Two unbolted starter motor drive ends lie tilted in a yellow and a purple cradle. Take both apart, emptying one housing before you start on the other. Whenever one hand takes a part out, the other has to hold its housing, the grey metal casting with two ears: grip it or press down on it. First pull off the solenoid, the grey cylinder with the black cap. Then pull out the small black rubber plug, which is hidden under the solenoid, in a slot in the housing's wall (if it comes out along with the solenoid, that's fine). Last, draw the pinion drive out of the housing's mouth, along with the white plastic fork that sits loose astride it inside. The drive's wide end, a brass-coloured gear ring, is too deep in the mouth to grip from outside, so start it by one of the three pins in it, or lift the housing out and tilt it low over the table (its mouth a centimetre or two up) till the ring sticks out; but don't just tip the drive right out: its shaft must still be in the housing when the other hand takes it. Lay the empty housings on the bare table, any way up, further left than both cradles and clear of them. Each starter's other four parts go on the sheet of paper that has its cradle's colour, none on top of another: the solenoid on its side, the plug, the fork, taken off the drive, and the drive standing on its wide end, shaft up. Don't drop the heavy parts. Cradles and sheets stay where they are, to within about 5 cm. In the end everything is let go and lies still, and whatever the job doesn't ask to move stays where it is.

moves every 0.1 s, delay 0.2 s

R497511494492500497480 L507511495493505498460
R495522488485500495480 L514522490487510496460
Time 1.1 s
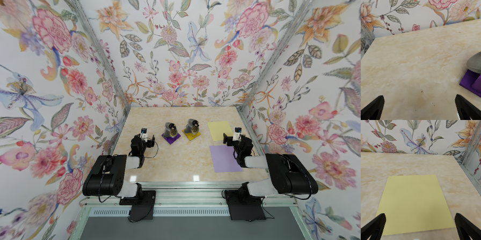C551 R587675367499530595600496502092 L436676356497534594599513498092

R482511489485497492489 L515518491485512494469
R472492493489494490500 L514507495488513493489
R475482498495494491500 L511496500493511494495
R476479499496494491500 L511494500494511494500
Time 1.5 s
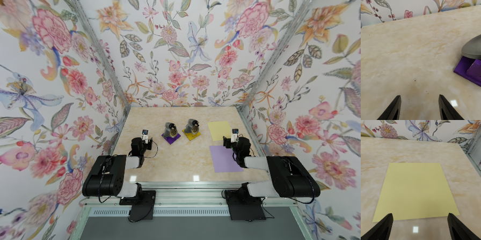C551 R583681363498542591600493505073 L438682353504546589599509491045

R476483498495494491500 L512497498493511494500
R474483498495494491500 L511497498493511495500
R472476499497493491500 L511495499493511495500
R471474499497493491500 L511493499493512494500
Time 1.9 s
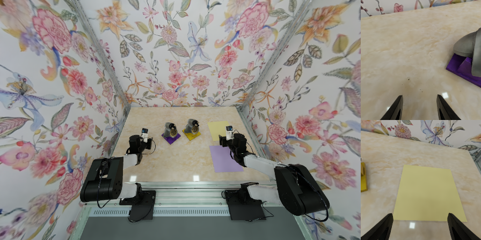C551 R573675363493545589598487514072 L439681353513552585599502483042

R473476498497493492500 L511493499494511494500
R471475498497493492500 L511493498494511494500
R471475498497493491500 L512494497493512494500
R472476498498493492500 L511494498494511494500
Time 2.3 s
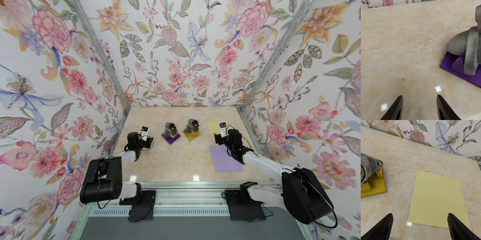C551 R563668363488548587595481524072 L440680353522557579597496476042

R471476498498492491500 L511495498493511494500
R469479497497492491500 L512498497492512493500
R471483498496493491500 L511500496491511494500
R469486498496492491500 L510501495491512493500
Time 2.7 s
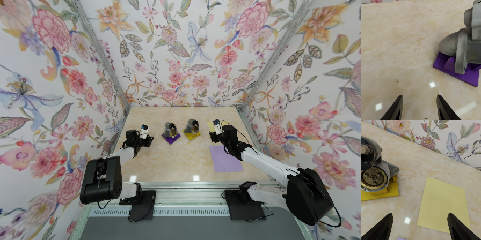C551 R552660363483550585591476533072 L442678354531560574594490468042

R468490498494492490500 L511501494490512493500
R471492497495493490500 L511501495491511493500
R468490497495492490500 L512500494491511493500
R467491496495491490500 L512499493490512492500
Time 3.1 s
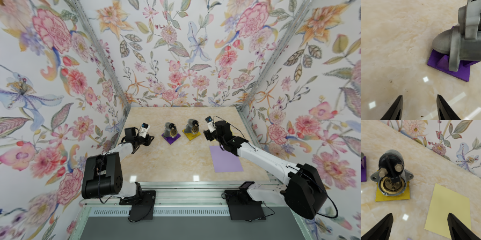C551 R540655362478555581586471543072 L442677354539564566591483462042

R471493497496492491500 L511499494491511493500
R468494498496492491500 L511498494491511492500
R466495498496491490500 L512499492490512492500
R469495499497492491500 L511499493491511492500
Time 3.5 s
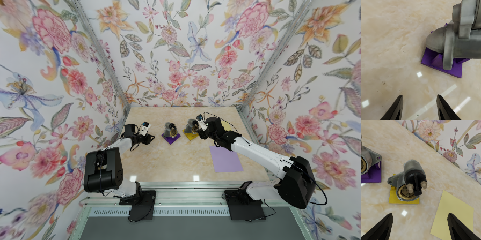C551 R530652361475559577580468551072 L443677354546567559587477457042

R467495498497491491500 L511498493490512491500
R466497497496491491500 L512497491489512490500
R475498498497493493500 L511497492491510491500
R474501497497493493500 L512497490490511491500
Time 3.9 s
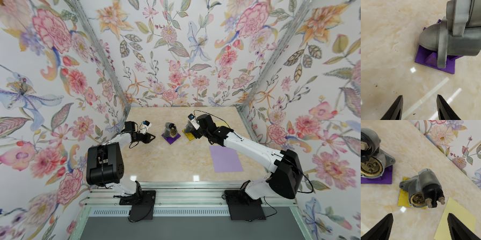C551 R517651361472564572572464560072 L444676354555569548582469451042

R475503496496493492500 L513497489489512490500
R468501498497492492500 L513496491487513489500
R467502497497491492500 L513495490486513488500
R472503496497492492500 L514495488485514488500
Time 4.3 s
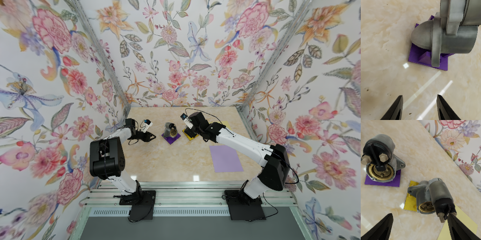C551 R508651360470568567565463566072 L446676355562570537575461447042

R475503496497493492500 L514494487484514487500
R477503496497493493500 L512495495487512488500
R478503496497493493500 L511496503490510489500
R480503496497494493500 L510496500493506491500
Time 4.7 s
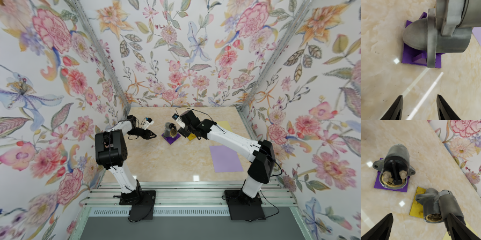C551 R499651360469571564559461571072 L446675357568569523567453443042

R481503496497494494500 L509495496494504492500
R483504495497494494500 L508494490495502493500
R485505495497495495500 L507494492496501493500
R485505495497495495500 L507494494496501494500
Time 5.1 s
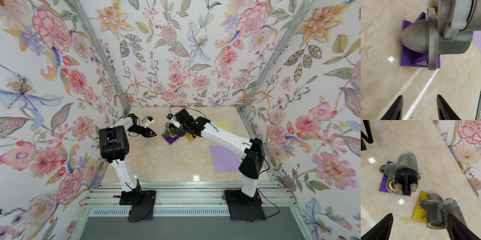C551 R492651360469573561553460575072 L446676359572568515562448441042

R486504495497495496500 L507495494496500494500
R490504495498496496500 L506496496497500495500
R491504495498496496500 L504498498498500496500
R491504495498496496500 L502499499
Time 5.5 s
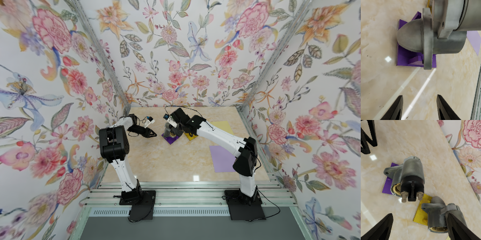C551 R487652360469575559549460577072 L447675358574566513560445442042

R491503496498496497500
R490503496499496498500
R490502497499497498500
R489501497499497499500
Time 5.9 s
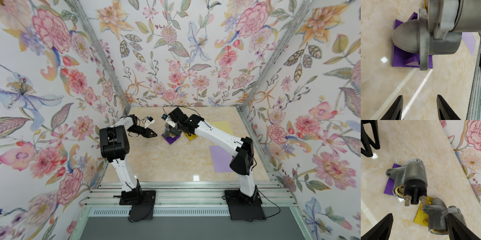C551 R486652360469576557547460578072 L448675358576564512558442443042

R490501497499497499500
R494503496499497498500
R496504496499498498500
R496504496
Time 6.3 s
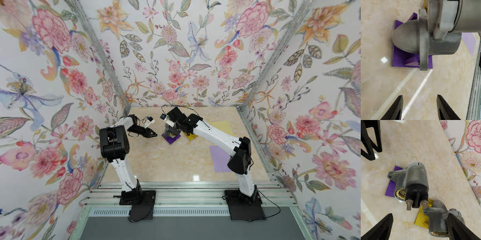C551 R484651360469576557547460579072 L448674358576564512558442443042

R496503496
R496503497
R497503497
R499502498
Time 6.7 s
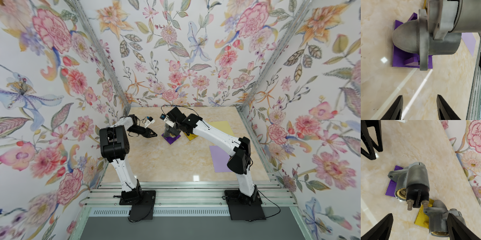C551 R483652360469576557546460579072 L448674358576564512558442443042

hold
hold
hold
R494501504501497502500 L503502508503498500500
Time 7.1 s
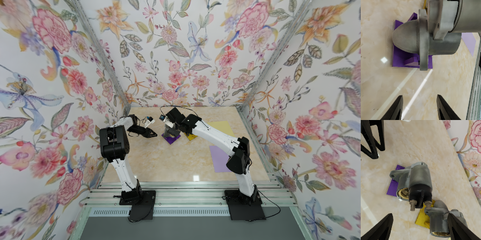C551 R483652359469577556545460580072 L448674358576564512558442443042

R488502509502495503500 L506504515505495500500
R486511515502496503500 L513508511504495499500
R486518521502498503500 L523511502501496498500
R488520523 L527510497500497498500
R490517523 L525505498501498498500
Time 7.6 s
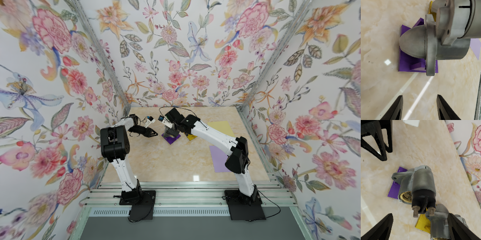C551 R480655360467577554541460582072 L449677360575564516560444443042

R494506520502501503500 L516496502503498499500
R496502519503501503500 L512495503504498499500
R495501518503501503500 L511495502503498499500
R497502515502501503500 L511496499
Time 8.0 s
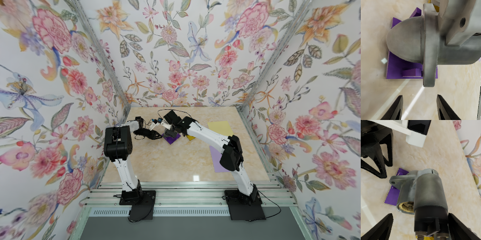C551 R477663363467578553540460583072 L456683359575564515560442444042

R498504516502502503500 L512497499
R499506515 L511497499
R499506515 L510497499
R499502513 L508495500
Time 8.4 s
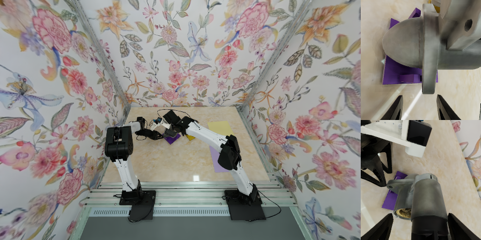C551 R476664365467577554540460582072 L459684359576564515560442445042

R499502513 L507495498501500499500
R498502513501501502500 L508497497
R498503513 L509498495
R500502512 L508498495
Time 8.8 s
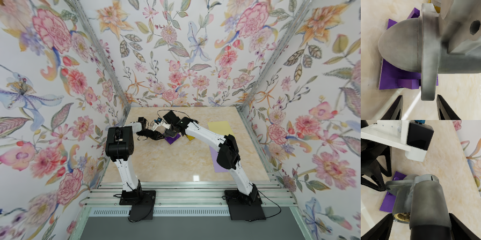C551 R475667367467577554540460582072 L460685360576564516560442445042

R503501509 L506496496
R503499508 L504494498
R503498508 L503494498
R503498508 L503494497
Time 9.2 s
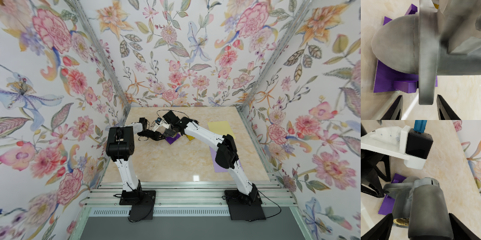C551 R474668368466577554540460582072 L462686359576564515560442445042

R503498508 L503494497
R502498507 L503494498
R501499506 L502494500
R499499503 L501496500
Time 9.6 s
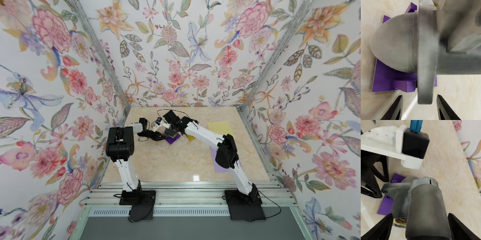C551 R475667369467577554541460582072 L462685358576564515560442445042

R498499501
hold
hold
hold
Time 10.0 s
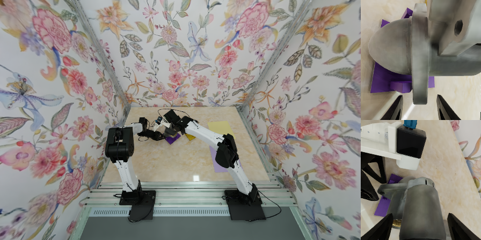C551 R475667370466576555542460582072 L462684358576563516560442444042

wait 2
R500500499500500500460 L500501500499501500460
R500500499500500500460 L500500500499501500460
R500500499500500500460 L500500501500501500480
R500501498499500500460 L500500501500501499484
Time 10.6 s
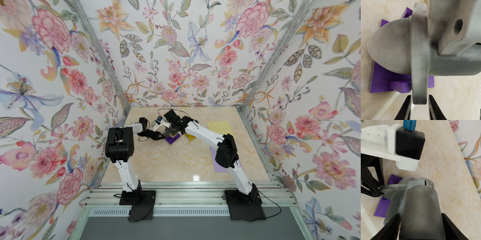C551 R475667370466576555542459581051 L462684358576563516560442444018

R500501498499500500460 L500500501500501499484
R500501499499500500460 L500500501500501499484
hold
hold
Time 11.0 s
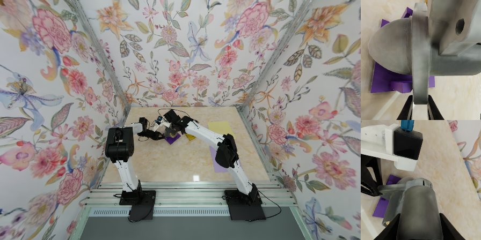C551 R475667371466576556542459581048 L462684358576563516560442444017

hold
hold
hold
hold
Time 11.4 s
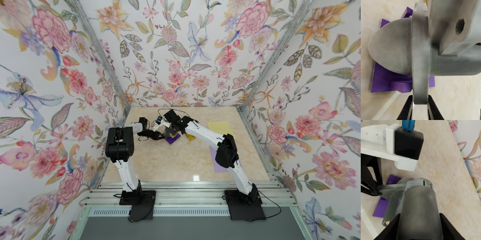C551 R475667371466576556542459581048 L462684358576563515560442444017

R499499500500500501490
R498496501501500501490
R497492503502500502490
R495488505503500503490
R494484506504501505490
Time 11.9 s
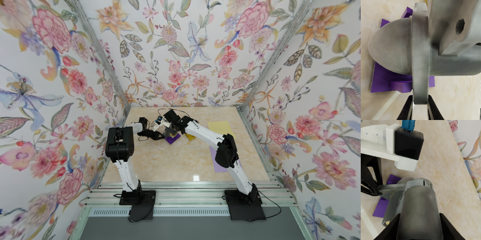C551 R475667371466576556542459581048 L462684358576563515559442444017

R493481508506501506490
R491476509507501507490
R490472511508501508490
R490469512509501509490
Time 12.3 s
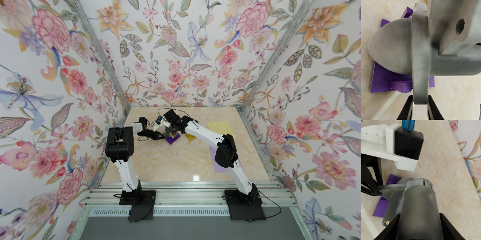C551 R475667371467576555542459581048 L462684358576563515559442444017

R489465513510501510490
R496459506509501509490
R502453500509501509490
R504438495511500512490
R505424490512499516490
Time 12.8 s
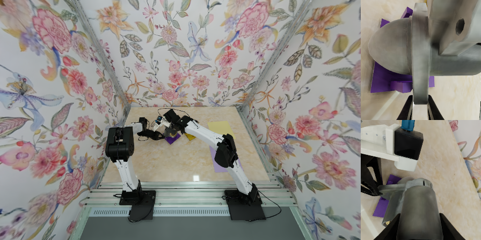C551 R475667371467576555542459581048 L462684358576563515559442444017

R505424492512500514490
R503427495511500513490
R508424493514499519490
R507428496514499519490
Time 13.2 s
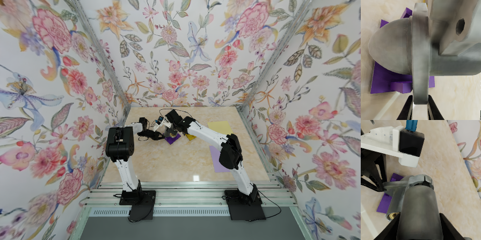C551 R477664368464576555542461582048 L462684358577562515558442443017

R504426499515500518490
R508422494515498521490
R519434491514497522490
R530439489514497523490
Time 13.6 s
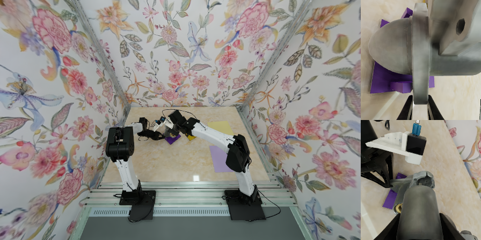C551 R479661364459573554542463583048 L462684358577562515558441444017

R518429502517499523490
R502422514520501522490
R487418519522500522490
R486421517521500520490
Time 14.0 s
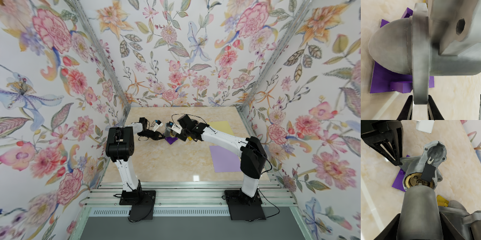C551 R490666356456576548541469586048 L462684358577562515558441444017

R488425514520500518490
R490427512519500517490
R504434506518499519490
R506442504516499518490
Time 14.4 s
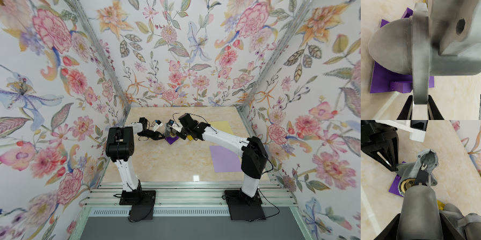C551 R489662358453572551543468585048 L462684358577562515558441444017

R516461498512498516490
R522478499509498515490
R529490497507497515490
R521488499507497513490
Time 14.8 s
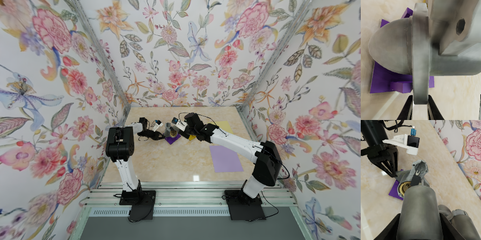C551 R493653356445563555545467583048 L462684358577562515558441444017

R518481500509496515490
R515474500511494518490
R521475497511493519490
R514473501511494516490
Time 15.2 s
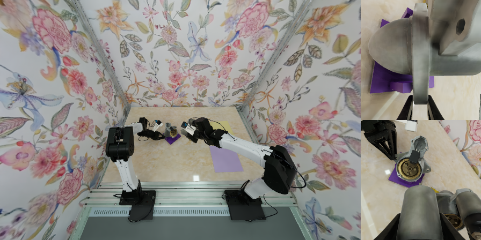C551 R505661352443563552546472584048 L462684358577562515558441444017

R514477501511494516490
R515480499511492517490
R522485494509491517490
R514482498509493514490
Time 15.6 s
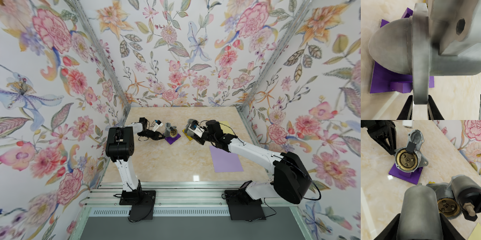C551 R515662350437558552547476585048 L462684358577562515558441444017

R514480499510492514490
R515480497512491516490
R521485491511489517490
R515484495510491513490
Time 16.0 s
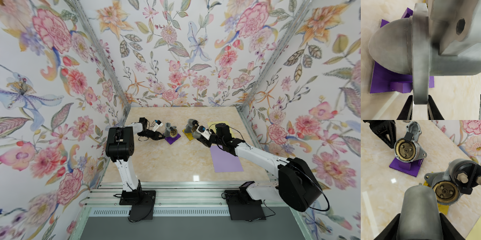C551 R525665348432554550548481586048 L463684358577562515558441444017

R514485495510490512490
R516486494511489513490
R522491489511488514490
R517491491509490511490
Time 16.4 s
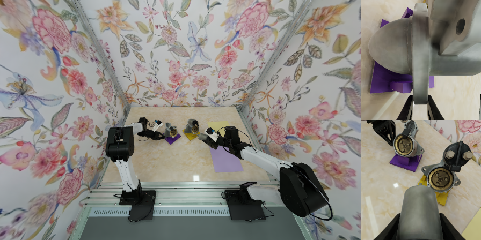C551 R535667347427548550549484586048 L463684358577562515558441444017

R515493490509490511490
R516493489509489511490
R522499486507488512490
R519501489505490510490
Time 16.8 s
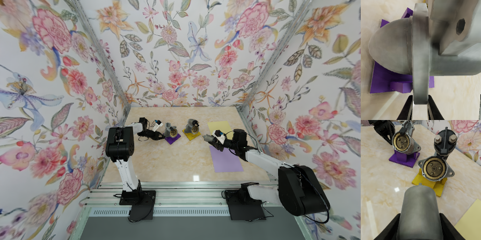C551 R544669345424541550549487586048 L463684358577562515558441444017

R518506487503490510490
R518512483501490511490
R520516479499490512490
R525519479497492513490
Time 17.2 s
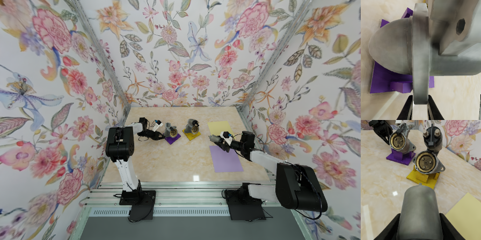C551 R555671346422536552550486585048 L463684358577562515558441444017

R523519476496491515490
R511510478497490515490
R509502482500491515490
R509497484501492517490
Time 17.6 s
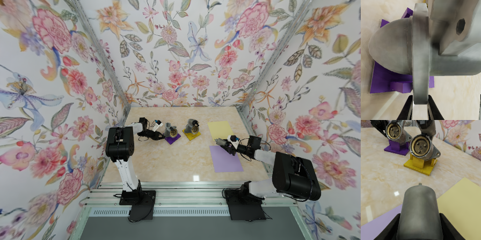C551 R566678344422535553553490584048 L463684358577562515558441444017

R512499488501493518490
R515502490501495518490
R508504493501496518490
R502504495501497518490
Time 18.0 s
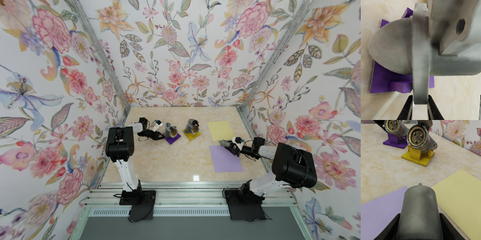C551 R577684344422535551551489585048 L463684358577562515558441444017

R494498494500498519490
R489498492499498520490
R487499490498499520490
R487497490497499520490
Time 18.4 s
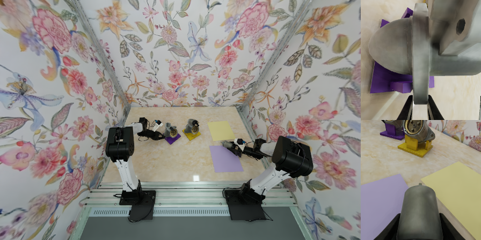C551 R582690345421536550549487586048 L462684358577562515558441444017

R487497489496499519490
R487497487495500519490
R487499487494500518490
R487498487493500518490
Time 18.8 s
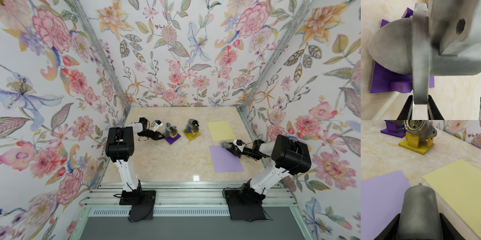C551 R582693345421535550549487586048 L462684358577562515558441444017

R487499486492500517490
R488501485491500515490
R488501485491500514490
R488502485491501514490
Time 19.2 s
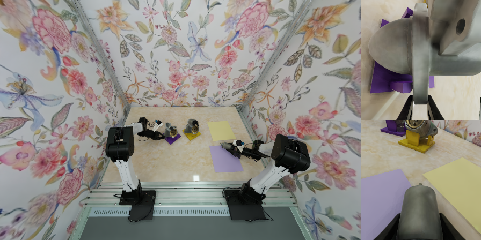C551 R582694345421535549548488587048 L462684358577562515558441444017

R488504485490501514490
R488504484490501514490
R488504484489501514490
R488504483489501514528
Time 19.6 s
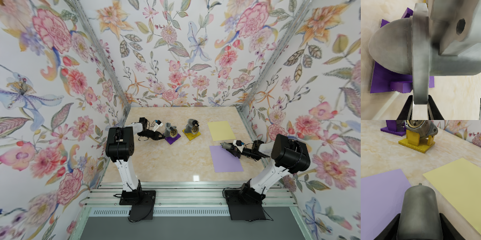C551 R582694345421535550548487587048 L462684358577562515558441444017

R488504483489501514528
R488504483489501514525
R488505482488501514500
R488507482487500513500
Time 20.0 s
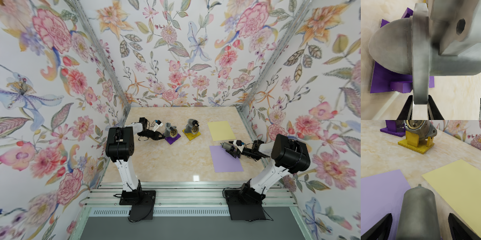C551 R582694345420534550548485586075 L462684358577562515558441444017

R489507484488500510500
R492504488491500507500
R495502492494500504500
R495502492494500503500
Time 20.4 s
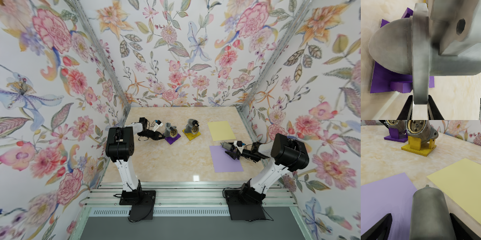C551 R580694343418530549550494587075 L462684358577562515558441444017

R496503494495500501500
R496504494496500501500
R498504496496500500500
R499503498497500499500
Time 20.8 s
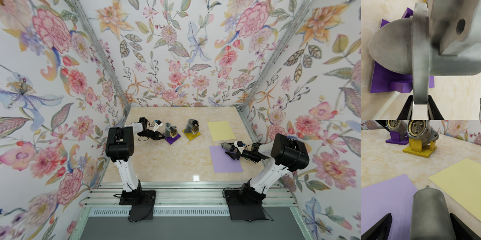C551 R579693342417528549550498587075 L462684358577562515558441444017

R500503499
R501503499
R501503500
R501503500
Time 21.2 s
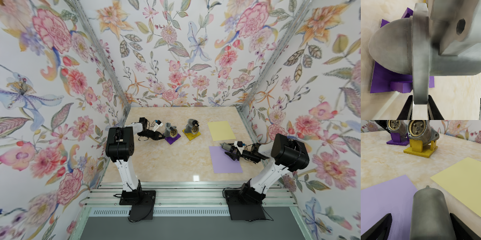C551 R579693341417528548550501586075 L462684358577562515558441444017

R501502500
hold
hold
hold
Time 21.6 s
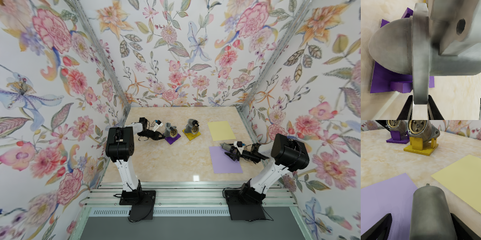C551 R579694341417530548550502586075 L462684358577562515558441444017

hold
R501499502
R501499502
R501499502
R501499502
R501499502
R500499502
R500498502
R501498502
R500498502
R503498503
R505498505
R505498506
R507498507
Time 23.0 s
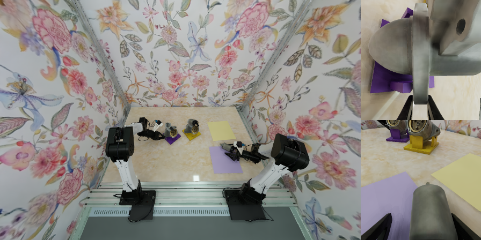C551 R579695340418531548550502586075 L462684358577562515558441444017

R507499508
R506500506
R504500504
R503500502501500501460
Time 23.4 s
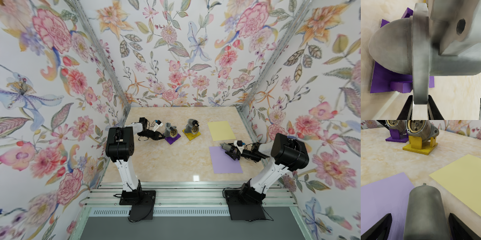C551 R580694342417531547550501587075 L462684358577562515558441444017

R504500502501500501460
R504500503501500501460
R502500501500500501460
R502500501501501501460
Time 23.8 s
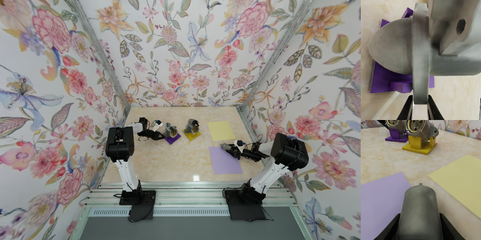C551 R581694342417531547549501587048 L462684358577562515558441444017

R502500501501501500460
R502500501
R502500501
R502500501
R502500501
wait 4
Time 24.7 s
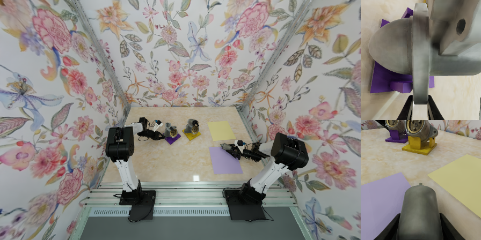C551 R581694342417530547550501587048 L462684358577562515558441444017

R499494501501500503490
R498489501501500505490
R497481503503500507490
R497474504504500508490
R494471501505499507490
R492469499507498507490
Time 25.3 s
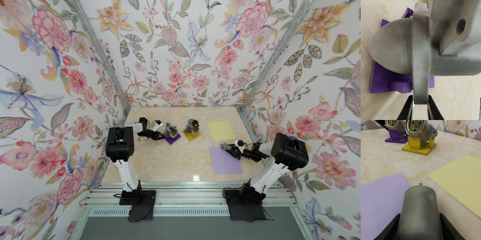C551 R581694342417530547550501587048 L462684358577562515558441444017

R489470496508497506490
R487471494508497506490
R488475495508498506490
R489479498507498506490
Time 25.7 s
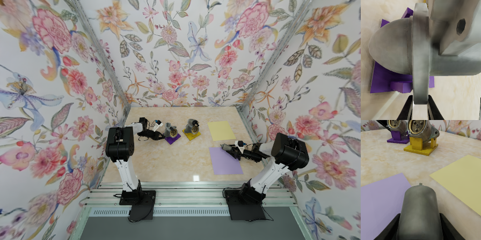C551 R581694341417530546549502587048 L462684358577562515558441444017

R491483500505499505490
R493486501505499505490
R493489501503499504490
R493489500503499505490
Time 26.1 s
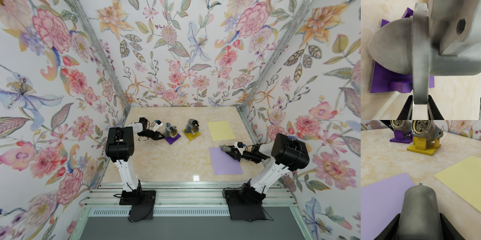C551 R579694339416529546548500588048 L462684358577562515558441444017

R493492500502498503490
R494494499501498502490
R494497498500498501490
R494499497
R494500497499498500490
R494500497
R494500497
R494500497
R494500497
R494500497499497500522
R495500497499498500522
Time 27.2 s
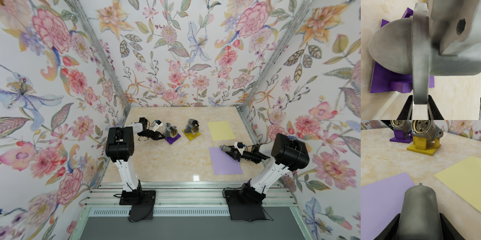C551 R579694339416529546548500588048 L462684358577562515558441444017

R496500497499498500520
R496500497
R497500498
R498500499
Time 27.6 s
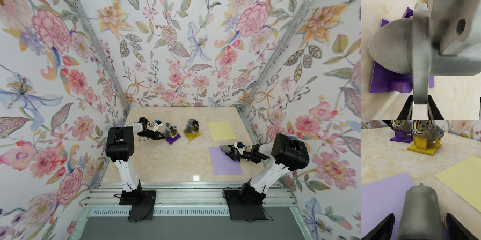C551 R579694339416530545547499588069 L462684358577562515558441444017

hold
hold
hold
hold
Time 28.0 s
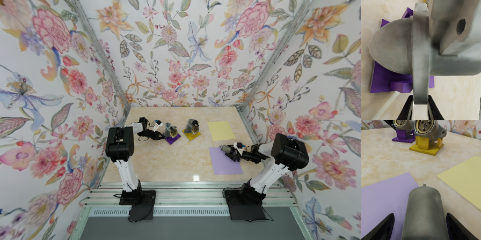C551 R578694338415530544546500589069 L462684358577562515558441444017

R497489493495500504507
R494478486489499507507
R503463497491502505500
R515449511496505500500
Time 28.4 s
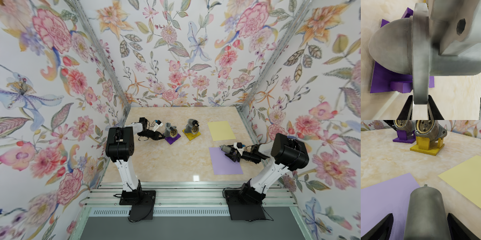C551 R578694337415530543546504589073 L462684358577562515558441444017

R511448520501507496500
R503453523502508494500
R490469517499508495500
R481480515496508495500
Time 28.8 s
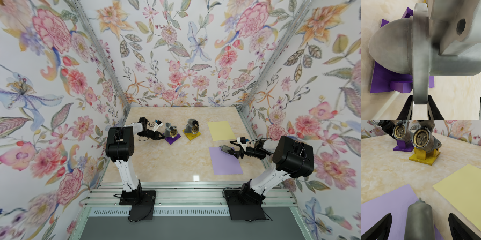C551 R580680340416531545548504588075 L462684358577562515558441444017

R477488515494510496460
R478488518494512495460
R476487522493515493477
R474485525493518491500
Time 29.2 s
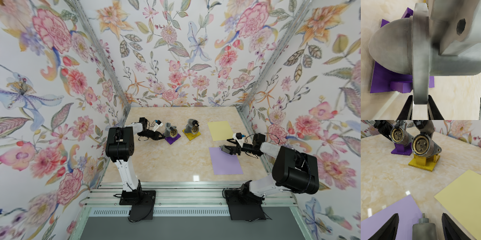C551 R571675341419538545551506586047 L462684358577562515558441444017

R471484524494518491500
R471484523496517492500
R472484522498516493500
R485485520500514495500
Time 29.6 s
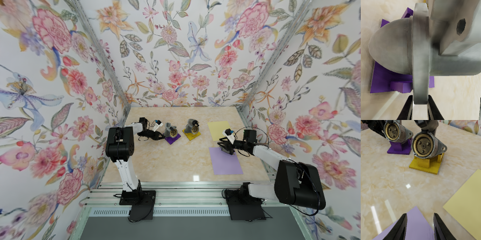C551 R558673344427550546557510582035 L462684358577562515558441444017

R483480523503512495500
R478473526505511495500
R467470525505509495500
R475474521504508497500
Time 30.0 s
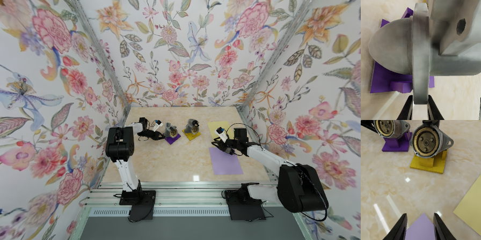C551 R549674345434560545563511577035 L462684358577562515559441444017

R477480521502509496500
R474484520500509496500
R465482520500508495500
R473482518501507497500
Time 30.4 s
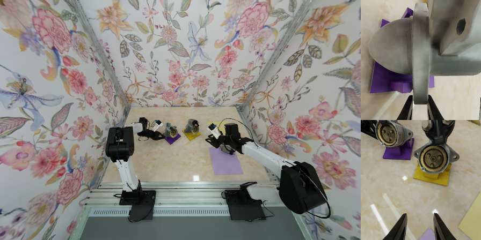C551 R538670348439564546565507576035 L462684358577562515559441444017

R474482519502508497500
R472483519501508497500
R463482520500507496500
R469482517501506498500
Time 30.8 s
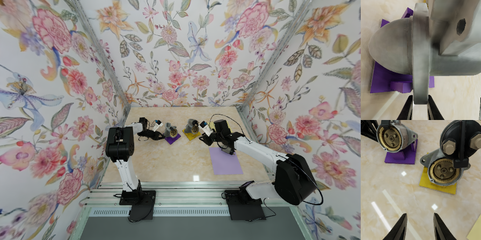C551 R527668350444570544566506575035 L462684358577562515559441444017

R471482518502507498500
R470484518501507498500
R462482519501506498500
R458482519501506498500
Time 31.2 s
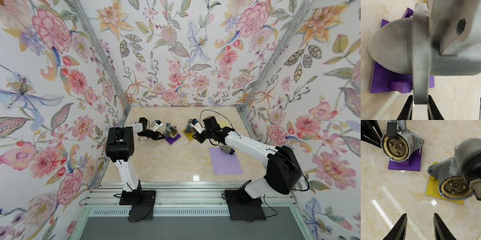C551 R516666352449575542567504574035 L462684358577562515559441444017

R460482519501507498500
R471485517501507499500
R472486517501507499500
R471487517501507499500
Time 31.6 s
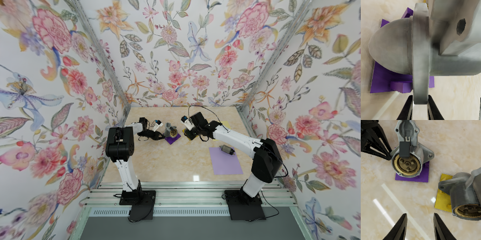C551 R501664354453579540567503574035 L462684358577562515559441444017

R466486520502506500500
R465487518502506500500
R471489517502506501500
R474490518502506501500
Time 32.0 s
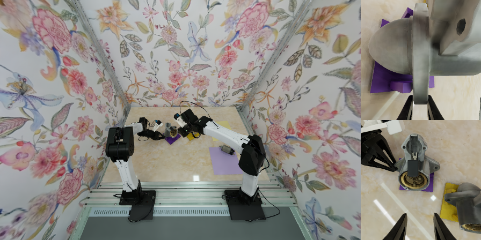C551 R491662357457581539568502573035 L462684358577562515559441444017

R484491515503505502500
R485491516504504503500
R486491516505504504500
R482489518506504506500
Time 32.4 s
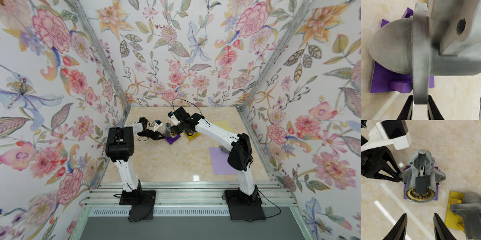C551 R484662359459583539569501572035 L462684358577562515559441444017

R484489516506503506500
R487492515505503505500
R488493516505503505500
R489495516505503505500
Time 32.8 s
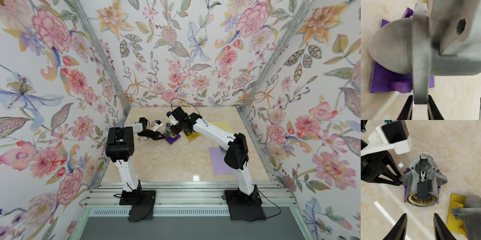C551 R481663361459582539570501572035 L462684358577562515559441444017

R491495514505503505500
R491495514505503505500
R490495515505503505500
R490496516505503505500
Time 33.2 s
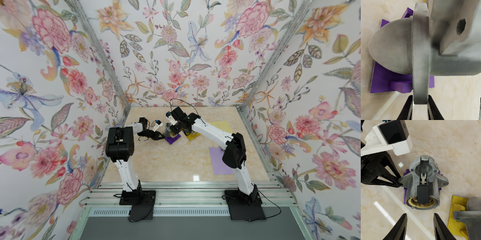C551 R480664362459583539570501572035 L462684358577562515559441444017

R490494516505503505500
R490490515506503506500
R491487514506503506500
R491486514506503506500
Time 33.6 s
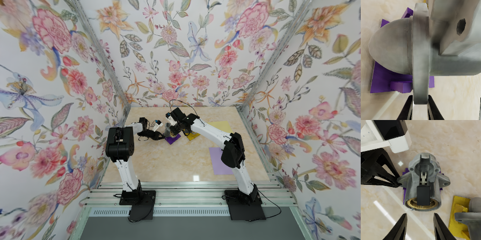C551 R480667362460584538570501572035 L462684358577562515559441444017

R491486514506503506500
R491486514506503506500
R492489513505503506500
R494492510504503505500
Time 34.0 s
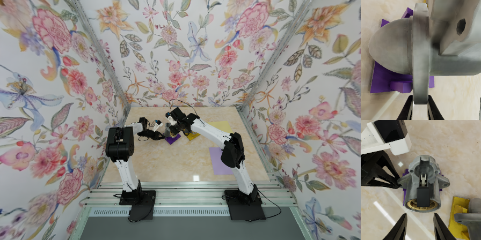C551 R479666363460583539570501572035 L462684358577562515559441444017

R496495507503502503500
R498498505
R500500502
hold
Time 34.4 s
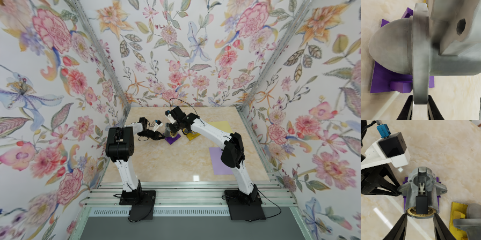C551 R477663366457580543572501570035 L462684358577562515559441444017

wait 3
R500502501
R499504503500501500500
R497509505
R496512506
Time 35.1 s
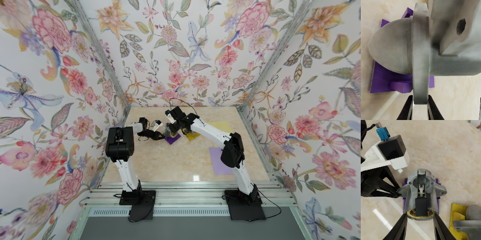C551 R477663366457579544572501570035 L462684358577562515559441444017

R496511505
R496509505
R496507505
R496507505
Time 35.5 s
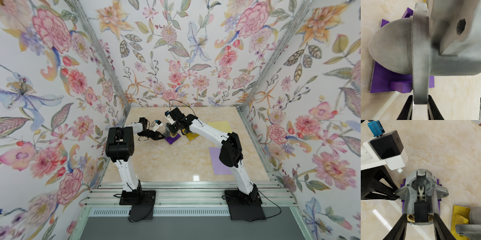C551 R476667367457579543572501569035 L462684358577562515559441444017

R497505504
R497504504
R496503504500501500500
R496503504
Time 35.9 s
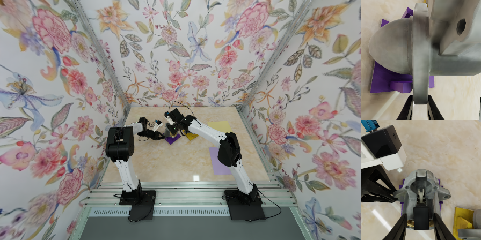C551 R475670368458580543572501569035 L462684358577562515559441444017

R498503503
R501503501
hold
hold
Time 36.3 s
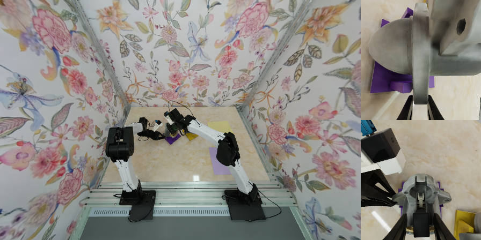C551 R474670369458579544573501569035 L462684358577562515559441444017

R501501500500500499465
R501501500500500499465
R501501499499500499480
R500501499499500500480
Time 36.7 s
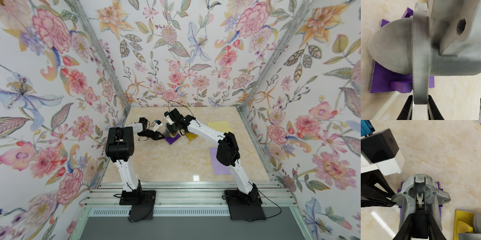C551 R474670370458579544573500568020 L462684358577562515559441444017

R500501499499500500480
R500501498
R501501498
R501501499
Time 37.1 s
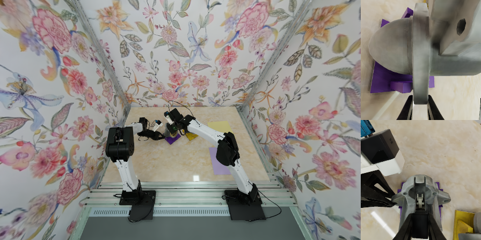C551 R474670370458579544573500568020 L462684358577562515559441444017

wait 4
R502499498
R503497496
R508491491
R513486486
R519471487504503503490
R523457489508505507490
R530461489510508508490
R534465493512510509490
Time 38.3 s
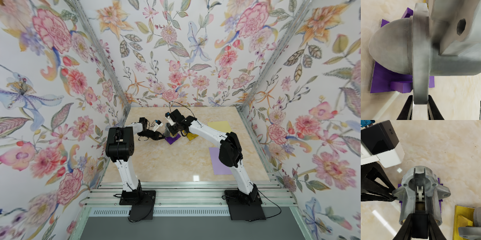C551 R477670366459580543573501568020 L462684358577563515558442444017

R535473494512510509490
R535481496511510508490
R536486498511511508490
R537486498511511508490
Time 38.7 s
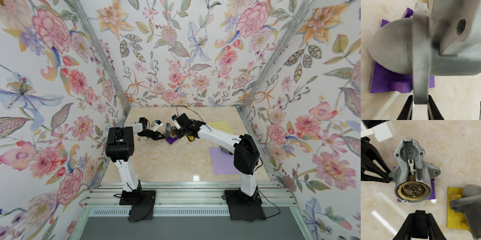C551 R489669359460578548578500563020 L462684358577563515558442444017

R528482501510509507490
R527481501511509508490
R530483501511509508490
R538489495510510506490
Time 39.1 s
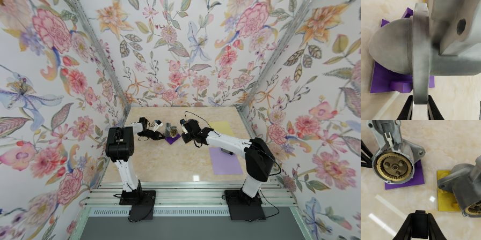C551 R500673356464577553583500556020 L462684358577563515558442444017

R529486500509509506490
R528485500510509506490
R530488499510509506490
R539493494510510506490
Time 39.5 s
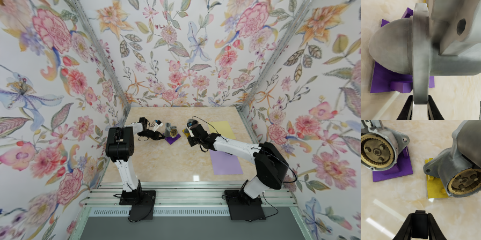C551 R510675353467575557586499551020 L462684358577563515558442444017

R530490498509508505490
R529489499509508505490
R529490498510508505490
R537496493509509505490
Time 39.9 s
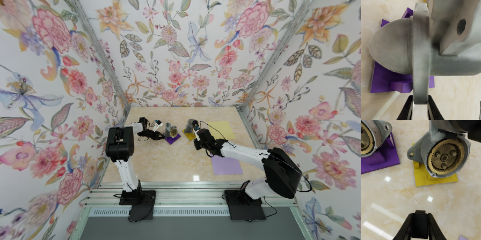C551 R521678349471573561590499544020 L462684358577563515558442444017

R541498492509510504490
R540498493509510505490
R530494497509508505490
R529494498509508504490
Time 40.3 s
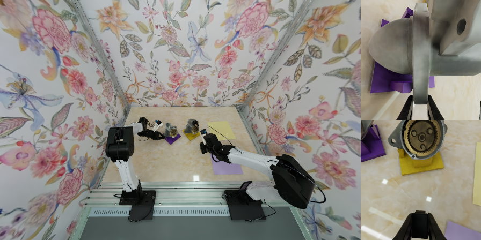C551 R533682345475571565593499537020 L462684358577563515558442444017

R529495498510508504490
R532498496510509504490
R531499496509508504490
R526497500510507504490
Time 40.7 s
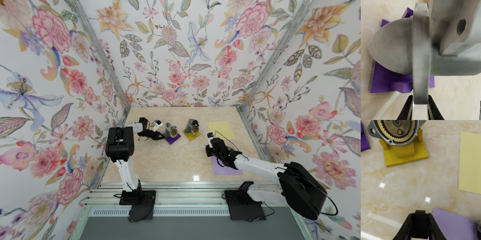C551 R544685342479569569595499530020 L462684358577563515558442444017

R522496502510507505490
R517496503510505504490
R514496504510505504490
R509498505510503504490
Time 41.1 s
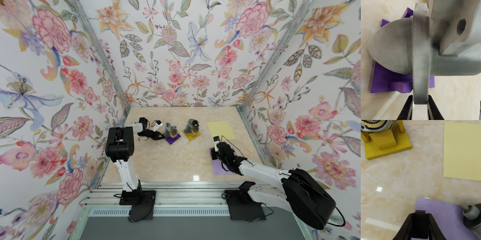C551 R553689340483568572597500523020 L462684358577563515558442444017

R506500505509502503490
R503503506507502502490
R501504506506501502490
R501500506506501502490
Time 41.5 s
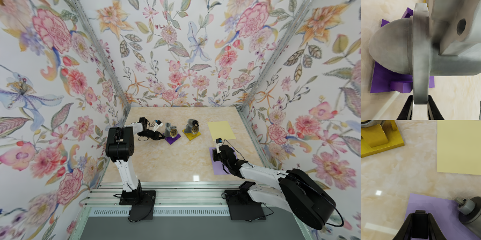C551 R556693339484565574598501520020 L462684358577563515558442444017

R502497504506501501490
R502496503505501501490
R503499502503501500490
R504503500
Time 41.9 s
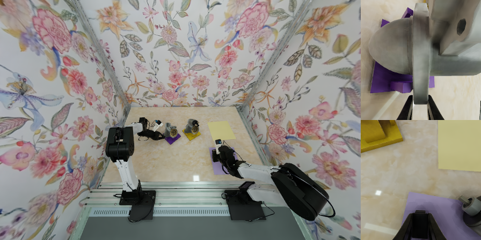C551 R556695340484565574598501520020 L462684358577563515558442444017

R505504499502501499490
R504501500
R504499500
R504499500
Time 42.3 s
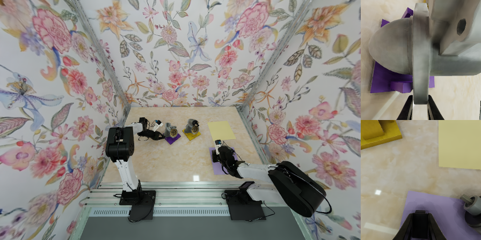C551 R556697339484565574598501520020 L462684358577563515558442444017

R504499500
R504499500502501499519
R504499500502501499519
R504499500502501499517
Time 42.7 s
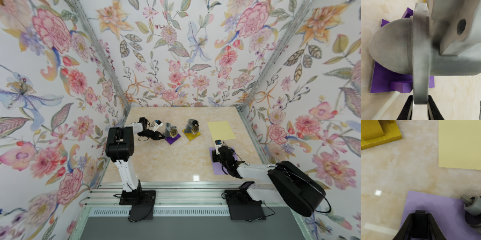C551 R556697339484565574598501520020 L462684358577563515559442444017

R502497501
R501496502
R500496503
R499497502
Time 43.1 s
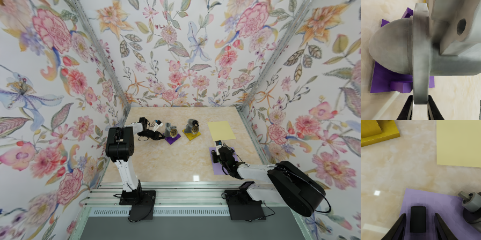C551 R557698339485565575598500519037 L462684358577563515559442444017

R500498501
hold
hold
hold
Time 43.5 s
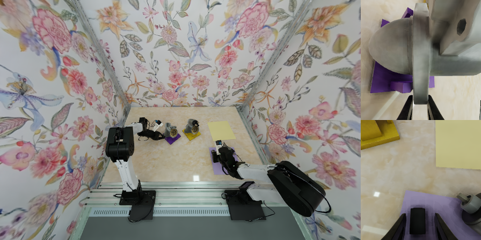C551 R557697339485564575598500519037 L462684358577563515559442444017

R506506489493500497500
R512513477486500493500
R507490485491500496500
R500466497498500500500
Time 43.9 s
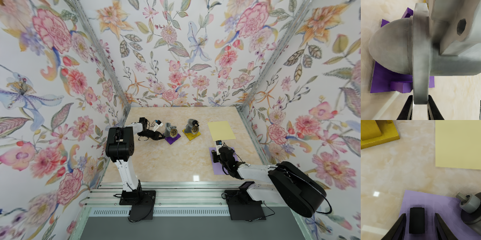C551 R558697339486565575598499519037 L462684358577563515559442444017

R478453512505496503500
R460455520507492504500
R454477515501489501500
R453491510498488500500
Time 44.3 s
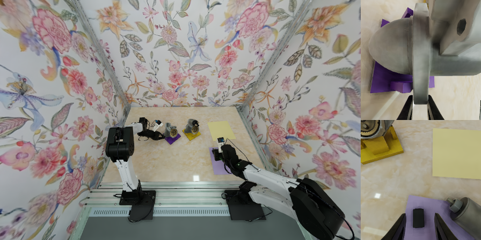C551 R555685340484561577598501520037 L462684358577563515559442444017

R456495508497489499500
R454494508498488499479
R451492509499487500479
R452492509499487500488
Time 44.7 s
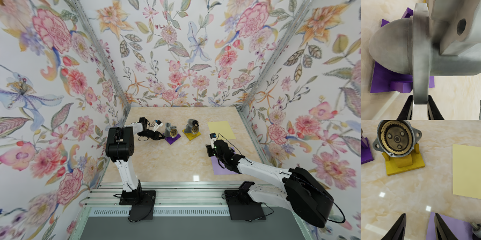C551 R542680344475561576595500531033 L462684358577563515559442444017

R451492509499487500500
R450491510499487501500
R451492509499487501500
R451493508499487500500
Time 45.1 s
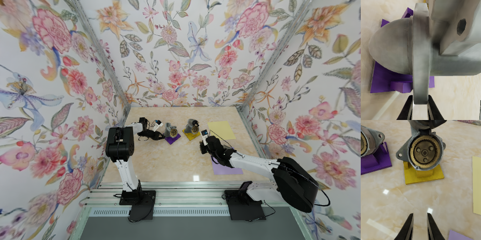C551 R528678348468560573591500541017 L462684358577563515559442444017

R451494507499486500500
R457495505499488500500
R457496505498488500500
R456497505498488500500
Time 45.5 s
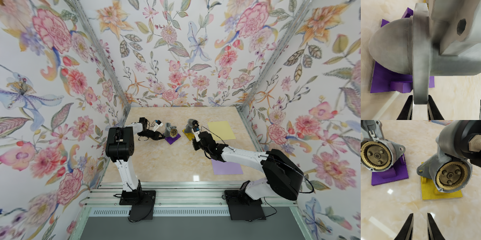C551 R514674352459558570586500550017 L462684358577563515559442444017

R454497506498488500500
R455497505498488499500
R459499503498489499500
R462500503498490499500
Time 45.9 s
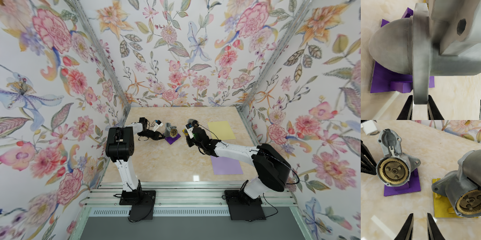C551 R502671356452557567582500558017 L462684358577563515559442444017

R466503502498490499500
R468505501498491499500
R471506501498492499500
R472506501498493499500
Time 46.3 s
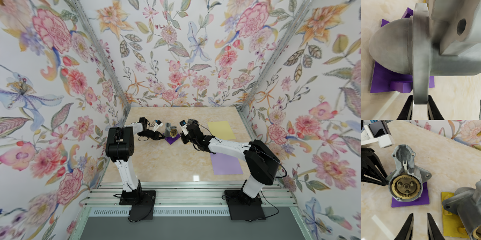C551 R493668359448555565578500563017 L462684358577563515559442444017

R478506498497494499500
R480508499497495499500
R482510499497496499500
R483510499497496499500
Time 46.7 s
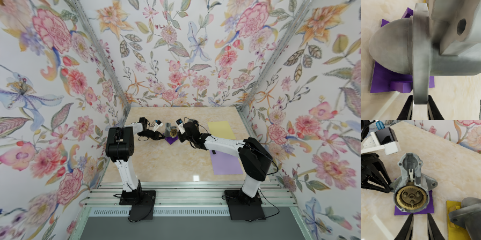C551 R488668361445555564576499565017 L462684358577563515559441444017

R484512498497496499500
R485511498497496499500
R485511498498496499500
R485512499497496499500
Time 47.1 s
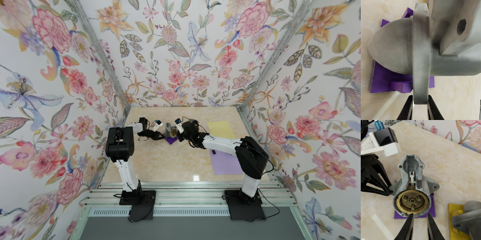C551 R486669363445555563575499566017 L462684358577563515559441444017

R485512499497496499500
R485510499498497500500
R488508497498497500500
R489507496498497500500
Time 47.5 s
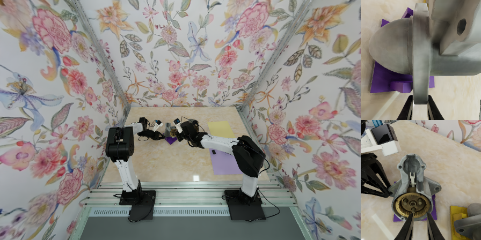C551 R484671364445556563575499566017 L462684358577563515559441444017

R489506496498497500500
R489506496498497500500
R489506496498497500500
R491505495498497500500
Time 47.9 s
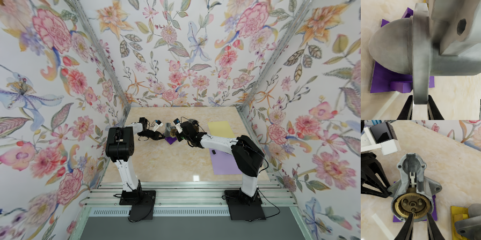C551 R484672364445556562575499566017 L462684358577563515559441444017

R494504495
R497502497
hold
hold
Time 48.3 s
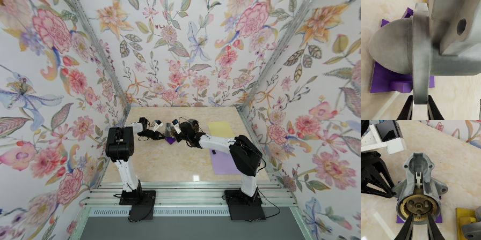C551 R481673363444556561573500568017 L462684358577563515559441444017

hold
hold
hold
hold
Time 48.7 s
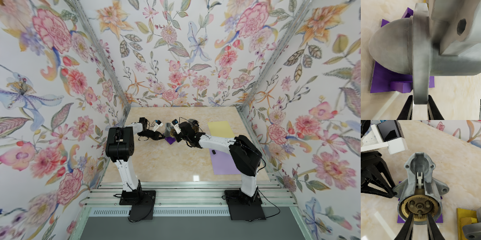C551 R481673363443557560573500569017 L462684358577563515559441444017

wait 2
R499501502
R497502503500499501500
R495505506
R494506507
R495504507
R496501508
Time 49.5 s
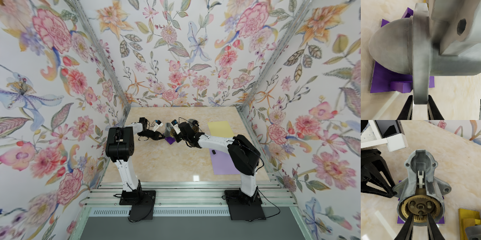C551 R480675363443558559572501569017 L462684358577563515559441444017

R496498509
R496496509
R495497509
R495499509
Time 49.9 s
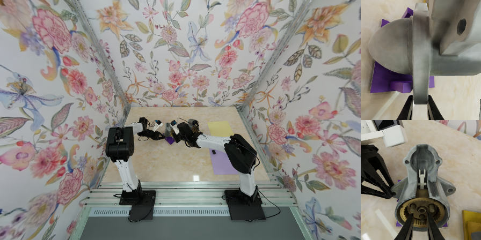C551 R479678364443559558572501569017 L462684358577563515559441444017

R495499509
R497498508
R497498508
R498499507
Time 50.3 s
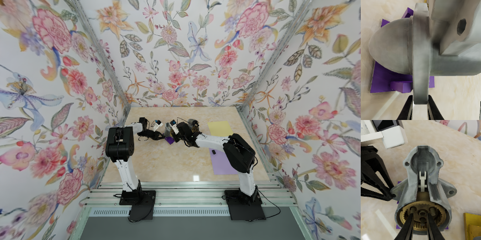C551 R478678365443559558572501569017 L462684359576563515559442444017

R498499507
R498499507
R498499507
R498499506
R498499506
R499497504
R501496503
R505494498
R510492493502501501500
R515488488
R518482485501500500500
R516468486502500502500
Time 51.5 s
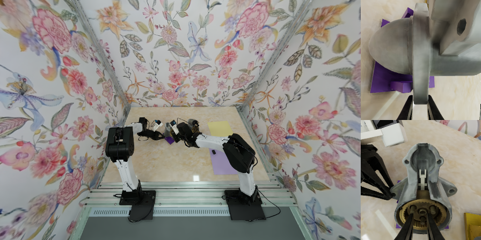C551 R479680364444559557572501569017 L462684359576563515559442444017

R514461488504500503500
R514466489503500503500
R514474489
R514480490
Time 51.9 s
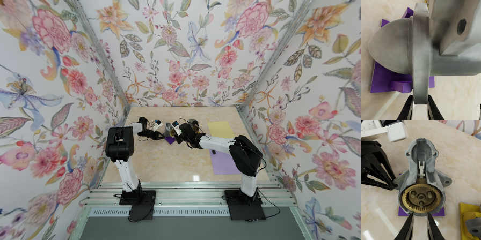C551 R482675360443559558572501570017 L462684359576563515559442444017

R513482491502500501500
R511484493
R509485495
R507486497
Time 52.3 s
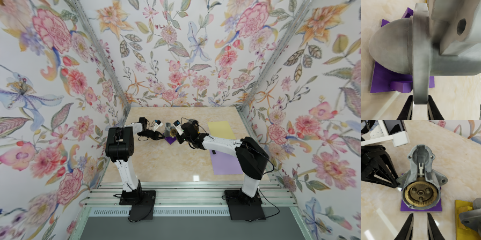C551 R485671358443559558572501570017 L462684359576563515559442444017

R506487498
R506487498
R506487498
R505488499
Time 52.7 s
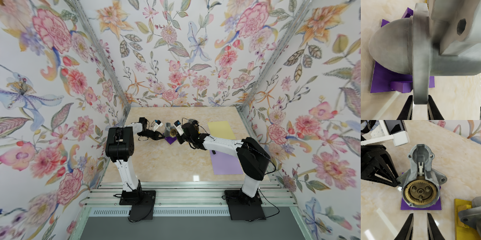C551 R485671358443559558572501570017 L462684359576563515559442444017

R503491500
R501497500
hold
R501502500
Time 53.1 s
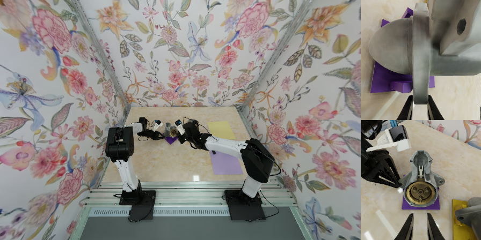C551 R486667357442556559572501570017 L462684359576563515559442444017

R500501501
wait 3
R497501503
R494502506
R491506509
R488509512
R488512512
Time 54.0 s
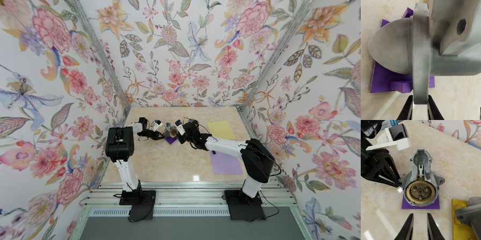C551 R486667357442556559572501570017 L462684359576563515559442444017

R489514511
R490512510
R489509511
R490507510
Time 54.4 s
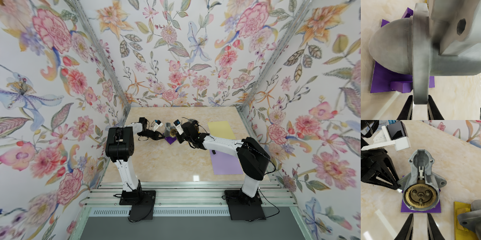C551 R484670359443557558572500570017 L462684359576563515559442444017

R491508510
R491509510
R491509511
R492508509
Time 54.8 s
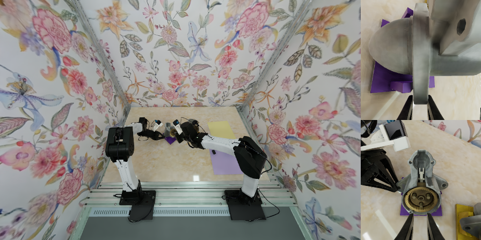C551 R483671360442557559571500570017 L462684359576563515559442444017

R494506508
R495505507
R495505507
R495505506
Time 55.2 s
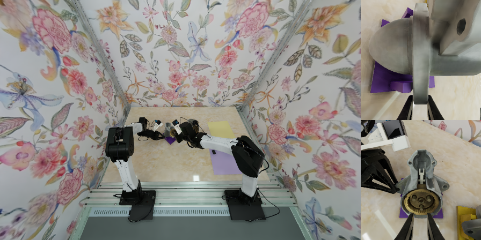C551 R482672361442557559571500570017 L462684359576563515559442444017

R495505506
R497505505
R499503503
R500500502
R500499502
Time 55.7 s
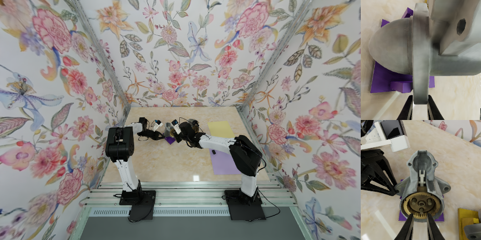C551 R481673362442557559571500570017 L462684359576563515559442444017

hold
hold
hold
hold
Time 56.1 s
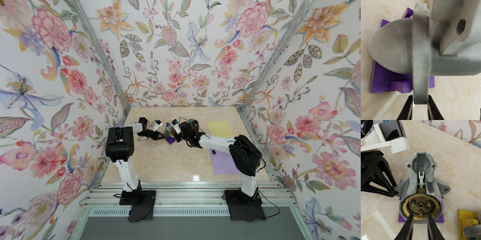C551 R480673363442556559572500570017 L462684359576563515559442444017

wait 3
R499501501
R497502503500501500500
R495505506
R494507507
R496506506
R496504506
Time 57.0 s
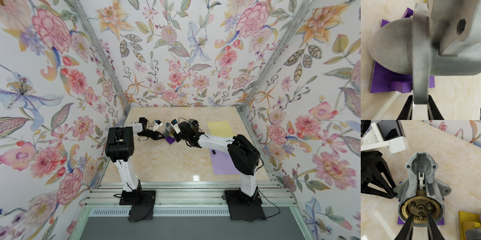C551 R479674364442557559572500570017 L462684359576563515559442444017

R496502506
R496501506
R496502505
R496504505
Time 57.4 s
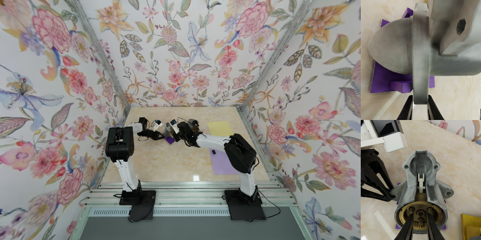C551 R478676365443557559572500570017 L462684359576563515559442444017

R496503505
R496502505
R496503504
R497503504
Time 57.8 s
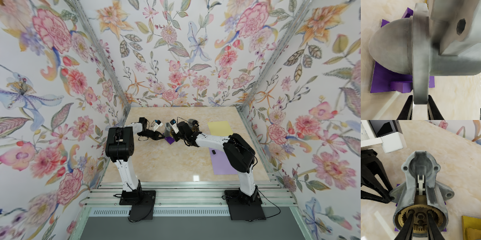C551 R477677366443557559572500570017 L462684359576563515559442444017

R497503503
R497503503
R497503503
R497502504
R497503504
R499502502
R500500499
R504497495500500501500
R508494491
R513490486
R517485482
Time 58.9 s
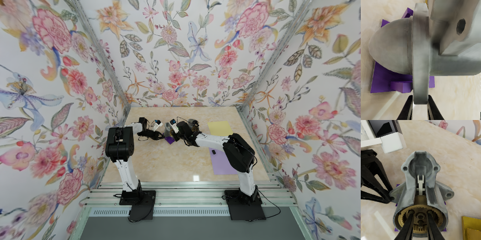C551 R477677366443557559572500569017 L462684359576563516559442444017

R517473482
R515466484
R514469484
R515477484
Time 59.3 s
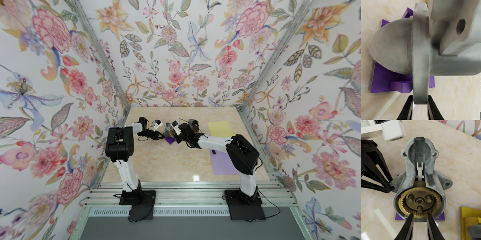C551 R481676362443558558572500570017 L462684359576563516559442444017

R514485484
R514488485
R511490488
R509491489
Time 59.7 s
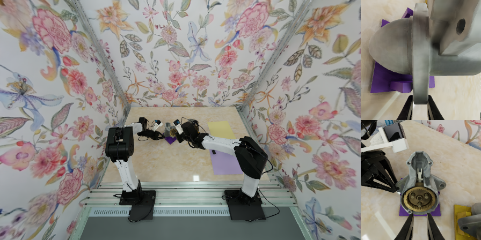C551 R484670360442556560572500570017 L462684359576563516559442444017

R507493491
R507494491
R506494491
R506494492
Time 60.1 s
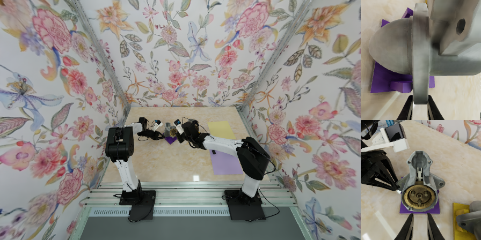C551 R485669359442556559572500570017 L462684359576563516559442444017

R505493493
R502495496
R501499497
R501503499
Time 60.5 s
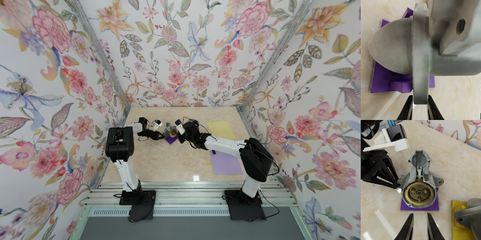C551 R486667358442556559572500570017 L462684359576563516559442444017

R501503500
hold
hold
hold
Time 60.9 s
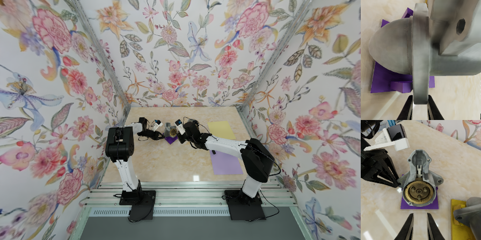C551 R487667357443557559572500570017 L462684359576563516559442444017

R497501503
R494502505501500501500
R491506509
R488509512
R487510513
R486510513
R487508513
R487506513
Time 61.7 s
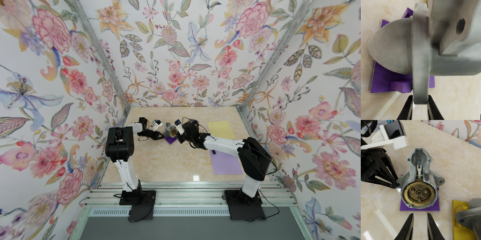C551 R485669359443558559572500569017 L462684359576563516559442444017

R488504511
R489505511
R489506511501500501500
R488507512
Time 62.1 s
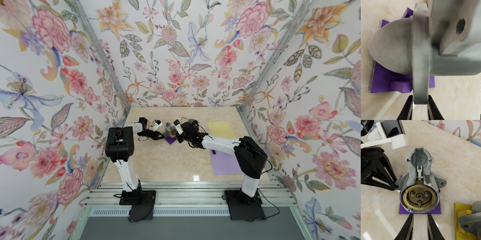C551 R484671360443558559572500569017 L462684359576563516559442444017

R490506510
R492506508
R493505507
R493504506
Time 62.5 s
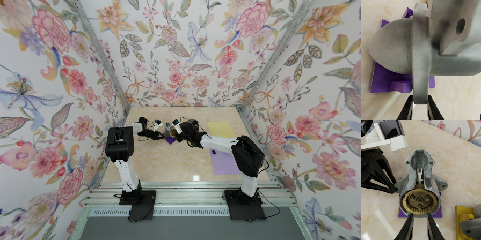C551 R482672362443557559572501569017 L462684359576563516559442444017

R493504506
R494504506
R495504505
R497502503
R498499502
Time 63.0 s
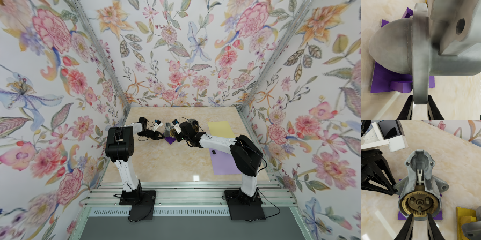C551 R481673362443557559572501569017 L462684359576563516559442444017

R499497502
R499498501
hold
hold
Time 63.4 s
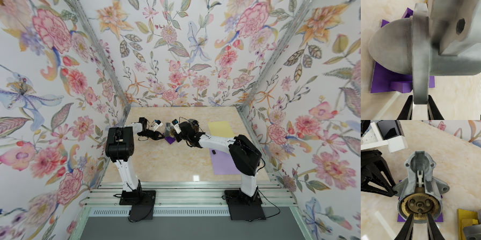C551 R481673363442556559572501569017 L462684359576563516559442444017

hold
R499502502
R497503503
R495506505
R495509506
R496508505
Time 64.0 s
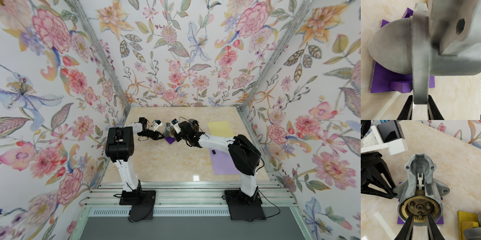C551 R480673364442556559572501569017 L462684359576563516559442444017

R496507504
R496504505
R496503505
R496503505
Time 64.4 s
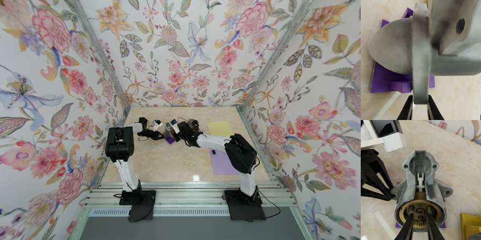C551 R478676365443557559572501569017 L462684359576563516559442444017

R496505505
R497504505
R497504505
R497504504
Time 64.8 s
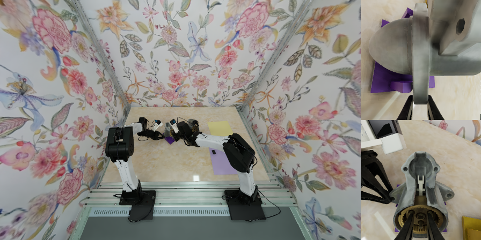C551 R477677366443557559572501569017 L462684359576563516559442444017

R497504504
R497504504
R497504504
R497504504
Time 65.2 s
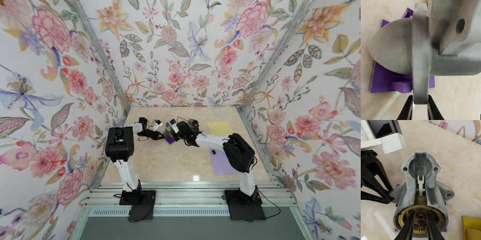C551 R477677366443557559572500569017 L462684359576563516559442444017

R497504504
R497503504
R499503503
R500501501
R502499498503498498500
R505496495505496496500
R505495494509492492500
R505495493512488488500
R505494493514486486500
R506493493515485484500
R505493493516484483500
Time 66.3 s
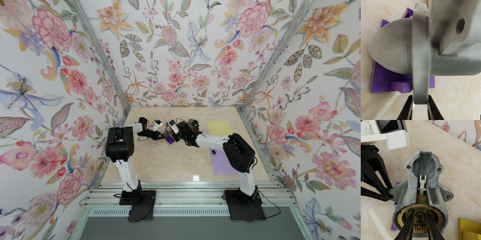C551 R478677366443557559567492574017 L462684359576563516559442444017

R505492493517484483500
R505491493517483483500
R505491493517483483500
R505489493518483483500
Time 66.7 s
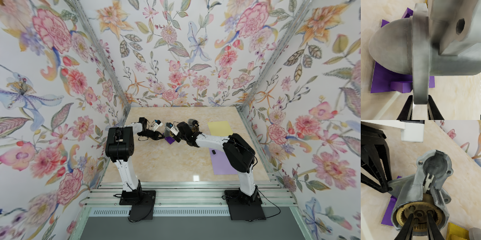C551 R479679365443558558553472580017 L462684359576563516559442444017

R505489493518483483500
R504488493518483483500
R503486493518483483500
R502485493518483483500
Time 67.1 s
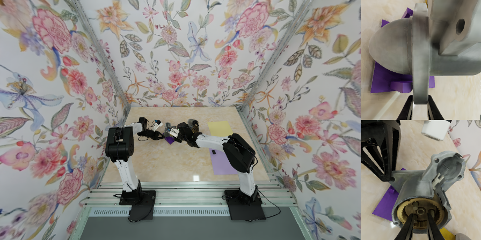C551 R480680365443559558535454582017 L462684359576563516559442444017

R502485492518483483500
R502485491516485486500
R502485490513488489500
R502486491509492493500
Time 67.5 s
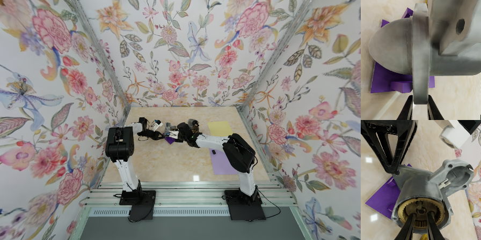C551 R481681365443559557514438577017 L462684359576563516559442444017

R501485492506495496500
R502486493505496498500
R502486493504497499500
R502486493503498499500
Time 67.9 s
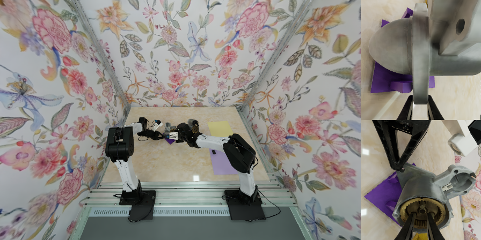C551 R481681365443559557503433574017 L462684359576563516559442444017

R500486495
R500492497
R502500498
R503505499
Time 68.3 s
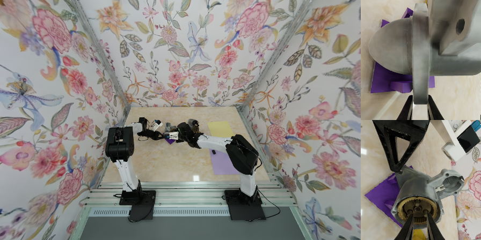C551 R481676363441557558502430571017 L462684359576563516559442444017

R503506499
R502506499
R502505499
R501504499
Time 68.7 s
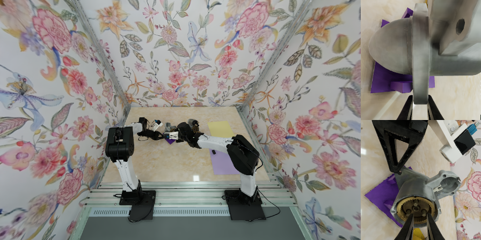C551 R481676363441557558502430571017 L462684359576563516559442444017

R501503500
hold
hold
hold
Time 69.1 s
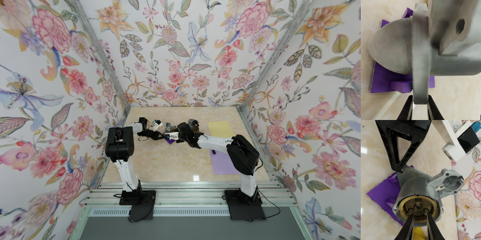C551 R481677363442558557501430572017 L462684359576563516559442444017

R497502501501500501500
R495503502502499502500
R493506504
R492507505
R491510506
R492512505
R491513506
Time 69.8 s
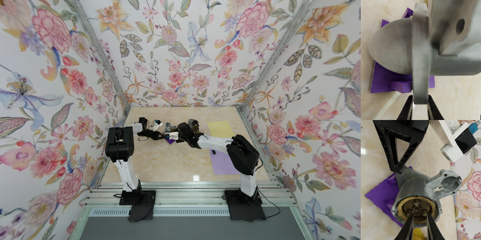C551 R481676363441557558502429571017 L462684359576563516559442444017

R490511507
R489509509
R489506509
R490502508
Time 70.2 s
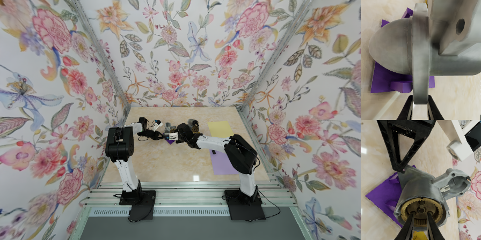C551 R481680364442558557501430571017 L462684359576563516559442444017

R491500507
R492500506
R492500506
R494501505
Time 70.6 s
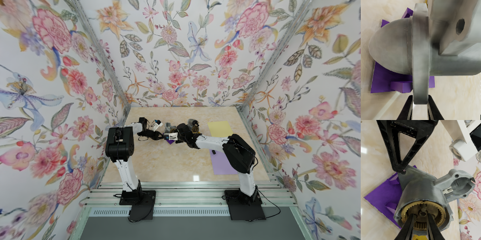C551 R480680364442558558501430571017 L462684359576563516559442444017

R496501503
R498500501
hold
hold
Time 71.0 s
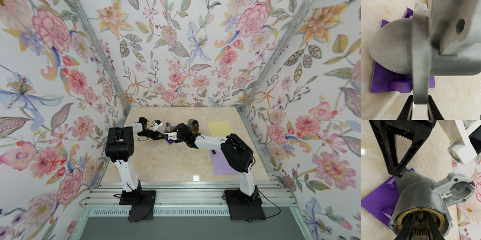C551 R478681366441556558502429570017 L462684359576563516559442444017

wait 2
R499499499
R499498498
R499499498
R499500498
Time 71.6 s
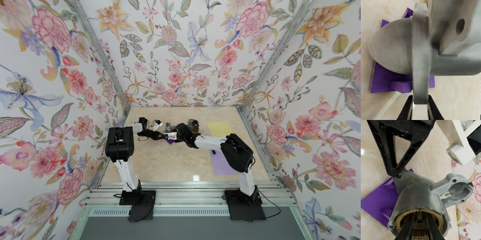C551 R478680366441556558502429570017 L462684359576563516559442444017

R500500498499500499482
R500500498499500499482
R500500498499500499495
R500499499500500499495
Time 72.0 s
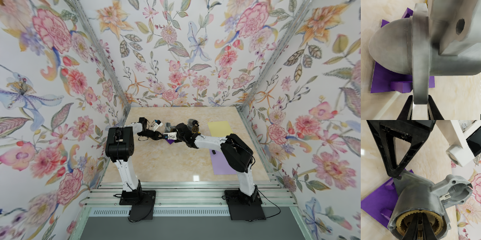C551 R478680366441556558502429570005 L462684359576563516559442444017

R500499499500500499495
hold
hold
hold
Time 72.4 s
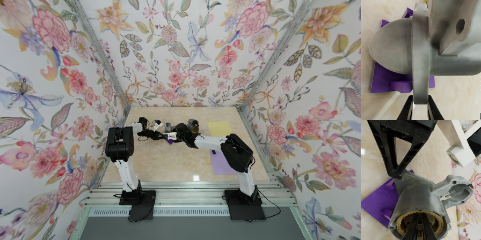C551 R478680366441556558501429570006 L462684359576563516559442444017

hold
R498496500497503505495
R497493501495505510495
R496488504493508514495
R495483506492511518495
R494479508492512520495
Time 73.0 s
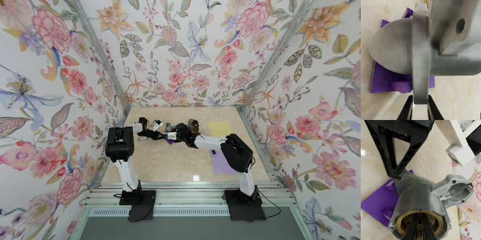C551 R477680366441556558504430572006 L462684359576563515559442444017

R493475510492512522494
R492472511492513525494
R490468512491514527494
R490465513491514529494
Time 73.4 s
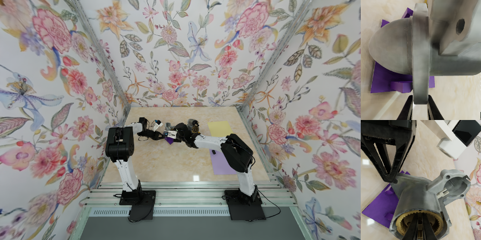C551 R477680366442556559519439577006 L462684359576563515559442444017

R489462514491514531494
R489460514491514532494
R489459514491515532494
R489459514490515532494
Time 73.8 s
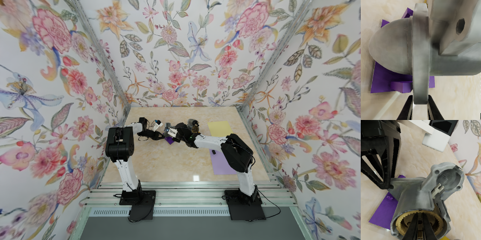C551 R477679366442555560539454580006 L462684359576563515559442444017

R489459514490514532494
R490458513494512529494
R491458513497509526494
R495454507501506522494
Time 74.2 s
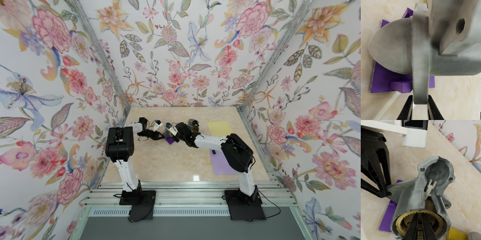C551 R476678366443555561557474578006 L462684359576563515559442444017

R500451502503504519494
R504449496505502516494
R509446492506501515494
R512442488506500513494 L497500503
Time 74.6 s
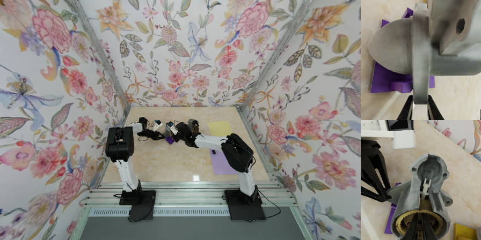C551 R477678366443555561564483575006 L462684358577562515558442443017

R514438485507500513494 L494500506501497501490
R514435484507500513494 L492500507502497502490
R514435485508500513494 L493500507503498502490
R511436489509500513494 L493501507503498502490
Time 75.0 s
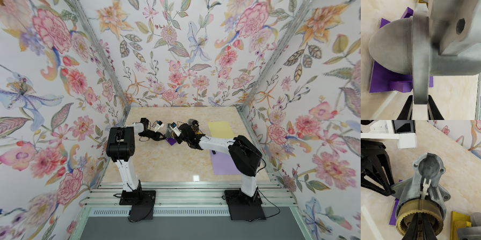C551 R483674361443556560565485575006 L465684357578562512556439444017

R509435491510501514494 L493501507503498502490
R507435494511501514494 L493500507503498502490
R506437495511501515494 L495500506503499502490
R504439497511501515494 L497500504502500502490
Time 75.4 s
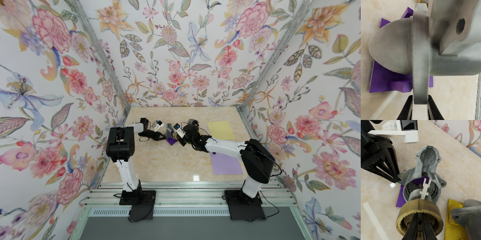C551 R488670354443558559564486576006 L464684357578561513557439445017

R504440498511501515494 L499500502
R502441499511501515494
R501441500511501515494
R499444503511501515494
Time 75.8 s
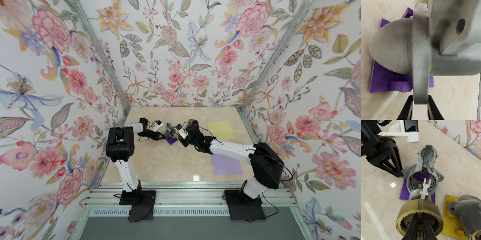C551 R491666351443558558563486576006 L463684358578562514558440445017

R497447505511501515494
R496450507511501515494
R496452507510501515494
R496451507511501515494
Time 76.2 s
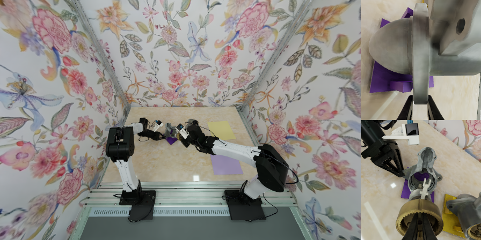C551 R492664349442557559563486576006 L463684358577562514558440445017

R495450507511501515494
R495451508511501515494
R493457510510501513494
R493467510509501511494
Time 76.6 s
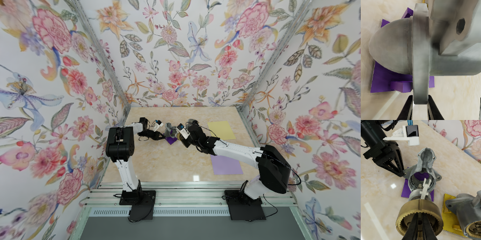C551 R493661349441555559564486576006 L463684358577563514558442443017

R493479508506501508494
R494486506505500506494
R495490505504500504494
R497493504503500503494
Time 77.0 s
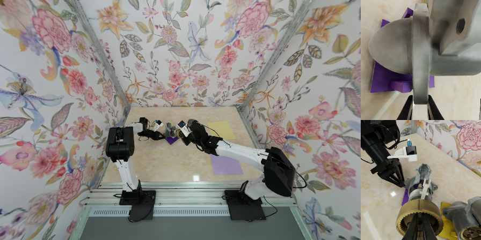C551 R492653350438547562565487575006 L463684358577563514558442443017

R498496502
hold
R500502501
R500503500
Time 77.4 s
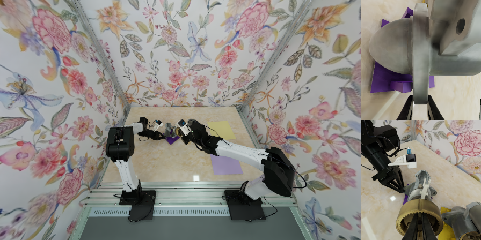C551 R490650351436543564566487574006 L463684358577563514558442443017

R500503500
R500503500
R500503500
R500503500
R500503500
R500503500
R500502500
R500502500
R498495495503494501494
R495488489508487502494
R506491480510482505494
R518493472511479509494
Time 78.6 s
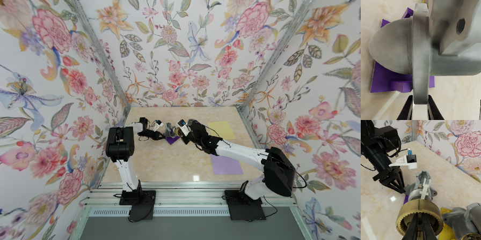C551 R490651350435542563564487576006 L463684358577563514558442443017

R517488477510484509494
R516488480510486509494 L502498499500500498490
R513490480510486509494 L504495499500500497490
R517498476509485509494 L505493499501501496490
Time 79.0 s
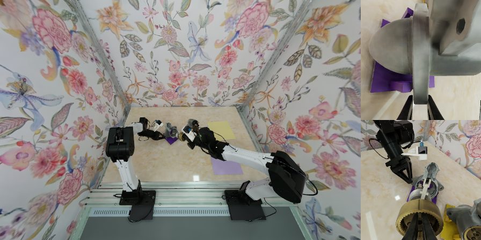C551 R496656344425539554553486584006 L463684358577563514558442443017

R523506475507485508494 L507490498501501494490
R523508475507484507494 L508487498501501492490
R519505476507484507494 L509485498501502491490
R517503475508483508494 L510480494499502491490
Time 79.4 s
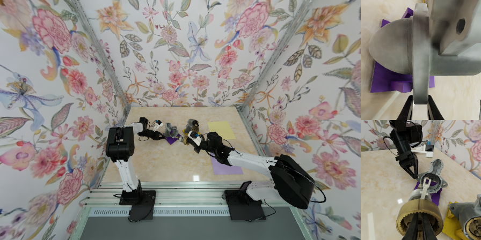C551 R504660337418533547545486588006 L463684358577563514558442444017

R518503473509482508494 L510474491496502491490
R514501475509484507494 L510473490496502491490
R516505474508484506494 L509461492498502492490
R517508472508482507494 L509451494501502492490
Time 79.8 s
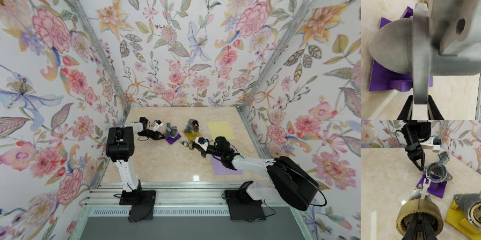C551 R513666332412528539537486592006 L463683357577563512558439446017

R514507476507484506494 L509450497504502492490
R517515478506486504494 L502450498506504498490
R519520479506488503494 L496455496507505503490
R520526482505491502494 L482465499507505510490
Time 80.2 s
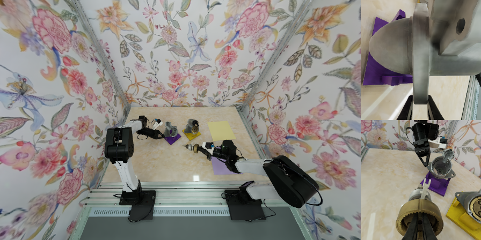C551 R519669327408520533529481594006 L463677356577563509559437450017

R518530487503495501494 L470473501507505515490
R509520488502495501494 L475479501506505512490
R504519488501494501494 L469483503506504514490
R501521488500494501494 L466488503504504516490
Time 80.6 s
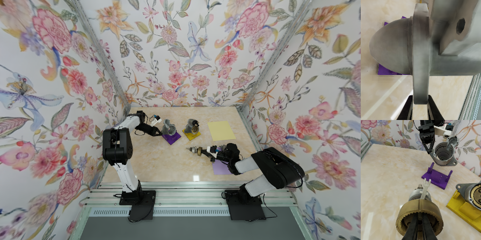C551 R526677326407518532528478594006 L457670357567573509565447446017

R501523487497495500494 L473489502504504513490
R502529485491496498494 L470491504503504514490
R502529484489497498494 L466495505503504516490
R502527485489497498494 L472496504502503513490
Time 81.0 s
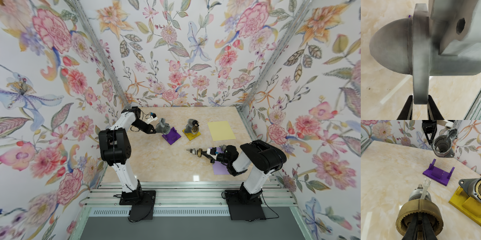C551 R527682326406517531527477594006 L447667359552584511574462444017

R502526486488497497494 L468499506502503515490
R502519488491498498494 L464501506501503517490
R502515489492498498494 L471501506501503514490
R503521489489498497494 L467500509502502516490
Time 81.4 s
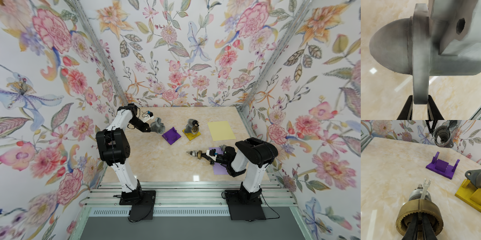C551 R527687324407520530526481595006 L437666361536592512579476443017

R504525488487499496494 L464500511502502518490
R504525488486499496494 L472500510502502514490
R504528487484500496494 L471502512503502514490
R505530486483500495494 L469504514504502514490
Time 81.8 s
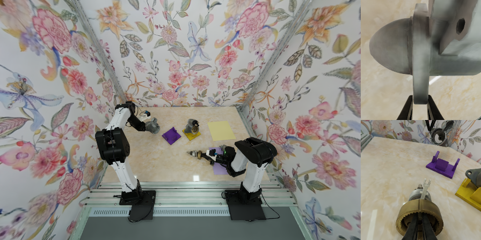C551 R527688324407521530526482595006 L427665363519597513582492443017

R505530486483500495494 L474509517505502512490
R505529485483500495494 L479514519506501509490
R505529485483500495494 L487519514505501505490
R505529485483499495494 L494525509503501502490
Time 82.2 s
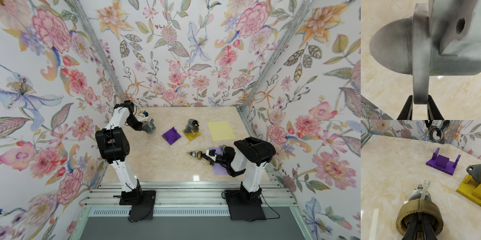C551 R528689325407522530527483595006 L419667365506599514582503442017

R505529484483499495514 L498528502
R505529484483500495508 L499528499499501500490
R505529483483500495506 L498524497498501501490
R505530482482499495500 L497520495497501501490
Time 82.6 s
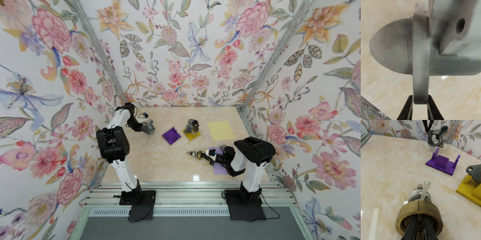C551 R527689325407522531527483595011 L418673366504599515582506442017

R508528482483500495500 L497516496497501501490
R510524482484502496500 L498515495496501500490
R516517481485504496500 L499512497
R519511482487505497500 L499510497
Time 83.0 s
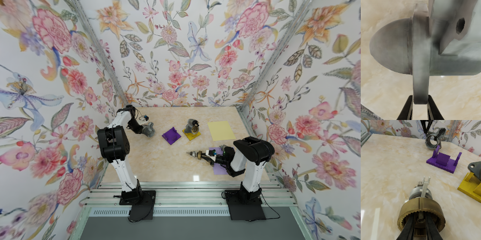C551 R528691324408524530528485595014 L417677364502599511582505442017

R516495488495505499500 L499508498499501500524
R511481491502503501500 L499508498499501500524
R507500486493501497540 L500508497498501500520
R507523481481501492540 L500509494497501500500
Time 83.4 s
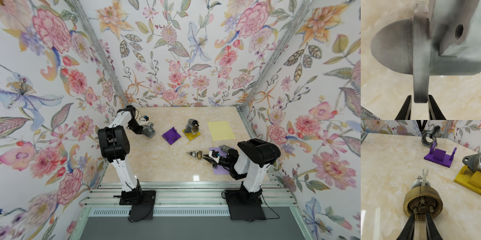C551 R533689322410524536533486593014 L417678364502599511582505442029

R506534480476501489523 L500509493497501499500
R506532481476501487500 L500509493497501499500
R506524484480501486500 L500507494497501499500
R505522485481500485500 L501505496
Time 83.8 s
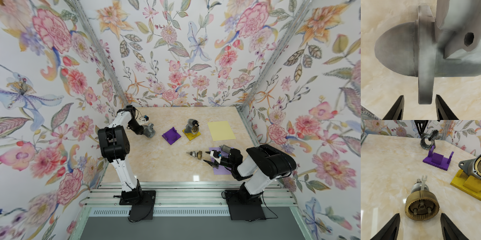C551 R534686321411526536534485593054 L417678365502599512581505442039

R505524482480500484500 L501504498
R506527479479500482500 L501503499
R508525478478501481500 L501503499
R508522479479501479500 L501503499
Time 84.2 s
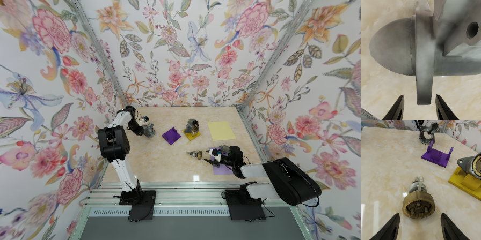C551 R535684322414535537534484593054 L417679364503599511581505441039

R510521479478501477500 L501503499
R512520478478502475500
R513517479478502472500
R513513479479503471500
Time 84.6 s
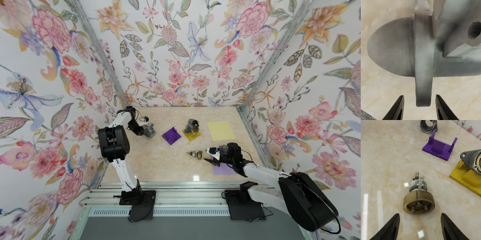C551 R535683322420548535533485593054 L417680364503599511581504441039

R511510481479503470500
R511510481480503470500
R511512480479503469500
R512515480478504468500
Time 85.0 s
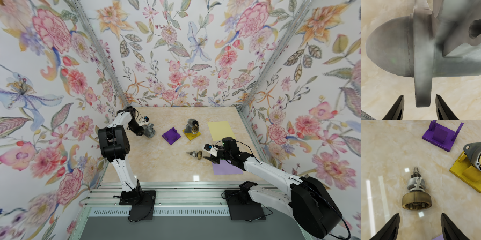C551 R534680324432566533531485594054 L417680364503599510581504441039

R512517479477504467500
R513515479477505467500
R514514479478505467500
R515513478478505467500
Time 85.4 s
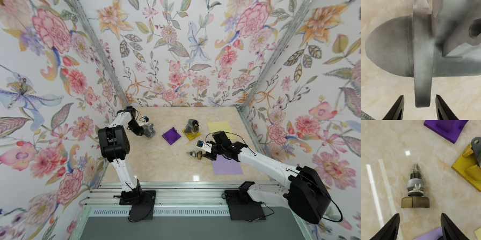C551 R531678325449582526528487595054 L417680364503599510581504441039

R515512477478505466500
R515511477478505465500
R516510477479505465500
R517508477479505465500
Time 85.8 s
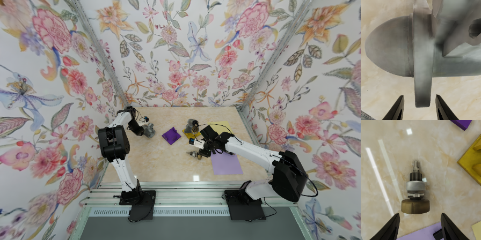C551 R527679327470594518528491596054 L417680364503599510581504441039

R518505477480504466500
R517503478481504467500
R518501478482503468500
R519500477482503469500
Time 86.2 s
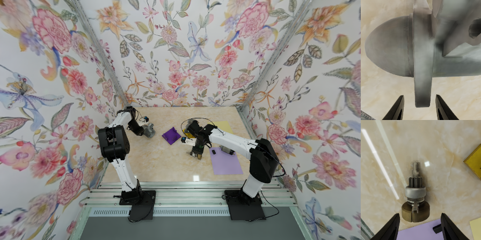C551 R523681329488599509529494596054 L417680364503599510581504441039

R520500477484502474500
R523499476487501478500
R524498476488501482500
R522497478490500484500
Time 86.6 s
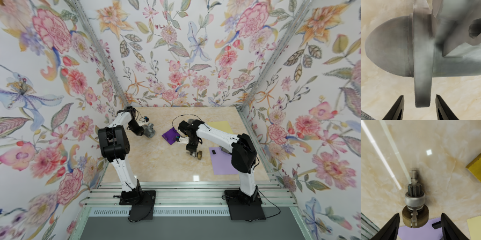C551 R518682331505600502531497595054 L417680364503599510581504441039

R519498481490500485500
R518500481490500485500
R517501481490499485500
R519500478490499486500
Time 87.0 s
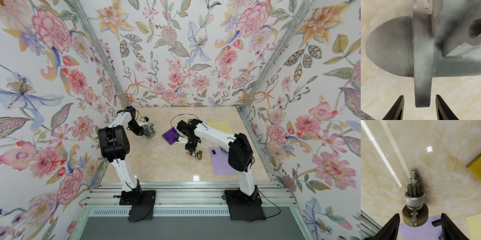C551 R517682332507600501531497595054 L417680364503599510581504441039

R521499477491499486500
R523498476491500486500
R523498477491500486500
R524498477491500486500
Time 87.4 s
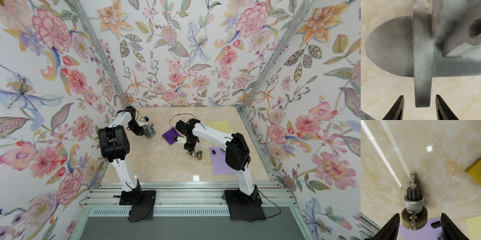C551 R516682332508600501531497595054 L417680364503599510581504441039

R523498477490500487500
R522498478491500487500
R521498481492500489500
R519497483493500491500
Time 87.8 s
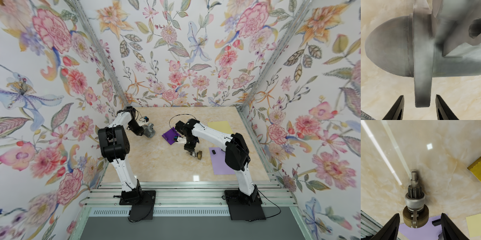C551 R517683331511599499531497595054 L417680364503599510581504441039

R516496486494500493500
R513497489495500494500
R510498492496500496500
R506498495497500498500
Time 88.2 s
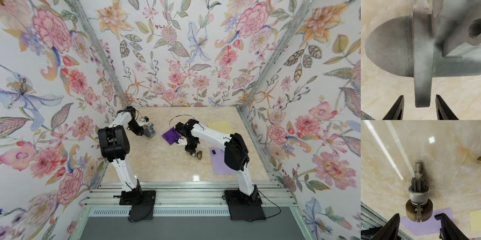C551 R520682328517598496531499595054 L417680364503599510581504441039

R503499498
hold
hold
hold
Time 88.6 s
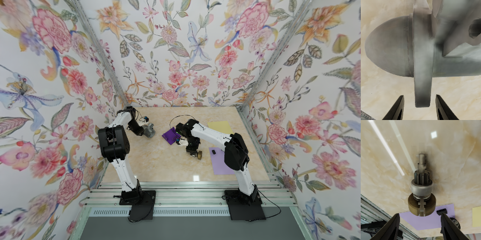C551 R522682326520598493531501595054 L417680364503599510581504441039

hold
R500505503502500498500 L501494492496500500500
R500509505503500496500 L503489484493500499500
R500518505502500494500 L502475483493500499500
R500527504501499492500 L500460487496500499500
R498527503501499492500 L497452498501500501500
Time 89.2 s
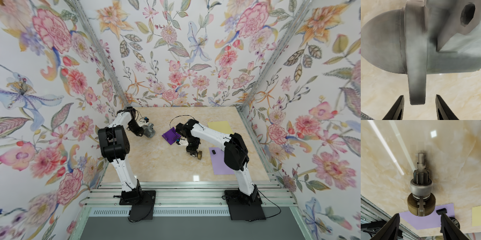C551 R523682326522597493531500595054 L417679361504600506581501441039

R496523503502499494500 L496454503504500501500
R495516503502499496500 L495459504506500502500
R495510504503500498500 L496467502505500501500
R496511504502500498500 L497475500504500501500
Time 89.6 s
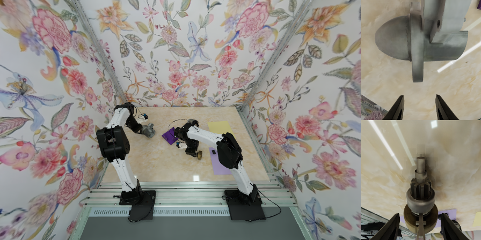C551 R524690326531595491530499595054 L417670362504600507581501441039

R496513503502500498500 L498479499503500501500
R496513503 L498482499503500501500
R496513502501500498500 L498482500503500501500
R496512502501500498500 L498482501504500501500
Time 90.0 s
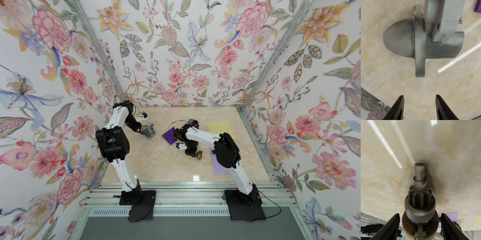C551 R524693326533594491530499595054 L417667362504600507581501441039

R496512502501500497500 L498483501504500501500
R496512502501499497500 L498485500504500501500
R497511501 L498487500503500501500
R498509501 L499491500
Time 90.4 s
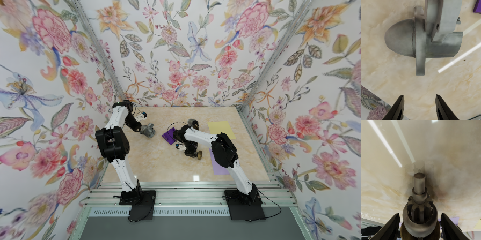C551 R524697326535593490530499595054 L417665362504600508581502441039

R498506501 L499496501
R498505501
R499505500 L500502500
R499505500 L500502500
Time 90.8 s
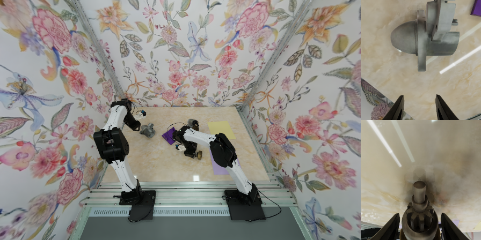C551 R524698327536593490530499595054 L416662362503599511581504441039

R499505500 L500502500
R500504500 L500502500
R500502500 L500502500
L500502500
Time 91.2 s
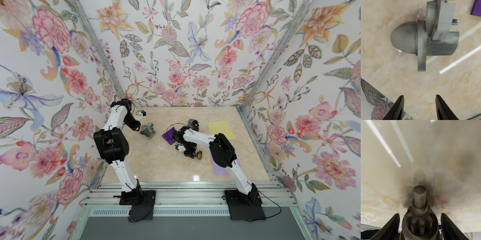C551 R523699327536593491529498596054 L416662362503599511581504441039

L500502500
L500502500
L500502500
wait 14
R501500499500500499460
R501500499500500499460
R500500499499500499460
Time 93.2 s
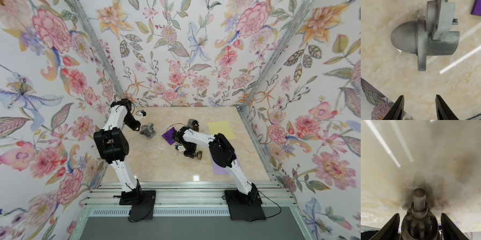C551 R523699327537593492529497596048 L416662362503599511581504441039

R501500499499500499460
R501500499499500499460
hold
hold
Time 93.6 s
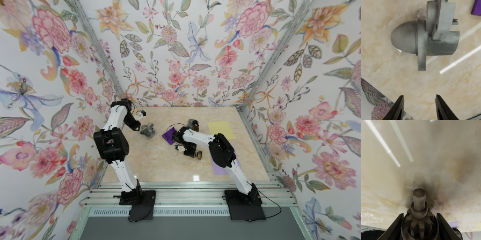C551 R523699327537593491529497596042 L416662362503599511581504441039

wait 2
R504497498499500498490
R508494496498500496490
R504492496498499499490
R500489495497499502490
R495481500500499510490
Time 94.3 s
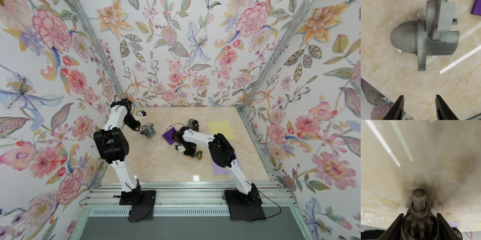C551 R523699327537592491529497596042 L416662362503599510581504441039

R491473505503499518490
R490466506505499525490
R488460508508499530490
R487455512511499532490
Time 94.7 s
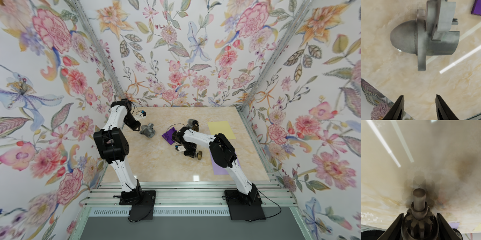C551 R523699326534594491529499596043 L416662362503599510581504441039

R487453516513499532490
R486454516514498533490
R486456517515498533490
R487457516516498533490
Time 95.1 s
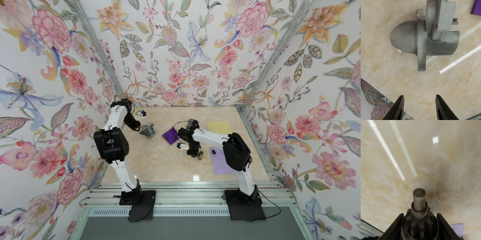C551 R522693325512599494530503596043 L416662362503599510581504441039

R487456517517498534490
R488455518518498535490
R489454519519498536490
R490454519519498536490
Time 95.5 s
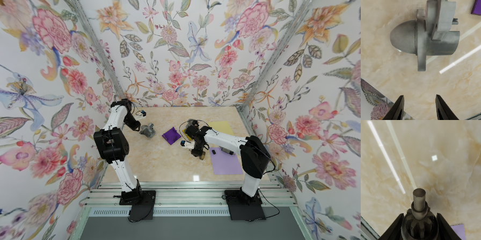C551 R524688324491600499530503595043 L416662362503599510581504441039

R490453519520498537490
R491452519521497537490
R493451518523497538490
R494450518524497538490
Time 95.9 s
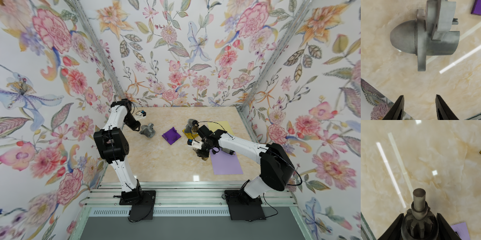C551 R528684323470595505532505595043 L416662362503599510581504441039

R495449518525496539490
R496448518527496539490
R497447518528495539490
R498447517530494539490
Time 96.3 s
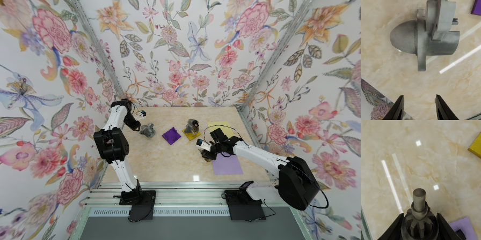C551 R534682322450586513535507593043 L416662362503599510581504441039

R499445516532493539490
R502445514534492538490
R505444512536491537490
R508445511538491535490
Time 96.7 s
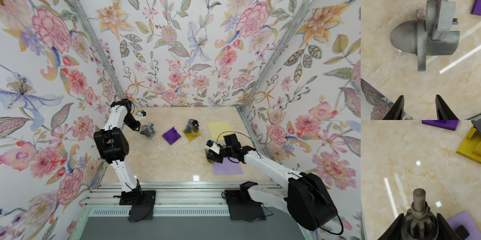C551 R540681321432570522539509592043 L416662362503599510581504441039

R511446508540490533490
R514449506541490530490
R517451505542490527490
R518458505541492523490
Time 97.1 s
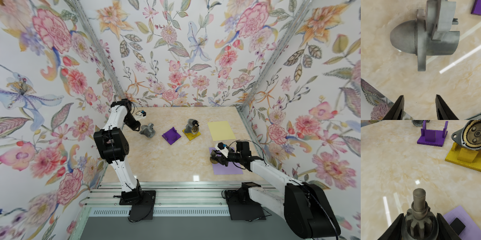C551 R547679321418548533542510590043 L416662362503599510581504441040

R520467504538493519490
R515478503533494513490
R511483505529495509490
R505478504528494505490
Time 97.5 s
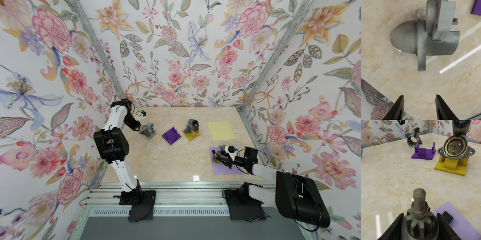C551 R555680322414527543547509588043 L416662362503599510581504441040

R501477504526493503490
R500477504526492502490
R499483502521493503490
R498486500518494503490
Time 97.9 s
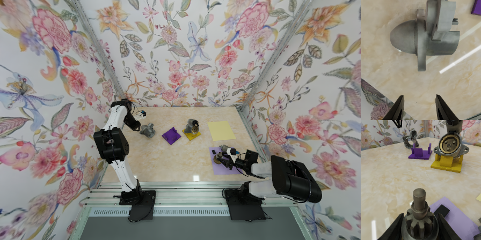C551 R557684322414522546549508587043 L416662362503599510581504441040

R499486500516495502490
R499487500514496502490
R500490500510497501490
R501493500508498500490
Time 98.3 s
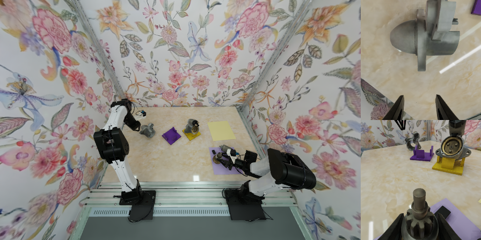C551 R556685322412518545546505589043 L416662362503599510581504441040

R501495499505500500490
R502496500504500500490
R502497500503501500490
R502499500
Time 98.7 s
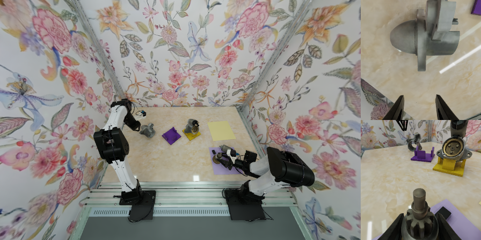C551 R556685322412517544545503589043 L416662362503599510581504441040

R502498500
R502498500
R503498500502502498490
R503498500502502498490
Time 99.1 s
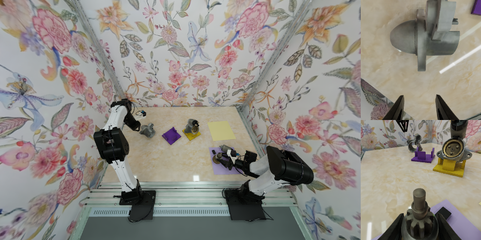C551 R556685322411515544545503589043 L416662362503599510581504441040

R502498500502502498517
R502498501502502498517
R502499500502502499516
R502495503504500499500
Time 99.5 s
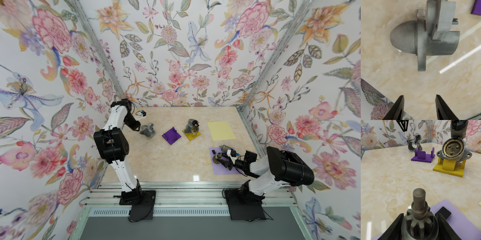C551 R556686322412517544545504589050 L416662362503599510581504441040

R502493504505500499500
R501494504505499499500
R501496503504499500500
R500498502
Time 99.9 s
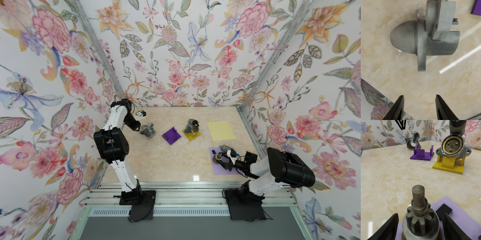C551 R557686321413518546547504588058 L416662362503599510581504441040

R500498502
hold
hold
R499499499
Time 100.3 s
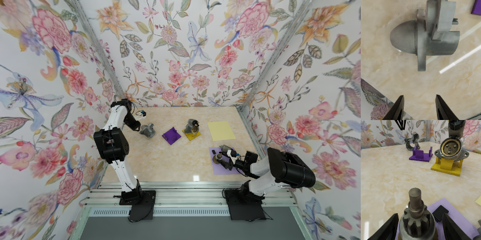C551 R557685322413517546547501588058 L416662362503599510581504441040

R499499498
hold
hold
hold
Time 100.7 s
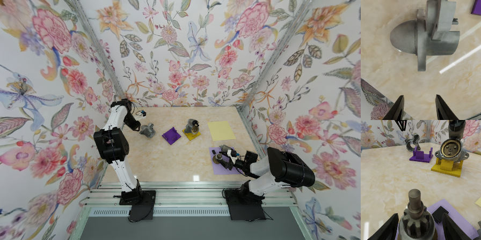C551 R557685322412516546546501589058 L416662362503599510581504441040

hold
R498505492495499500500
R496510485491498501500
R498507484493498499500
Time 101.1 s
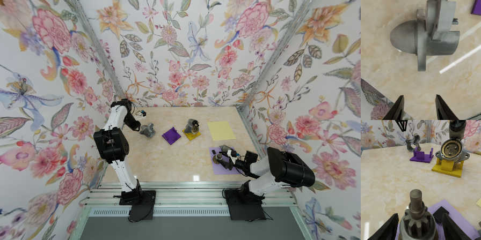C551 R557685322412516545546502589058 L416662362503599510581504441040

R501503486495499498500
R504499489498499496500
R505499488497499496500
R505501486495498495500
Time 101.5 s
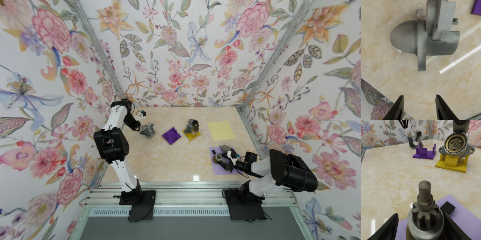C551 R557686319412519543545505589058 L416662362503599510581504441040

R505502484494497494500
R507504481491497491500
R509506479489496488500
R513507480488497486500
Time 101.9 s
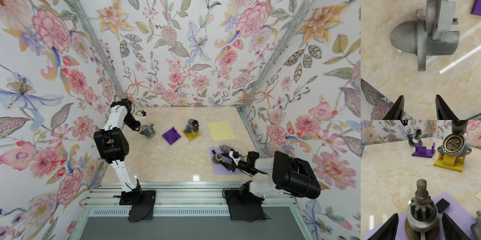C551 R561685319413523543545502589058 L416662362503599510581504441040

R516507482488498485500
R511506484490498488500
R509506484490498489500
R508506485490498490500
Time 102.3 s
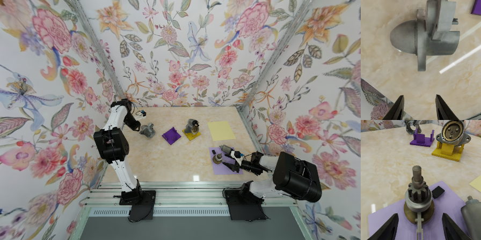C551 R566686317416534543546501589058 L416662362503599510581504441040

R508505488491498491500
R508504489492499491500
R507504489492499492500
R508503489492499492500
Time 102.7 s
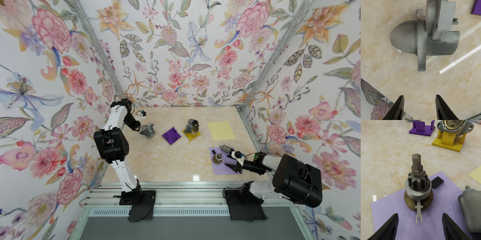C551 R570687315421545540546501589058 L416662362503599510581504441040

R508502491494499493500
R508500493495500493500
R505500494496500494500
R503500494496500496500
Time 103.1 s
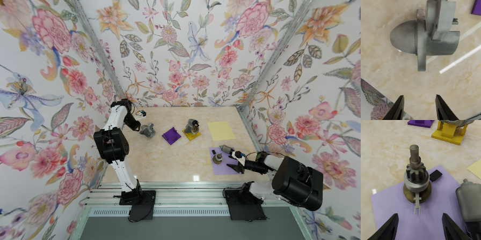C551 R573688315424552540546500589058 L416662362503599510581504441040

R501501494496500498500
R500501493495500499500
R500501494496500499500
R499501494496499499500
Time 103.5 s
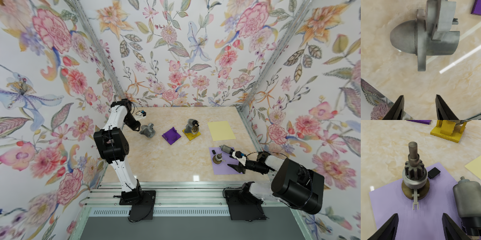C551 R575688315426554540546498589058 L416662362503599510581504441040

R500500495497500499500
R500500497
hold
hold
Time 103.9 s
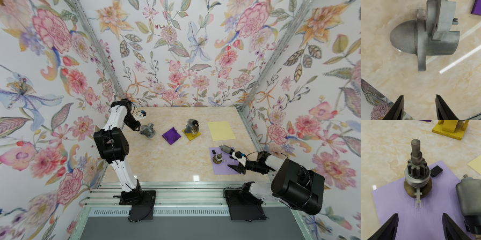C551 R575688313427556538546500589058 L416662362503599510581504441040

hold
hold
hold
R501502507501501500467
R502505513502502499467
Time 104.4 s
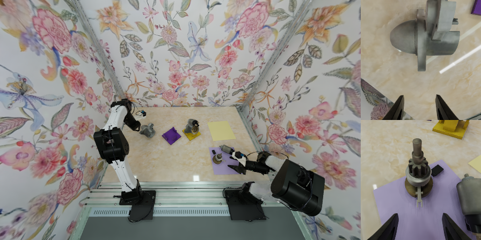C551 R575688313427557538546500589058 L416662362503599510581504441040

R496508514502500499482
R490510512502498500500
R489510508
R489510505500498502500
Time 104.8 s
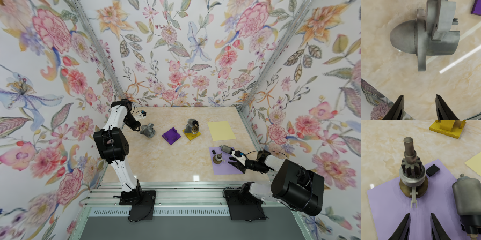C551 R575689316428557539546498589026 L416662362503599510581504441040

R490509505
R489509504500498502500
R491507502
R492506500499498502500
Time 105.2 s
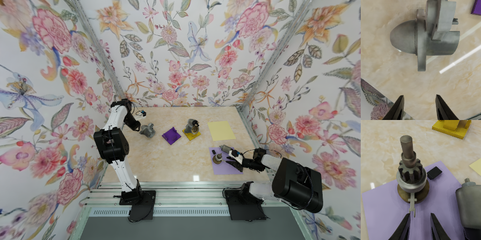C551 R572691317427558537544498590026 L416662362503599510581504441040

R490507498499497503500
R488508497499496503500
R488508496499496502500
R490508496498497501500
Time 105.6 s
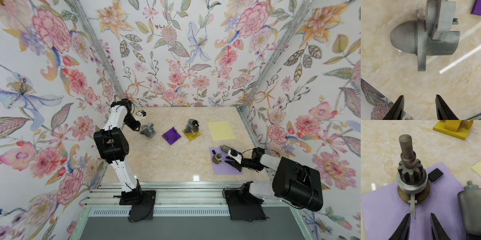C551 R571691318426557536543499590026 L416662362503599510581504441040

R492508495498498501500
R494508495
R494508494
R494508494
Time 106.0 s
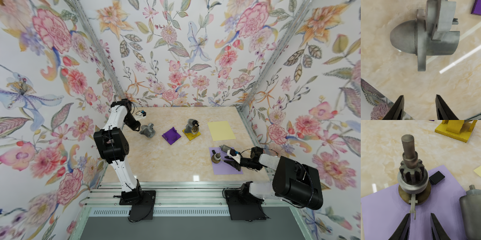C551 R570691318425556535542499591026 L416662362503599510581504441040

R494508494
R495508495
R495507495
R496507494498498500500
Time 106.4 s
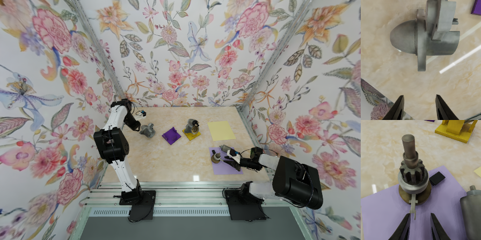C551 R569692318425555535542499591026 L416662362503599510581504441040

R496507494
R496507494
R496507494498498499473
R496507494498498499473
R498507497499499499490
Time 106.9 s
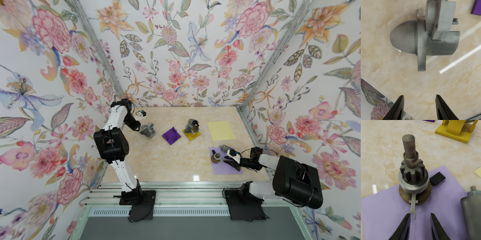C551 R569692318424555535542500591018 L416662362503599510581504441040

R499505499
R499504498
R500504498
R500504498
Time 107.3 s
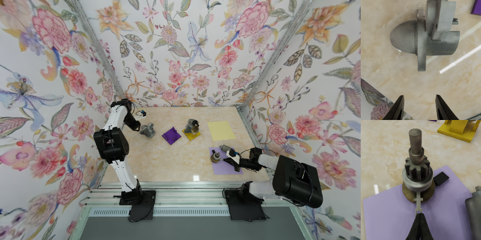C551 R568692317424555534541500591000 L416662362503599510581504441040

R500504498
R500504498
R500504498
R500504498
R500504498
R500504498
R500504498
R502500496499499499540
R505496495499499499540
R504496495499499499528
R503494498
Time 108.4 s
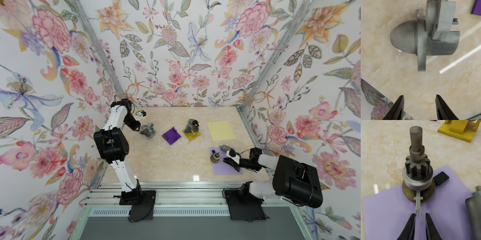C551 R568693316424556533540500592026 L416662362503599510581504441040

R503494502
R504494503
R504494504
R504494505
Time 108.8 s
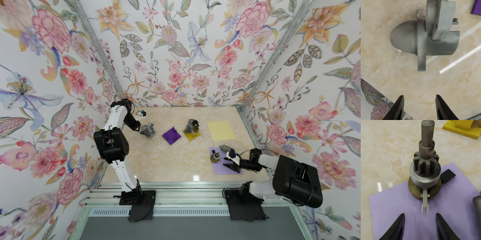C551 R568693314424557531539502592041 L416662362503599510581504441040

R503494504
R501496503
R500497501
R500498501
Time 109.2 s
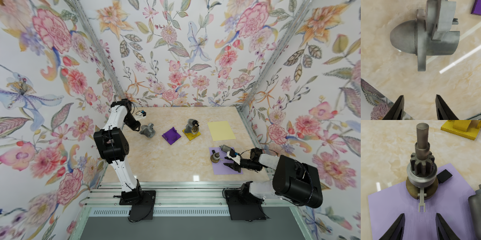C551 R569692315424557532539501592041 L416662362503599510581504441040

R500498501
hold
hold
hold
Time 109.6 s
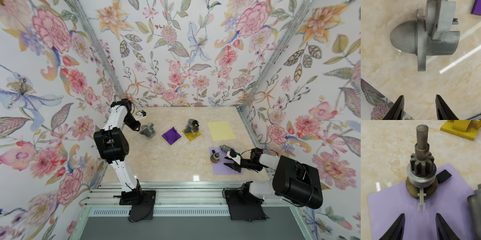C551 R569692315424557532539501592041 L416662362503599510581504441040

hold
R497500504500502501500
R495501508
R495502507
R493504505500502501500
R491505503
R490505502
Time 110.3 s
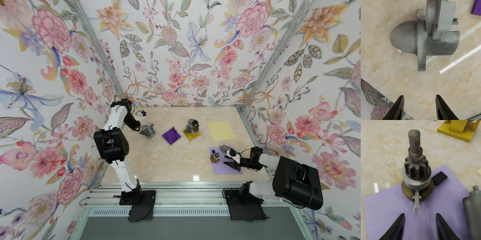C551 R569692317425557534541499591041 L416662362503599510581504441040

R489505503
R490505503
R491505501
R494504501
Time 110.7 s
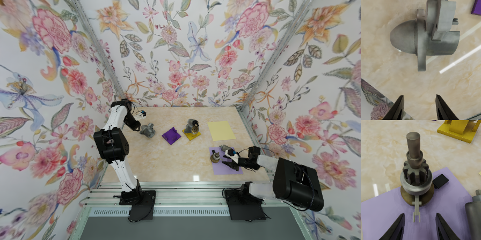C551 R566692318425556534541500591041 L416662362503599510581504441040

R496503501
R497503500
R497503499
R497503498
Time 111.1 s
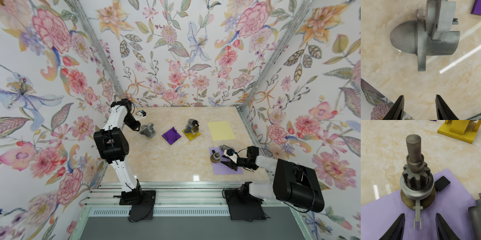C551 R565693319425556535542500591041 L416662362503599510581504441040

R497503498
R497503498
R499502500
hold
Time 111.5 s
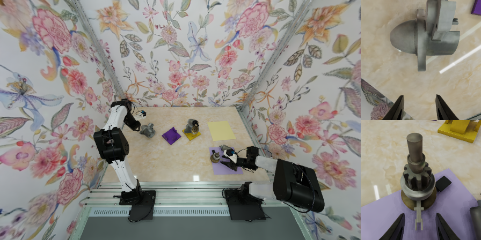C551 R565693318425556534542501591041 L416662362503599510581504441040

hold
hold
hold
hold
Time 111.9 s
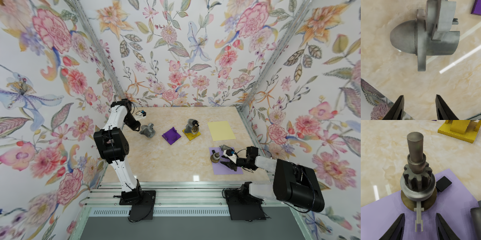C551 R564693318425556535542500591041 L416662362503599510581504441040

R500500499499500500460
R500500499499500500460
R500500499499500500481
R500500500499500500492
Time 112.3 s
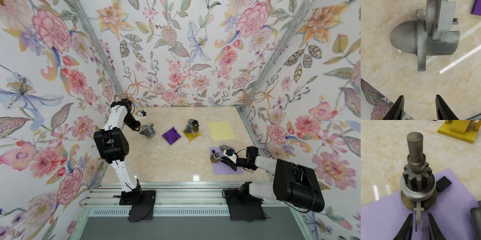C551 R565693318425556535542500591019 L416662362503599510581504441040

R500500500500500500492
R500500500500500500492
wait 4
R503500498500499499492
R506500495
R509500494
R512500492500498500492
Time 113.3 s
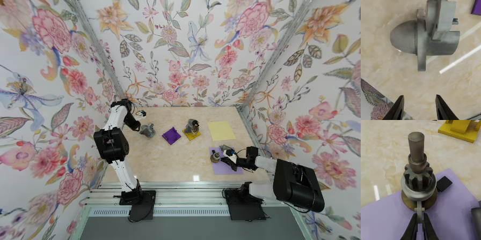C551 R564693318425556534542501591008 L416662362503599510581504441040

R516500491
R518500489
R518502489501498499492
R515504490501499499492
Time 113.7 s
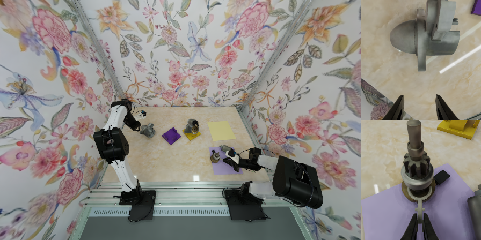C551 R569694317425556535543501590008 L416662362503599510581504441040

R511505492
R508507493500500499492
R507507494500501499492
R507508494
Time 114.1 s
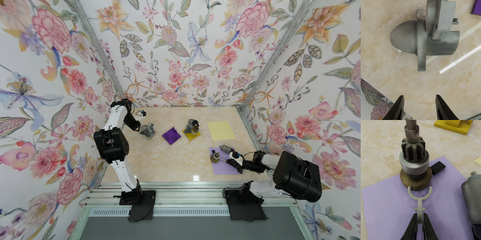C551 R574695315425555536544500590008 L416662362503599510581504441040

R505508494499501499492
R504510493498501499492
R504510492498502499492
R504511492498502499492
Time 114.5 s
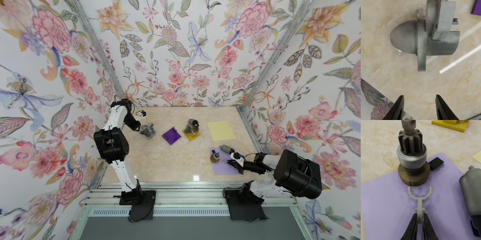C551 R575696315426555538545500589008 L416662362503599510581504441040

R502509493
R501507494
R501505495
R501504495
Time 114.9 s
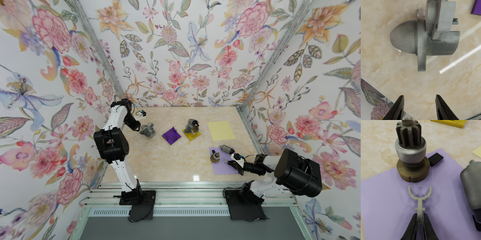C551 R576697315427555540547500588008 L416662362503599510581504441040

R500504494498500499518
R500504494498500499518
R500504495498500500515
R500502497
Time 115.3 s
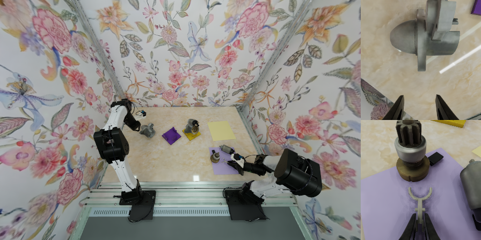C551 R576698315427555540547500588010 L416662362503599510581504441040

R500501498
hold
hold
hold
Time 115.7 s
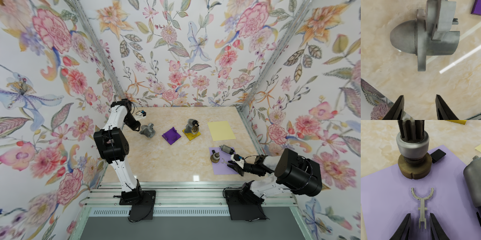C551 R577699313427556539547500588025 L416662362503599510581504441040

hold
hold
R493493492495500504500 L515499499499499493500
R487486484491499508500 L531498498497498487500
R488486485491499507500 L530498498498498487500
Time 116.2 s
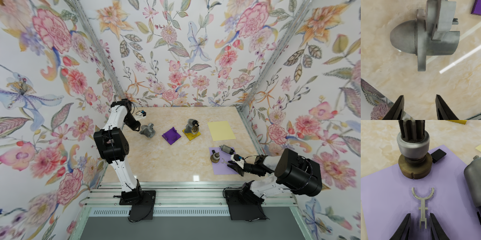C551 R576699313427556538547501588025 L416662362503599510581504441040

R493477490493500505500 L539498500497500486500
R498470495496501503500 L545496504498501485500
R501464498497501502500 L552496505498502483500
R500471497497501502500 L542496504498501486500
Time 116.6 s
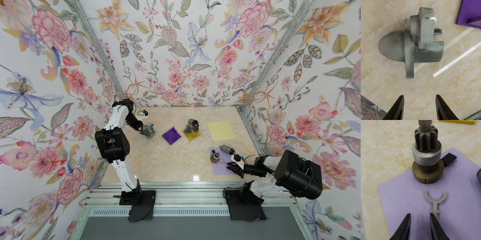C551 R573694309423554534547512588025 L423662362513599509581495442040

R502473503497504500500 L542495504498501486500
R505472511497507497500 L543494506499501485500
R511468520498510494500 L549494508499501484500
R510474518498509495500 L542495505499501486500
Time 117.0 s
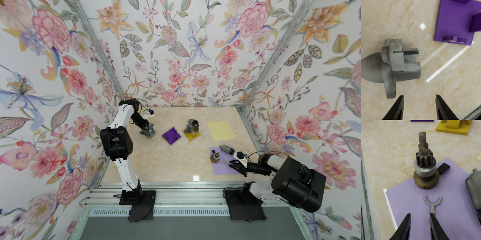C551 R574685309424555535549512586025 L435662364525597507578485440040

R502478516497507496500 L543497506499501486500
R495480515497505495500 L544498507499501485500
R493476520500505492500 L549499509499502484500
R499480519502505493500 L539498508500502487500
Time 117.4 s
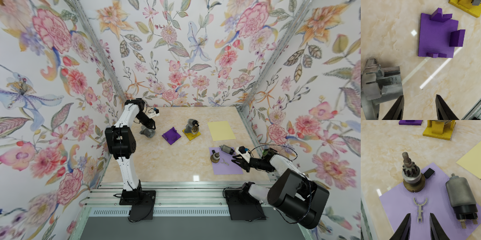C551 R576678315431560540555509583025 L447662366536593506575475438040

R499481523502508492500 L540498508500502487500
R497481526501509490500 L542498508500502486500
R495479526502508490500 L540499508500501487500
R494471533504511487540 L544501507499502486500
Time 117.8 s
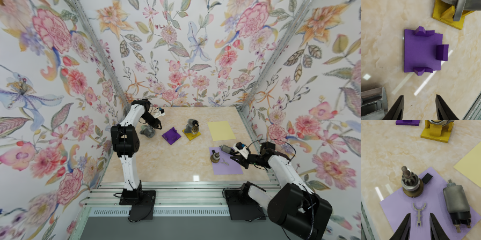C551 R573674318435565540557507582025 L457663368546589503570467437040

R492468537504513485540 L544502507499502486500
R493471534504512487528 L535501506499502488500
R493468536506512488508 L531500506499501489500
R490468536507511488500 L528498505500501490500
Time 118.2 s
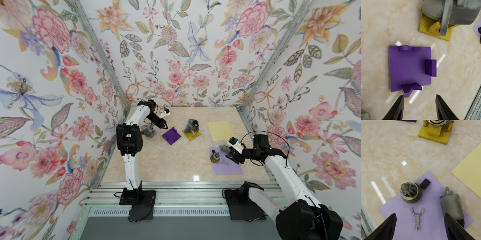C551 R568669322445574539559501581065 L468666369554584501564459435040

R482464539508508487500 L528497505500501490500
R486469534509507491500 L524497504500501491500
R486471536509508491500 L523499503499501491500
R482471536508508491500 L522500503499501492500
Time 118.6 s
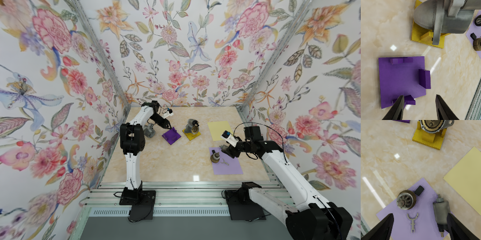C551 R563663328455579541561494579071 L474667370559581500561455435040

R473467540508506490500 L523500503499501492500
R481471533508506493500 L520499503499501493500
R482475531508506493500 L520498502499502493500
R478477531507506493500 L520498503500501492500
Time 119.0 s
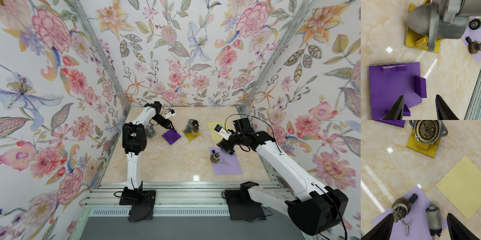C551 R556657337465584543560485579071 L479669370563578498558451436040

R467475535507504492500 L521498503500501492500
R475477529507504496500 L517497502500501493500
R477481529507505495500 L518500500499502493500
R475482530507505494500 L518502500498502493500
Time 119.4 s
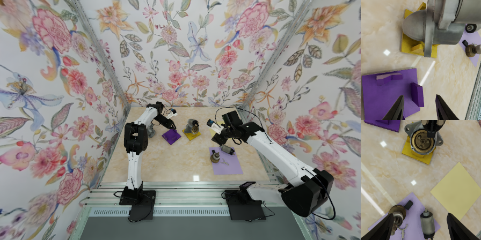C551 R548654344474586543558479578071 L483669371566575498556449435040

R472483531507504495500 L517502500498501494500
R469486531507504495500 L519500501498501494500
R472488530506505494500 L520498501499501493500
R470487532507505494500 L519499501499502493500
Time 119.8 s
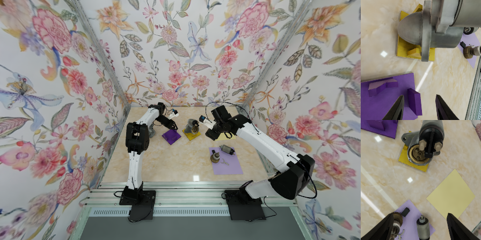C551 R541652350481588543557474578071 L486671371568573496554446435040

R470489531506505495500 L518500500499502494500
R474491527506505495500 L513499500499502495500
R477490525506505496500 L510497501500501496500
R479490522506504496500 L508495502500501496500
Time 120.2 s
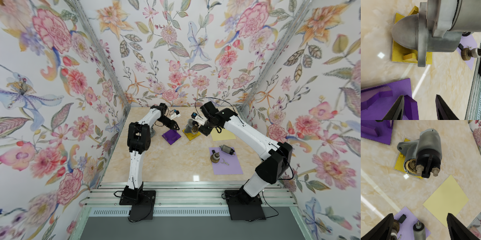C551 R533652358489589544555469577071 L490672371570571494552444435040

R480490520506504497500 L508494502500501496500
R485491515506504499500 L508494501500501496500
R486492514506504500500 L507495500500501496500
R486491513506503500500 L506497499499500497500
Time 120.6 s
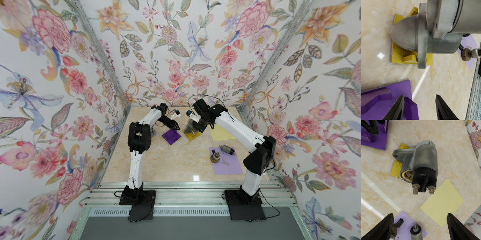C551 R528652363495590544554465576071 L490672372570571494551444435040

R484490515507503501500 L504498499
R484491514507502501500 L503499500
R485492513506502502500
R484491514507502503500
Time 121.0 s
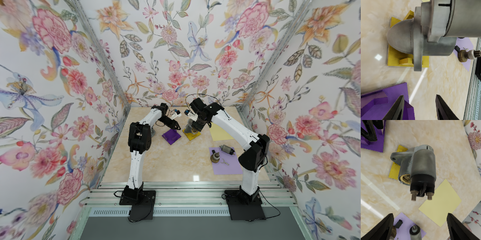C551 R526652365498590544554463576071 L492671371572569494549442435040

R483490514507502503500
R484491513507502503500
R486491511507501503500
R489492509506502503500
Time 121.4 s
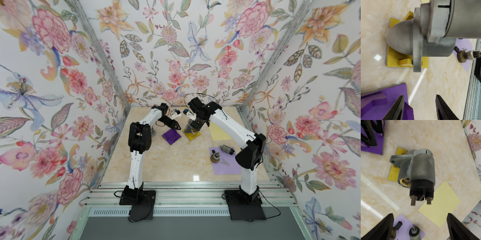C551 R525652366499589545554463575071 L492671371572569494549442435040

R490492509506502503500
R490491509507502503500
R489492510507502503500
R489492509506501503500
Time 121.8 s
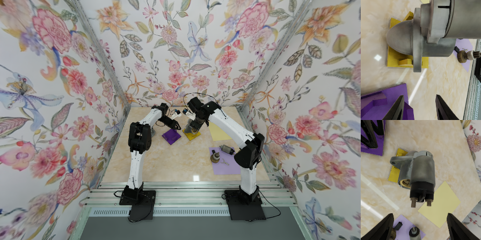C551 R524652366499589545554463575071 L492671371572569494549442435040

R491493508505501503500
R495496506504501502500
R498498504
R500500501
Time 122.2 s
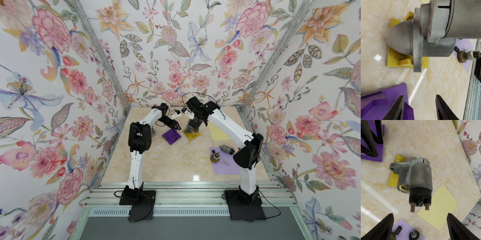C551 R522650368498587549556460573071 L492671371572569494549442435040

hold
R500502498
R501502498
R501502498
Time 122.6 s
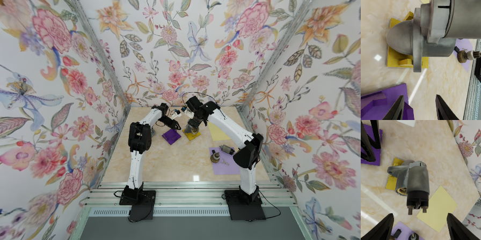C551 R521650370497586551557459572071 L492671371572569494549442435040

R502502498
R501501498
hold
R500498500
R500498499
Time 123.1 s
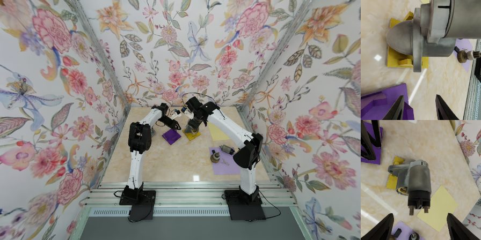C551 R521651369498586550556460572071 L492671371572569494549442435040

R500498500
R500498500
R500498500
R500498500
R500498500
R500498500
R497502506502499502500 L504503504503500499500
R493505512504499504500 L509505507505500498500
R493515516503499503500 L515512505504500498500
R495523516502499502500 L518519499
R497527517 L517523495499500499500
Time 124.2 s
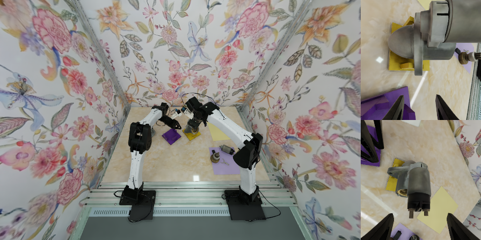C551 R520652370497586551557459571071 L493671373573568496549444433040

R498530516 L515523496
R499523514 L509516499
R500522515 L507516499
R501522514499500500500 L506516498
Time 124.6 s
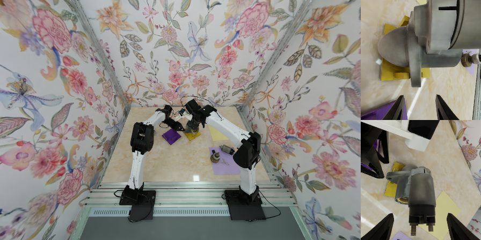C551 R519657373496585553557459571071 L499676372574568496547444432040

R501521512 L505515497
R502522510 L505515497498500500500
R502521510 L505514497
R502520509 L504515497
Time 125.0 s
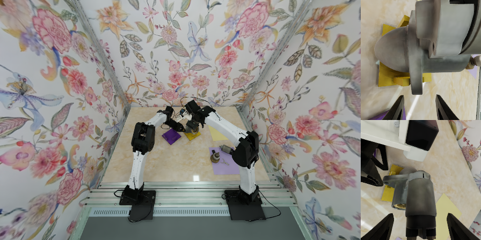C551 R518660375496584553557458571071 L501679372574567496547444432040

R503519508 L503512497
R503520507497499499500 L502512496
R504521507497499499500 L502513495497500501500
R504521507497500499500 L502515494496500501500
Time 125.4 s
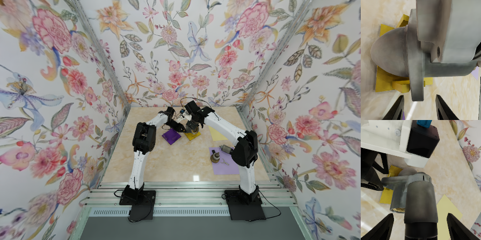C551 R518662377496584553557458571071 L503680372574567496547444432040

R504518507 L501513494496500501500
R503516505 L500510495
R503514505 L499507497
R503513505 L499506497
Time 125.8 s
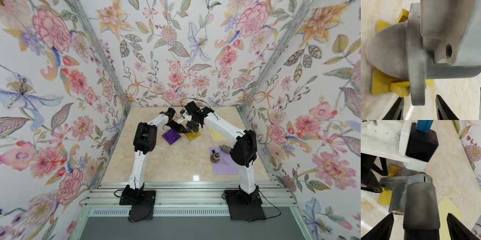C551 R519664377496585553557459571071 L504682371574567495547443432040

R503513504 L499506497
R503513504 L499506497
R502512503 L499505497
R502509502 L499504498
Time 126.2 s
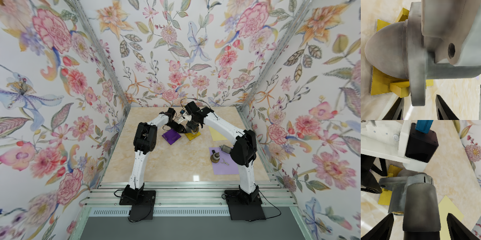C551 R519665378496585552557459571071 L504683371574567495547443433040

R500504501
hold
hold
hold
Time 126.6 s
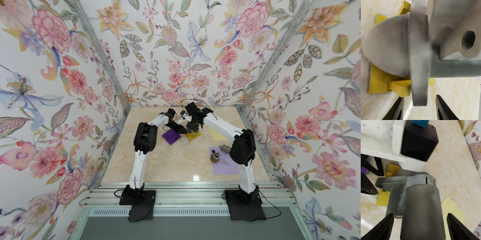C551 R519668378496586551557460572071 L504684370574567494547442434040

hold
R500499500500500500460 L500499500501500500460
R500499500500500500460 L500500500501500500460
R500499499500500500460 L500499500500500500483
R499500498499500500460 L500499500500500500484
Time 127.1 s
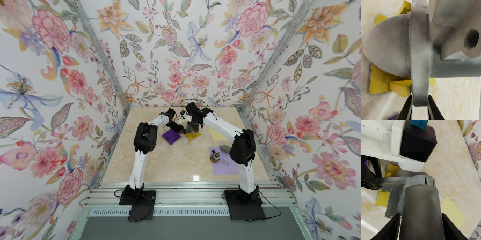C551 R520667379497586552556459572051 L504684370574567494548442434017

R499500498499500500460 L500499500500500500484
R499500498499500500460
R499500498
R499500498
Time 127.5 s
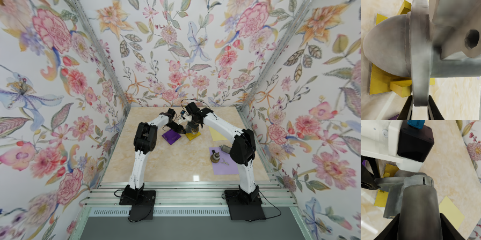C551 R520667379497585552556459571048 L504684370574567494547442434017

hold
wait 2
R500498500501500500490
R500496502
R499492505503500501490
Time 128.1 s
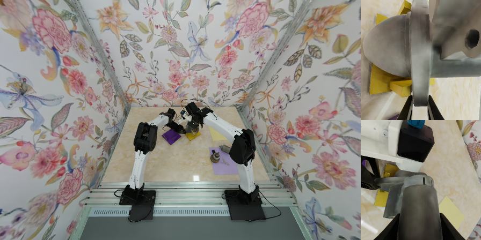C551 R520667379497586552556459572048 L504684370574567494547442434017

R498488507505501502490
R496484509506501503490
R495480512508501503490
R497477511508501504490
R497474509508501504490
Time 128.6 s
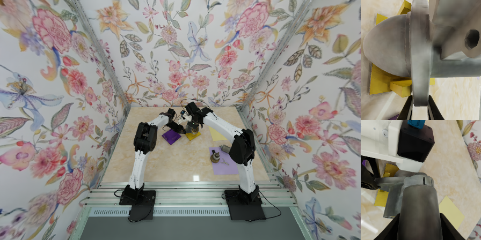C551 R520667379497586551556459572048 L504684370574567494547442434017

R503467500508501504490
R507461491507501503490
R505446489510498508490
R502431486514495513490
R514431493516493518490
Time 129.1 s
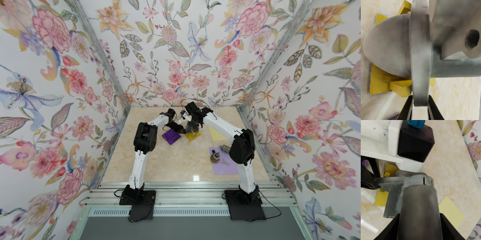C551 R520667379497586551556459572048 L504684370574567494547442434017

R522434506519491523490
R530447519520493524490
R535457530521496522490
R531460536523496521490
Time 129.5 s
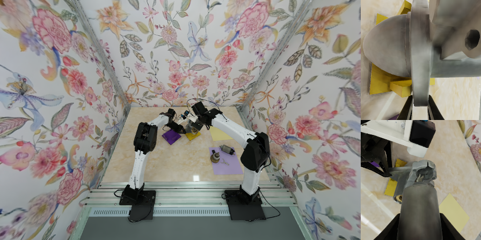C551 R525662372485586549557467576048 L504684370574567494547442434017

R512452532525495518490
R507446532527494519490
R510441534529494520490
R517442535529494521490
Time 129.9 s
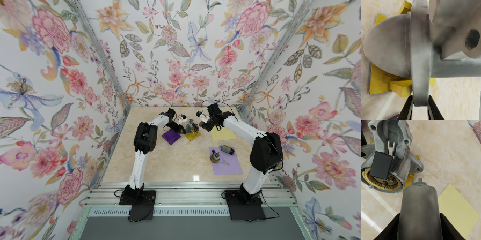C551 R541670375478586546562476574048 L504684370574567494547442434017

R516441533528496517490
R519444535528497516490
R518446534528495516490
R520449534528494518490
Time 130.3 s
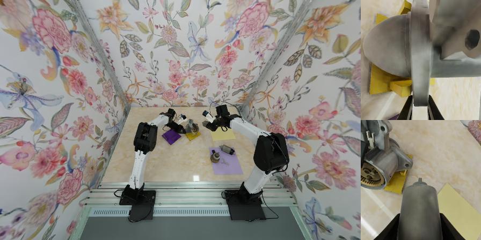C551 R549673379468581549566482573048 L504684370574567494547442434017

R513447531527494515490
R518451533527495514490
R518456534526494514490
R522463534525494515490
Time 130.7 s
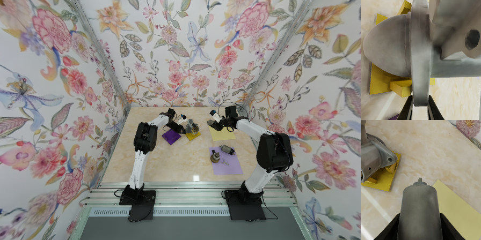C551 R557674382460576552569487572048 L504684370574567494547442434017

R517467530523494512490
R520472529522495511490
R521472529522494511490
R524472532522494512490
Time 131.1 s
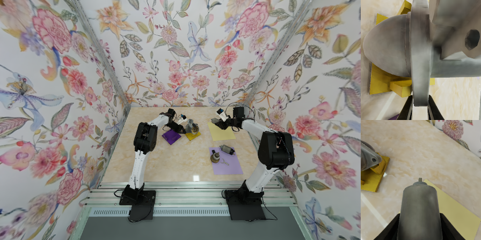C551 R567675388453568556572492569048 L504684370574567494547442434017

R516467529522494509490
R520466531523495508490
R521461534526495508490
R519458536527494508490
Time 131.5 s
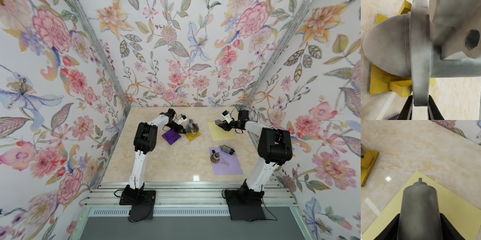C551 R576682390449565556575501567048 L504684370574568494547442434017

R522463537527495507490
R526467537526496505490
R518463533526495503490
R512467529524495502490
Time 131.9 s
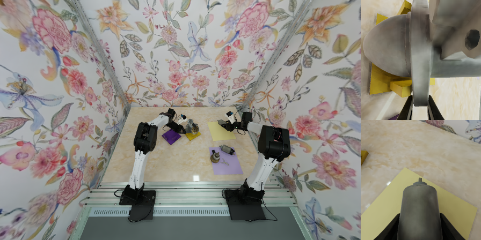C551 R584687394446559559576505565048 L504684370574568494547442434017

R506471526523494501490
R501475524523493500490
R499479522521493500490
R498479518519494500490
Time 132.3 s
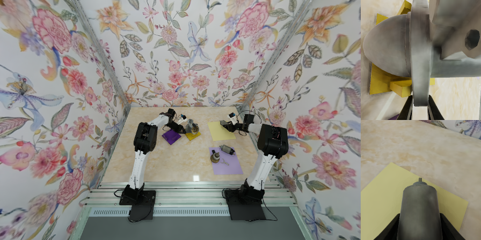C551 R589693397446557562578506563048 L504684370574568494547442434017

R498480515516495499490
R499483513514496499490
R500486510511497499490
R500489507509498498490
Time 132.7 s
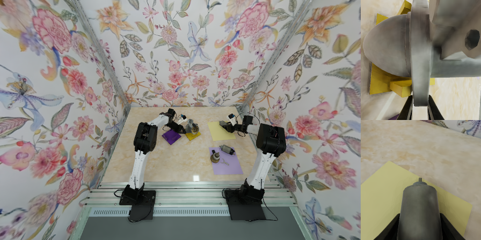C551 R589695398444554562577505564048 L504684370574568494547442434017

R500491506508498498490
R501494505507498498490
R501496504506499498490
R501498503505499498490
R501500502504499498490
R501502501504499498490
R501502501504499498490
R501502501504499498490
R501502501504499498490
R501502501503499498490
R501501501503500498528
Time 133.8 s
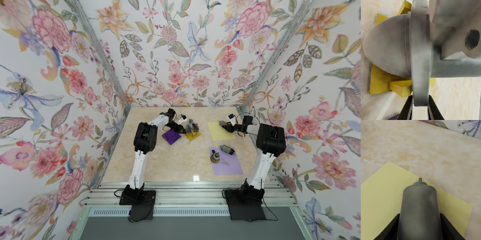C551 R589695399443553563576505565048 L504684370573568494547442434017

R501501501502500498528
R501501501501500499525
hold
hold
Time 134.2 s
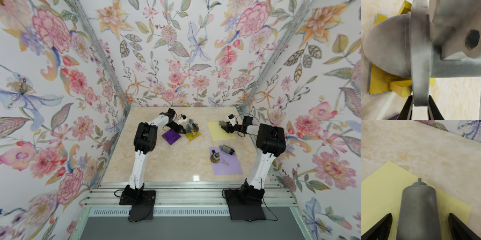C551 R589695399443552564576502566075 L504684370573568494548442434017

hold
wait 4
R498496492495500502500
R496492485491500503500
R501469488493502501500
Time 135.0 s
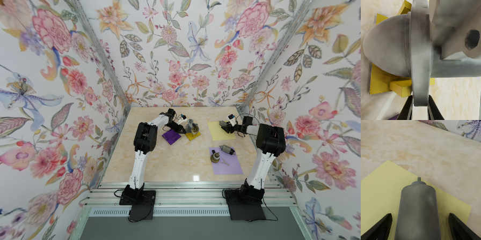C551 R589696399444553564576502565075 L504684370573568494548442434017

R506444495497504499500
R499430498500507495500
R489427500501509492500
R475445492497509493500
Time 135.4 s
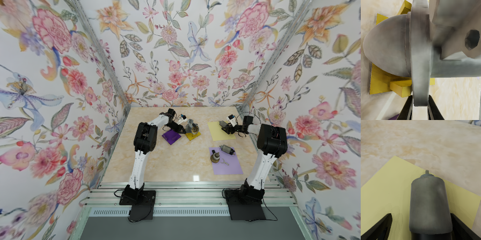C551 R589693395444558559577509564075 L504684370573568494548442434017

R462466485493507495500
R458483479490506496500
R472492482491507498500
R476488483492507497460
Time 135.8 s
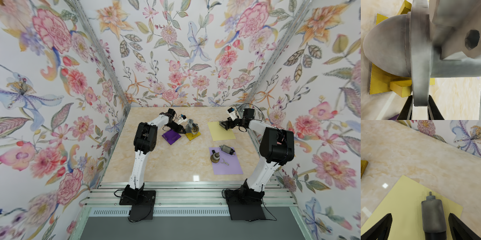C551 R581677394452562562580502560075 L504684370573568494548442434017

R474482484494507497460
R467477481494507496477
R471477484496505497500
R471478485497505497500
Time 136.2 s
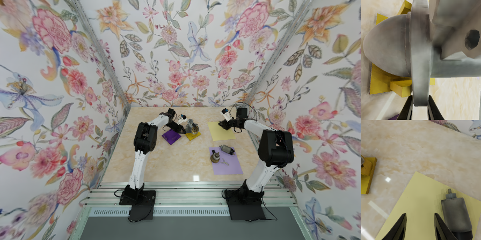C551 R572677389457570557582505557036 L504684370573568494548442434017

R473479485496506497500
R468477484496506496500
R472475487498504497500
R471470490500504498500
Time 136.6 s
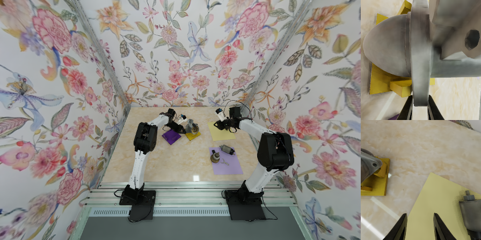C551 R561675383461576553583505555035 L504684370573568494548442434017

R472467492501504498500
R471466492501504498500
R464465490501503498500
R463464488500504498500
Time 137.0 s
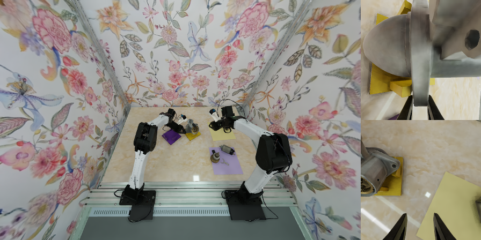C551 R551673379464580548583504555035 L504684370573568494548442434017

R475469491501504499500
R477471492501505499500
R477474492500505498500
R474473493500505498500
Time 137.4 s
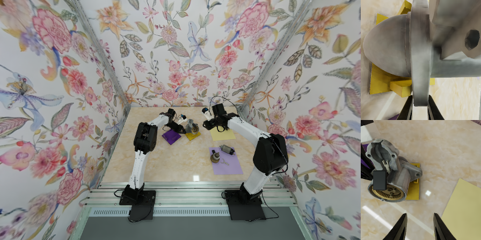C551 R538667375466582546582502557035 L504684370573568494548442434017

R469476493500503499500
R473486495499503499500
R478495496497504499500
R487498499498504499500
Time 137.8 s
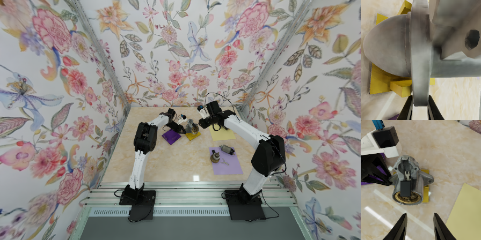C551 R529660373467582547582501557035 L504684370573568494548442434017

R488497502500503500500
R488494505
R485493506503501502500
R487496506503501502500
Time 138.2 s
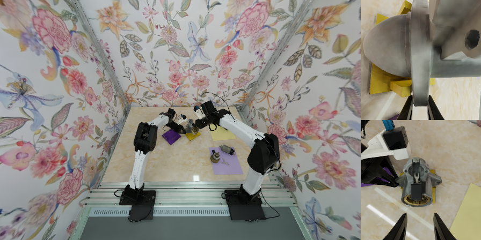C551 R524661372469584545583501556035 L504684370573568494548442434017

R491499506
R493500508502502501500
R493501509502502501500
R493501509502502501500
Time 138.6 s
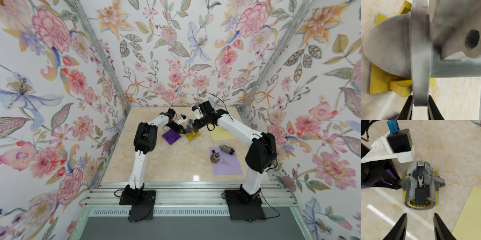C551 R522662372469584544582501557035 L504684370573568494548442434017

R493499508503502502500
R493494507504501502500
R493492507504501503500
R494492506504501502500
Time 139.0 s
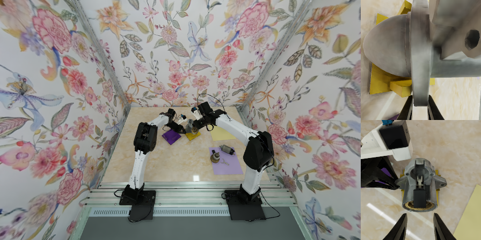C551 R522665373470585543583501556035 L504684370573568494548442434017

R494492505504501502500
R494492505504501502500
R494492505504501502500
R495493505503501502500
R497494504502501502500
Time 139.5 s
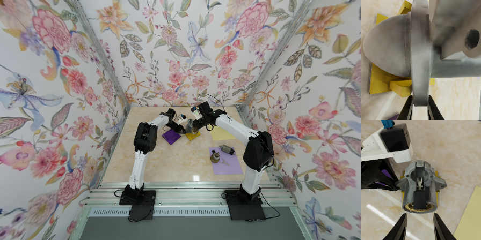C551 R521665374470585544583500556035 L504684370573568494548442434017

R499495503
R499496502
R500497501
hold
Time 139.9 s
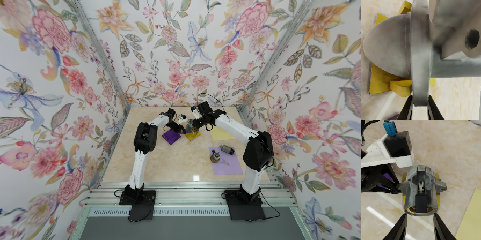C551 R520664374469583545583501556035 L504684370573568494548442434017

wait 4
R499501502
R498503504501500500500
R497509506
R497515507
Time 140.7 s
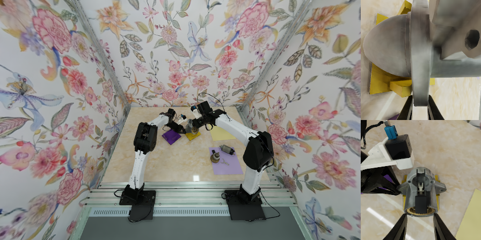C551 R520663375468583546583501555035 L504684370573568494548442434017

R497518506
R498519504
R498518503
R499517503
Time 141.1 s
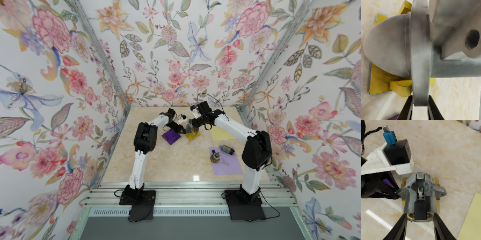C551 R518664377468582548583501555035 L504684370573568494548442434017

R499517501
R500519500497500498500
R500520499496500498500
R500520499496500498500
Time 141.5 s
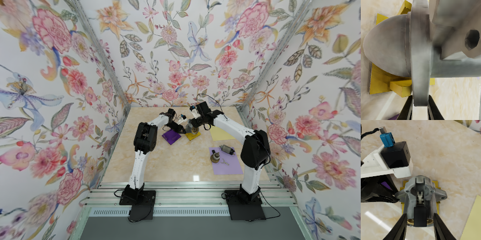C551 R518665379467581548583501555035 L504684370573568494548442434017

R500517499497500498500
R500512499
R501509499
R500508499
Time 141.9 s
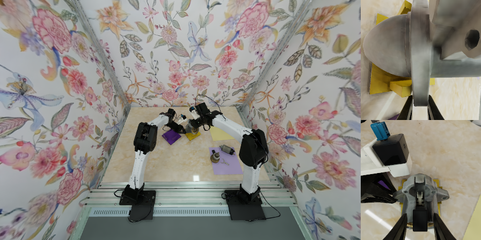C551 R518669379468583547583501555035 L504684370573568494548442434017

R500508499
R500509499
R500508499
R501507498
R501505498
R501503498
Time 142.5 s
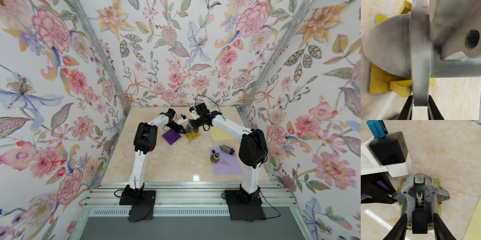C551 R518670379469583546583501555035 L504684370573568494548442434017

R501503498
R500503498
R500502499
hold
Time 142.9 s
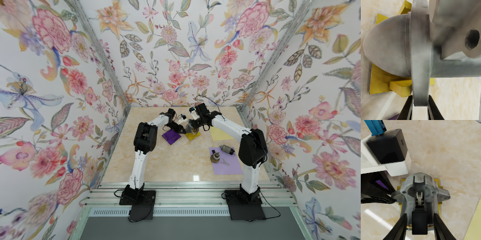C551 R518670379469583546583501555035 L504684370573568494548442434017

hold
R500500500500500500465
R500500500500500500465
R500500500500500500481
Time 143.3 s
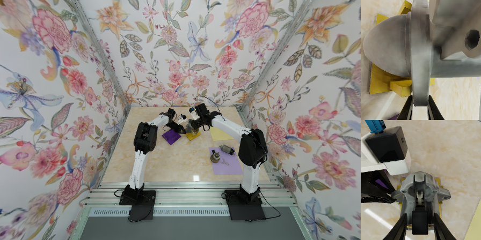C551 R518671379469583546583500555027 L504684370573568494548442434017

R500500499500500500480
R500500500500500500480
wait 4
R502499497
R503498494499500500490
R507494488498500499490
R511490481497500498490
R510477478501494501490
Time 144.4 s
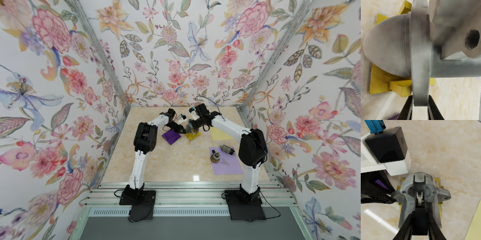C551 R518671379469583546583500555020 L504684370573568494548442434017

R508465476504487503490
R518470478507480505490
R526476484509474507490
R536490490509475507490
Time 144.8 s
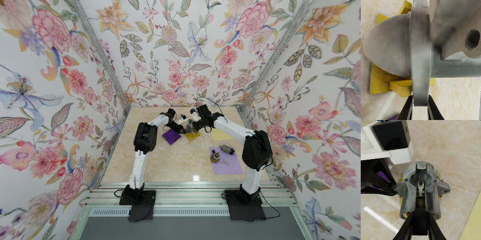C551 R520669374467583545581500559020 L504684370573568494548442434017

R538497497509477507490
R531499497509477507490
R527498495509478507490
R527496495510479507490
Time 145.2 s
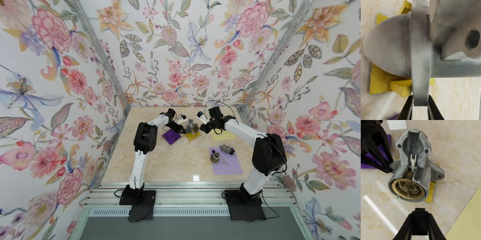C551 R533672370456581539569503573020 L504684370573568494548442434017

R528495496510481507490
R530496497509482506490
R531498497509482506490
R523498496507485506490
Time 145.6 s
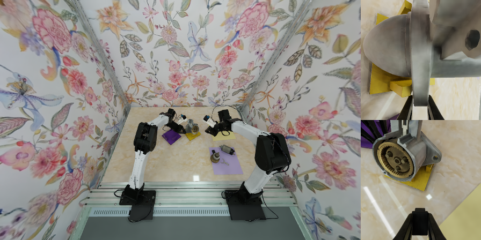C551 R544678368448579533557503582020 L504684370573568494548442434017

R523506493504485506490
R524513492501485506490
R525517491500485506490
R527515493501486505490
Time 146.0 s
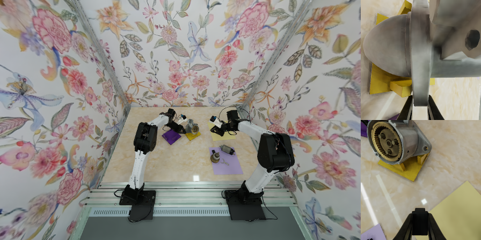C551 R555679370442575533548499588019 L504684370573568494548442434017

R522508496503487505490
R517503498504488506490
R514503499503490506490
R513504499502491506490
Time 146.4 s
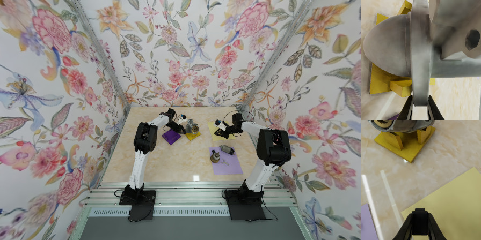C551 R564688368438574527540500592020 L504684370573568494548442434017

R511505500502494506490
R509504501502496505490
R505500500501497505490
R501500500501498505490
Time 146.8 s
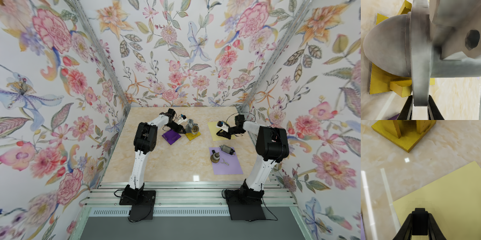C551 R570692369436573524535499594020 L504684370573568494548442434017

R500500500501498505490
R500499500501498505490
R500501499500499505490
R500501498500499505490
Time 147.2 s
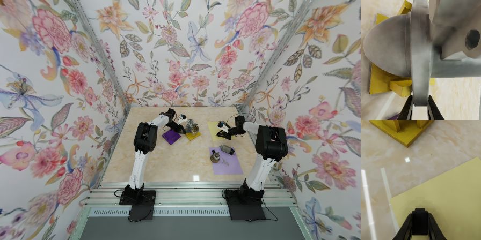C551 R570695369436573524534499594020 L504684370573568494548442434017

R499501498500499505490
R499502496499499505490
R499504493498499505490
R499503492497499505490
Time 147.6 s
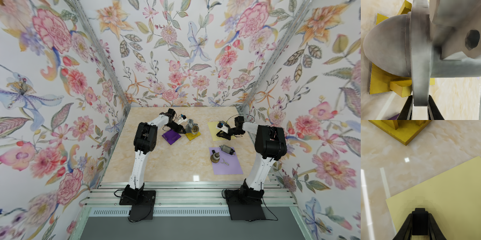C551 R571696370435572524533498594020 L504684370573568494548442434017

R499501492497499505490
R499500493498499505490
R499499493498499505490
R499499493498499505490
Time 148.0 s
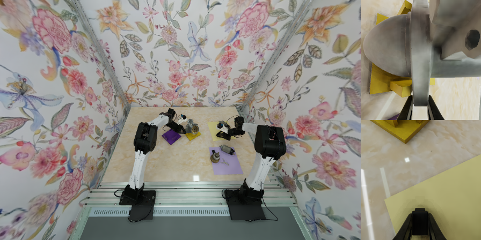C551 R570698370435572524533498594020 L504684370573568494548442434017

R499499493498499505519
R499499493497500504519
R499500494497500503517
R498499496
R499499498
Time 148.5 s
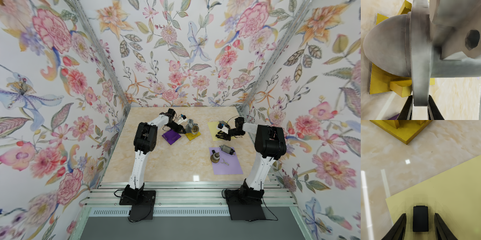C551 R571698369433571524533499594037 L504684370573568494548442434017

hold
hold
hold
hold
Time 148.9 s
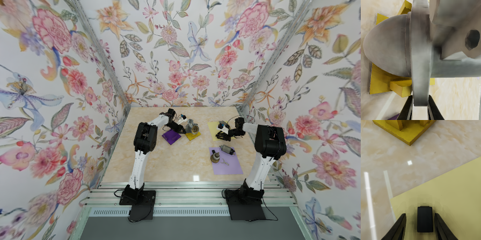C551 R570697368432570522532502595037 L504684370573568494548442434017

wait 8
R499494494497500500500
R499488487493500501500
R503472502501502498500
R507456520510504495500
R497450525520504491500
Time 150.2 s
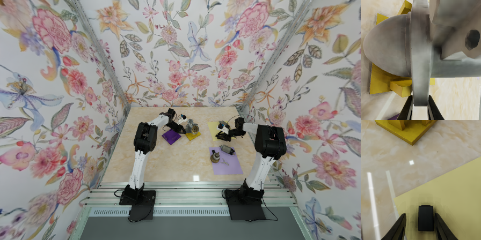C551 R570697367432570520533506594037 L504684370573568494548442434017

R485448522525505488500
R471458511525504487500
R460469503524502487500
R471479505518503490500
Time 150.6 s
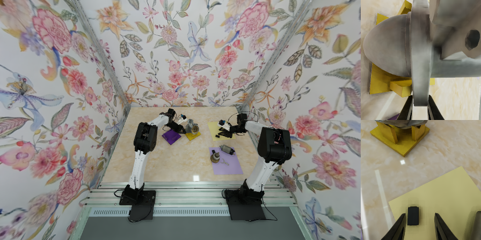C551 R569686371437571532535490593037 L504684370573568494548442434017

R475479506519504490479
R474475507522505489479
R480476505520505491488
R472473504521503491500
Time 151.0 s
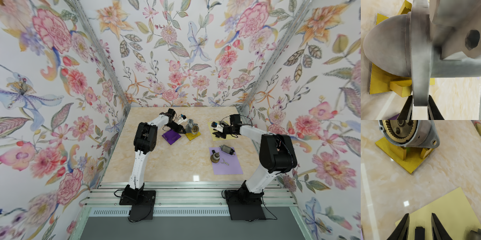C551 R557683369443571540531473591023 L504684370573568494548442434017

R472472505522503492500
R479476505518504493500
R475474503519503494500
R475472504520503494500
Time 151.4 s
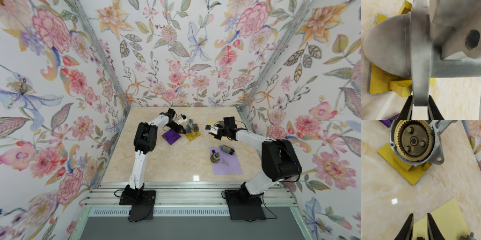C551 R548681367448570549525458587017 L504684370573568494548442434017

R472473502521503494500
R469472501521502494500
R474472505520503496500
R478473506519504497500
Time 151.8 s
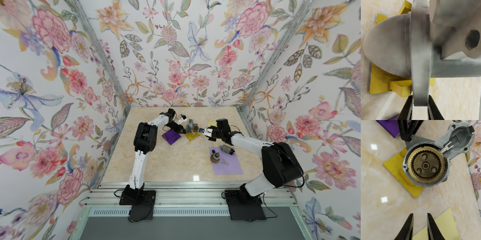C551 R538679365451568555518447583017 L504684370573568494548442434017

R481474508518503498500
R481476507516503499500
R487478508514503501500
R489484508511502501500
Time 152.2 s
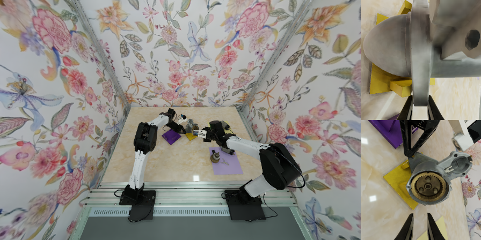C551 R530677365453564561513437576017 L504684370573568494548442434017

R490488509509502502500
R490491508508502502500
R489493509507501502500
R490492510507502502500
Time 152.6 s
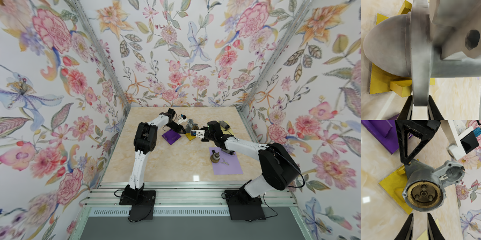C551 R527676365454561564513433573017 L504684370573568494548442434017

R492490512507502502500
R491489513507502502500
R491487514507502503500
R491486513508502503500
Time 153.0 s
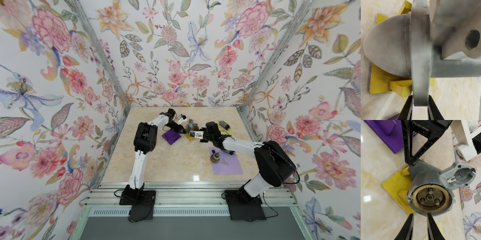C551 R526679366454563563512434574017 L504684370573568494548442434017

R492485511508502503500
R493483509508502503500
R493482509508502503500
R493483509507502503500
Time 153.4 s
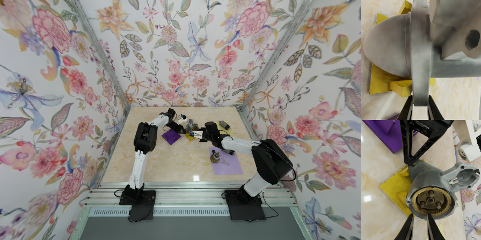C551 R526680367454563563511434574017 L504684370573568494548442434017

R493482509507502503500
R495484508506502503500
R497488506505502502500
R499493503503501501500
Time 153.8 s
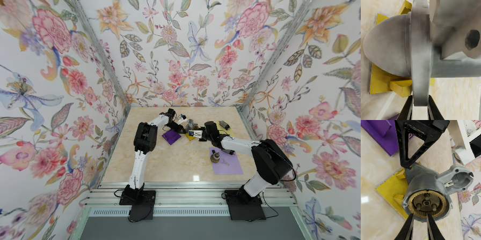C551 R524678368454560565512432572017 L504684370573568494548442434017

R500496501
R500498500
hold
hold
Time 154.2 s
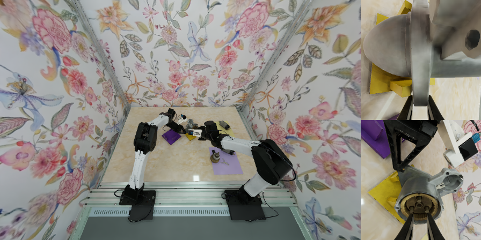C551 R524676370454558568514429570017 L504684370573568494548442434017

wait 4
R498498501501499501500
R495497504503499502500
R494502505502498502500
R493507506
R494511504
R494514505
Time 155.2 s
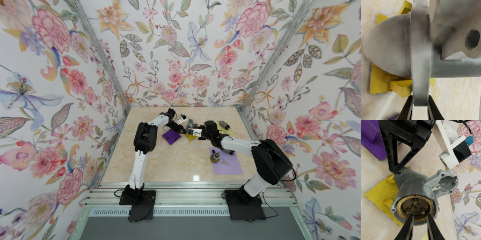C551 R523675371453555569515428568017 L504684370573568494548442434017

R494512506
R494510506
R494510506499499499500
R494511505
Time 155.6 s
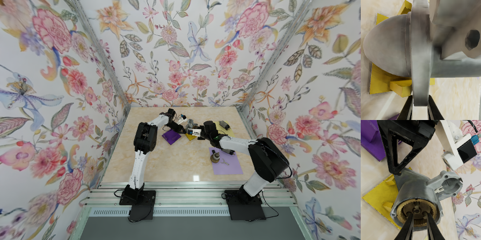C551 R522677372453555569515428568017 L504684370573568494548442434017

R494511505
R496511503
R497510502
R498508501
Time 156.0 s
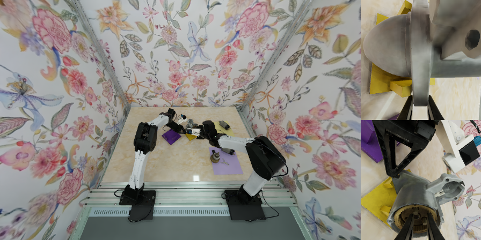C551 R521678373453555569515428568017 L504684370573568494548442434017

R498508501
R498508501
R498508501
R498507501
R499504500
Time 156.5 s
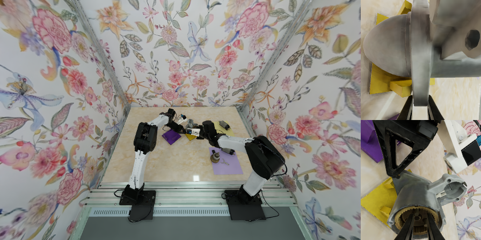C551 R521679374453556568514428568017 L504684370573568494548442434017

hold
hold
hold
hold
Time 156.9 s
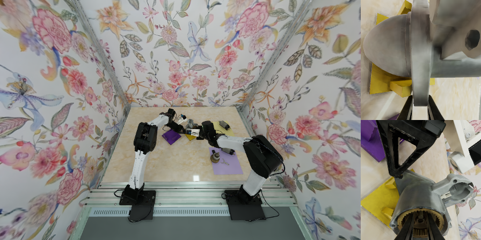C551 R521680374453556568514429569017 L504684370573568494548442434017

R500500500500499500482
R500500500500499500482
R500500500499499500495
R500500500499499500495
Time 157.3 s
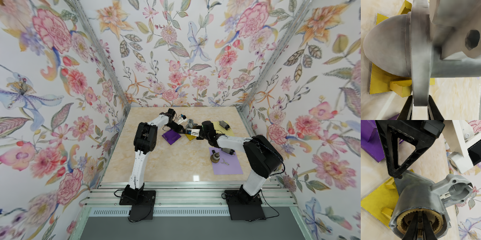C551 R520680374453556568514429569005 L504684370573568494548442434017

R500500500499499500495
hold
hold
hold
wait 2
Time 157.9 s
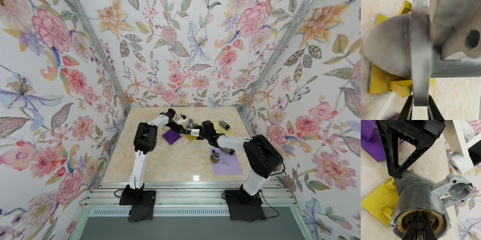C551 R520680374453557568514429569005 L504684370573568494548442434017

hold
hold
hold
hold
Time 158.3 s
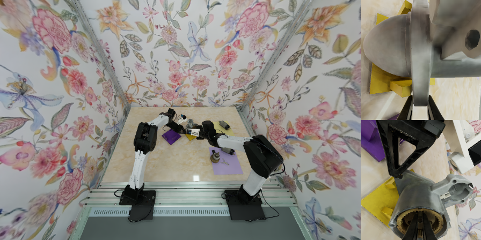C551 R521680374453557567513429569005 L504684370573568494548442434017

R499497501499503505495
R499494503498506509495
R499490506498509513495
R499486509498511516495
R500482511498513517495
R500478514499514519494
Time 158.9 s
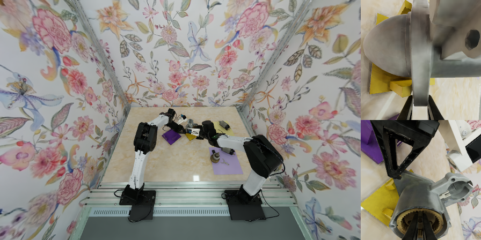C551 R520680374452556567519432571006 L504684370573568494548442434017

R499475515500514521494
R498471516500515522494
R496468517500516524494
R496465518500516526494
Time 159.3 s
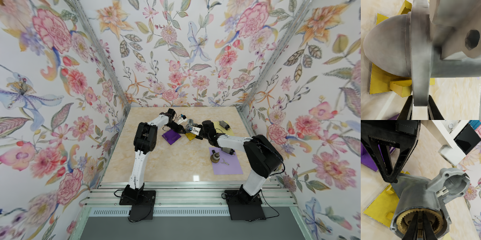C551 R520679374452556568534441573006 L504684370573568494548442434017

R497463519500517528494
R496461520500517528494
R496461519500517529494
R496460519500517529494
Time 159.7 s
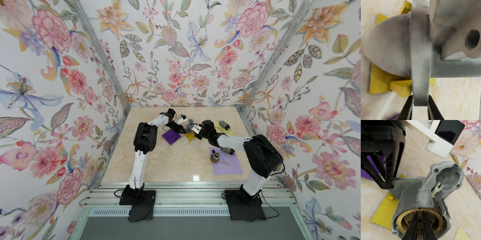C551 R519679374453555569553456572006 L504684371573568494548442434017

R496460518500516528494
R497460518501516528494
R499459514504512522494
R500459511507509516494
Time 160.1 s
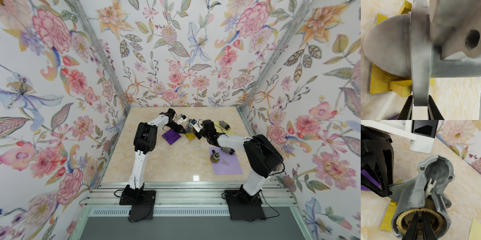C551 R519678375453555569570475567006 L503684371573568494548442434017

R504456505509506512494
R507453499510505510494
R511451493510504508494
R514450488509503507494
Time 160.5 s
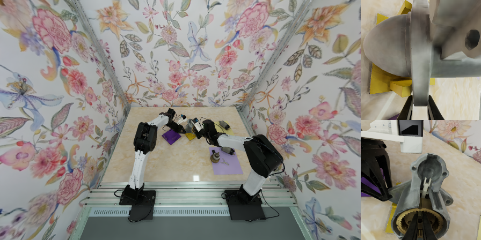C551 R519678375453555569576484563006 L503684371573568494548442434017

R516448486510503507494
R517446485510504507494
R517444487512505507494
R516442490513505508494
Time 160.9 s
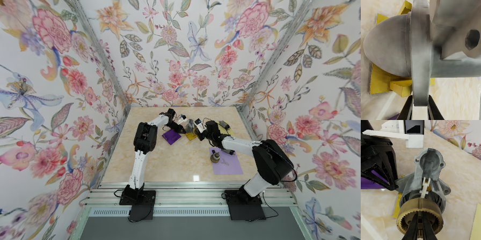C551 R523674368453557568576487564006 L503684370573568494548442434017

R515444492513505508494
R514446495513505508494
R513448497513505508494
R512449498514505508494
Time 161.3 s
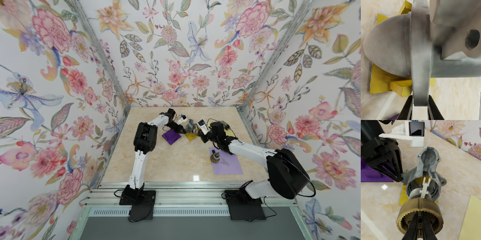C551 R527668361452557567576488564006 L503684370573568494548442434017

R511451499514505508494
R510452500514505508494
R509451503515505508494
R509450505515505508494
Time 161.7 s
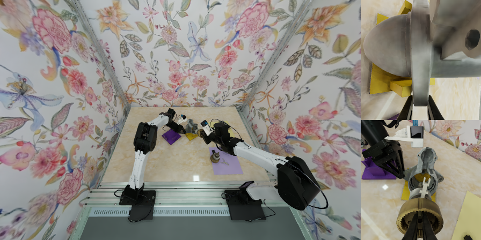C551 R530664357452556567576488564006 L503684370573568494548442434017

R507452507515505508494
R506455509515505508494
R504458510515504508494
R504459511515504508494
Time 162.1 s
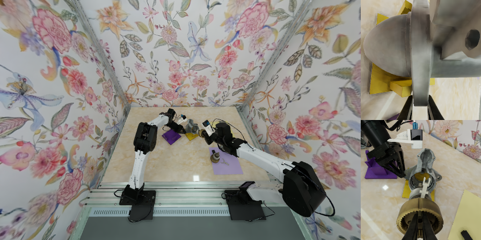C551 R531662356452556568577488563006 L503684370573568494548442434017

R504459511515505508494
R503459511515505507494
R502460511515504507494
R501465512514504506494
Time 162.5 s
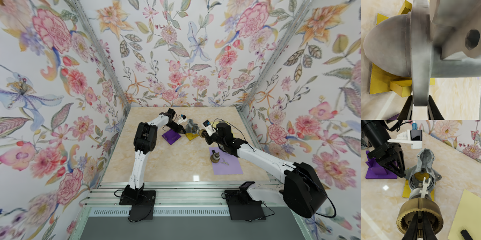C551 R532661355452555568577489563006 L504684370573568494548442434017

R499474512511503505494
R498482510508502504494
R498488507506501503494
R498491505504500502494
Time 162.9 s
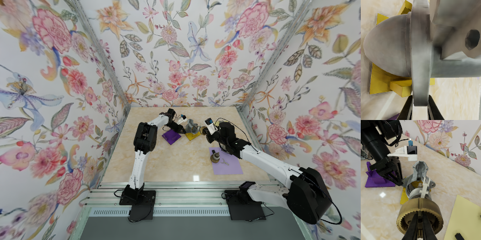C551 R533654357452548574579487560006 L504684370573568494548442434017

R498494504503500501494
R499497502
hold
hold
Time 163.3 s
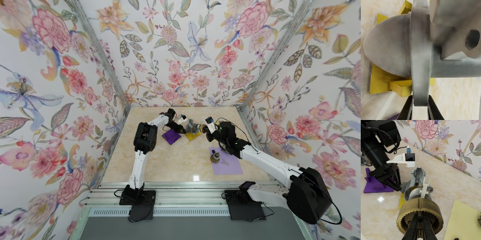C551 R532651358452544576580486559006 L504684370573568494548442434017

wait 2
R493499494502493500494
R486496487503487500494
R481497476506480502494
R477497465507475504494
R477503457507473506494 L502497500501500498490
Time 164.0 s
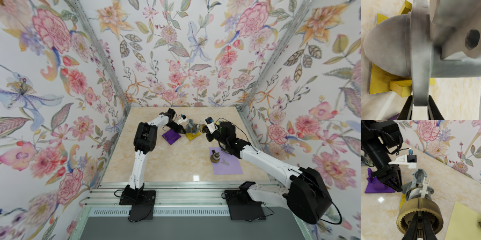C551 R531651357448542574577486562006 L504684370573568494548442434017

R477506455507472506494 L504494500501501497490
R481504465506478505494 L504494500501501496490
R481506465506477505494 L505490501502501495490
R481506463506476505494 L507485502503502493490
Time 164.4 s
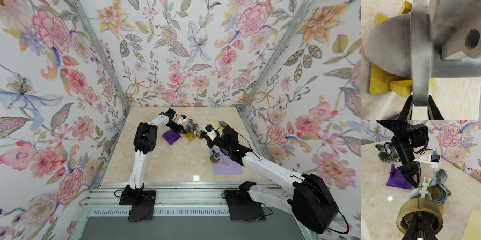C551 R526655346432538563563486576006 L504684370574568494548442434017

R483503467506479505494 L507485502503502493490
R483506463506478505494 L506482498501502494490
R482508460506476506494 L505479495499502494490
R484505466505479505494 L505479495499502494490
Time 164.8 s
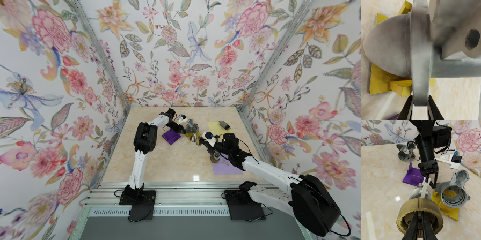C551 R523659337421534552550487585006 L504684370574567494548442434017

R483508462505477505494 L505466494499502494490
R481510459506475505494 L505453495499502494490
R484511464505478504494 L505454496500502494490
R483519459502477503494 L504445499504503494490
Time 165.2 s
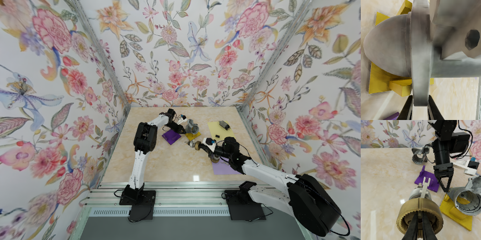C551 R521661328413527541538484591006 L503684369573567492548440436017

R484523457501476503494 L503439502508503495490
R487519463501480503494 L504441504510503494490
R487520462500479502494 L490444502514505498490
R488518461501479503494 L476448497516506503490
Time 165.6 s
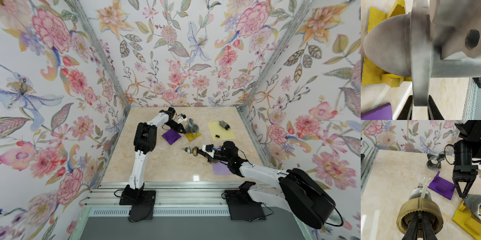C551 R517665319406523526522482596006 L503678368572568488549437440017

R489516465501481502494 L474452497516505504490
R491518466500482501494 L468455495515504505490
R492517468499484501494 L461461493514503506490
R492518469499484501494 L455468488511503508490
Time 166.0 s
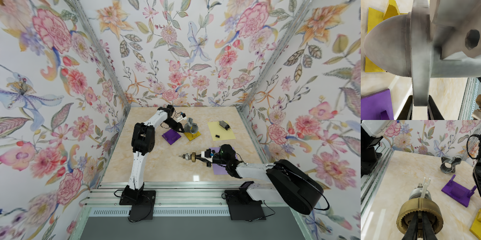C551 R515669311403520514510480597006 L499672365567573488550443435017

R495518472498486500494 L464473490509503506490
R496517474498488500494 L464474489509503507490
R497517476499489500494 L463474487510503508490
R496519476499489500494 L457474483509503509490
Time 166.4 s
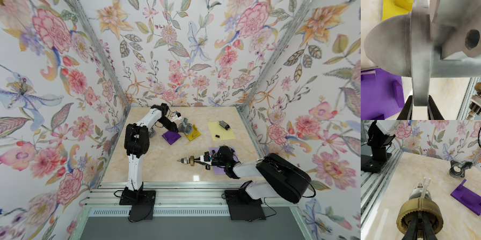C551 R513672307402518506502478597006 L488668362560579491555451433017

R498518477498490500494 L466473488509503506490
R499518479498491499494 L464473490510502507490
R501518481498492500494 L462476488509503508490
R501521482498493499494 L456478483508503510490
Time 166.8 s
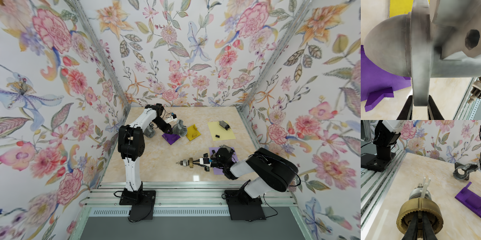C551 R511675305401516502498475597006 L477666357552585492559458431017

R501520482497493498494 L465478487508503508490
R503525481494494496494 L463479487508502508490
R504529481492494495494 L462481485508503509490
R505538479488494492494 L456482483508503511490
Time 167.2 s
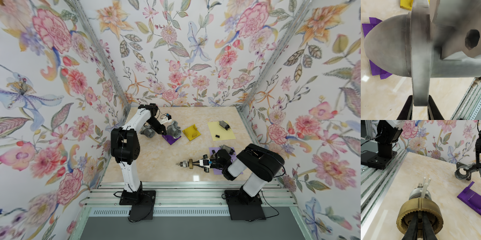C551 R511678304401514501497474596006 L466663353543590495562466429017

R505534479488494492494 L465482487507503509490
R505525481491495494494 L463483488507502510490
R504519482493495495494 L461485486507502510490
R504519483492495495494 L454486483507502512490
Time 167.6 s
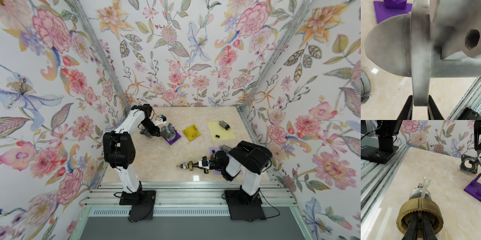C551 R512685303402518500496479598006 L456662349534594498564475428017

R504517483493495496494 L464486487506502509490
R504519483492495495494 L462486488507502510490
R504520484492496495494 L461489487507502511490
R503519484492496495494 L458491484507502512490
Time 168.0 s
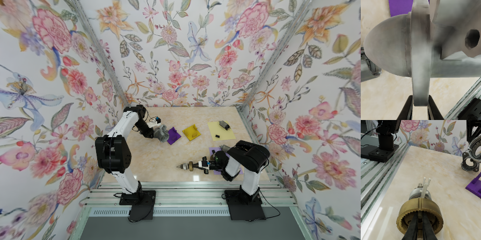C551 R512686303402519500496480598006 L445661346525597501567483427017

R504522485490497493494 L454492485508501513490
R505523485490497493494 L451494487509500514490
R505523484489497493494 L460495491508501512490
R506526483488497491494 L462499491507501512490
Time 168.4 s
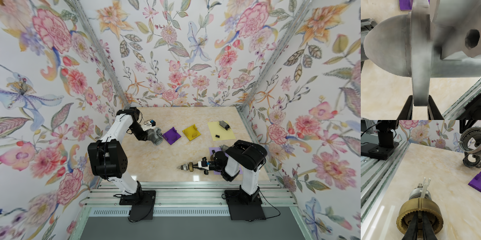C551 R512688303402521500496482598006 L435661340516599503568491427017

R506527483487497491494 L463502491507501512490
R506527483487497491494 L463506490506500511490
R507529482486497490494 L463507491506500511490
R507528482486497490494 L469509494506499509490
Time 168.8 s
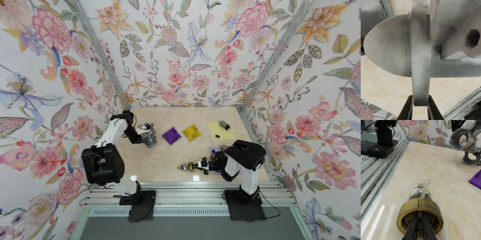C551 R512690303402522501497483599006 L425665336507600506569500427017

R508528481486497490494 L476511498507499508490
R508528481486497490514 L484511500506500506490
R508528481486497490508 L489511502505500505490
R508528481486497490506 L491509503505500504490
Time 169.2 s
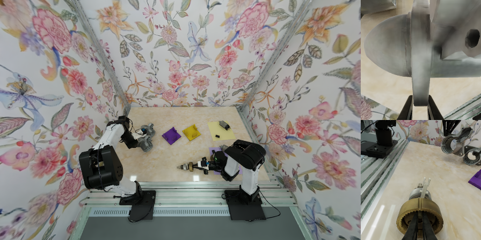C551 R512690303402522501497483599006 L418671332502600507570503428017

R509530479485497490500 L491508503504500504490
R512528480485498490500 L491508498501500504490
R514526481485500490500 L491508494499500504490
R519518485487503491500 L491506492498499504490
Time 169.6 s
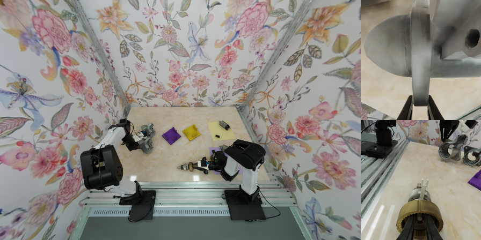C551 R512690303403522500497483599014 L418677331501600508569505428017

R524512489489505492500 L491505492497499504490
R521497493495505497500 L491502495498499503490
R515484498500505500500 L491500497499499503490
R513503492493503494540 L492500497499499503524
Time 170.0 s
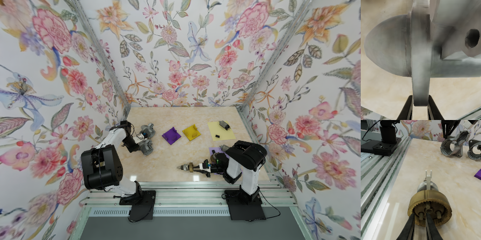C551 R516690300403525501498487599014 L418679330500600506569504428017

R515525486484502486540 L492500497499500503524
R515537486479502480523 L493500497499500503520
R515535486479502479500 L493500495498500502500
R513525489483502480500 L494500494497499502500
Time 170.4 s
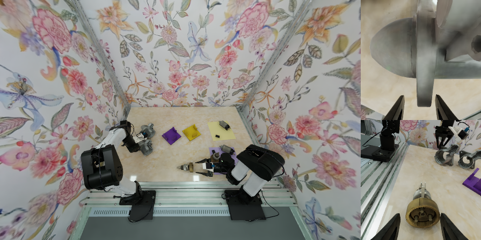C551 R518685300403523504499482598053 L417679331499600508569506428039

R513524489484502479500 L495500494497499502500
R515527488483503477500 L497500495497500502500
R515528485483502476500 L498500496
R516527484483502474500 L498500498
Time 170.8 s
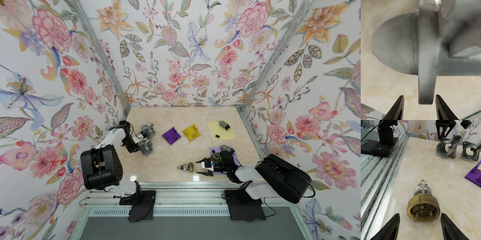C551 R519684300405531504499485599054 L416679330499600507569506428039

R517525484483502473500
R519522484484503471500
R522521483484503469500
R522517484484503466500
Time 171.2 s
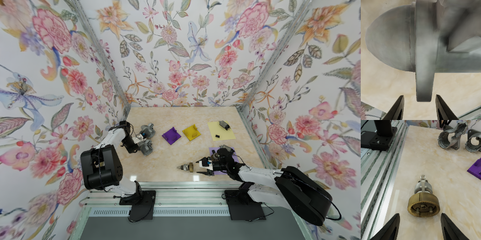C551 R519683300410544504499488599054 L416679329497600505569506428039

R522514485485504465500
R518510487486504464500
R517508488487505464500
R507508491488504467500
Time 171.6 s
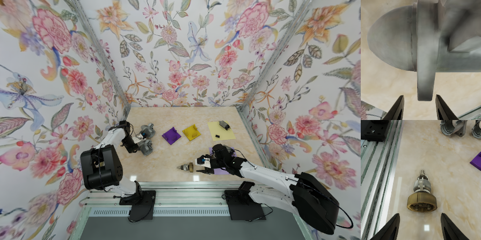C551 R519680301421561504498491600054 L415679329497600505569506428039

R502510492489504471500
R506515490489504476500
R508518490490504479500
R507518490491504480500
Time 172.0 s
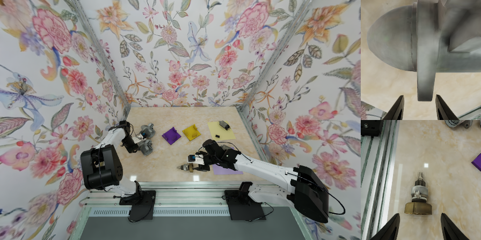C551 R513676302433574503496492600054 L415679329497600505569506428039

R509517490491503483500
R508516491492503484500
R510516491492504484500
R511515490492503484500
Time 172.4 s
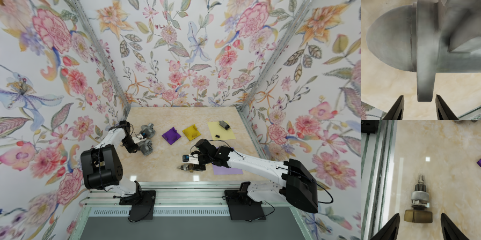C551 R509677302439579502495493600054 L415679329497600505569506428039

R511515490492503485500
R513514491492503485500
R512515491492503485500
R512514490492502486500
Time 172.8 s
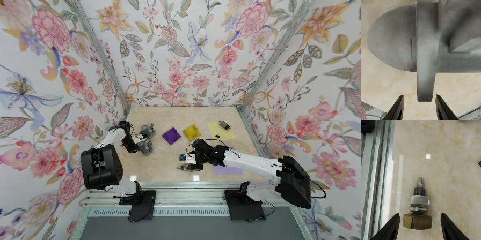C551 R506678303443582502496494600054 L415679329497600505569505428039

R513514490493502487500
R512513490493502487500
R514513490493502487500
R515513490493502488500
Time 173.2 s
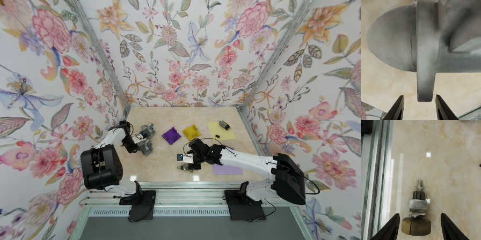C551 R503678303445583502495494600054 L415679329497600505569505428039

R519513489493502488500
R520513489493502488500
R520513489493502488500
R520513489493502488500
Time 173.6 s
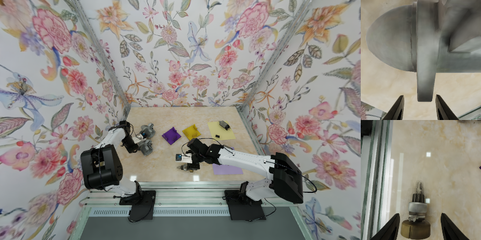C551 R502678304445584502495494600054 L415679329497600505569505428039

R518512489493502489500
R516511490494502490500
R514508491495501492500
R511506493496500494500
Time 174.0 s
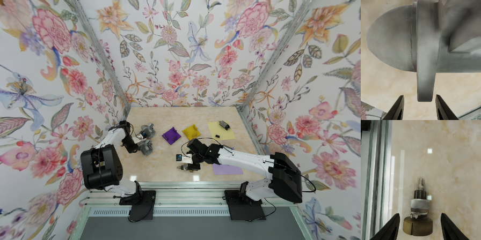C551 R504680303449586501496497600054 L415679329497600505569505428039

R508504495498500496500
R504502498
hold
hold
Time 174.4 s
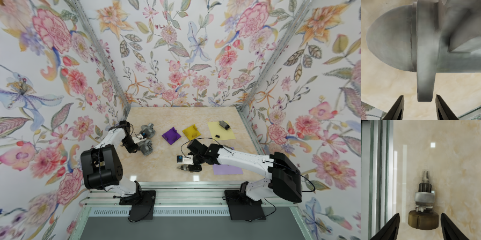C551 R507681301454589498497501600054 L415679329497600505569505428039

hold
hold
R507504501501502493500 L503494491497500499500
R516509502502505486500 L506489482493500498500
R514511502503505480500 L506475483493500498500
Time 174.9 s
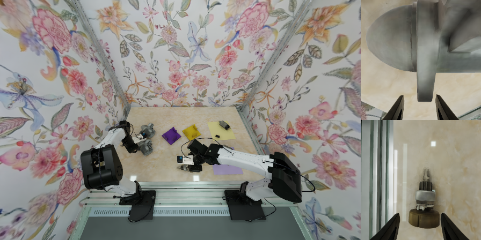C551 R508682301455589498497501600054 L415679329497600505569505428039

R511511502504505477500 L505462486495500498500
R507509502505504476500 L502454497501500500500
R508508502505504476500 L500452503505500501500
R512507501504504481500 L500464501504500501500
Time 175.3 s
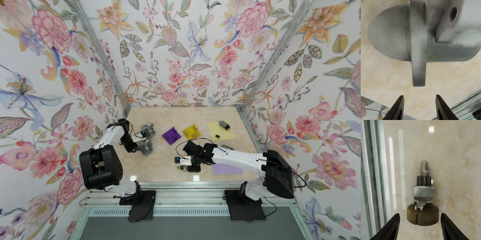C551 R509684301471596502500497600054 L416672328499600501569502428039

R513507501503504480500 L502479496
R513507501504504478500 L503491491
R508507501504504476500 L503496491
R508508500505503475500 L503496493
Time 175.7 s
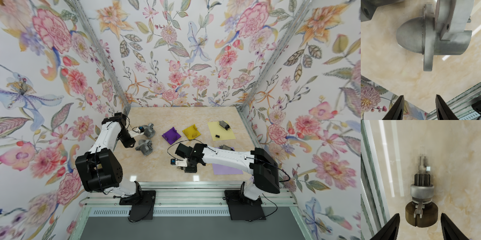C551 R509686302489599507501493600054 L415663331497600506569506428039

R511508500504503474500 L502495494
R512507501504504474500 L502495495
R512508501504504476500 L502496495
R512509501504503477500 L502497497
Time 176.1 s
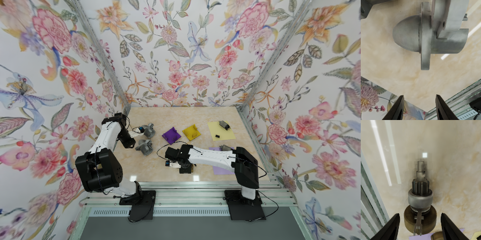C551 R506688302508599512500488599054 L415662330498600505569505428039

R509511501504502480500 L501499498
R506512502503501483500 L501501498
R507510502502501487500 L501502499
R510510502501501489500 L501502499
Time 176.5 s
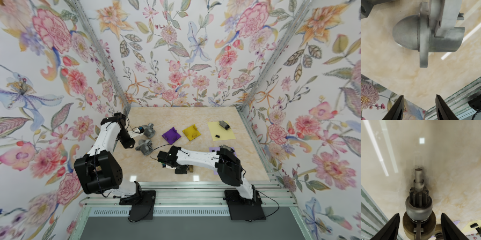C551 R504692303524596515500484599054 L416661329497600506569506428039

R511509501501501490500 L501502499
R510508501500501492500
R511509501500500492500
R511508500500500492500
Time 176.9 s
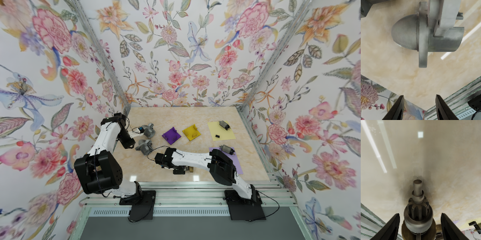C551 R504695304530594516500483599054 L416661329497600505569505428039

R511507500500500492500
R510508500500500492500
R511509500500500492500
R511507500500500493500
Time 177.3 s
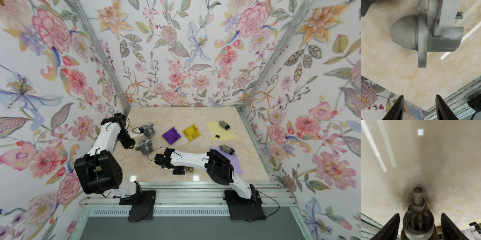C551 R504698304532593516500483599054 L416661329498600505569505428039

R511504500500500493500
R511502500500500494500
R511501500500500494500
R511501499500500494500
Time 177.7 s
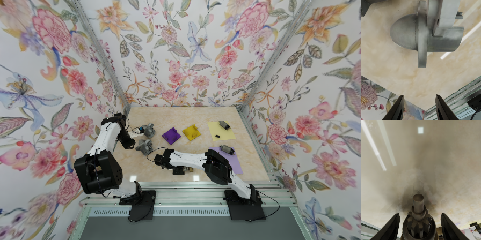C551 R504699304534593516500483599054 L416662329498600505569505428039

R511501499500500494500
R510502499499500495500
R508501499499499496500
R505501499
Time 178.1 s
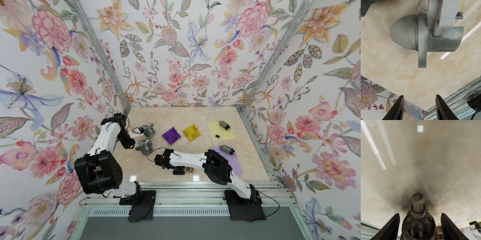C551 R505699304535592516500483598054 L416662329498600505569505428040

R504501500
R503501500
R502501500
R502501500
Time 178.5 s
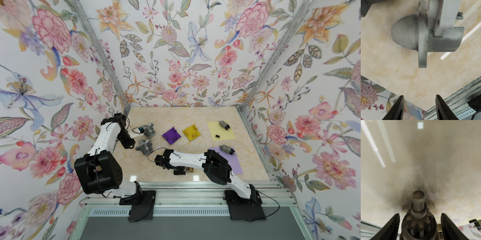C551 R506699304538591516500483599054 L416661329498600505569505428040

hold
hold
hold
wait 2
R499500500500500500460
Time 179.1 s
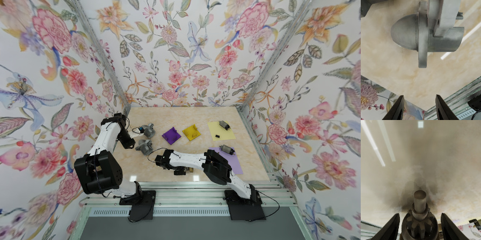C551 R507700304538591516499483599054 L416661329498600505569505428040

R499500500500500500460
R499500500500501500460
R499500500500501500460
R499500500500501500460
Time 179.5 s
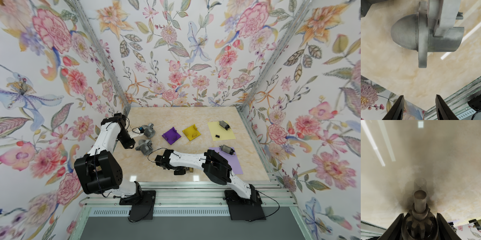C551 R507700304539591516499483599043 L416661329498600505569505428040

hold
hold
hold
hold
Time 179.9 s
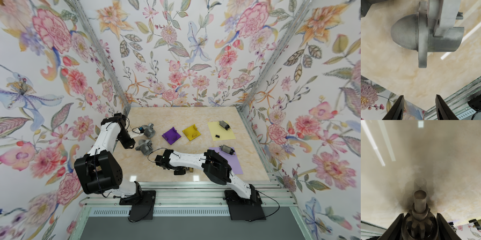C551 R507700304539591516499483599043 L416661329498600505569505428040

hold
R504497500501500499490
R508493500501499497490
R507490495496499498490
R507487490491499499490
R501482492487500505490
R495477495484500512490
R491472503486500519490
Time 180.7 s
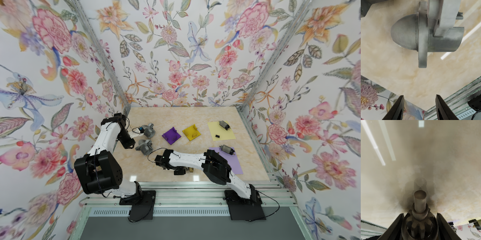C551 R507700304539591514498485599043 L416661329498600505569505428040

R487466508490500526490
R485460510495499531490
R484455512500497534490
R486452513502496535490
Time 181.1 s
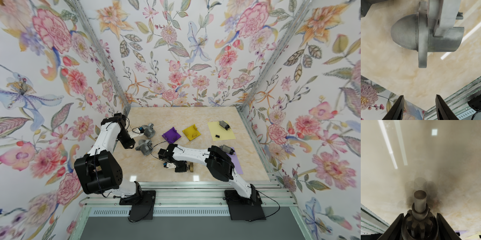C551 R507699303532595500502499600043 L416661329498600505569505428040

R487451514504496536490
R488453517505497536490
R488454520506498536490
R489455525508499537490
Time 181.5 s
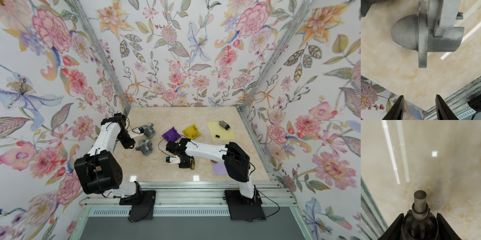C551 R506691307504600498503502600043 L416661329498600505569505428040

R491454529509500537490
R496455535511502537490
R498454540513503537490
R492458534513501532490
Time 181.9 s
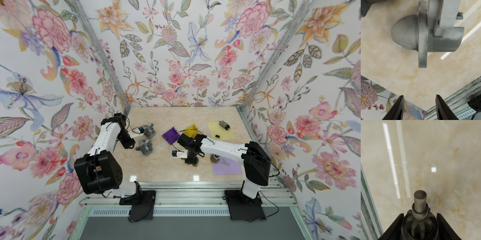C551 R510686312482598499507503600043 L416661329498600505569505428040

R492457536514502530490
R493457538515502531490
R494457536514502530490
R499454541516504531490
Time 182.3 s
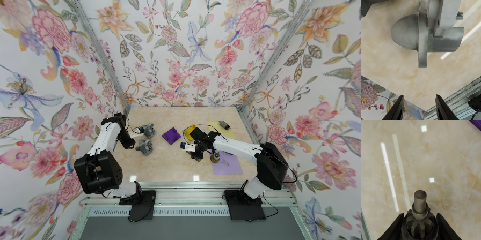C551 R516684321465594504516501599043 L416661329498600505569505428040

R499451545518504531490
R496450542519502531490
R498448544521502530490
R498446546523502531490
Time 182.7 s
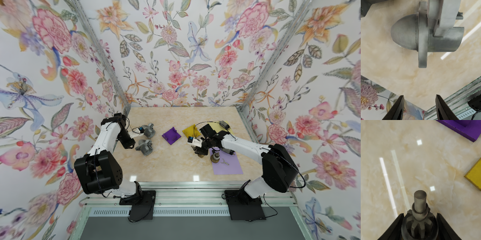C551 R523683330453588510527503596043 L416661329498600505569505428040

R499445545524502530490
R501443547526502529490
R503441549528502528490
R503439548529502528490
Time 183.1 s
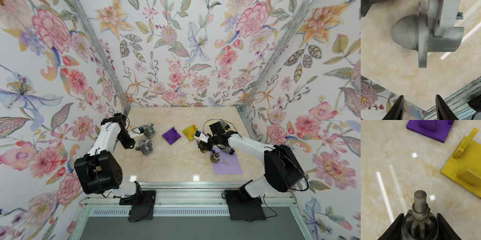C551 R529682340442579520537504593043 L416661329498600505569505428040

R506438550531502527490
R508438550531502526490
R509439550532502525490
R511442550532503524490
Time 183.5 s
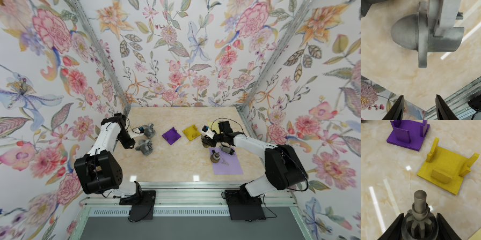C551 R536679351435568533546501589043 L416661329498600505569505428040

R514446548531503522490
R515446546531502521490
R518444546532503520490
R520442546534503519490
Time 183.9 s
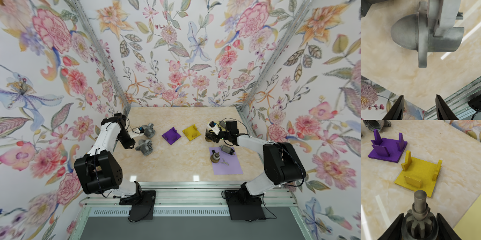C551 R544677363431555547557500583043 L416661329498600505569505428040

R518441542534502517490
R519443540533502516490
R521443540533502515490
R516442533532501512490
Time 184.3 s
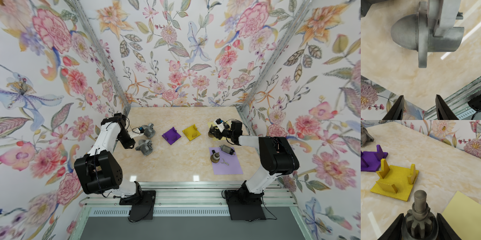C551 R553678375432542560566501575043 L416661329498600505569505428040

R517441534533501511490
R518438536535501510490
R511435531534499508490
R512443528533499505490
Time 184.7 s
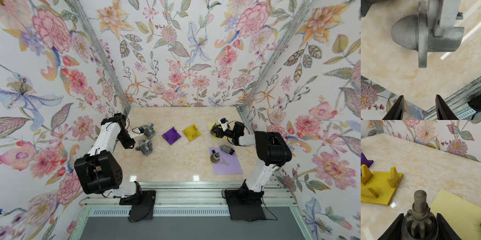C551 R560681383434532568573506568043 L416661329498600505569505428040

R511450525532499502490
R507458522530497501490
R504465517527497500490
R501469512522497499490
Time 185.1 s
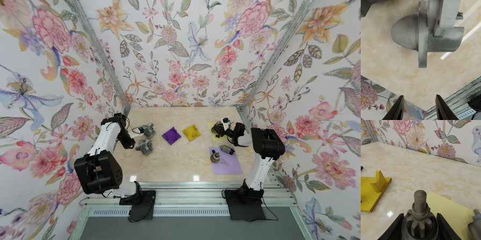C551 R564683389436525572576507565043 L416661329498600505569505428040

R501475509518498499490
R502478507514499499490
R502482506511500500490
R502486505508501500490
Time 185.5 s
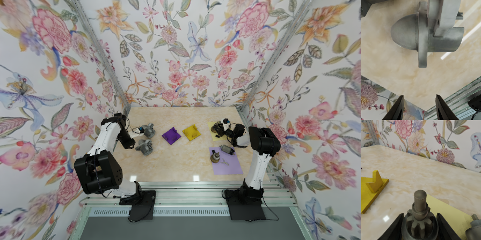C551 R565685391434519573574502567043 L416661329498600505569505428040

R502488504507501500490
R503491503505501500490
R503494502504501500490
R503496502503501500490
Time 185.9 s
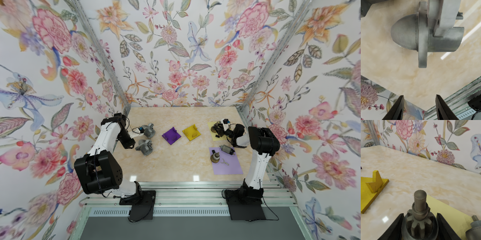C551 R565685391434518573574501567043 L416661329498600505569505428040

R503498501502501500490
R503500501501502500490
R503500501
R503500500
R502500500
hold
R502500500501501501517
R502500500501501501517
R502500500501501501516
R501493500503500500500
R501488501505500499500
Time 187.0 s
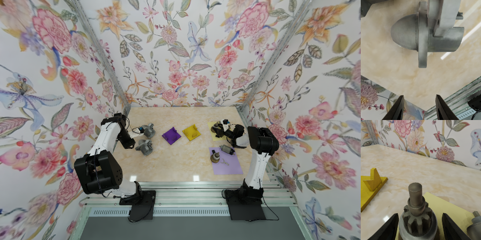C551 R565688391435519573575504566058 L416661329498600505569505428040

R501488501505500499500
R501488501505500499500
R501488502505500499500
R500489502504500499500
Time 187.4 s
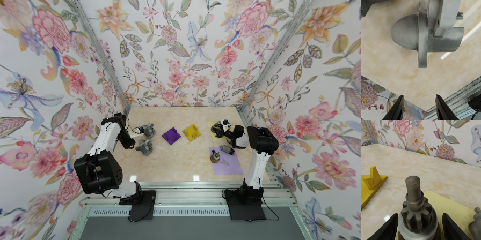C551 R565688391435519573575504566058 L416661329498600505569505428040

R500490501
R500492501
R499493501
R499497501
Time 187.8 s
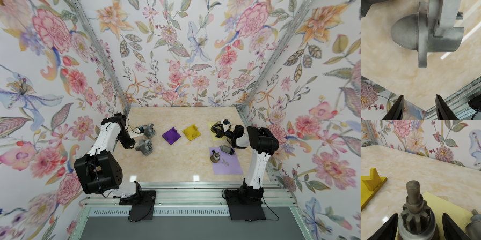C551 R565687391435518574575502566058 L416661329498600505569505428040

hold
hold
hold
R503507492494499497500
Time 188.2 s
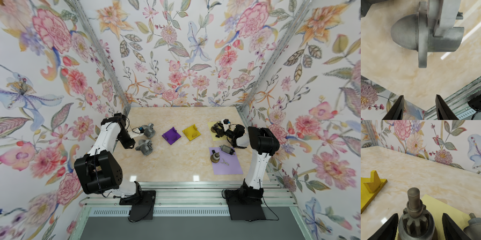C551 R565685391435517574575501566058 L416661329498600505569505428040

R507514483489498495500
R513514476485498492500
R517514472483498490500
R516514471481498489500
R513516471481498490500
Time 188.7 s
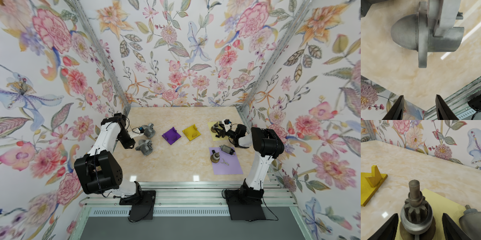C551 R569685388437525573576501565058 L416661329498600505569505428040

R507519476483498493500
R507520479484498493500
R507517481485498493500
R507511486488499494500
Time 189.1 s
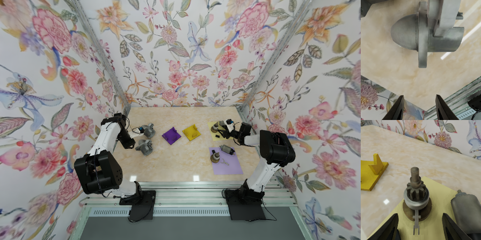C551 R573686382440539569576500565058 L416661329498600505569505428040

R507504490491499494500
R507503491492499495500
R507504491492499495500
R507501493493499496500
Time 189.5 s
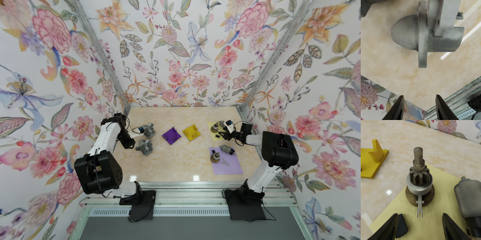C551 R576688378442549565575502566058 L416661329498600505569505428040

R507498495494500496500
R505498497496499497500
R503499497497499498500
R501501497497499500500
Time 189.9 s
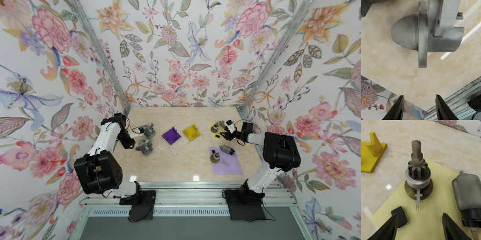C551 R578688377445555563575501566058 L416661329498600505569505428040

R501501498
R501500499
R500500499
hold
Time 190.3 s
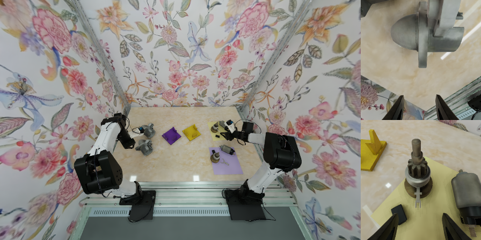C551 R578688376446556562575500566058 L416661329498600505569505428040

hold
hold
hold
hold
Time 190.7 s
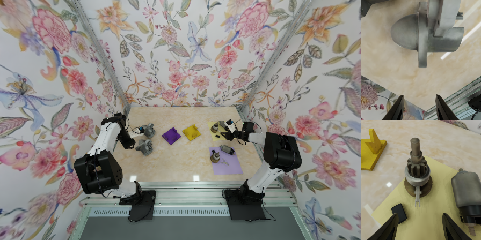C551 R579688376445557561575501566058 L416661329498600505569505428040

R497502504501500500483
R495504507501501500483
R491508510501500500490
R491511512
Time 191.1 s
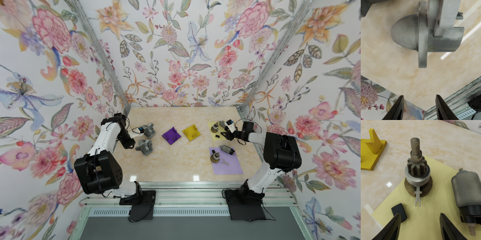C551 R579688376445557561575501566047 L416661329498600505569505428040

R490513511
R491516509
R492515508
R493515508
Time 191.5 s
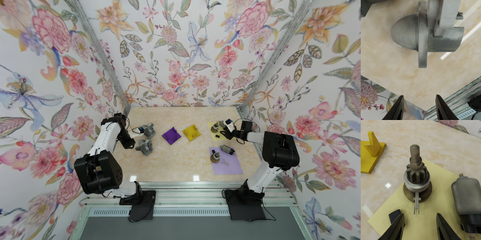C551 R577688378445556562575500567042 L416661329498600505569505428040

R494513507
R493513506
R493514506
R492514506
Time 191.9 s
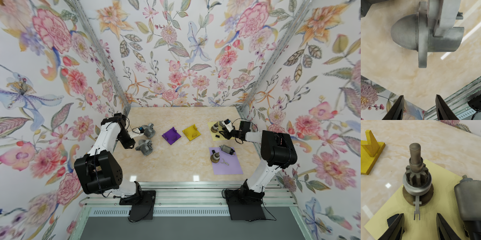C551 R576690380445556562575500567042 L416661329498600505569505428040

R494514505
R496512504
R497510504
R497510503
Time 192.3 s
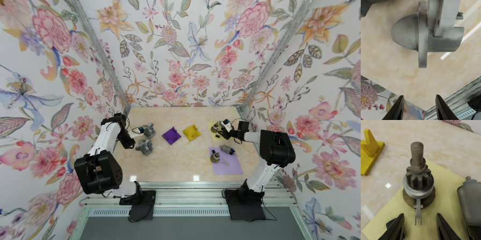C551 R574691381445556562575500567042 L416661329498600505569505428040

R497510503
R497509501
R498505501
hold
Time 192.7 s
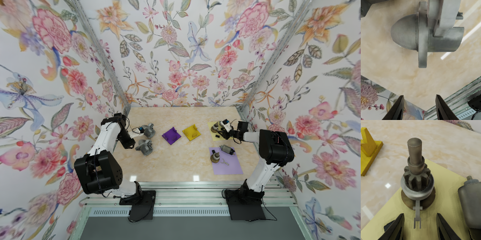C551 R574693381445556562575500566042 L416661329498600505569505428040

hold
hold
R500502499
R500502499
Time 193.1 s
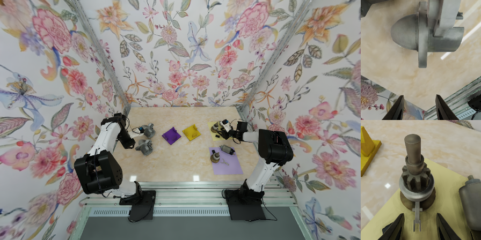C551 R574693382446557562576500565042 L416661329498600505569505428040

hold
hold
hold
hold
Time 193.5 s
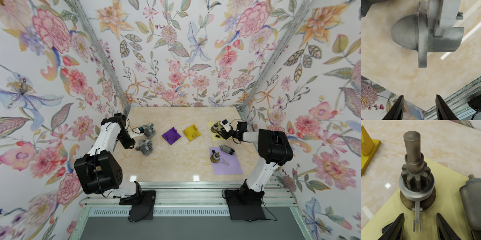C551 R574694382446557562576501565042 L416661329498600505569505428040

R500500499499499500460
R500500499499499500460
R500500499499500500480
R500500499499500500492
R500500499499500500492
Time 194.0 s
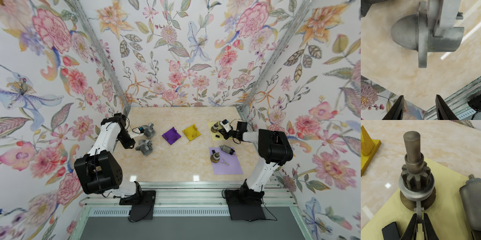C551 R574694382446557562576501565008 L416661329498600505569505428040

R500500499500500500492
hold
hold
hold
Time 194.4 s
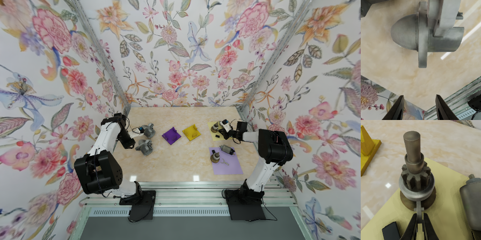C551 R573694382446557562576501565008 L416661329498600505569505428040

hold
R502500496
R504500493500499500492
R508500489
R509500484
R514500480
R518500479
R518501481
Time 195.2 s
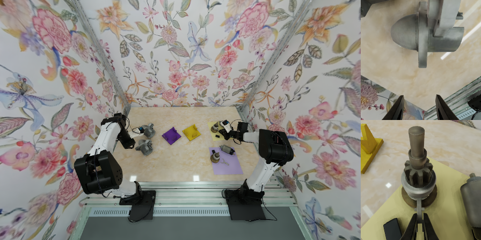C551 R574694380445556561575501567008 L416661329498600505569505428040

R515499486
R509494492503498500492
R506495494504498501492
R504497495503498501492
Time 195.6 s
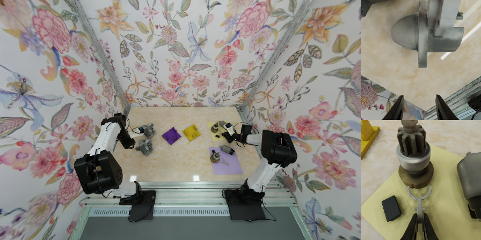C551 R580697375446559561576502565008 L416661329498600505569505428040

R504499495
R503498497
R503501496
R504504496
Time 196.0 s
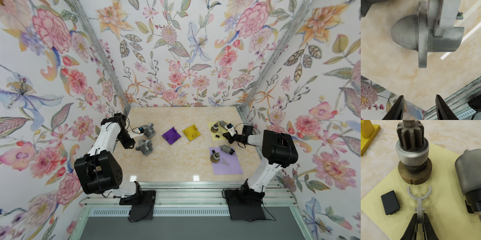C551 R582697374446558561575502566008 L416661329498600505569505428040

R505505495501500501492
R504505496
R502504496
R501503497
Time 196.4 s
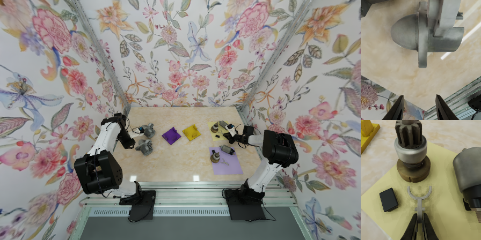C551 R583697374446558561575501566008 L416661329498600505569505428040

R500503497
R500503497501499501518
R500502497501499501518
R501500499501500501515
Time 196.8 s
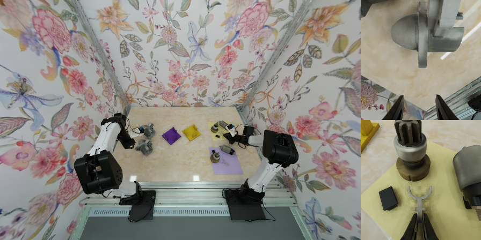C551 R583698374446558561575501566008 L416661329498600505569505428040

hold
hold
hold
hold
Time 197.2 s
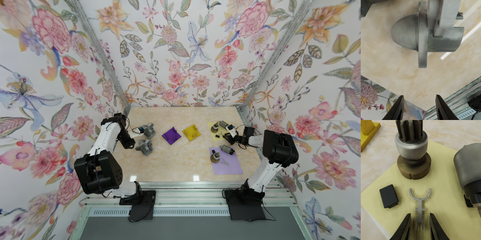C551 R583698373445557562575501566024 L416661329498600505569505428040

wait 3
R499497496497500501500
R499493493496500501500
R499483491495500501500
R501471491496500501500
R502456494
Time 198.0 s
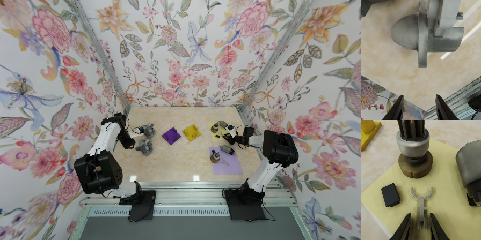C551 R583699372445558560575503566024 L416661329498600505569505428040

R503446497
R504438503503499499500
R504435506506499498500
R503453504504499498500
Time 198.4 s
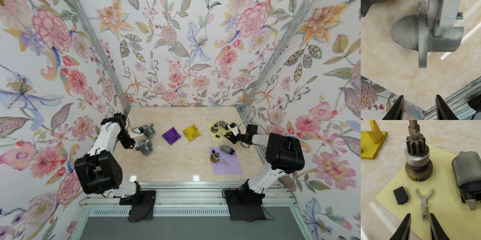C551 R584689370445559559576505565025 L416661329498600505569505428040

R501472500
R499487497
R499491497
R500489499
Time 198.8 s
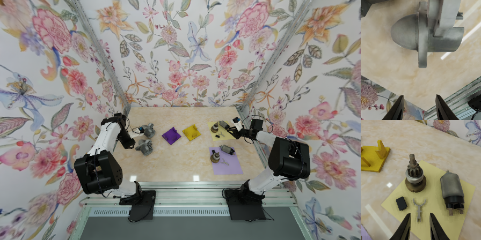C551 R585677372445557561575502566025 L416661329498600505569505428040

R501488501
R501488502503500499500
R501492502
R501497501
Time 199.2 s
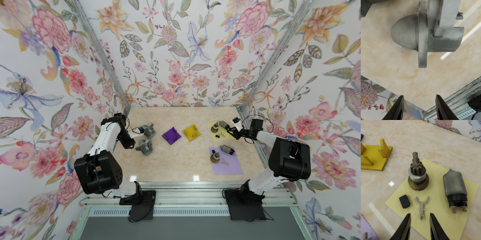C551 R584676371445558560575503566025 L416661329498600505569505428040

hold
hold
hold
hold
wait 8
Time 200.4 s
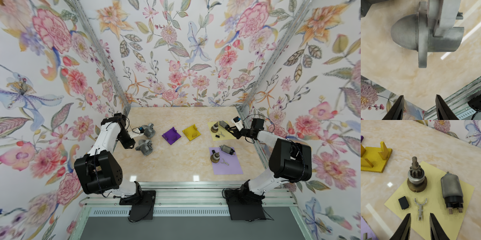C551 R585674372445557561575501566025 L416661329498600505569505428040

hold
hold
hold
hold
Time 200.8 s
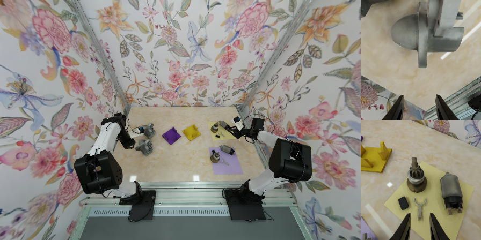C551 R585674372445557561575501566025 L416661329498600505569505428040

done
